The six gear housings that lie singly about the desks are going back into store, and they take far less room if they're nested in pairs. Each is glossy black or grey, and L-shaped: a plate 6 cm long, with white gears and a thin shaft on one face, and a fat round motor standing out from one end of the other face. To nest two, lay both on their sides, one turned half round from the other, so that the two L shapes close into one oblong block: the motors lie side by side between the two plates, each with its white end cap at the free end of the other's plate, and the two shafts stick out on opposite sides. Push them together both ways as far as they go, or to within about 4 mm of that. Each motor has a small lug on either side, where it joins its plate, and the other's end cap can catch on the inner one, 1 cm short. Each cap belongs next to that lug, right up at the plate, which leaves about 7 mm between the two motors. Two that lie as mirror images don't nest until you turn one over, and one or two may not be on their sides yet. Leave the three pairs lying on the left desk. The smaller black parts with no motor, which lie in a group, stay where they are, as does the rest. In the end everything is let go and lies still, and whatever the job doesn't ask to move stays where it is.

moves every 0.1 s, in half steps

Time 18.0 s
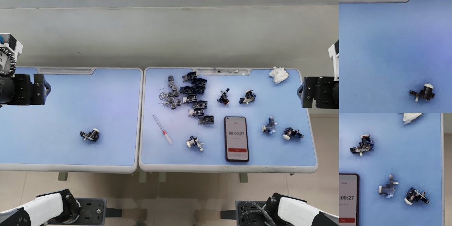C568 R589642321504589545600498496094 L413642325503587548600499495094

R504520495503504499486
R507542490505506498486
R510562482510510498492
R514558482518514495500
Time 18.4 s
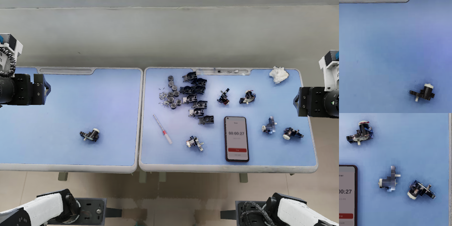C568 R589653317503591542600499495081 L413642325503587548600499495094

R519542491523516493500
R523542497525518493500
R529548499526520492500
R528554497523522493500
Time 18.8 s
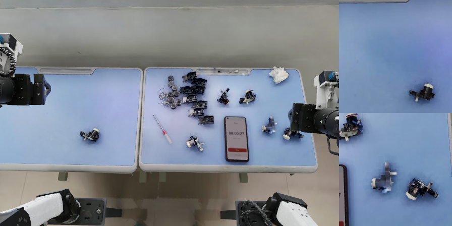C568 R590665313507589546599498489081 L413642325503587548600499495094

R528554497526522492500
R529552499526522492500
R529550499526522492500
R530550500526522492500
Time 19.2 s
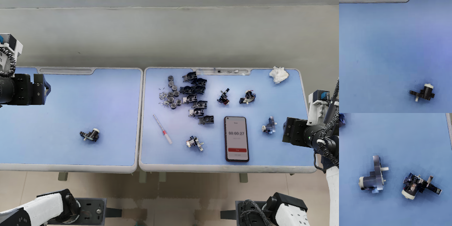C568 R592679309512586550598497481081 L413642325503587548600499495094

R530552500526522492500
R531550498526522492500
R528542501524520491500
R528530506524518491500
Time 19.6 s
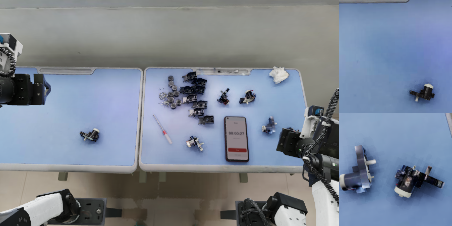C568 R594692306518583553597496474081 L413642325503587548600499495094

R527522508523516493500
R525514507521516492500
R522506510518514493500
R519502511516512494500
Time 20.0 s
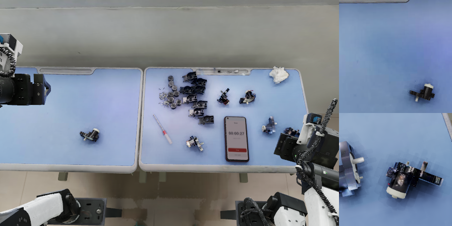C568 R596697305522580556595495470081 L413642325503587548600499495094

R518500510516510494500
R516500507513510495500
R515498505513510495500
R517498505513510495500
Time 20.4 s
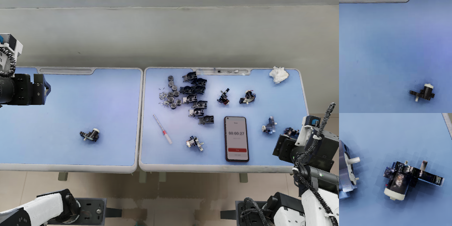C568 R596700305523579557595495468081 L413642325503587548600499495094

R516500503513510495500
R515494505511510496500
R515488506511510496500
R514484508511508496500
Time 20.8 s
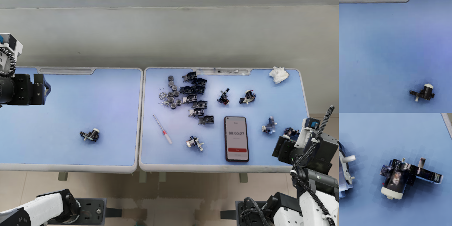C568 R597702304524578558594495467081 L413642325503587548600499495094

R514486508509508495500
R512486507508506497500
R512486507508506497500
R508488506508506497500
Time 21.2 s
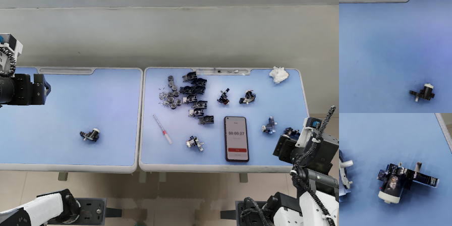C568 R597701305526577559594495465081 L413642325503587548600499495094

R507492503505504498500
R504496502
hold
hold
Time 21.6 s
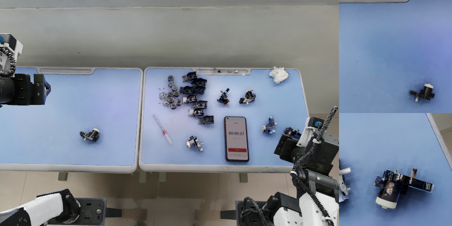C568 R598699306527575560593495464081 L413642325503587548600499495094

hold
R508516512500500500508
R517530525500498500508
R526542540500498500505
R525546548
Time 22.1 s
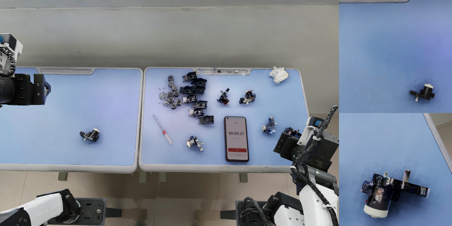C568 R601706307529578556592495460088 L413642325503587548600499495094

R518526549506490496500
R513512549511488494500
R511500549513488495500
R508508543510488498500
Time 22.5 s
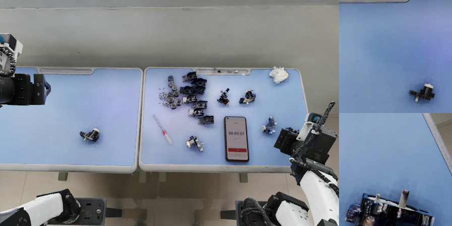C568 R605711312529577556592494460088 L413642325503587548600499495094

R503510532507490499500
R501506529507490499500
R497506527507490499500
R496510524504490500500
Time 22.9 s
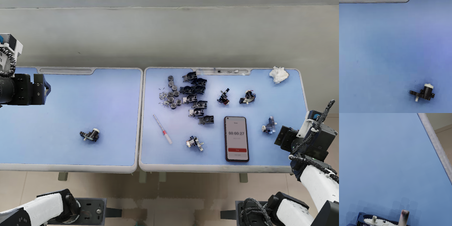C568 R606713315530576558591494460088 L413642325503587548600499495094

R495514522502490501500
R496514520502490501500
R494510519502490501500
R491504516502490501500
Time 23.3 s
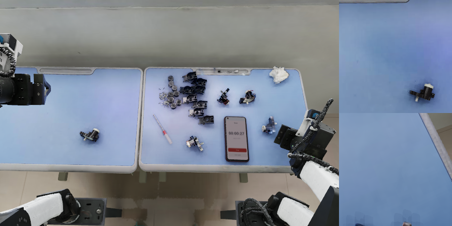C568 R607715317530576558591494460088 L413642325503587548600499495094

R491500511502490501500
R490500509502490501500
R490502509499490502500
R488504508499490502500
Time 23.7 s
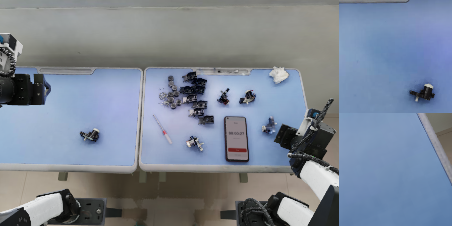C568 R607715318530575559592494461088 L413642325503587548600499495094

R489504506499490502500
R493502506500492500460
R496498505500496500460
R497500503500498500477
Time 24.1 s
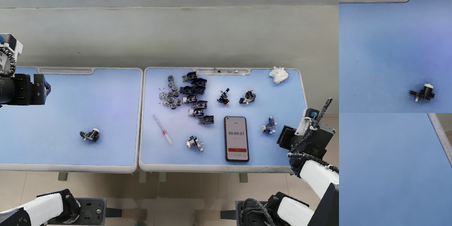C568 R606715318528575560593495464064 L413642325503587548600499495094

R500500500500500500484
R500500500500500500484
R500500500500500500484
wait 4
R500476496
R497452492
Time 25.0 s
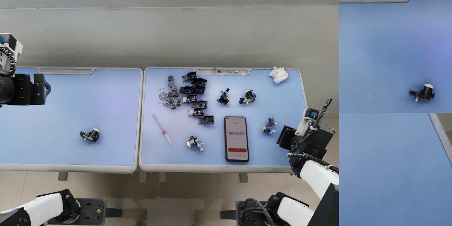C568 R606714318527575560593495464064 L413642325503587548600499495094

R475424487500498500490
R454404484500496500490
R430430476495494502490
R418466464489496506490
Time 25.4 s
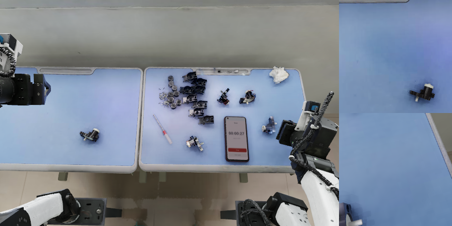C568 R597699319523570567596495472064 L413642325503587548600499495094

R420496454482502505490
R452504459483508504490
R460494467490512502490
R457486474494512499490
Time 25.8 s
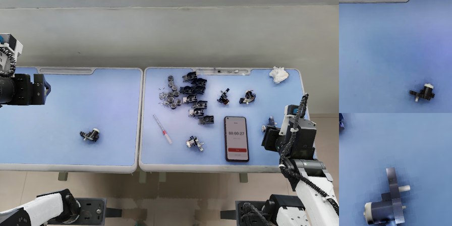C568 R584701315516576563598496479064 L413642325503587548600499495094

R437478479499508497490
R461476485501512498490
R469478486503516497490
R465478489503516497490
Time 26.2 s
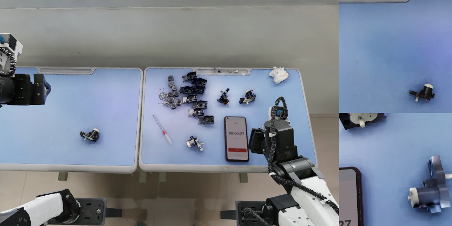C568 R572700313513577563599496485064 L413642325503587548600499495094

R440478491503510497490
R465480495502514496490
R470482500504516495490
R465480500504516495490
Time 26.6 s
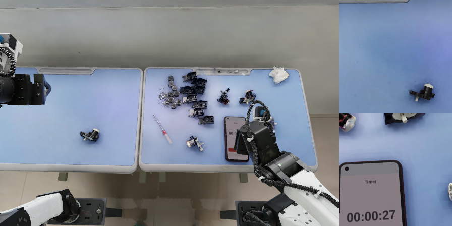C568 R560699313510577563599497489064 L413642325503587548600499495094

R441480500504508495490
R463480504506510496490
R467480505506512496490
R461482509507512494490
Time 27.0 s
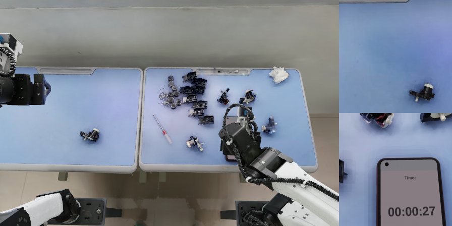C568 R549699313507578563600497492064 L413642325503587548600499495094

R439480510507506494490
R459482508507508494490
R462480512508510497490
R456480516509508495490
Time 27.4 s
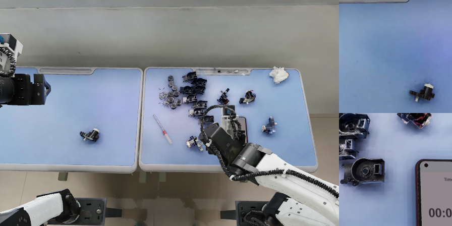C568 R538698314505578562600497496064 L413642325503588548600499495094

R436480516509504495490
R458482512509504495490
R459482515511506496490
R453480518511504496490
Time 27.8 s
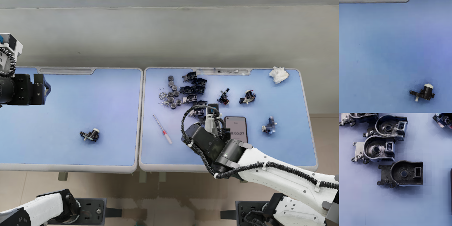C568 R527698315503578562600496500064 L413642325503588548600499495094

R430480524511502496490
R452480520510504498490
R454482521510504498490
R448482523511502496490
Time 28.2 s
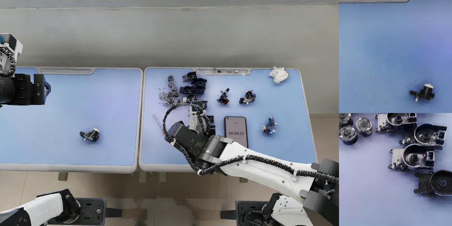C568 R516698317500578562600497503064 L413642325503588548600499495094

R427484527511500496490
R449484521511502496490
R453484523511502496490
R449484528509500495490
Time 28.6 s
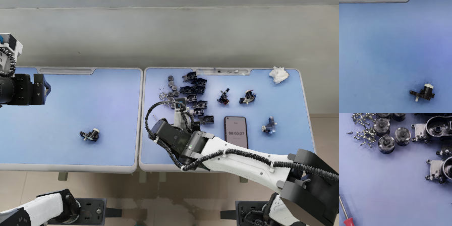C568 R505698320497578563600498507064 L413642325503588548600499495094

R429484532509498495490
R450488524510498493490
R455492522508496492490
R451494527507496490490
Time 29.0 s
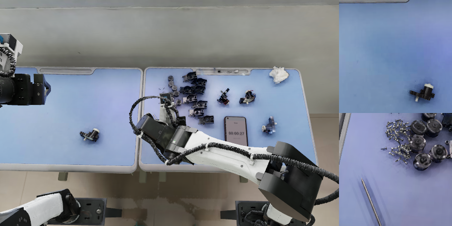C568 R494698324494577564599499510064 L413642325503588548600499495094

R431492537508494492490
R451494527506494492490
R457498523505492489490
R450498528503492488490
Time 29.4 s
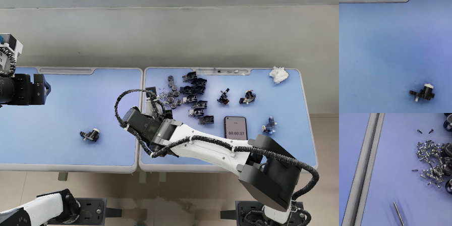C568 R484697329491575565599500514064 L413642325503588548600499495094

R433500538502490490490
R456504525500492489490
R465510524499492487490
R462512531497492486490
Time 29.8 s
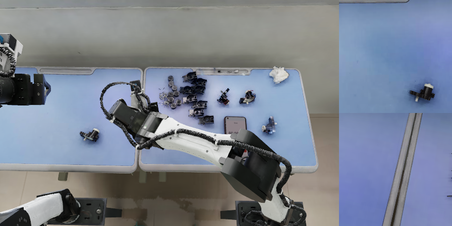C568 R472697335487574566598501519064 L413642325503588548600499495094

R445510546499490487490
R467514531499492487490
R475520533497494486490
R473522541497494486490
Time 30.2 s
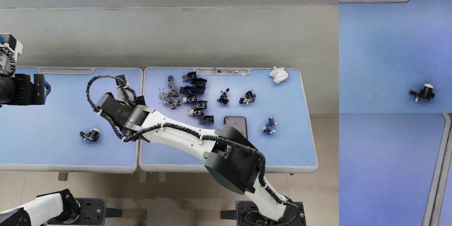C568 R462697340483574566597501524064 L413642325503588548600499495094

R461520549499494488490
R472540544497496486490
R490554533496496483490
R500558524496498483490
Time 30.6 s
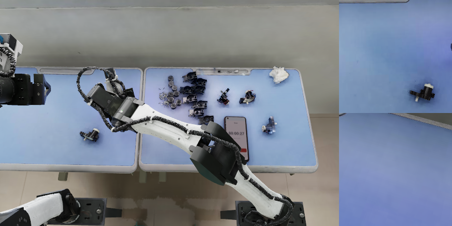C568 R454701347481573565596501528064 L413642325503588548600499495094

R510556517496500485490
R512546516497502488490
R513536515500502491490
R513528515501502494490
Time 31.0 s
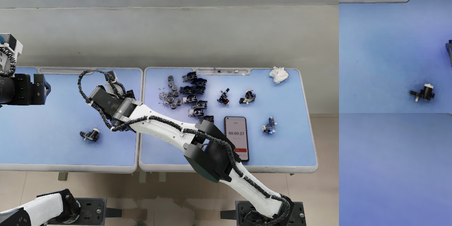C568 R453708348482575564596498529064 L413642325503588548600499495094

R511526516501502494490
R511524516501504494490
R511530514501504494490
R510530513502504495490
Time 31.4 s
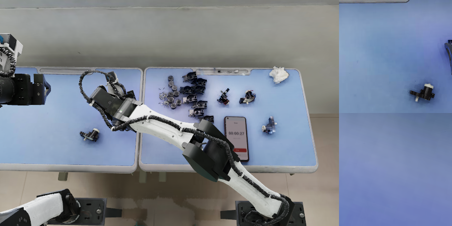C568 R454710348483576563596497529064 L413642325503588548600499495094

R510524513
R510522513
R512522512502504496490
R516526509501504494490
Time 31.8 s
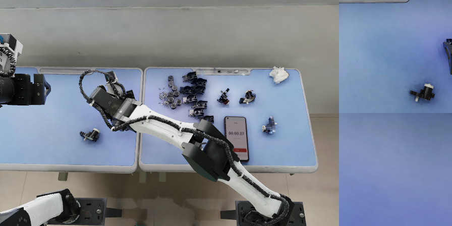C568 R453710349481574564596499529064 L413642325503588548600499495094

R516526507499504493490
R516528507500504491490
R516528507500504491490
R516524507501504494490
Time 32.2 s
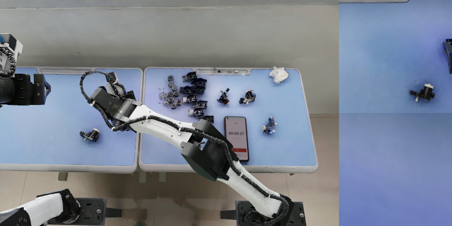C568 R453712349483575563596497529064 L413642325503588548600499495094

R515512506501504494490
R509500504
R507498503
R505498502
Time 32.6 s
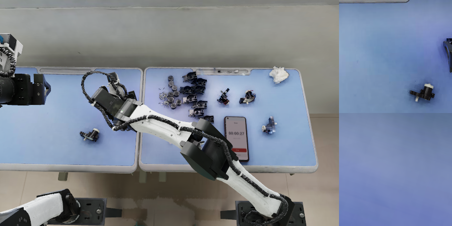C568 R454713350484575564596497528064 L413642325503588548600499495094

R506498501
R504498500
hold
hold
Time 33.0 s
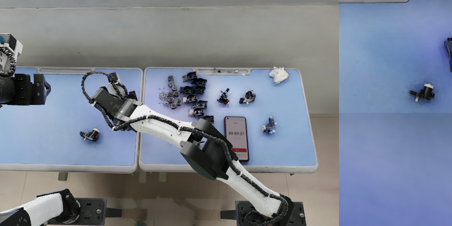C568 R455713350485575564596495528064 L413642325503588548600499495094

hold
hold
R497496501
R496496500
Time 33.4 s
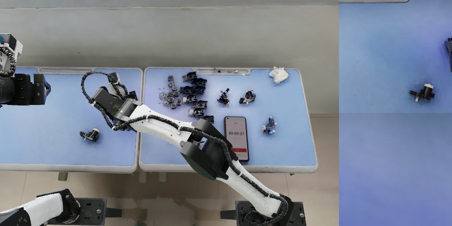C568 R455713350486576564596495528064 L413642325503588548600499495094

R496496500
hold
hold
hold
R498500499501500503522 L507522494496500500494
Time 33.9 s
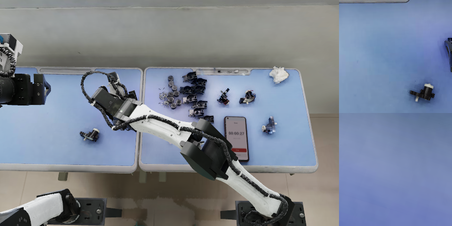C568 R455713350486575564596495528065 L413642325503588548600499495093

R498500499501500503522 L515546491488500501494
R498482499501500503517 L522570485483500504500
R500466500 L524574484483498504500
R501450498 L520568485487496505500
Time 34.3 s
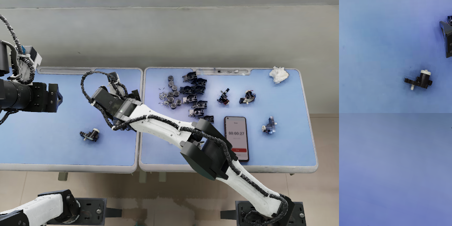C568 R455713350486575564596495528084 L417655322505593536600498492089

R503426499 L520566485489494506500
R505404498 L519568487489494506500
R508388497501498503500 L520570485489494506500
R509402495 L510544491493492506500
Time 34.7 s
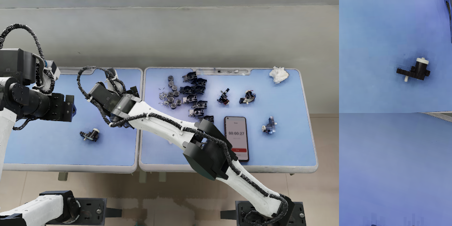C568 R455707350486576564596494528084 L422667319503597526600499491089

R535410489501494503500 L510546491493492506500
R559414485501488503500 L513554490491494505500
R578412482500484504500 L518576484484496506500
R543410497505486513500 L512556488489496504500
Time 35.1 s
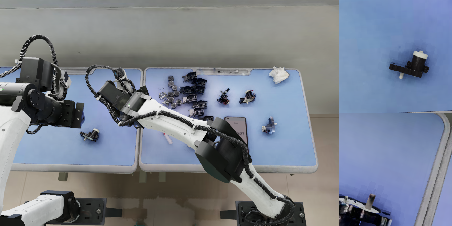C568 R466702347490579561595488530084 L425677317502598519600500491089

R536420498507482518500 L512554492489494504500
R542442490505478518500 L512560492487494505500
R562460477501474512500 L518576488482494507500
R540450489504480515500 L511560490484494506500
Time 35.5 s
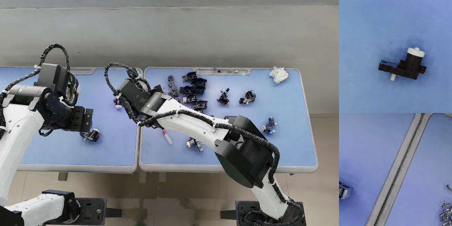C568 R478701345487580559593488536084 L428686316500599512600501491089

R535438496507478518500 L506546492489494506500
R538442488507476518500 L503536493491494505500
R558452477504472515500 L507540490489496504500
R541450487504478515500 L503536488489496504500
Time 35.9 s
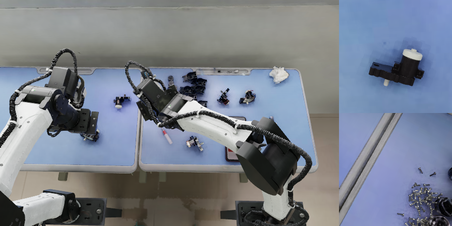C568 R489699343483581557590489542084 L430691315500600509600501492089

R537448490505476518500 L500524491492496503500
R539452486505474518500 L497512492494496504500
R561462475504472515500 L495508491494496504500
R542458484506476516500 L496508489494498504500
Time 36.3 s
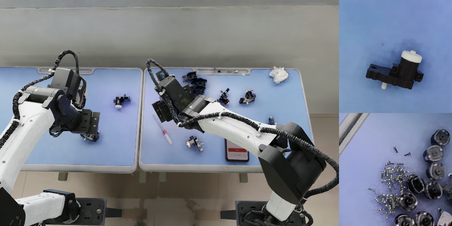C568 R500698341479581554587491548084 L430692315500600508600501493089

R538456484508474517500 L496508489494498504500
R539460482506472516500 L496508489494498504500
R557468475505470513500 L495506491
R541464481505476513500 L496504494
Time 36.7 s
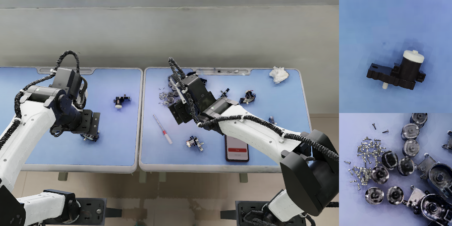C568 R512698340475582552584491554084 L430693315498600507600502493089

R539464480507474514500 L498502495
R541468476507470514500 L498502495
R558476468506468511500 L500500496
R543472477506474511500 L500500496
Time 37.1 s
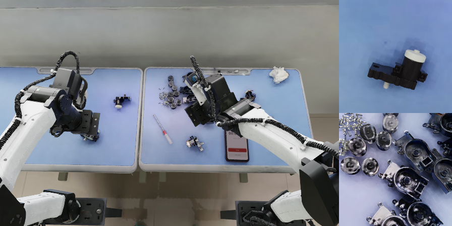C568 R523697338471582549580492559084 L430693315498600507600503494089

R537472475508470512500
R542478468506468511500
R561484461502466510500
R544482469502472510500
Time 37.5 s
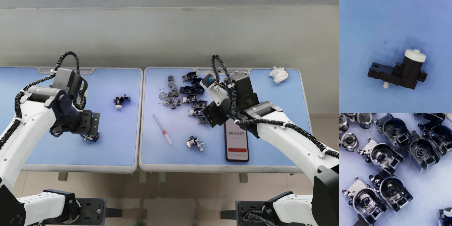C568 R534696337467581548576492564084 L430693315498600507600503494089

R540484463502468510500
R544492454499466508500
R558496447497464507500
R542492453499470508500
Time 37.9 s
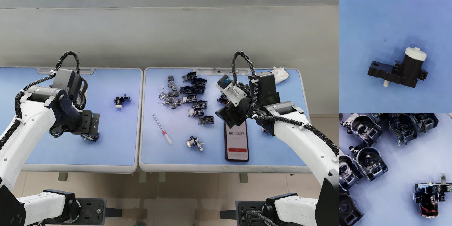C568 R546696336464582545571493570084 L430693315498600506600503494089

R537494451499468508500
R540496448498466510500
R555498445498466510500
R537494451500470511500
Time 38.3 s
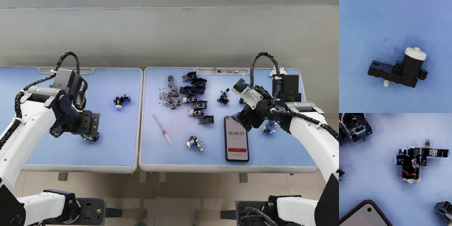C568 R558697333462583541566493575084 L430693315498600506600503494089

R531492450500466511500
R532492451499464513500
R549492454499466513500
R531490464501470513500
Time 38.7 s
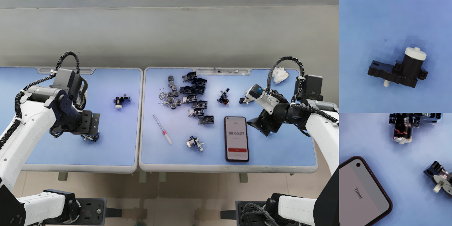C568 R570698329460584537560493580084 L430693315498600506600503494089

R527490464501468513500
R530490461500466515500
R546492461500468515500
R529490465500474515500
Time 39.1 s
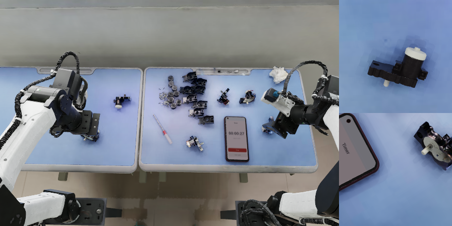C568 R582700327458585532552494585084 L430693315498600506600503494089

R517490462499472517500
R513486464499474517500
R516486468499476517500
R514486467501480518500
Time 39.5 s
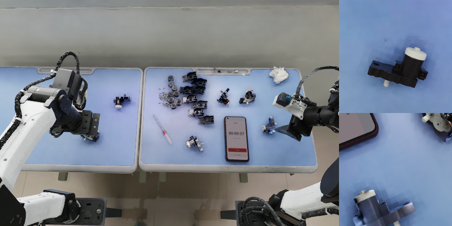C568 R590701324456585527544494590084 L430693315498600506600503494089

R501486468501482518500
R493484471498484519500
R489484475498488519500
R487484479498490519500
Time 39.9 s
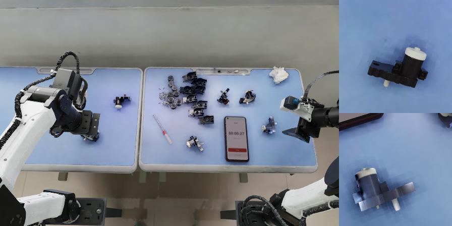C568 R595701323454585525538494592084 L430693315498600506600503494089

R486484477498492519500
R486484477496494518500
R487484479497494516500
R485484480497494516500
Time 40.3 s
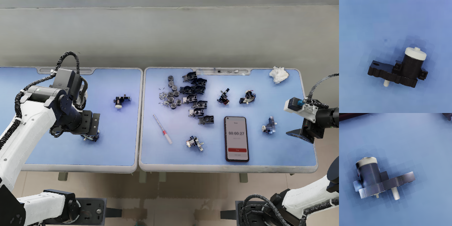C568 R597701322453585524536494593084 L430693315498600506600503494089

R480486480497496516500
R474486480495498517500
R471486481495498517500
R473486482495498515500
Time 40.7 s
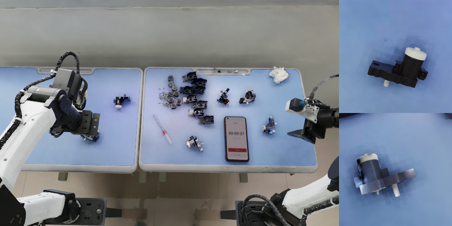C568 R598701322452585523535494594084 L430693315498600506600503494089

R472486483495500515500
R476486485497500516500
R478488490499500513500
R484490493500500511500
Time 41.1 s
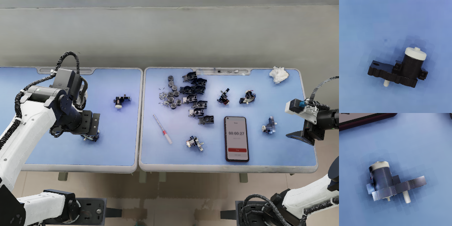C568 R595700320448583521534498594084 L430693315498600506600503494089

R490494498499502506500
R494496499
hold
hold
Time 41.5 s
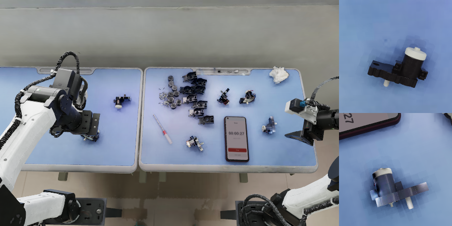C568 R594699320446581521534499594084 L430693315498600506600503494089

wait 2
L499520502
L499540502500502500500
L498564504
L500570511
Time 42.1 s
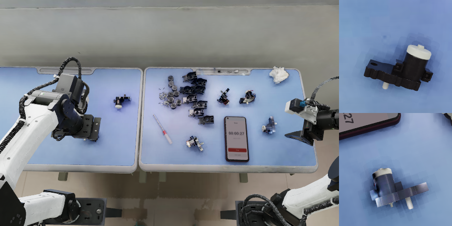C568 R594699320446581521535499594084 L429699312497600504600503494089

L501556518505504498500
L500548524507504499500
L500540524510504498500
L499542522507502499500
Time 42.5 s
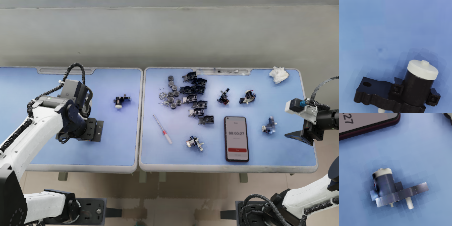C568 R594699320446581521535499594084 L429706313497600505600503493089

L499536517
L499530517
L500526515
L499526513
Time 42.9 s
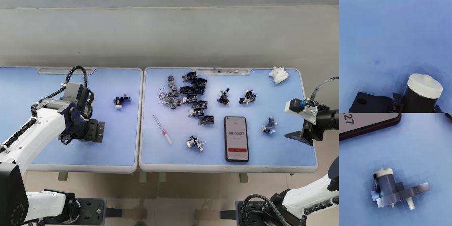C568 R594699320446581521535499594084 L430710314498600506600503493089

L497528512
L498528510
L498524510
L498516510
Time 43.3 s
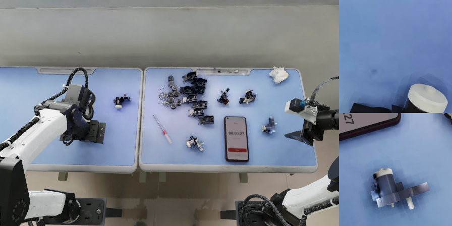C568 R594699320446581521535499594084 L430713314498600506600503493089

L498512510
L497510507
L498510505
L496510505
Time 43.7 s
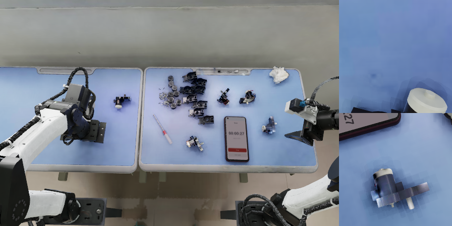C568 R594699320446581521535499594084 L430713315498600506600503492089

L497510503
L497506503500502500460
L499502502500502500460
L499500502500500500477
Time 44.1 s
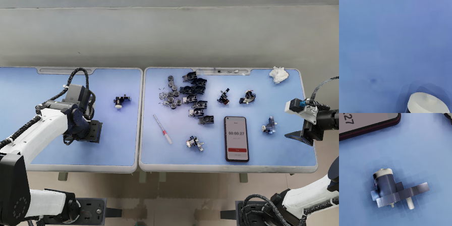C568 R594699320446581521535499594084 L429714315498600506600503491063

L500500500500500500484
L500500500500500500484
L500500500500500500484
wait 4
L498476499
L500454500
L511420509502496501490
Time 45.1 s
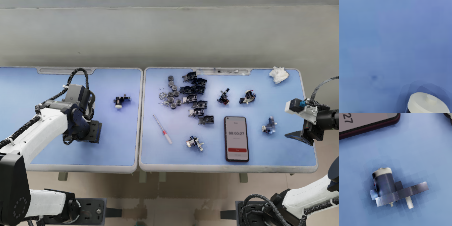C568 R594699320446582521535499594084 L429713314498600504600503491063

L523388521503492499490
L545388537507484499490
L558408536504478500490
L563432530498472499490
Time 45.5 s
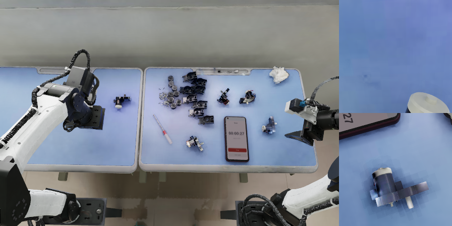C568 R594699320446582521535499594084 L436699322499600509600501495063

L562460532493466501490
L563474536493462501490
L567480541497462503490
L563484541499464502490
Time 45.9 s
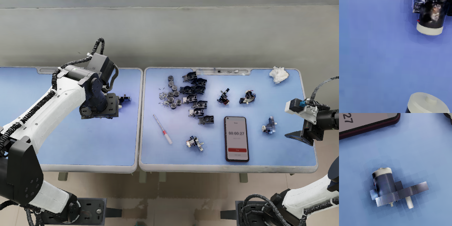C568 R594699320446582521535499594084 L447697329499600506600501507063

L554488537501468503490
L541492531501470503490
L533492523498474504490
L528490521500478504490
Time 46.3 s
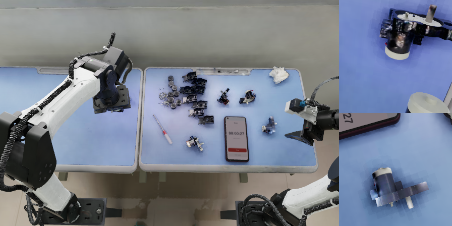C568 R594699320446582521535499594084 L454698335498600505598501518063

L525488518501482503490
L519488511501486503490
L518488510501488503490
L518488510501488503490
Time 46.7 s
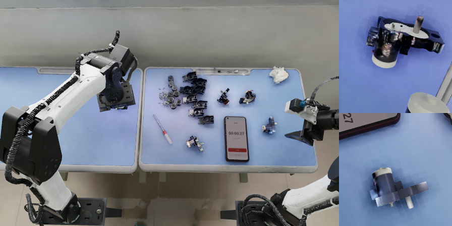C568 R594699320446582521535499594084 L457699337498600505597501523063

L519488511500490504490
L519488511500490504490
L514488508500492504490
L507488503501492503490
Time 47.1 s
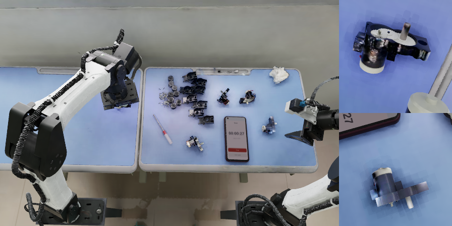C568 R594699320446582521535499594084 L459700339498600505597501526063

L504486500500494504490
L503484499501494503490
L503486499501496503490
L503486499
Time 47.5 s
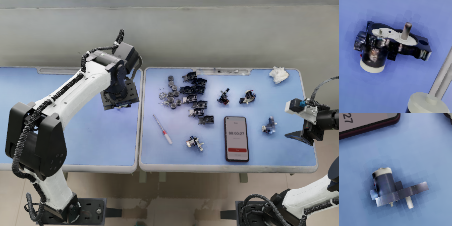C568 R594699320446582521535499594084 L459699339498600505596501527063

L504486502
L502490501
L500494500
hold
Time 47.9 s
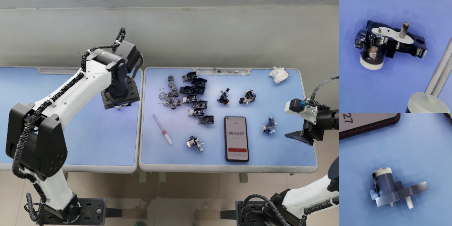C568 R594699320446582521535499594084 L460698339497600505596502528063

hold
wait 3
L496520494
L492538488
L491556490
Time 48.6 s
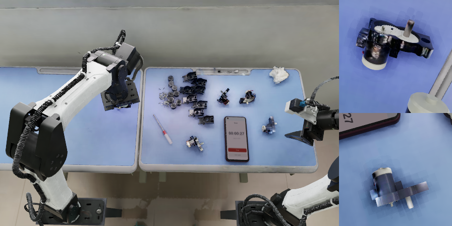C568 R594699320446582521535499594084 L459700337496600504596503528063

L494562493
L499556506505502498490
L501556513505502498490
L501556513
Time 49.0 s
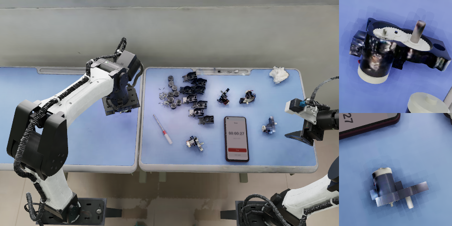C568 R594699320446582521535499594084 L459707337496600504596503528063

L499554513
L495542515
L492530518
L492522518
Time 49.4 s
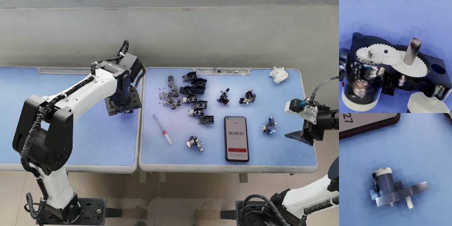C568 R594699320446582521535499594084 L459712338496600504596503528063

L493514521
L489508521
L487504520505502498490
L488502523505504498490
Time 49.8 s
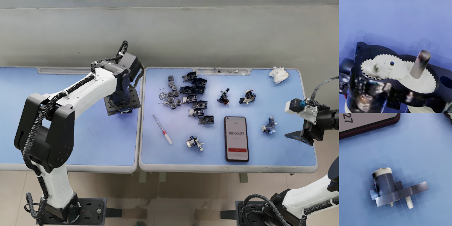C568 R594699320446582521535499594084 L458713339495600503596504529063

L490502524505504498490
L488502523505504498490
L487504520505504498490
L484504517505504498490
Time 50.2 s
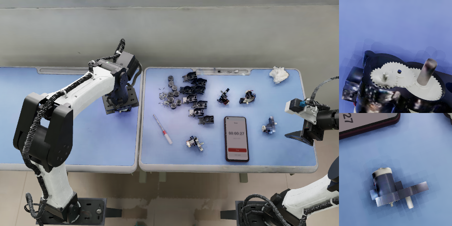C568 R594699320446582521535499594084 L457713340495600503596503529063

L484504517505504498490
L485504513504504500490
L484504511
L486504511
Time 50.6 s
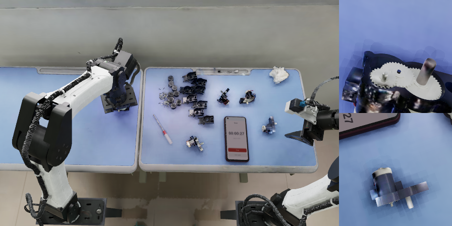C568 R594699320446582521535499594084 L455713341495600504596503529063

L486504511
L487504514
L490504518
L491504520
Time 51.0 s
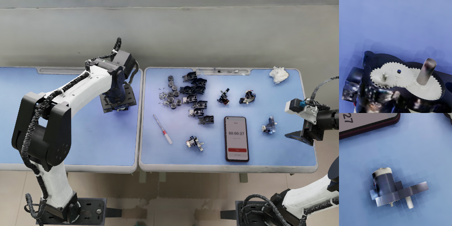C568 R594699320446582521535499594084 L455713342495600504596503529063

L494504524
L493504521
L495504517
L494504513
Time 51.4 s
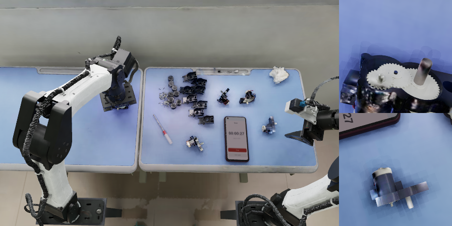C568 R594699320446582521535499594084 L455713343495600504596503529063

L494504513
L493504512
L493504512
L495502511
L498502510
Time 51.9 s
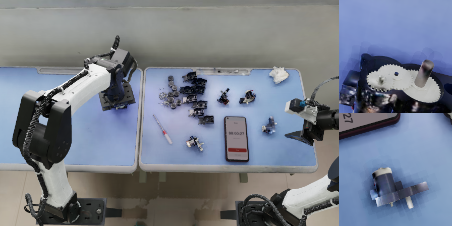C568 R594699320446582521535499594084 L454713344495600504596503528063

L501500507
L502500505
hold
hold
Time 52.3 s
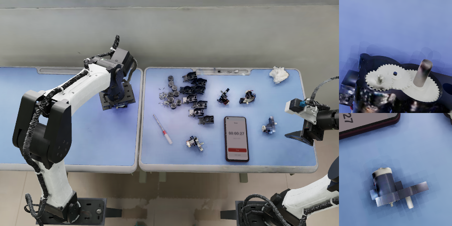C568 R594699320446582521535499594084 L454713344496600505596503527063

hold
hold
hold
L500500500500500500522
L500500500500500500522
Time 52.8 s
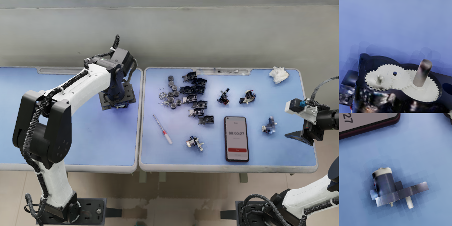C568 R594699320446582521535499594084 L454713344496600506596503527075

L500500500498500499517
hold
hold
L501502494
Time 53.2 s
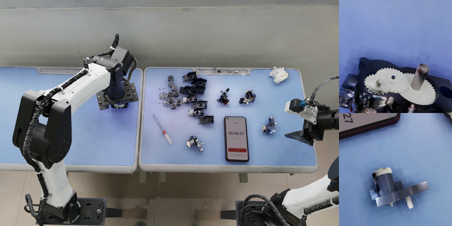C568 R594699320446582521535499594084 L454713345496600506596502527083

L501478492
L501454492
L502418490
L503390484498502499500
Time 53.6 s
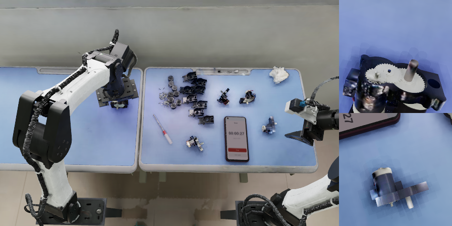C568 R594699320446582521535499594084 L454708347496600506596502527083

L518392464509510495493
L531400444518520493493
L544426430526528490495
L556456426531534490500
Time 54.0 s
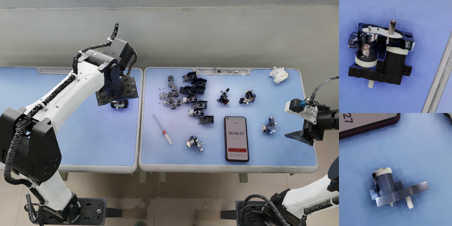C568 R594699320446582521535499594084 L459695340500599515598497519077

L560482437534534487500
L562488453540534485500
L564482463545534483500
L568476469548534480500
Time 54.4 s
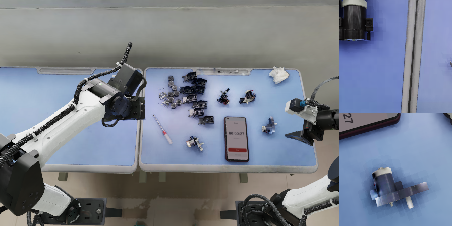C568 R594699320446582521535499594084 L467696329508596526600491499077

L569478471551532479500
L571482472551532479500
L572484470549532478500
L572484470550532476500
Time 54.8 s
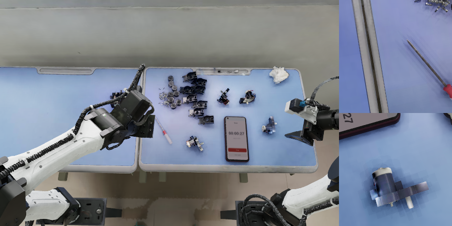C568 R594699320446582521535499594084 L476698320521589540597487479077

L571482472551532474500
L574482471551532474500
L576480472551532472500
L578478471552532471500
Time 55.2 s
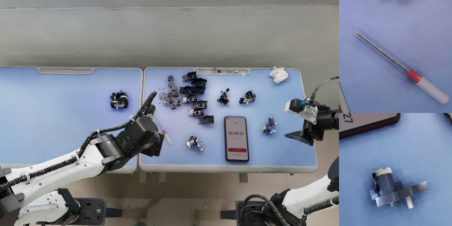C568 R594699320446582521535499594084 L485702312534580549590487459077

L576478470553530469500
L578474471552530466500
L578472471550530465500
L572476475547528468500
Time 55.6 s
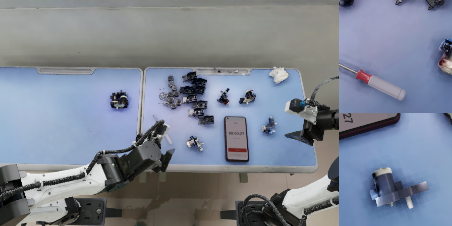C568 R594699320446582521535499594084 L495705304550567555580490441077

L558478482539520471500
L550474485534518473500
L545468487530514472500
L540470485526514474500
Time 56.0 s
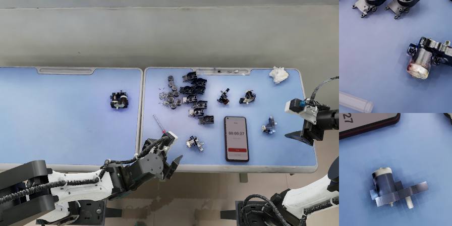C568 R594699320446582521535499594084 L501706301559557558573493432077

L531476483523512477500
L526474485520510480500
L522474485517510481500
L519474487515508480500
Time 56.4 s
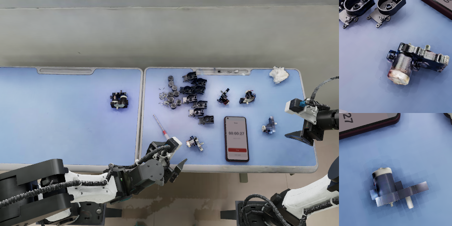C568 R594699320446582521535499594084 L505707299564550558569496428077

L517480486514508482500
L516484483514508484500
L513480486511506485500
L507476490508504486500
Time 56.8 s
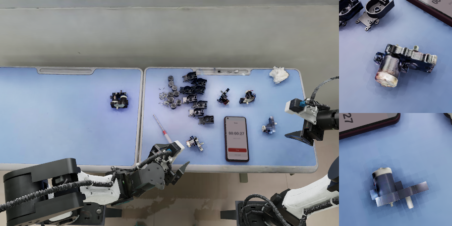C568 R594699320446582521535499594084 L507707298567547558566497425077

L502474495508502486500
L501478494507502488500
L499480493505502489500
L497484492504502491500
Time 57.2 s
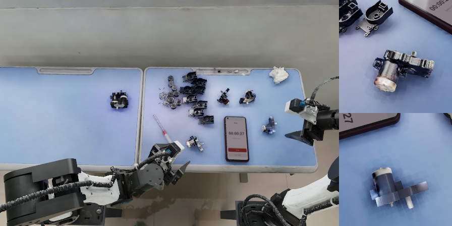C568 R594699320446582521535499594084 L507707297568545558566497425077

L499484493503502493500
L503482497503502493500
L504482500503500493500
L504484502501500494500
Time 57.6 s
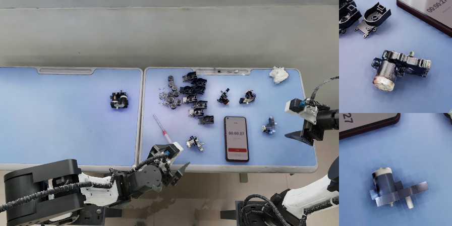C568 R594699320446582521535499594084 L507706297569543558565497424077

L502490501
L502492501
L500494500
hold
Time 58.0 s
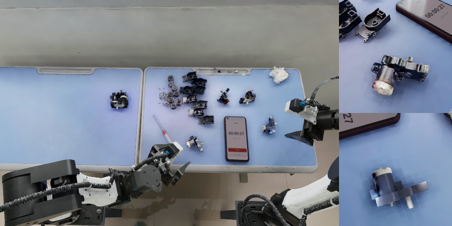C568 R594699320446582521535499594084 L507704297570541558565496424077

hold
L498504499
L498506499
L498506499
L498506499
L498506499
L499506497
L499506497
L499504497
L500504500
L500504500
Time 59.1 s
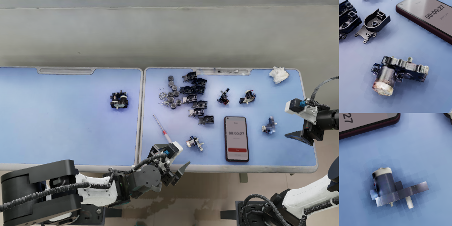C568 R594699320446582521535499594084 L507704297570541558565496424077

hold
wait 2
L517508512
L533516523500498500500
L552526536
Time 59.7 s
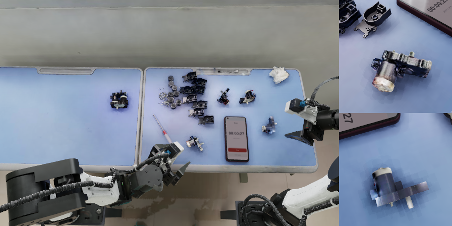C568 R594699320446582521535499594084 L508707298568544558566497425077

L564520543
L557504538504500491500
L554496532505500489500
L548496530507502490500
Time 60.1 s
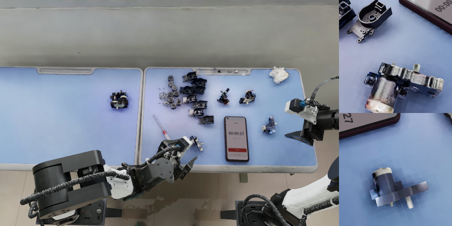C568 R594699320446582521535499594084 L514711303567545559567496426077

L546498529506502492500
L539496526505502493500
L536494522507502494500
L534496522507502494500
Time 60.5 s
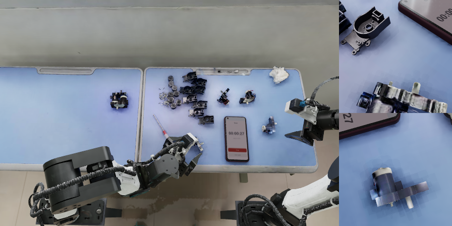C568 R594699320446582521535499594084 L518712305568544559568495426077

L531500520506502496500
L528502521506504496500
L530498522506504496500
L529498519506504496500
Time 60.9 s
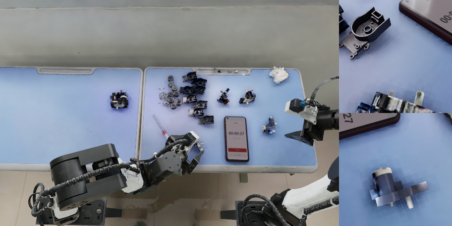C568 R594699320446582521535499594084 L520714307567544559568495427077

L527494514506504496500
L522496510506504496500
L518496510506502496500
L518496510506502496500
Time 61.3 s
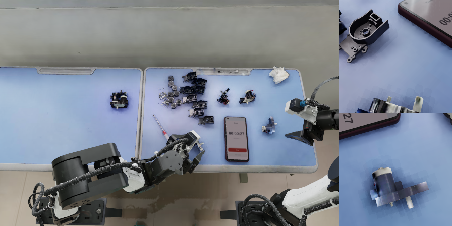C568 R594699320446582521535499594084 L520714308568544559567495426077

L518494510506502496500
L519492511506502496500
L516494509506502496470
L510494507503502497470
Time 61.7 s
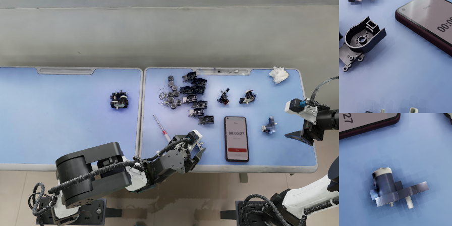C568 R594699320446582521535499594084 L522713309569542559567496426063

L503498503503502499484
L502498501500500500484
L502498501500500500484
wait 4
L495476496
L491452492
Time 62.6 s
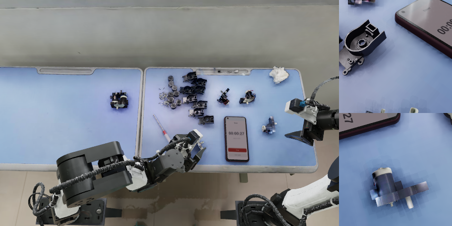C568 R594699320446582521535499594084 L522713309569542559567496425063

L477424488499506506490
L465398485501510512490
L449424486501518527490
L433472488499524543490
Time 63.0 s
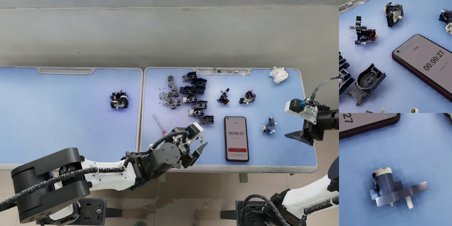C568 R594699320446582521535499594084 L521694309572539558563498422063

L426520489494528559490
L426536485494532563490
L434522482496536559490
L442502483496538553490
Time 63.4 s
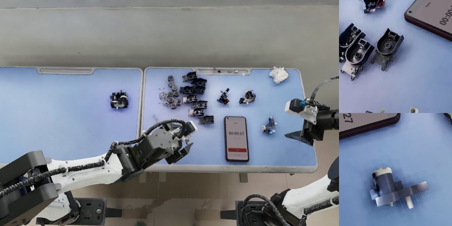C568 R594699320446582521535499594084 L511697310565559549551513415063

L444492484498540549490
L440492482498540549490
L436498481497538551490
L433500479495538552490
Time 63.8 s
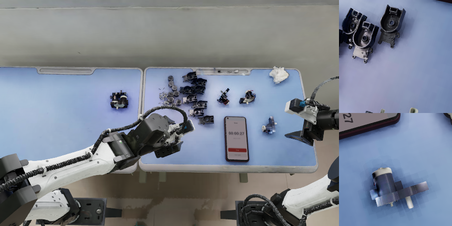C568 R594699320446582521535499594084 L504695312558572539533523409063

L433498477495538552490
L429498478495538550490
L428498475495538550490
L425500476495538550490
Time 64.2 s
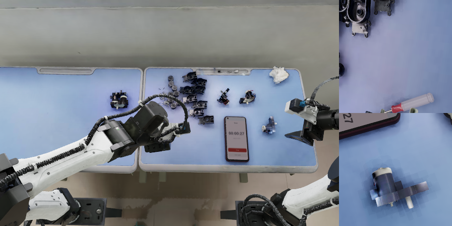C568 R594699320446582521535499594084 L497694313546583532513529405063

L427500477494538550490
L426504479493536551490
L423510477492536553490
L420520478490536557490
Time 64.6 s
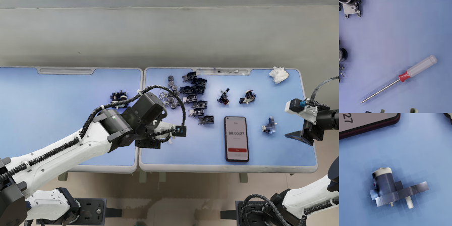C568 R594699320446582521535499594084 L490692313534590526491531405063

L413526479491534560490
L412524481493532560490
L410522482493532560490
L411520485493532560490
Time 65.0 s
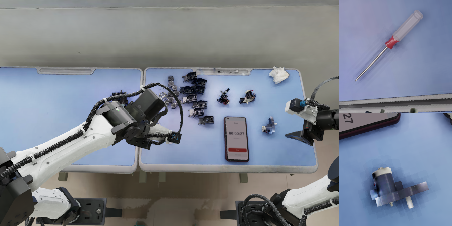C568 R594699320446582521535499594084 L483694313517596522469527409063

L408520486495532561490
L408518486495532561490
L406516485495532561490
L407514488494532563490
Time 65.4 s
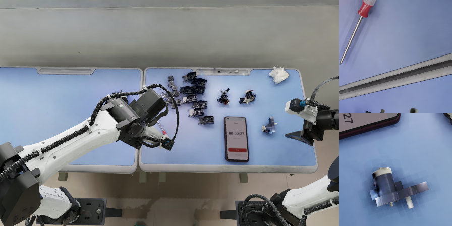C568 R594699320446582521535499594084 L475697314500597523451520415063

L407512488492532562490
L407510488492532562490
L405512487492532562490
L405514487494530563490
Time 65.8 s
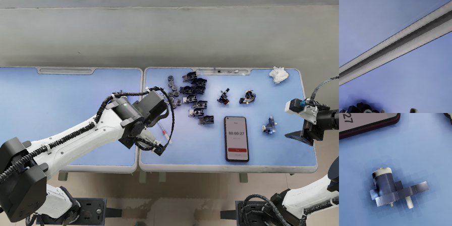C568 R594699320446582521535499594084 L468699316484595526436510424063

L410534487493524556490
L414550482490518548490
L422554479489514541490
L437548483491508531490
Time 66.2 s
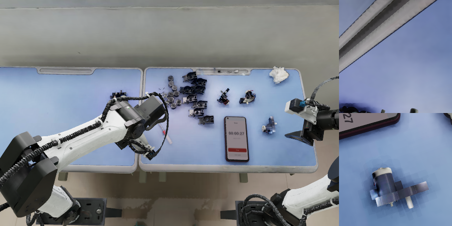C568 R594699320446582521535499594084 L462705317473592527429500430063

L450540485494506524490
L454538484493504521490
L456534481493502521490
L456530481493502521490
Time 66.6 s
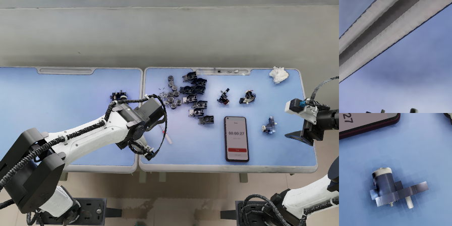C568 R594699320446582521535499594084 L461709318472592529427499431063

L455522478491500520490
L454522475491500520490
L455526474491500520490
L454530471491500520490
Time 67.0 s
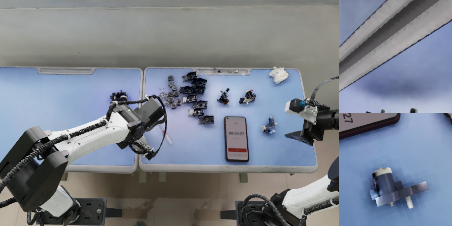C568 R594699320446582521535499594084 L461711318472591529427500431063

L454526471490500522490
L456518472491500520490
L457512473491500520490
L456510472491500520490
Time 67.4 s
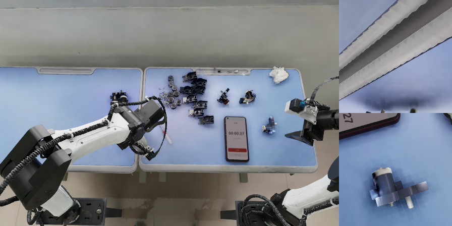C568 R594699320446582521535499594084 L461713319473591530427501431063

L454510471489500521490
L452510470489500521490
L457508473489500519490
L464508473488500517490
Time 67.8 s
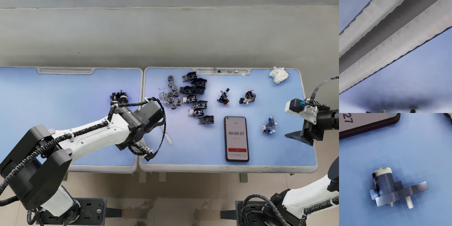C568 R594699320446582521535499594084 L459713318470590530427499431063

L468508473489500515490
L472506475488500512490
L479506478490500509490
L487506481491500505490
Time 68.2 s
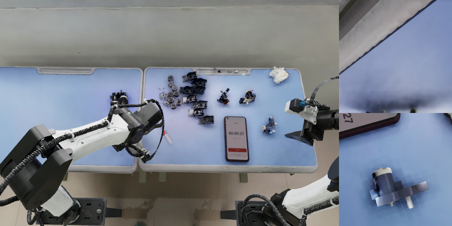C568 R594699320446582521535499594084 L456713317465589529428494431063

L491506485492500503490
L495506487493500501490
L499506488494500499490
L500506489494500499490
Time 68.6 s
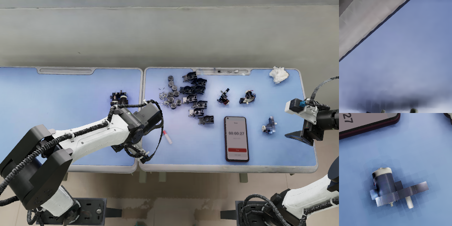C568 R594699320446582521535499594084 L455713317463589529428492431063

L500506489495500498490
L500506489495500498490
L500506489495500498522
L500506489495500498522
L501504492495500498517
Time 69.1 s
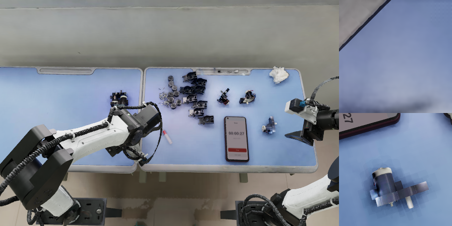C568 R594699320446582521535499594084 L454714314462589526428489432083

L510496507
L512496507
L512496507
L519472502
L526448496
L538410488502498495500
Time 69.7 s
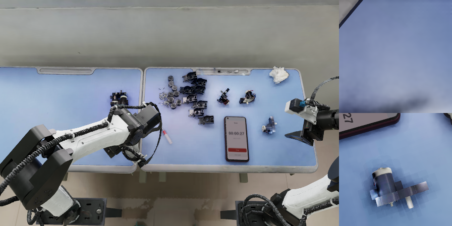C568 R594699320446582521535499594084 L453713312460589522428484432084

L552376492508494491500
L550380500515478485505
L531398503517462481505
L511434505515450480500
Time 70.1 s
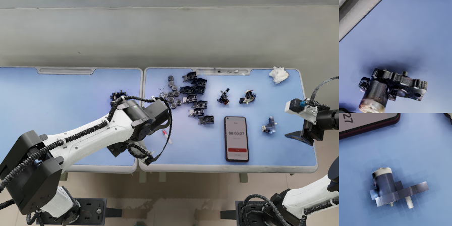C568 R594699320446582521535499594084 L459701311461590519433486427088

L505454509516444479500
L508464517517442477500
L511468525519440476500
L517470527519440476500
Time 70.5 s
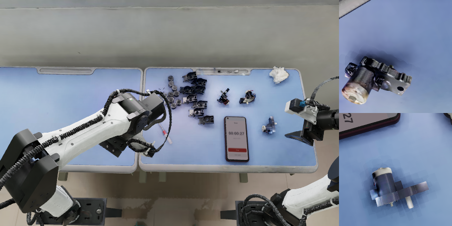C568 R594699320446582521535499594084 L457698310462592510453491412088

L517474527519438478500
L517478527518438479500
L517482527517438481500
L515482526516438483500
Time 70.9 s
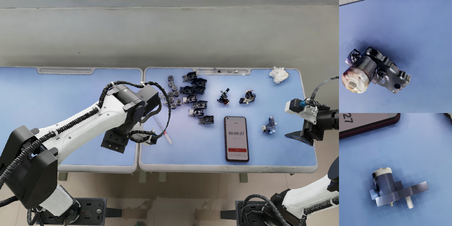C568 R594699320446582521535499594084 L456698311465594502479495402088

L517482527516438483500
L516482529516438483500
L516482529515438485500
L516482529515438485500
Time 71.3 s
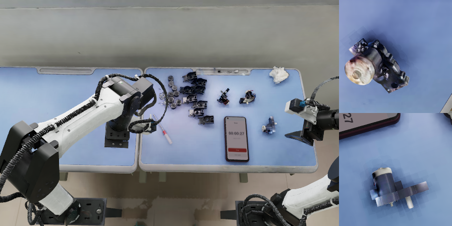C568 R594699320446582521535499594084 L455698312469595494507496400088

L516482529516438488500
L516482529516438488500
L515482531516438489500
L515482531514438489500
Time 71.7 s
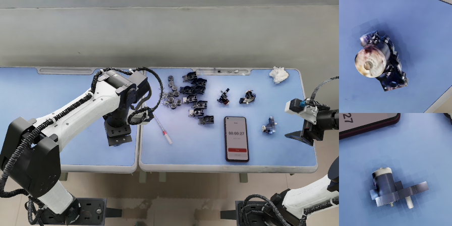C568 R594699320446582521535499594084 L454697313474596487534497406088

L514482532513436490500
L515484531513436490500
L515484531512438492500
L515484531512438492500
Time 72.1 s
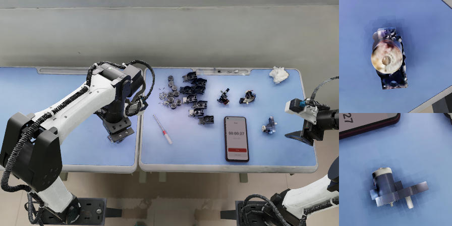C568 R594699320446582521535499594084 L453697314479596481559496420088

L514484532511438494500
L512484533513436495500
L512484533511436496500
L512484532511436496500
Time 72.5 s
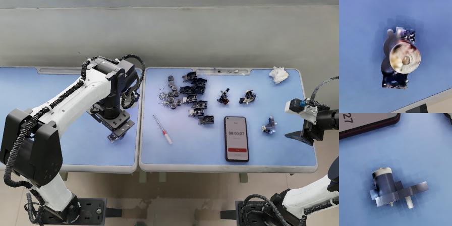C568 R594699320446582521535499594084 L452697315486596475580496440088

L513484534511438496500
L512484532510438498500
L512484533510438498500
L512484533507438499500
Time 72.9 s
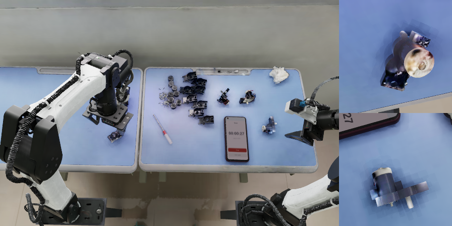C568 R594699320446582521535499594084 L451697316492595470593496464088

L511484535507438499500
L511484535506438501500
L510484533506438501500
L510484533504436502500
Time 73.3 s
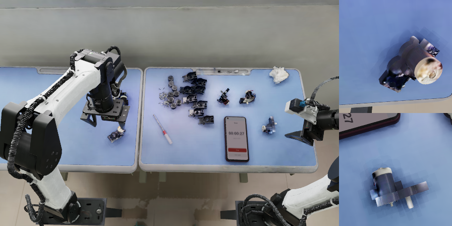C568 R594699320446582521535499594084 L450697318500594467600497491088

L508484532504436502500
L509486534501438503500
L507486534501438503500
L509486534501438503500
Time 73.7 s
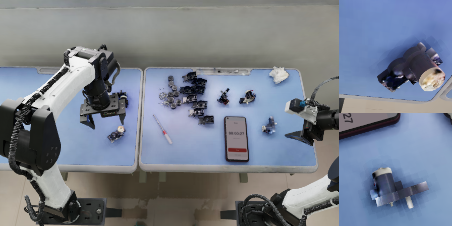C568 R594699320446582521535499594084 L449697319507593463598500520088

L507484534501438503500
L507484534500438504500
L507484534498440504500
L507486534498440505500
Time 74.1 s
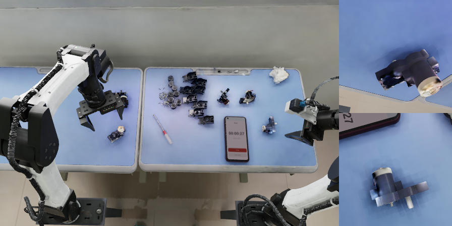C568 R594699320446582521535499594084 L448697320516591462589504546088

L507486534498442505500
L507484534498450504500
L508484532501458503500
L507486529504470502500
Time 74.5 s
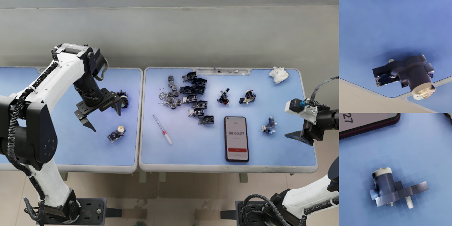C568 R594699320446582521535499594084 L448697321522589461577509563088

L508486527505482502500
L508486526508488501500
L507488525508492501500
L507488525508492501500
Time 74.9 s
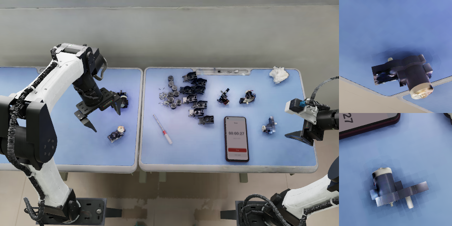C568 R594699320446582521535499594084 L448697321523589461574510566088

L507488525508494501500
L506490522508494501500
L504494515506496501500
L502498505
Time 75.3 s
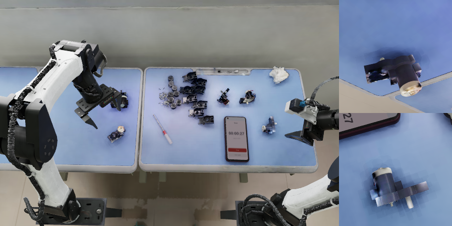C568 R594699320446582521535499594084 L448695324524590464572508569088

L502500505
L502500505
L502500505
L500500504
L500500504
L500500504
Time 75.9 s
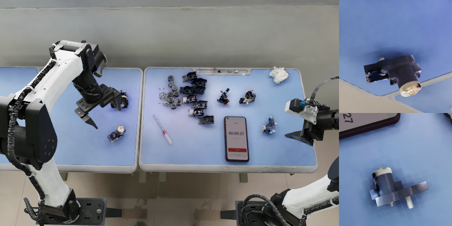C568 R594699320446582521535499594084 L448695324524590464572508569088

L500500504
hold
hold
hold
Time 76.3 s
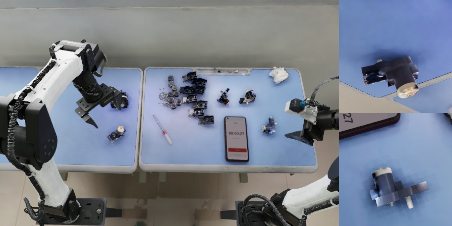C568 R594699320446582521535499594084 L449696324524591465572508569088

hold
hold
L502516490500504500500
L506534481500506500500
L507558468498508499500
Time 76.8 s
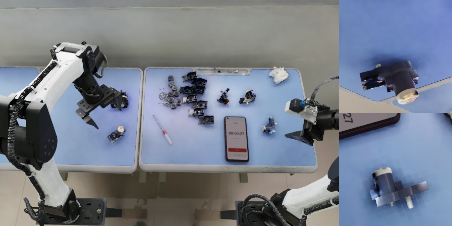C568 R594699320446582521535499594084 L449699323524591465572508569088

L510564463498508499500
L511548474503508499500
L514538484505506498500
L512532488507504499500
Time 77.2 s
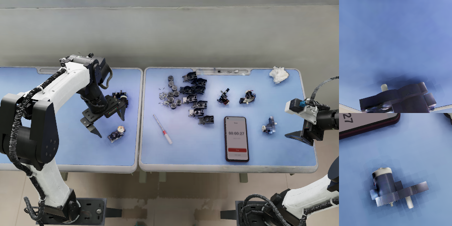C568 R594699320446582521535499594084 L450707319522590463574509567088

L511532485
L508524486
L508518491
L507516490
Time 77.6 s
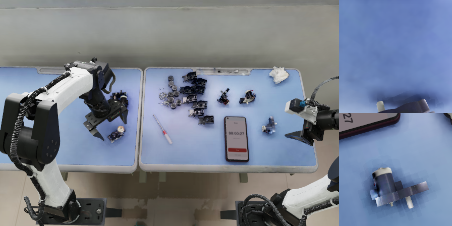C568 R594699320446582521535499594084 L451711318522591464575508566088

L506516485
L505516483
L507516484
L506514485
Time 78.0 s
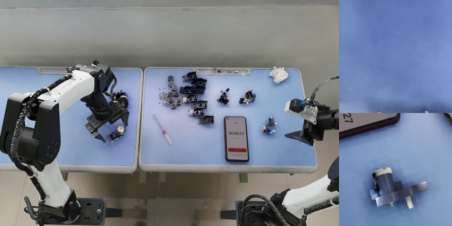C568 R594699320446582521535499594084 L451714317522591465575507565088

L506510487
L504506486
L502502486
L502502486
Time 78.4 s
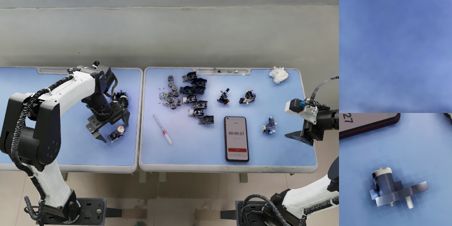C568 R594699320446582521535499594084 L452714317522591465575507566088

L502502486
L502500486
L501500487498500499460
L501498492498500499460
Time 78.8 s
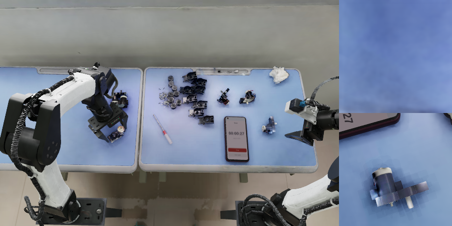C568 R594699320446582521535499594084 L452715316522591464575507566067

L500498496498500499476
L500498500500500500484
L500498500500500500484
L498498499500500500484
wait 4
L497472501
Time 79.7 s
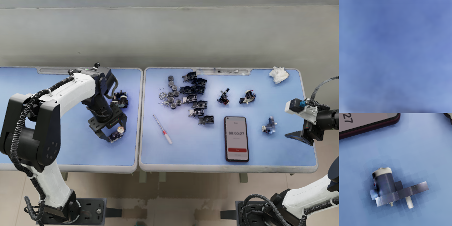C568 R594699320446582521535499594084 L452714316523591465575507566063

L497448503
L491422505508500508490
L485406513516500514490
L477426514526502525490
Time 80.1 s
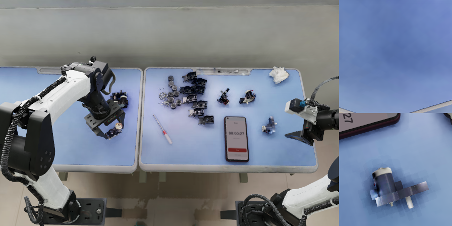C568 R594699320446582521535499594084 L452704317522593470575504566063

L470456509531502533490
L466484507535502539490
L459504508536500542490
L459510519542500543490
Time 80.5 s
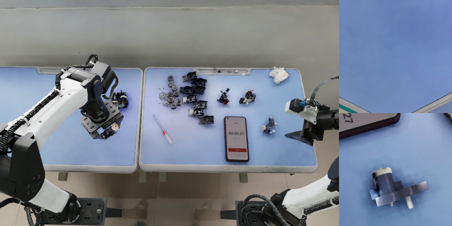C568 R594699320446582521535499594084 L449700314507598484576505565063

L460508532549498543490
L463504539553498543490
L464502543556498542490
L463500545556498542490
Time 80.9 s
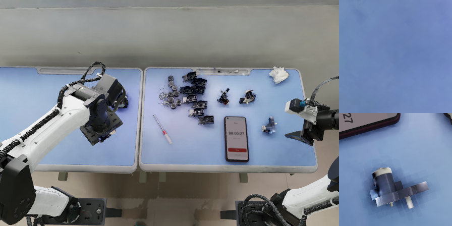C568 R594699320446582521535499594084 L445701314490599503576506564063

L462496547556498542490
L463492549558498541490
L465490550560498542490
L466486548561496540490
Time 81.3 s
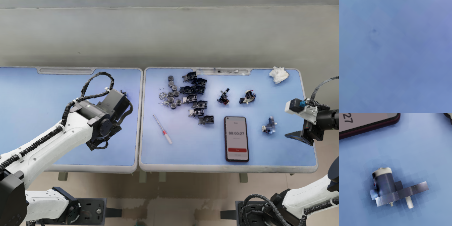C568 R594699320446582521535499594084 L441702314473593524577506563063

L466482548563496541490
L468478549564496539490
L468476549566496540490
L470472548566498540490
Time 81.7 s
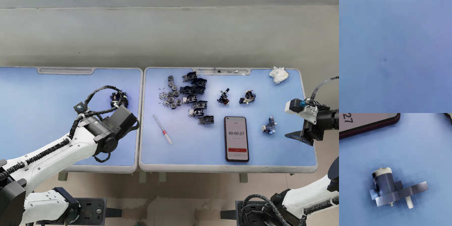C568 R594699320446582521535499594084 L437703315458580543577507563063

L471470546566498538490
L472468544566498538490
L474468543566498538490
L473486547560498533490
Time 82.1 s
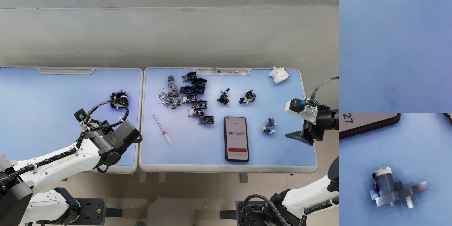C568 R594699320446582521535499594084 L433703317448561560578505563063

L474506550551496527490
L480508546541496522490
L489504545530498516490
L493500545526498511490
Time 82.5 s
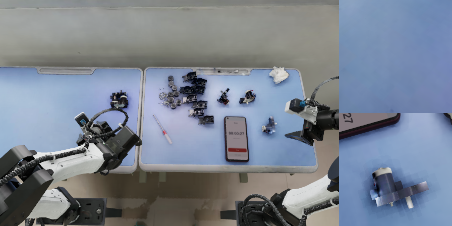C568 R594699320446582521535499594084 L430707320445550566577502563063

L490504537521498511490
L489506530517498512490
L489504526515498511490
L491496525515498511490
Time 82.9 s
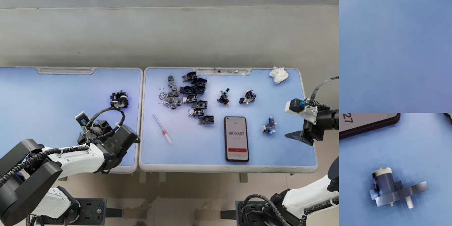C568 R594699320446582521535499594084 L429711322445549568578500563063

L490498522512498512490
L490500518512496512490
L489504515510496513490
L490502513510496513490
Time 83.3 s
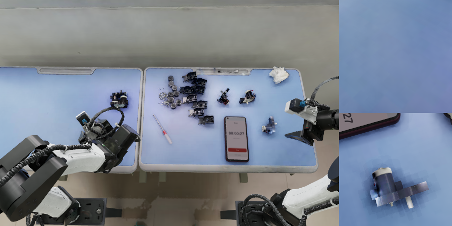C568 R594699320446582521535499594084 L430712324445547569578499563063

L489502510508496512490
L488502508504496511490
L489502506504496511490
L489502506504498511490
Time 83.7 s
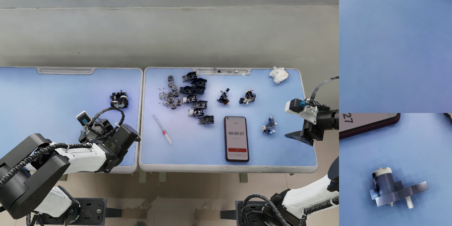C568 R594699320446582521535499594084 L429712324444545570578499563063

L489502506504498511490
L489502504503498508490
L493502501
L496502500
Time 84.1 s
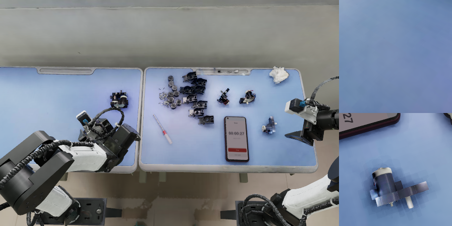C568 R594699320446582521535499594084 L429711325443542570577500563063

L496502498
hold
hold
hold
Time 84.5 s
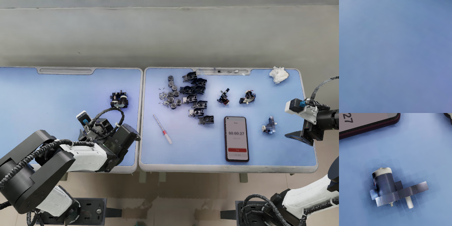C568 R594699320446582521535499594084 L428711325442542570577500564063

L498502499497500501522
L498502499497500501522
L498502499497500501517
L504498502
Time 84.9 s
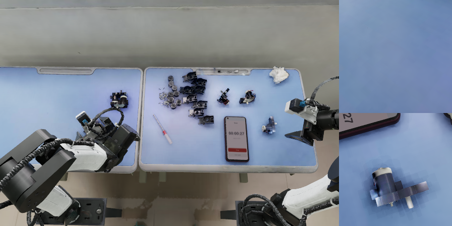C568 R594699320446582521535499594084 L428712325442542569577501564083

L505498502
L505496502
L511476496
L516456488
L517422481500500496500
L520394480502498490500
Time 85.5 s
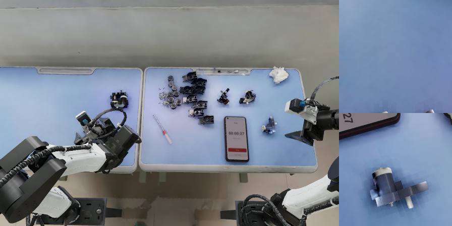C568 R594699320446582521535499594084 L429707323442543569578503563083

L484404486492496483500
L448428490479498482500
L439458491474500484500
L437472499470506484500
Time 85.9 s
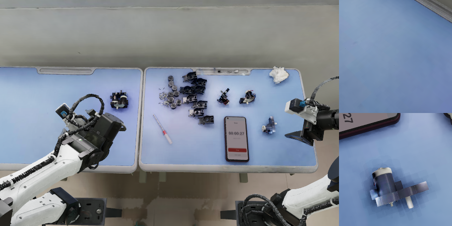C568 R594699320446582521535499594084 L422694322444552565574496567083

L441484505463512484500
L450486509468514484500
L453476518472516479500
L457466527476520474500
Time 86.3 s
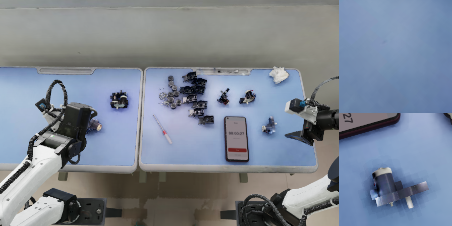C568 R594699320446582521535499594084 L409695321448568552573504569083

L464460532483518475500
L460456532483518473500
L460458531482520472500
L460464531483520475500
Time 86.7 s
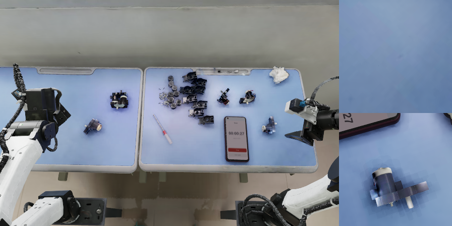C568 R594699320446582521535499594084 L398690324457579544573502569083

L465470526484518478500
L477476523485520478500
L481474522488516482500
L481472522494514484500
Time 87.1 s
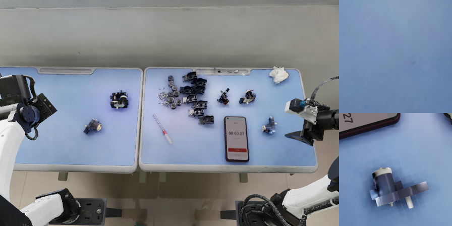C568 R594699320446582521535499594084 L391689326466587536575502566083

L489474521497512488500
L489474519499510488500
L491474520500508491500
L490474522501508492500
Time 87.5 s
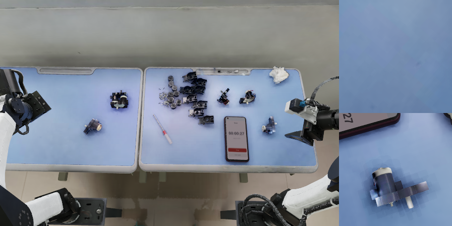C568 R594699320446582521535499594084 L388688326471590532577502564083

L489474521503506493500
L487474520503506493500
L491474520504506495500
L496476520506506496500
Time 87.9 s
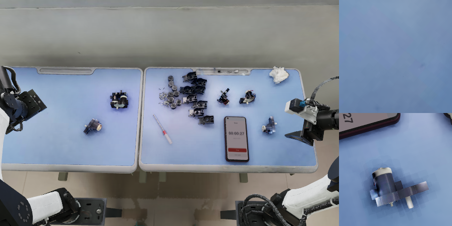C568 R594699320446582521535499594084 L386687326473592529577502564083

L500478520508504497500
L501478518508504497500
L500478520509502500500
L499476522509502500500
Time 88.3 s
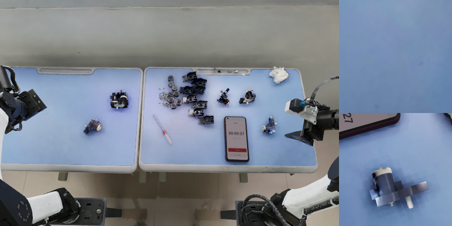C568 R594699320446582521535499594084 L386686327474592530578501563083

L498480519509502500500
L501488513505502498500
L501496507
hold
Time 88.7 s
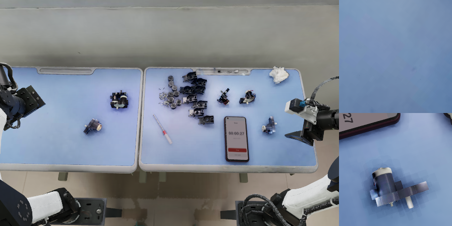C568 R594699320446582521535499594084 L386685329475591532578499562083

hold
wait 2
R492518503
R483534508
R473554512502500501500
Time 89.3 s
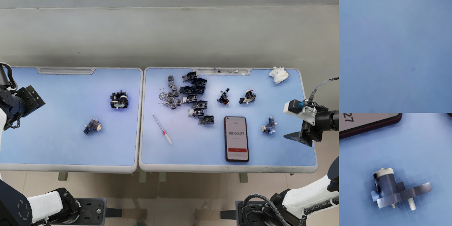C568 R593701319446582521535499594084 L386684329475591533578499562083

R468562519
R477552523
R482546525
R485542524
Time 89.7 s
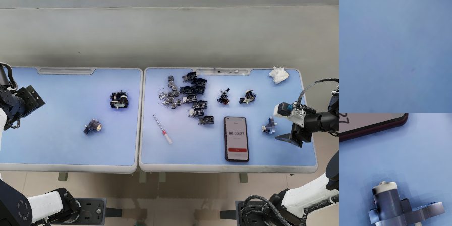C568 R589708320447582520533498594084 L386685329476591533578499562083

R482540521
R483534519
R486530518
R485526515
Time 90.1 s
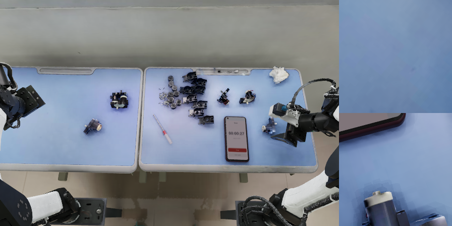C568 R588711322448583521534498594084 L386685329476591533578499562083

R484528512
R482528512
R484528512
R486522511
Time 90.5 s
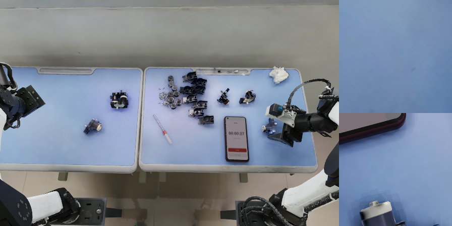C568 R586714323448583521534498594084 L386685329476591533578499562083

R489518510
R490514507
R491512505
R489512504
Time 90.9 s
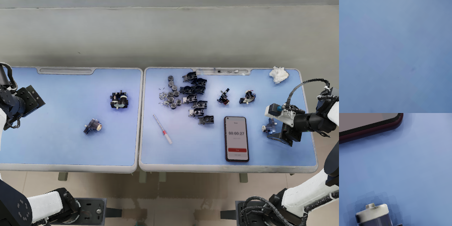C568 R586714323448583522534497594084 L386684329476591533578499562083

R491512505
R492510503
R495506502499500502462
R497502503500500500462
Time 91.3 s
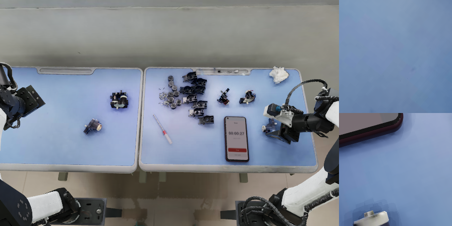C568 R585716323447582522535498594065 L386684329476591533578499562083

R499500502500500500480
R500500500500500500484
R501500498500500500484
R501500498500500500484
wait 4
R505474498
R508450497
R485420489500502500490
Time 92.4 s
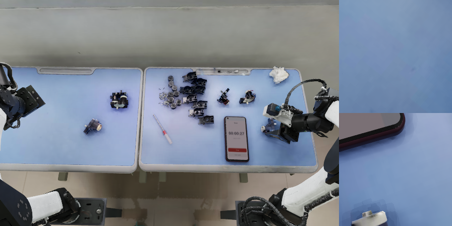C568 R584715323446582521535499594063 L386684329476591533578499562083

R464392487503504499490
R440398482503506497490
R418424477500508500490
R408456466494512504490
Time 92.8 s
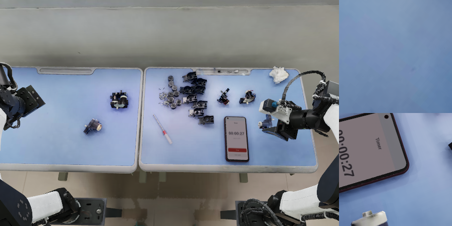C568 R575702321448582524535495593063 L386684329476591533578499562083

R434476471491512505490
R441476489497516501490
R438474501504516500490
R422474499507516499490
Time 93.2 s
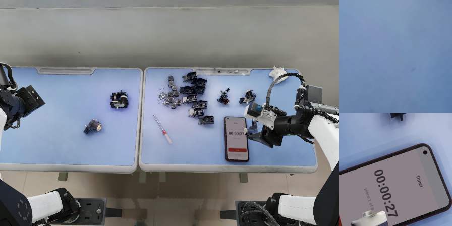C568 R562701316446582520538502592063 L386684329476591533578499562083

R446474505509514495490
R452474516510518493490
R447478521510520493490
R429480517510520493490
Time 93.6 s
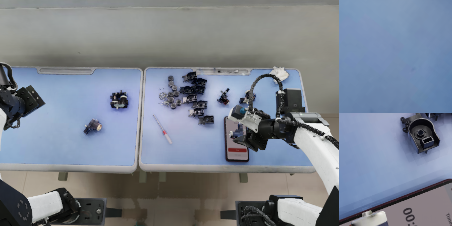C568 R550700313446582520540505591063 L386684329476591533578499562083

R450478520513518495490
R452476529515522496490
R446476533516524494490
R429476532518522495490
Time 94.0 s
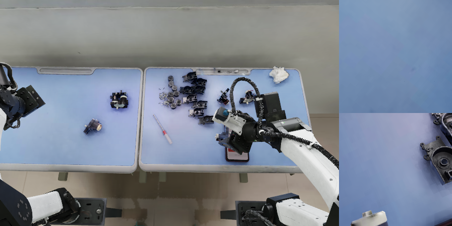C568 R539700311448583520543506590063 L386684329476591533578499562083

R445472535519520497490
R448470543521524498490
R441470546520526500490
R422470544520524500490
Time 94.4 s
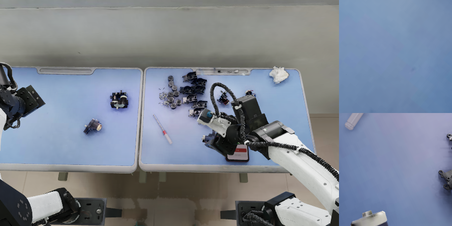C568 R529701309451584521547505588063 L386684329476591533578499562083

R438470547520522500490
R434464556521524503490
R424454563524526504490
R405452563525524507490
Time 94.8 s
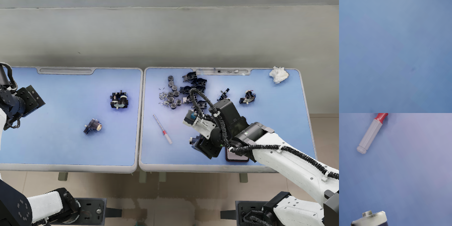C568 R519702309454586522551505586063 L386684329476591533578499562083

R423452560525520507490
R424452563525522509490
R417452560525524509490
R396452557525522509490
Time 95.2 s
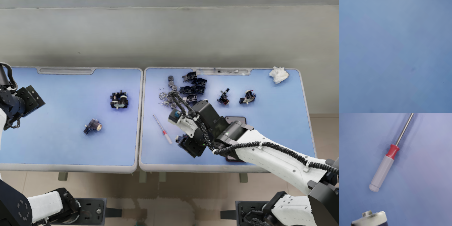C568 R508703310457587524554504584063 L386684329476591533578499562083

R416452553524520510490
R419450556524522510490
R415450554524524510490
R396450553524522510490
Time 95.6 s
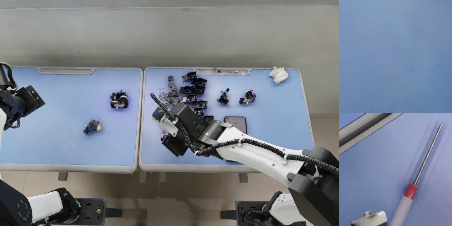C568 R496702311458587527558503582063 L386684329476591533578499562083

R415454545522518510490
R418454547522520510490
R416454546522522510490
R398456543520522509490
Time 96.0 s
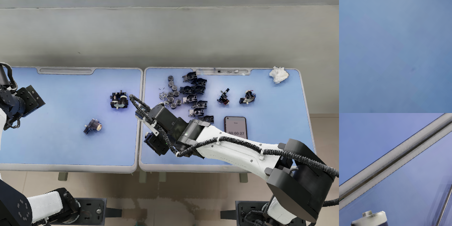C568 R483702313458586530561502579063 L386684329476591533578499562083

R421460535518520508490
R426464533516520507490
R428466534515522505490
R409464534515522505490
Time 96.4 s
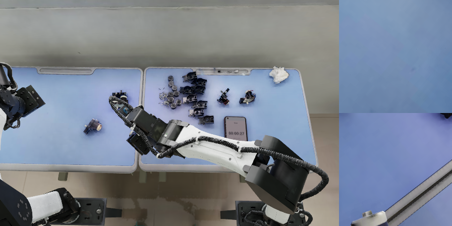C568 R471701313459585533564502577063 L386684329476591533578499562083

R426466529515520505490
R430468524515520505490
R431470527514522502490
R413468529516522503490
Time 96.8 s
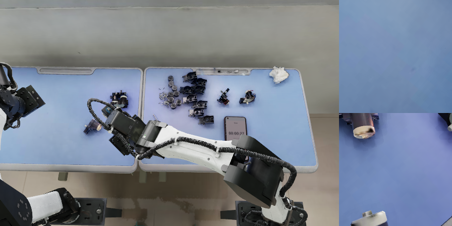C568 R458701314460585535568502574063 L386684329476591533578499562083

R432470525516518503490
R441472520514518502490
R449472521513518501490
R440470526514518502490
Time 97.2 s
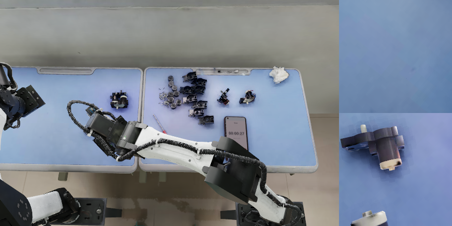C568 R448701313461584537570502571063 L386684329476591533578499562083

R446472522514518502490
R461476520515516500490
R470476519515516500490
R475476522515514500490
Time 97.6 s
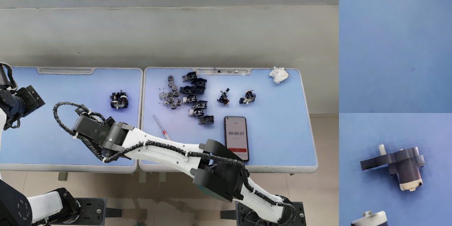C568 R441701313462585538572502569063 L386684329476591533578499562083

R477472523514514502490
R479472523514512502490
R480472522514512502490
R478474521516512503490
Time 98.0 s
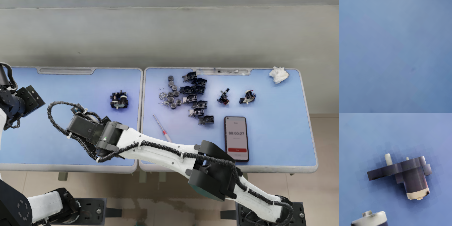C568 R438701313463585538573502568063 L386684329476591533578499562083

R480476520516512503490
R486476518516510503490
R491474520516510503490
R492470523516510503490
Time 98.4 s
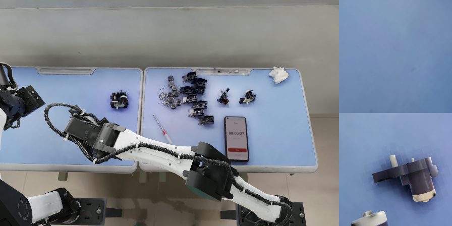C568 R437702313464585538574501567063 L386684329476591533578499562083

R491470525515510505490
R491470525515508505490
R493476521514508504490
R497482516512506503490
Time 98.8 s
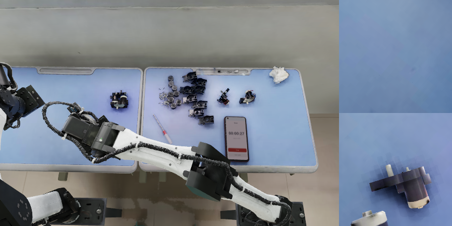C568 R436699315464583542576499566063 L386684329476591533578499562083

R497488512508504501490
R498494505
R496496505
R497498503
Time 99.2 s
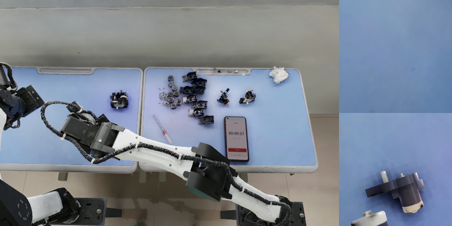C568 R436698316465582546577497564063 L386684329476591533578499562083

hold
hold
hold
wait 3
R499518497
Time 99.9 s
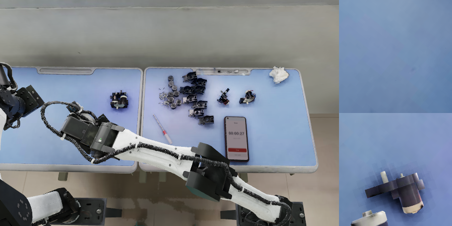C568 R436698316465582546577497564063 L386684329476591533578499562083

R500538496499496502490
R500556496
R502564495
R495548498
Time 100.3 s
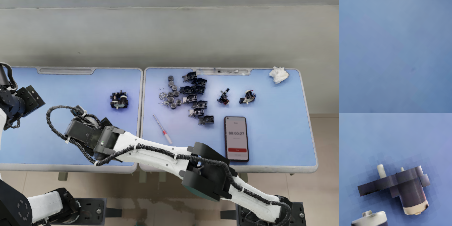C568 R437705316465582546577497564063 L386684329476591533578499562083

R492548499
R494552499
R496556498
R495544502
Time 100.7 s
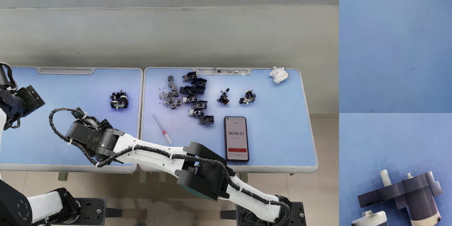C568 R435711316463581546577498564063 L386684329476591533578499562083

R493532506
R490518509
R486504511
R495496511
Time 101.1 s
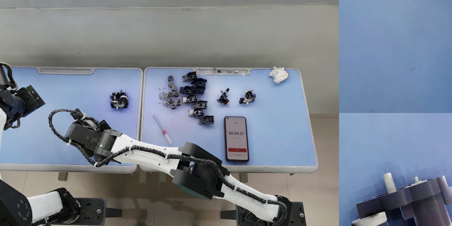C568 R432713317462580546577499564063 L386684329476591533578499562083

R507500510
R509506508498496495490
R508508512496496494490
R509508515496496494490
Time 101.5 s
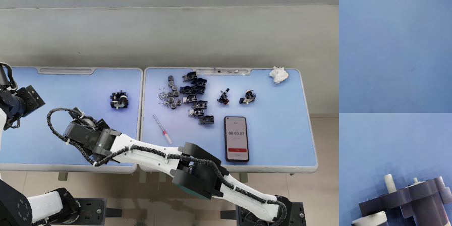C568 R431712318461579547577499564063 L386684329476591533578499562083

R514510517496496494490
R524514515495496491490
R525514513495496491490
R522514510495494491490
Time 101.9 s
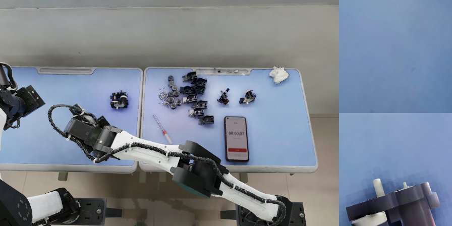C568 R431712321461579548577499564063 L386684329476591533578499562083

R521514507495494491490
R519514506495494491490
R519514506495494491490
R516514507494494493490
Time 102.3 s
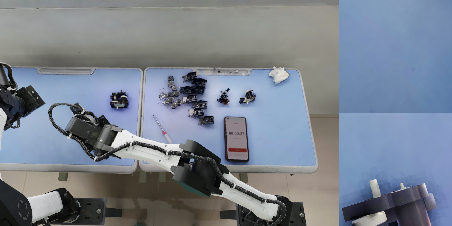C568 R431712321462579547577499564063 L386684329476591533578499562083

R511514509494496493490
R508512508494496493490
R505512509494496493490
R511514505495496491490
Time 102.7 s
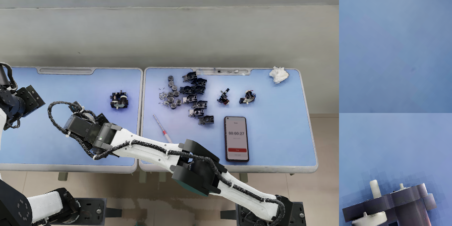C568 R430712322461579548577499564063 L386684329476591533578499562083

R514516502495496491490
R517516501495496491490
R517514501495496491490
R517514501495496491490
R517514501495496491490
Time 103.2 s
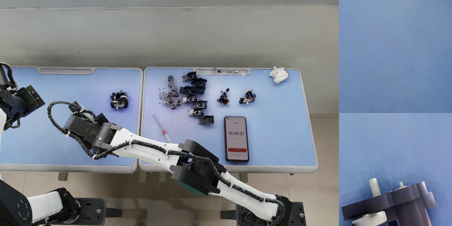C568 R430712322461579547577499564063 L386684329476591533578499562083

R514514502495496491490
R513512501496496494490
R506508501
R503504499
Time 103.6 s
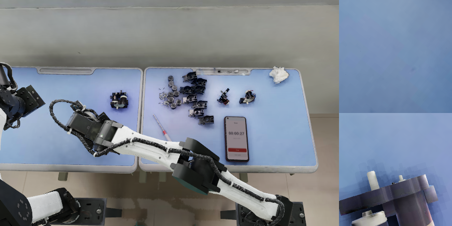C568 R432713323463581545576498565063 L386684329476591533578499562083

R502502496
R500502496
hold
R496502500
R489502504
R486500507
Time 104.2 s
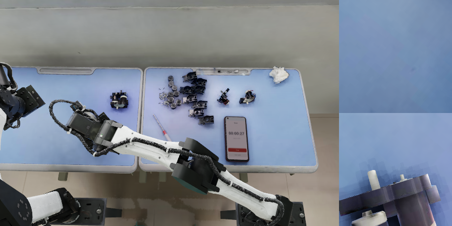C568 R432714323463582545575498566063 L386684329476591533578499562083

R487498505
R495494502
R499496502
R497494503
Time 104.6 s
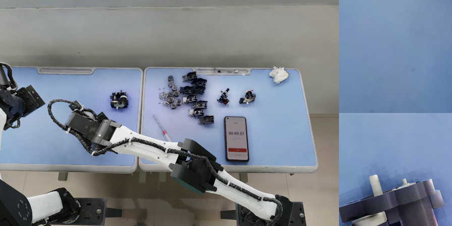C568 R431714324463582545575498566063 L386684329476591533578499562083

R497494503
R497494503
R497494503
R497496503
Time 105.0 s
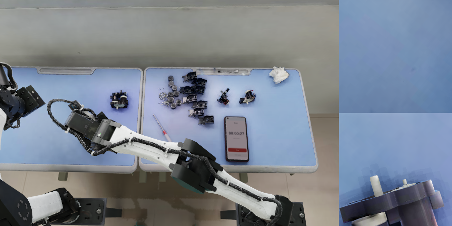C568 R431714324463582545575498566063 L386684329476591533578499562083

R497496501
hold
hold
hold
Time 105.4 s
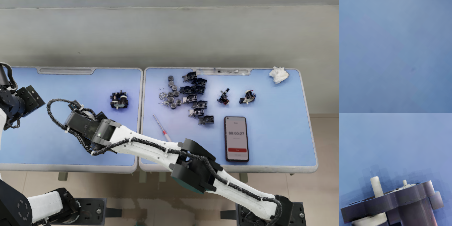C568 R430714324463582545575498566063 L386684329476591533578499562083

R499500502500500500522
R500498500500500500522
R500500500500500500517
R503504499
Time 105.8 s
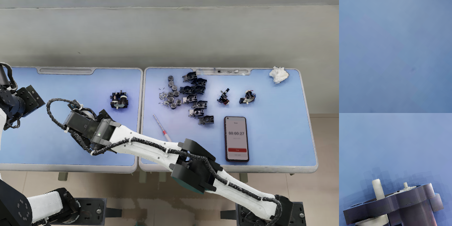C568 R430713324463581545575498566084 L386684329476591533578499562083

R503504499
hold
R507480494
R511456490
R521418483
R528378477
R548366486
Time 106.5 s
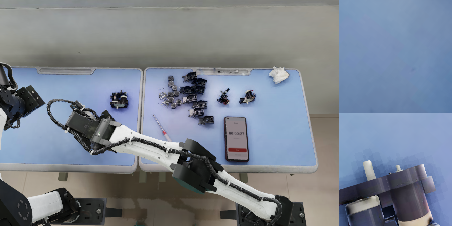C568 R434712322467584543575496566084 L386684329476591533578499562083

R565362496501500507500
R575382503501498507500
R574412520502498510500
R576442527502498510500
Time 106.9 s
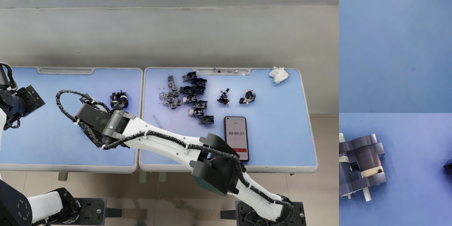C568 R448701322470586541575495566084 L386684329476591533578499562083

R576456527502496510500
R542450518504496515500
R538438517505494518500
R540432518507492518500
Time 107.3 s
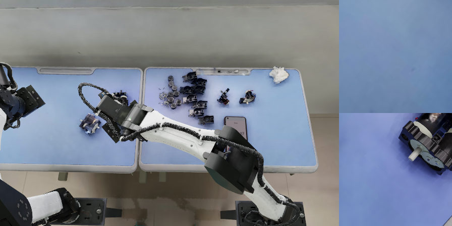C568 R460703325473588538575494566084 L386684329476591533578499562083

R560438518504492515500
R543438521506494516500
R544442524507496514500
R548448519507494514500
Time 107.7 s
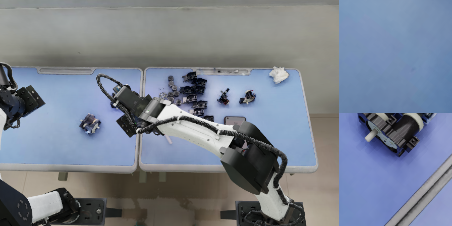C568 R471702329473589537575495566084 L386684329476591533578499562083

R567454516504492511500
R550450515506494511500
R548446521507494514500
R549450517508492512500
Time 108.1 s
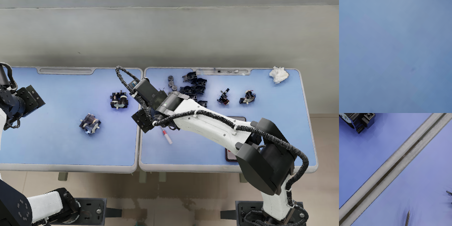C568 R482702332474590535574496567084 L386684329476591533578499562083

R566456514504492511500
R550456515506494511500
R551454518506494511500
R553458514507490510500
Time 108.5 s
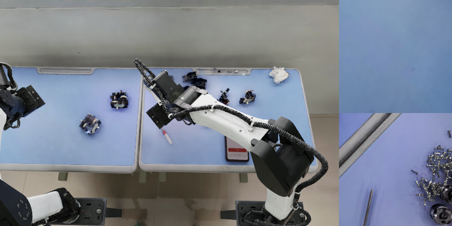C568 R493701335474591533574497567084 L386684329476591533578499562083

R566462514505490509500
R552460512507492510500
R553460514507492510500
R554462511506490507500
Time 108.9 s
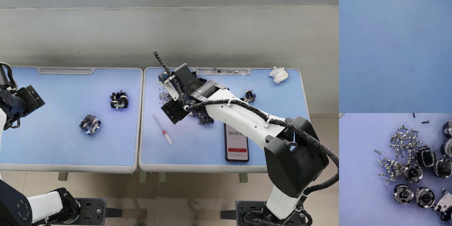C568 R505701338474591532573497568084 L386684329476591533578499562083

R568466510504490506500
R556466507504492506500
R560470502503492503500
R562472499501490503500
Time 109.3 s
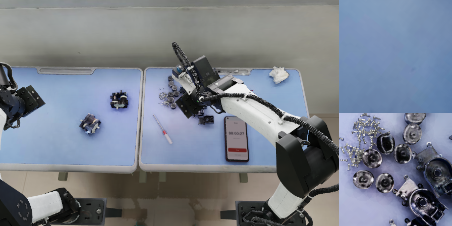C568 R515700343474591532573497568084 L386684329476591533578499562083

R576476496499490502500
R563476495499492502500
R562476492499490502500
R562476492499488502500
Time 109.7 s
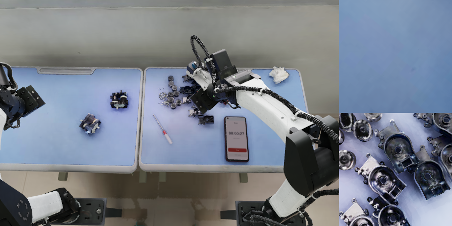C568 R527700346475592530573497569084 L386684329476591533578499562083

R573478493497488501500
R560478492499492502500
R555478489499490502500
R545476487499488502500
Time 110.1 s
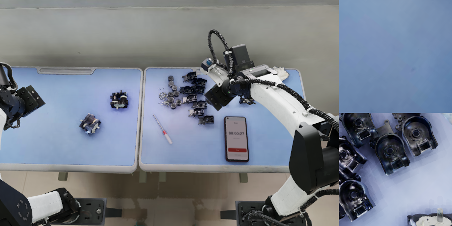C568 R538700348476593528572497569084 L386684329476591533578499562083

R544474489498488504500
R543474492498492504500
R531472494501492503500
R519470495503492503500
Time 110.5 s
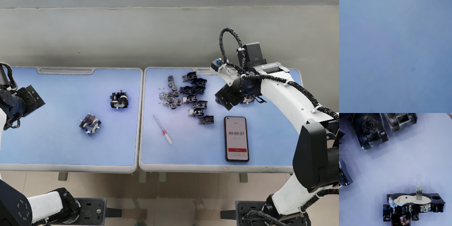C568 R546701348477594526571498571084 L386684329476591533578499562083

R512470497502492505500
R511470496502494505500
R510472498502494505500
R509476495502494505500
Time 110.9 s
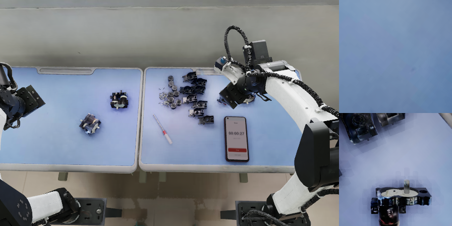C568 R549700349477594526570497572084 L386684329476591533578499562083

R509478495500496504500
R506478496500496504500
R500478496500496504500
R494480493500496504500
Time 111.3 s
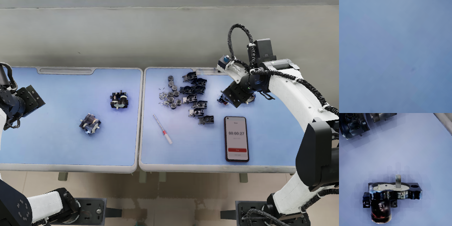C568 R551699350477594527569497572084 L386684329476591533578499562083

R493484490500496504500
R492486492500498504500
R492484492499498506500
R492484492
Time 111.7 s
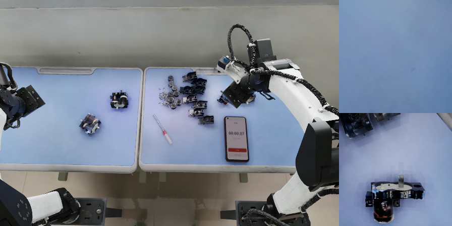C568 R551699349476594525569498573084 L386684329476591533578499562083

R495486496
R498486499
R499486502
R501486503
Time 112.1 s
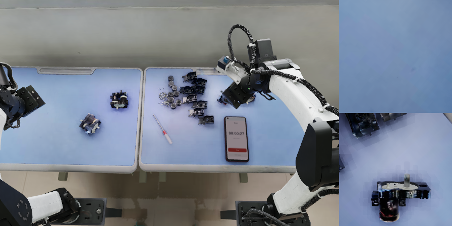C568 R550698349474594524568500573084 L386684329476591533578499562083

R501488503
R501490503
R499496502
hold
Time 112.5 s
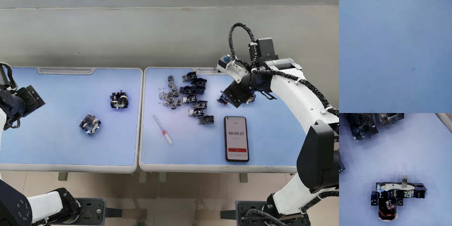C568 R550697349474593526569499573084 L386684329476591533578499562083

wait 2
R497522501
R496542505
R491566505
R488584508
R489582510498502499500
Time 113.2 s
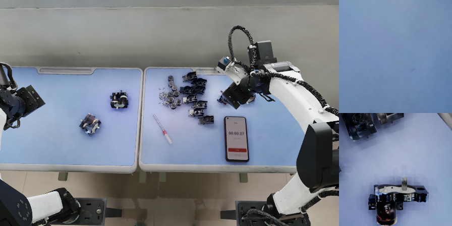C568 R550700349474593527569498573084 L386684329476591533578499562083

R488582512
R486576511
R484572511
R486568507
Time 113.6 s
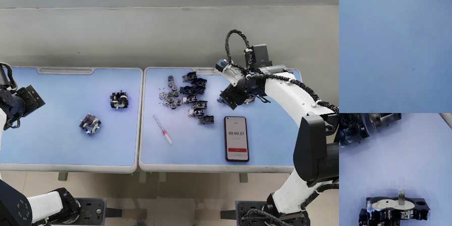C568 R549706351473592528568498573084 L386684329476591533578499562083

R488566503495504498500
R488564501495504498500
R489564500495504498500
R490566498493504497500
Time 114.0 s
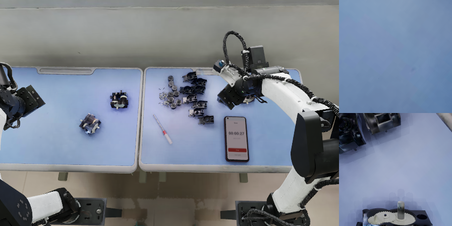C568 R548708353473592528568497573084 L386684329476591533578499562083

R490566498493504497500
R491562496493504497500
R493554495493504497500
R496550494493504497500
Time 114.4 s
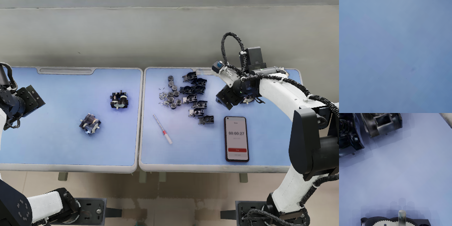C568 R548710353473592528568497573084 L386684329476591533578499562083

R497548492493504497500
R497548492493504497500
R497548492493504497500
R498542490493504497500
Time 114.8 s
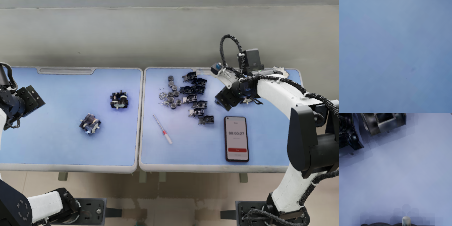C568 R547714353473593526568499573084 L386684329476591533578499562083

R501526494497504497460
R502508501501504498460
R502498505503502499479
R503498503501500498484
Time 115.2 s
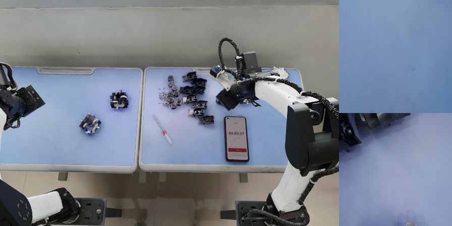C568 R547716352474593526570499572060 L386684329476591533578499562083

R502498501501500498484
R500498500500500500484
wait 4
R503474497
R504448495
R508420471
R512390448503502499490
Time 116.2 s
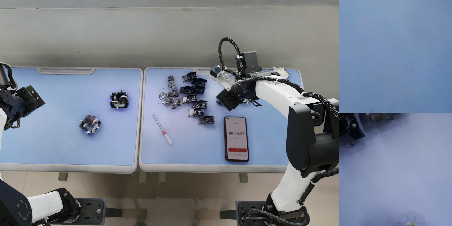C568 R548714351475594525570500572061 L386684329476591533578499562083

R512392427504504500490
R512420407502506501490
R513460392496506500490
R513486412489506500490
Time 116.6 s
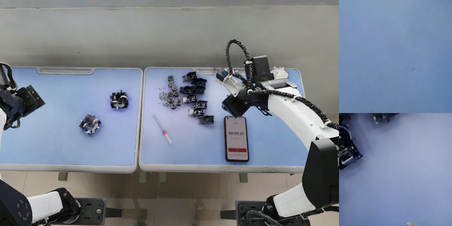C568 R549702339476593529571497570061 L386684329476591533578499562083

R507486415494506499490
R500478419497508501490
R496474404499508502490
R496472429501508503490
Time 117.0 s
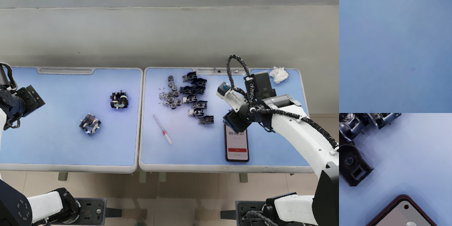C568 R549701326476593527573498569061 L386684329476591533578499562083

R476476441499510502490
R455484448497512501490
R437488440496512500490
R459486454497514501490
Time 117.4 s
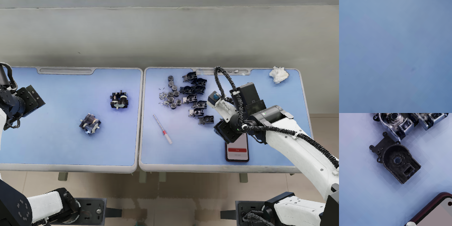C568 R539700318476593527573499569061 L386684329476591533578499562083

R457484473500516500490
R450486485500518500490
R431486489500518500490
R441486500501516503490
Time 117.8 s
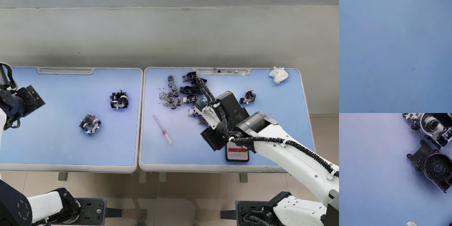C568 R529700313478594526575499566061 L386684329476591533578499562083

R440482517503518503490
R434480526505518502490
R415476530505514502490
R430478526505512504490
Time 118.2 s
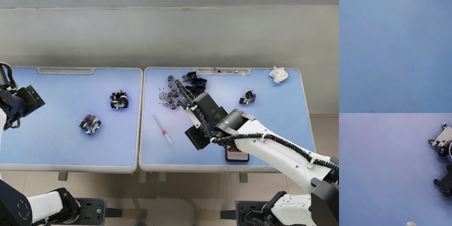C568 R518700315479594526578499563061 L386684329476591533578499562083

R435480528505514504490
R433480528505514502490
R415482528505512502490
R434482521505510502490
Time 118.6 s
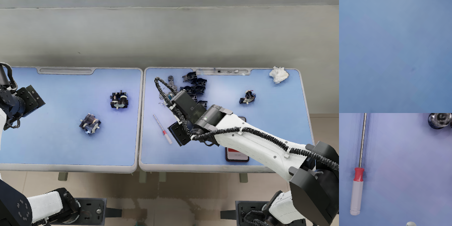C568 R506699317479594528580500560061 L386684329476591533578499562083

R439486519504512502490
R437486518503514499490
R419486521503512499490
R440488513503510499490
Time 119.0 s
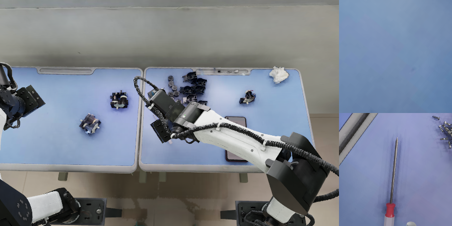C568 R493699320478593530582500558061 L386684329476591533578499562083

R446492509501510498490
R446492509500512496490
R425492513500512496490
R442494507500510496490
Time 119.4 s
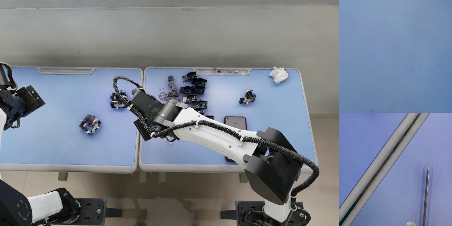C568 R481699321478592531583501555061 L386684329476591533578499562083

R450498500500510496490
R451498498499512493490
R433498499501512494490
R447500496500508496490
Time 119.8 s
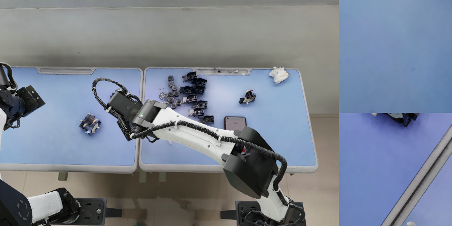C568 R468699321478592532585502553061 L386684329476591533578499562083

R455506489499510493490
R455510489499510493490
R437512490501512494490
R445530487501510494490
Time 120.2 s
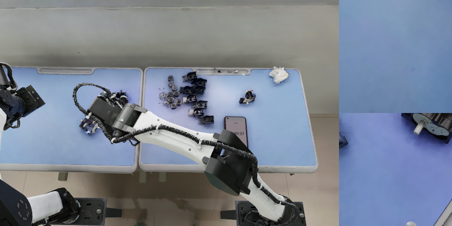C568 R457700319478592532586503551061 L386684329476591533578499562083

R463542490500510491490
R486544498499508488490
R498540510500508491490
R507532514501506492490
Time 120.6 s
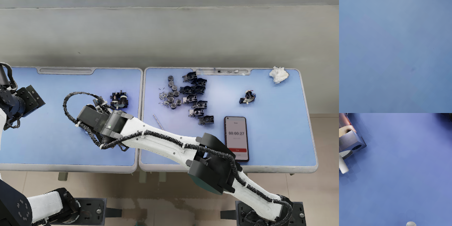C568 R452708317481593531587501549061 L386684329476591533578499562083

R508526512502506495490
R507522514503504497490
R507526514503504497490
R505526513503504497490
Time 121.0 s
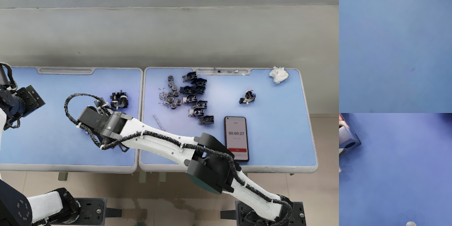C568 R452710317482593531587501549061 L386684329476591533578499562084

R504524515
R504526515
R504530515
R507530514503502497490
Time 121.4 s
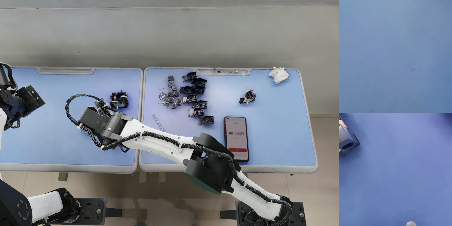C568 R452712317482593531587501549061 L386684329476591533578499562084

R507524514
R507518514503502497490
R504512515
R504508515
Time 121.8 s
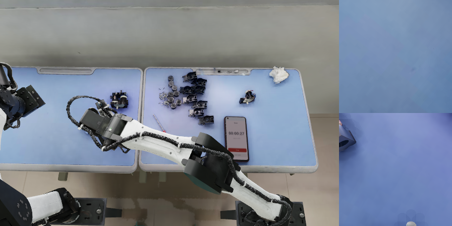C568 R452714317482593531587501548061 L386684329476591533578499562084

R505510513
R504510511
R506510507
R505506504
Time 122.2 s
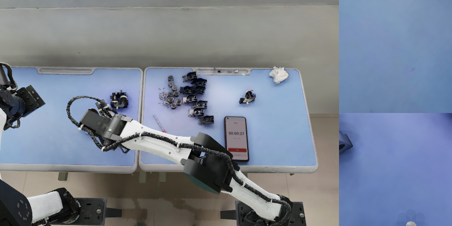C568 R452715318483593532588500548061 L386684329476591533578499562084

R503502503
hold
hold
R501500503501500498522
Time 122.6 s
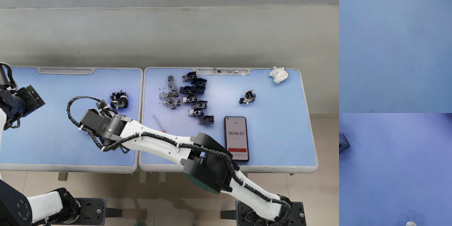C568 R452715318483593533588499548062 L386684329476591533578499562084

R501500503500500500522
R502498501500500500517
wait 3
R502472496
R505448493
R512410488
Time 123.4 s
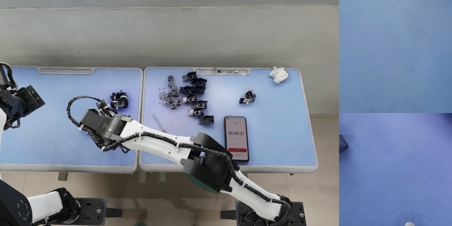C568 R452715318483593533588499548081 L386684329476591533578499562084

R516372483
R543374491499500502507
R569380497499500502507
R588396504
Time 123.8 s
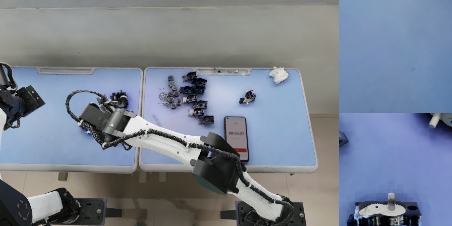C568 R457704318485593533588498547087 L386684329476591533578499562084

R595424511497500501500
R593450512495498502500
R587464510494494504500
R550462505496492509500
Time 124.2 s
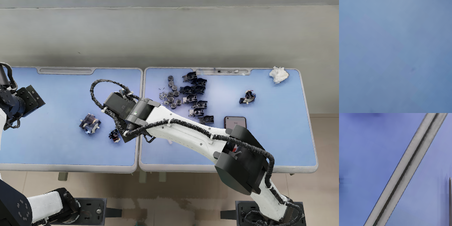C568 R476702322492595530589493545087 L386684329476591533578499562084

R541454505499492513500
R542452508500492515500
R562456508498492514500
R546454509498494514500
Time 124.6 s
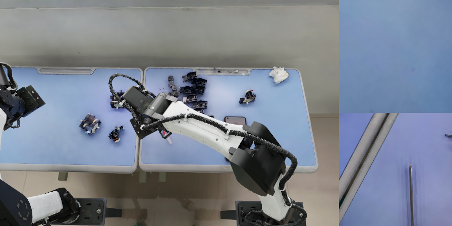C568 R487702325492596528589494545087 L386684329476591533578499562084

R545454513500492515500
R544458510500490515500
R562464508497490512500
R543460506499492513500
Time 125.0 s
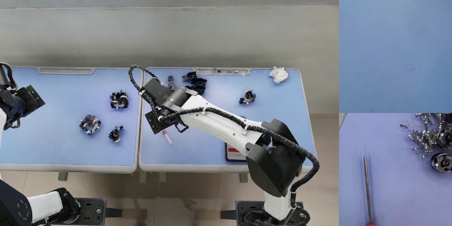C568 R498701328492596527589495545087 L386684329476591533578499562084

R544458509501492513500
R548460506500490515500
R563464506499490513500
R545462507499492513500
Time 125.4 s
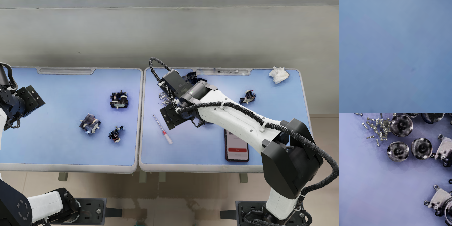C568 R509700331492597525589495545087 L386684329476591533578499562084

R544464510501492513500
R547466508501490513500
R561470505499490513500
R546466505501490512500
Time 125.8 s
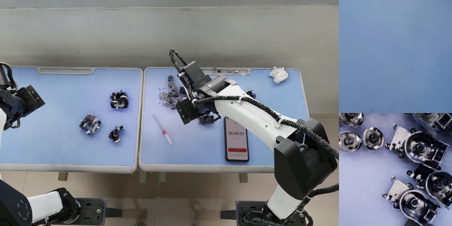C568 R521700335493597523590496544087 L386684329476591533578499562084

R544464509501490512500
R546468505501488512500
R559470506500488511500
R547470503500490511500
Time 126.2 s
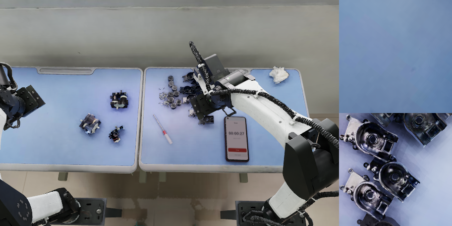C568 R532700338493597523590496544087 L386684329476591533578499562084

R544468504500490511500
R548470499498488510500
R561472501498488510500
R548472495498490510500
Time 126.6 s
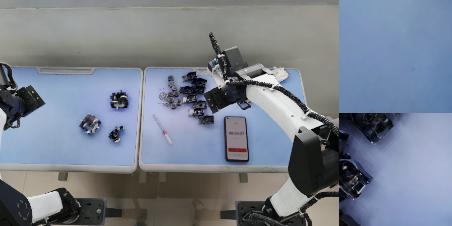C568 R543700343492597523590497544087 L386684329476591533578499562084

R547472492498490510500
R548472490496488509500
R560472493496488509500
R547472492496490509500
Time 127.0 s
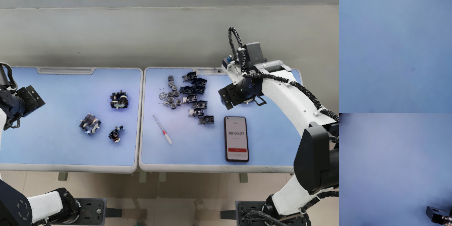C568 R555700345493597522590497544087 L386684329476591533578499562084

R540470494496488509500
R528470495496488509500
R529470499498488510500
R528474501496492509500
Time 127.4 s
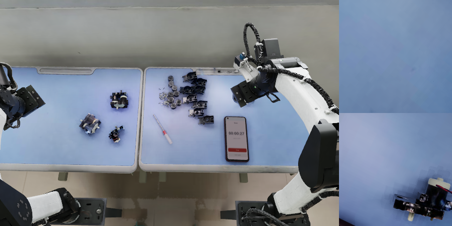C568 R564698347493597521589497545087 L386684329476591533578499562084

R519480497495490511500
R506484496493490510500
R501490492493490510500
R497490492493492510500
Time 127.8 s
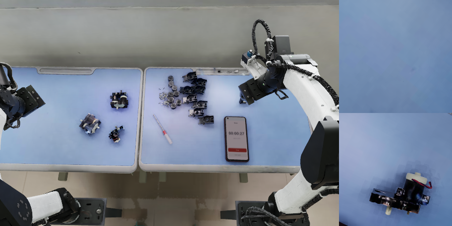C568 R569697348493598521589497546087 L386684329476591533578499562084

R497488492493494510500
R498486495495494511500
R498486495495494511500
R494488493495494511500
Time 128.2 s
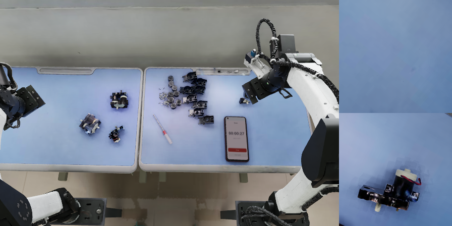C568 R572697349493598520588496547087 L386684329476591533578499562084

R489488491495494511500
R482488490495494511500
R481486489495494511500
R481488489494496513500
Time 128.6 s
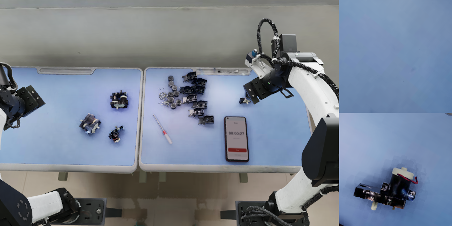C568 R572697349493598520588497547087 L386684329476591533578499562084

R480488491494496513500
R482490490495498511500
R488494493497498507500
R492498492
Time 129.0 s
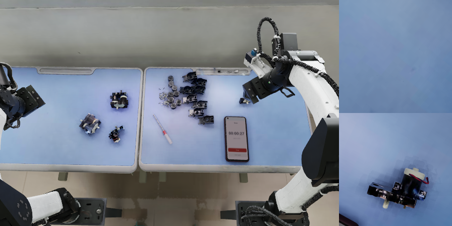C568 R570696348488598518587502548087 L386684329476591533578499562084

R497498497
hold
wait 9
R501518503
R501538503
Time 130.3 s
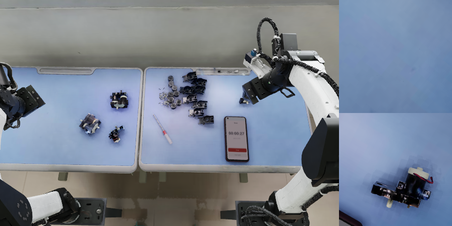C568 R570697347487598517587503549087 L386684329476591533578499562084

R500564504
R499578506501502498500
R499568513
R497562516
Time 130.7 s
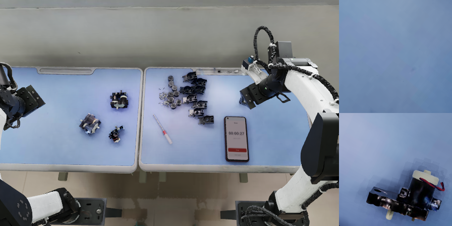C568 R570705346487598516587504549087 L386684329476591533578499562084

R496554518
R495552515
R496550509
R497544507
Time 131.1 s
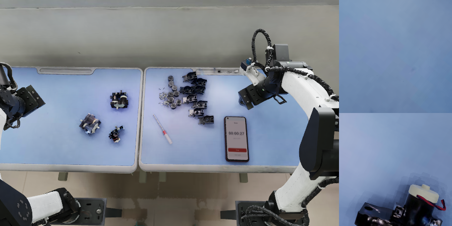C568 R570709348487598518587503549087 L386684329476591533578499562084

R497540507
R495540507
R494542504
R495544502
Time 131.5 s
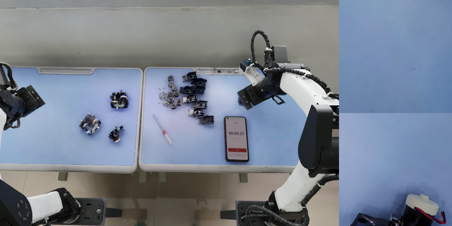C568 R570712349487597518587502549087 L386684329476591533578499562084

R495540502
R496534500
R495528498
R495524498
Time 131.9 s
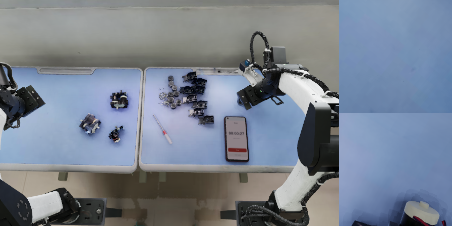C568 R570714350487597519587502549087 L386684329476591533578499562084

R495524496
R495522496
R496514498
R500506500499502497460
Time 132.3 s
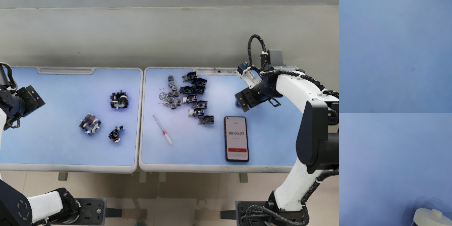C568 R569716349487598517588503548078 L386684329476591533578499562084

R501500503501502498460
R502498501500502500478
R500498500500500500484
R500498500500500500484
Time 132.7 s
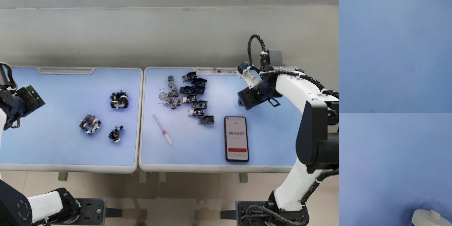C568 R569717349488598518588503547063 L386684329476591533578499562084

R500498500500500500484
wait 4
R501474498
R502450496
R492420479
R482392461502496501490
R467394440504494500490
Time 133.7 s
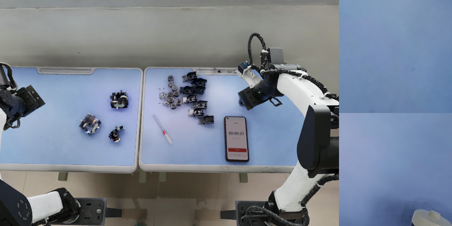C568 R567710347488598517588503548063 L386684329476591533578499562084

R459412425504494500490
R457442409500494500490
R473474423493496501490
R473480427494498499490
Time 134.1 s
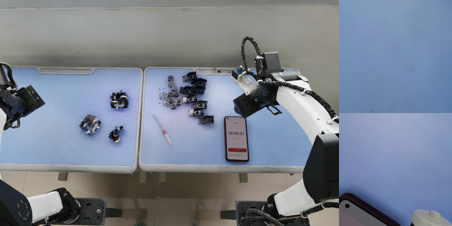C568 R560702337487598517585502552063 L386684329476591533578499562084

R468478429497498501490
R453472418500496500490
R466468439
R461470450504498502490
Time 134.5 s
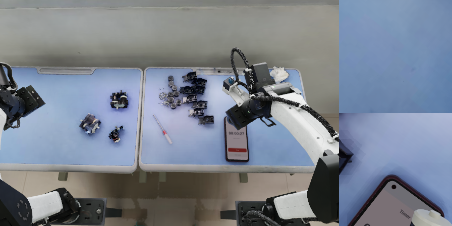C568 R553701327486598517583503556063 L386684329476591533578499562084

R454478451500500500490
R438482442500498500490
R452480455
R454480465502502501490
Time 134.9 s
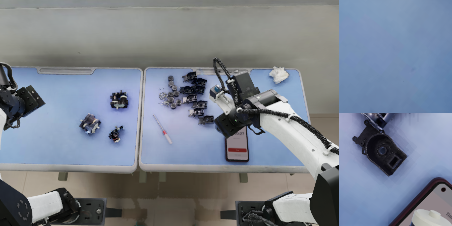C568 R542700320485598516580503559063 L386684329476591533578499562084

R449480473500502500490
R432482470501500498490
R446482479
R445480491502502501490
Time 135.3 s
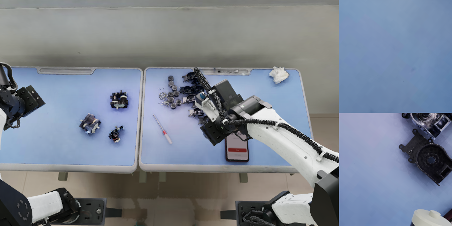C568 R532699315484598515578503562063 L386684329476591533578499562084

R438482501502502501490
R424484504
R439486499502500501490
R442486503503502499490
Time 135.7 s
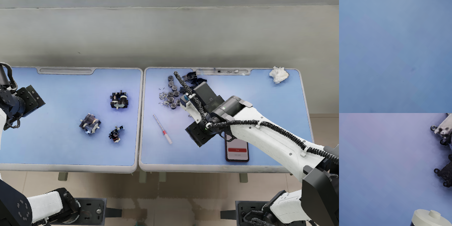C568 R521699314484598514577504564063 L386684329476591533578499562084

R436484507503502499490
R417484510503498499490
R437486505
R444488504
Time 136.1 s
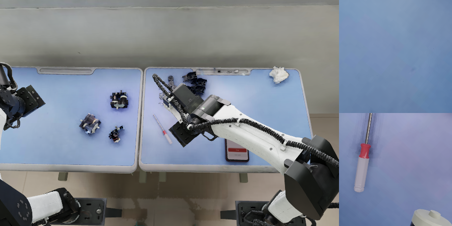C568 R509699314483598514575504566063 L386684329476591533578499562084

R441486505503502499490
R421486505503498499490
R440488502
R444490499501498498490
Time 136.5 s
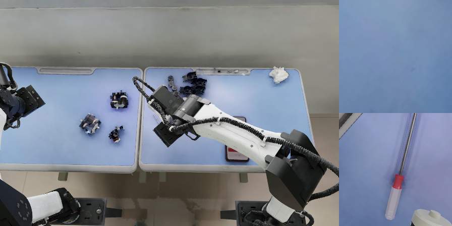C568 R497699314482597514573504568063 L386684329476591533578499562084

R442490498
R424490499501498498490
R442492498
R444492497500498496490
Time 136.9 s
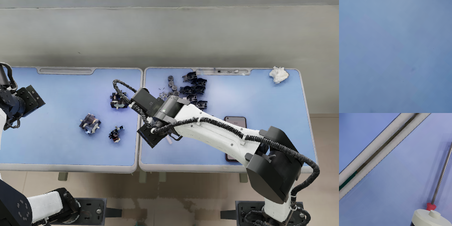C568 R485699314481597514571504570063 L386684329476591533578499562084

R444492497500498496490
R426492498
R447496492
R453496492500498496490
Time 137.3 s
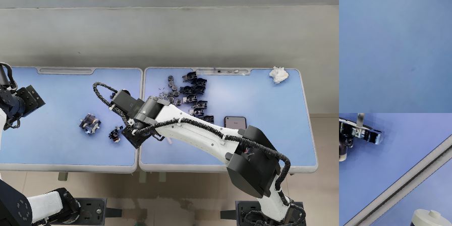C568 R473699313480597514569504572063 L386684329476591533578499562084

R463496495499498493490
R456494500
R460496496
R475498493499498493490
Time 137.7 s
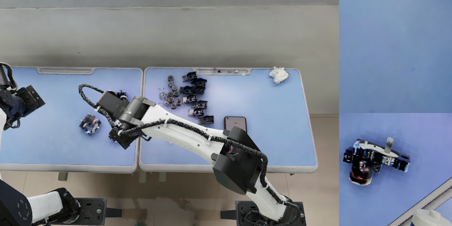C568 R464699313479597513568505573063 L386684329476591533578499562084

R485498494499498493490
R490498498501500494490
R492498499
R490498498
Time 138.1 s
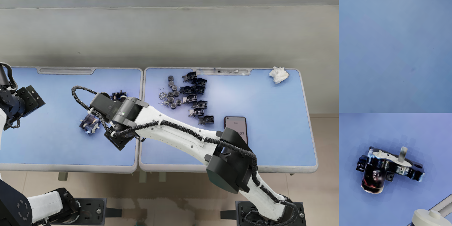C568 R461700312480597513568504574063 L386684329476591533578499562084

R490498498
R489496500500500496490
R493496501
hold
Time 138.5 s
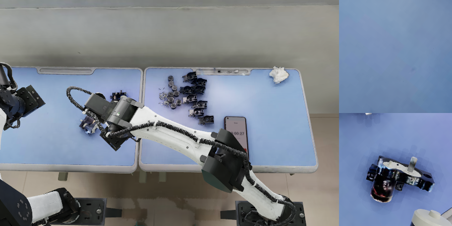C568 R458700312480597513567504574063 L386684329476591533578499562084

R505498498
R507498499
R504498500
R504496500
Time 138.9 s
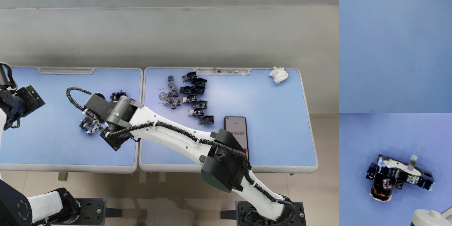C568 R459700312480597513567504574063 L386684329476591533578499562084

R504496500
R504498500
hold
hold
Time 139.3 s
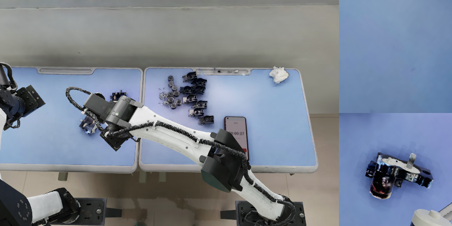C568 R459699312481597513568503574063 L386684329476591533578499562084

hold
hold
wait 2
R506516492
R512534483
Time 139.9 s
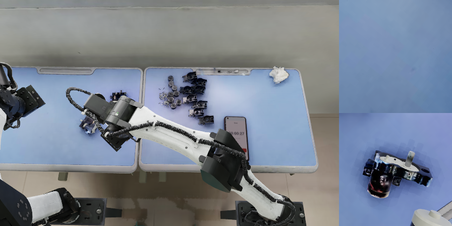C568 R460702311484598512568502574063 L386684329476591533578499562084

R514550484
R501534494504500506490
R477506512510502517490
R472502518511502520490
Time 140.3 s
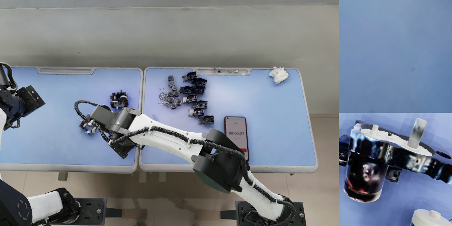C568 R463713308489599509568500574063 L386684329476591533578499562084

R477506518508502517490
R481508518507500514490
R478500521505500513490
R481500524505500509490
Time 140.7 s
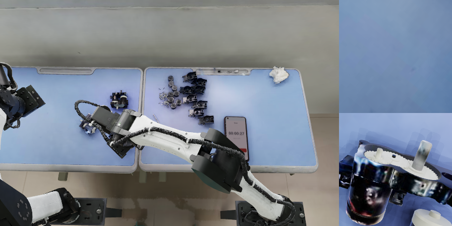C568 R461715309486598511568501573063 L386684329476591533578499562084

R482500525503500508490
R480500526504500506490
R482500516
R484498511
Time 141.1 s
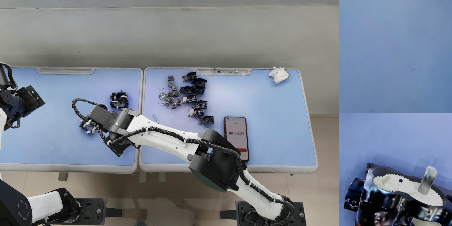C568 R458715311483598513568502574063 L386684329476591533578499562084

R489498510
R491498516
R491500511
R495502507
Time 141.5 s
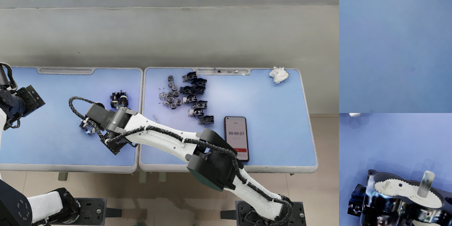C568 R455714312482597514568503574063 L386684329476591533578499562084

R497502501
R495502498
R495502498
R493502495
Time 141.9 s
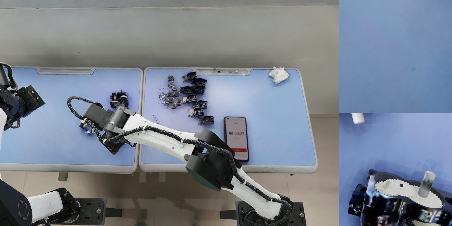C568 R454714312482597514568502573063 L386684329476591533578499562084

R495502496
R495502498
R495502502
R495502507
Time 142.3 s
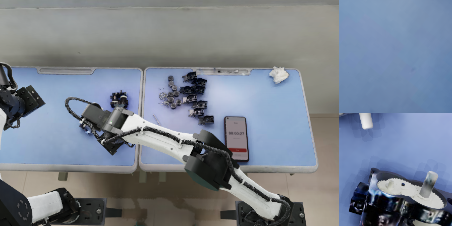C568 R453714312482597514568502573063 L386684329476591533578499562084

R497502507
R498502510
R501502507
R504504506
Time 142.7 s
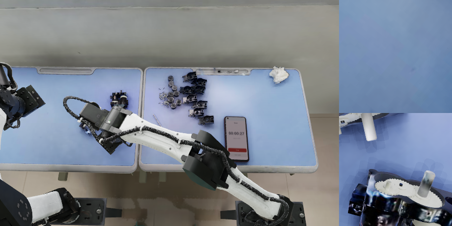C568 R452714313482597514568502573063 L386684329476591533578499562084

R507504505
R507504505
R505502504
R505504504
R505504504
R505504504
R504502502
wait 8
R502502501498500499522
R500502500500500500522
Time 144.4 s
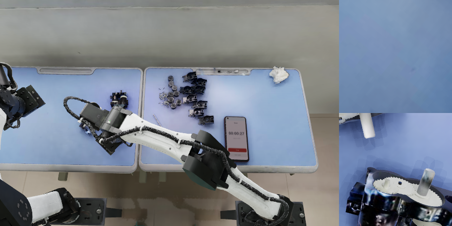C568 R452714313482597514568502573076 L386684329476591533578499562084

R500500500499500502517
hold
hold
R497494501
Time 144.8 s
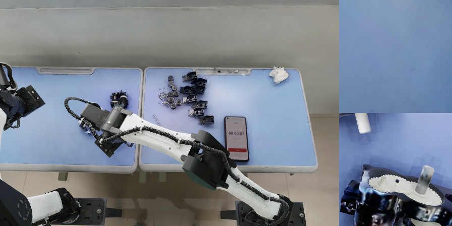C568 R453715313483598513568502573084 L386684329476591533578499562084

R500470500
R502444496
R504402495
R503364493502500505500
R506346485512500516500
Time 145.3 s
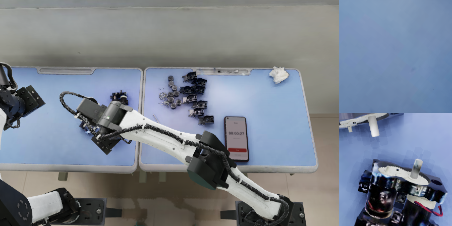C568 R452705313481597514568503573084 L386684329476591533578499562084

R516352474522500520500
R523366467530502526500
R495352476542502543500
R473348482550502555500
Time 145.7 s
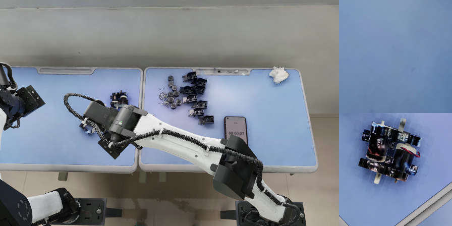C568 R461692307478595522567498574084 L386684329476591533578499562084

R462352488551504557500
R462372497545508552500
R463386504537510549500
R467408510529510539500
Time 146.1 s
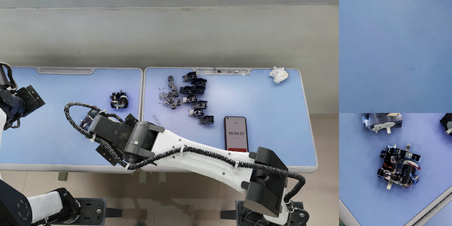C568 R460681304464586537566496575084 L386684329476591533578499562084

R472424509521508531500
R474432508515508526500
R479436504511506525500
R480438500509506524500
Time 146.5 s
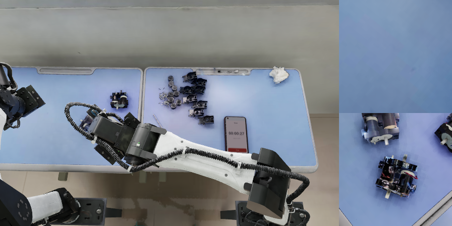C568 R459679306461583540567495574084 L386684329476591533578499562084

R482440501510504522500
R483444499509504519500
R487458501507502514500
R493480501503502508500
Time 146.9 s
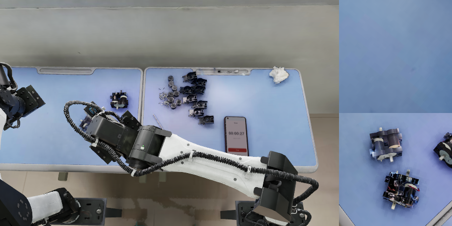C568 R457672305455578544569498573084 L386684329476591533578499562084

R497498503
hold
R500504500
R502506501
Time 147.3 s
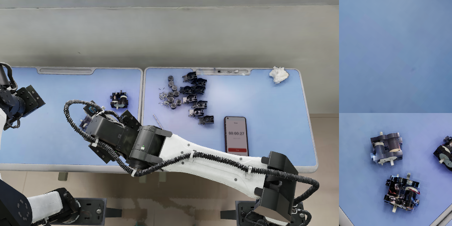C568 R456671306454577545569499572084 L386684329476591533578499562084

R502506501
R502506501
R502506501
R500504500
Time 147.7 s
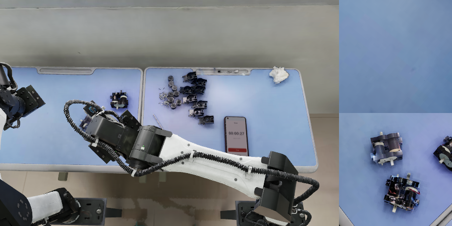C568 R456671306454577545569499572084 L386684329476591533578499562084

R500506500
R502504501
R502504501
R500504500
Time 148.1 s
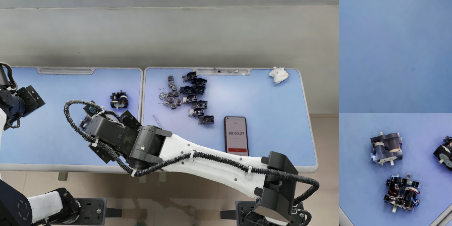C568 R456671306454577545569499572084 L386684329476591533578499562084

R500504500
R500504500
R501504498
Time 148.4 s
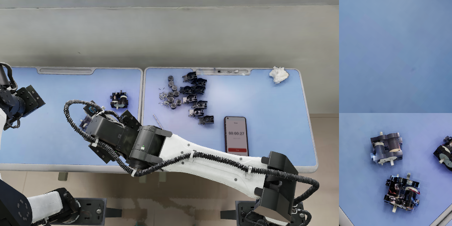C568 R456671306454577545569499572084 L386684329476591533578499562084

R501504498
R501504498
R500504500
R500504500
R501504498
R501504498
R501504498
R500504500
hold
R501504498
R501504498
done
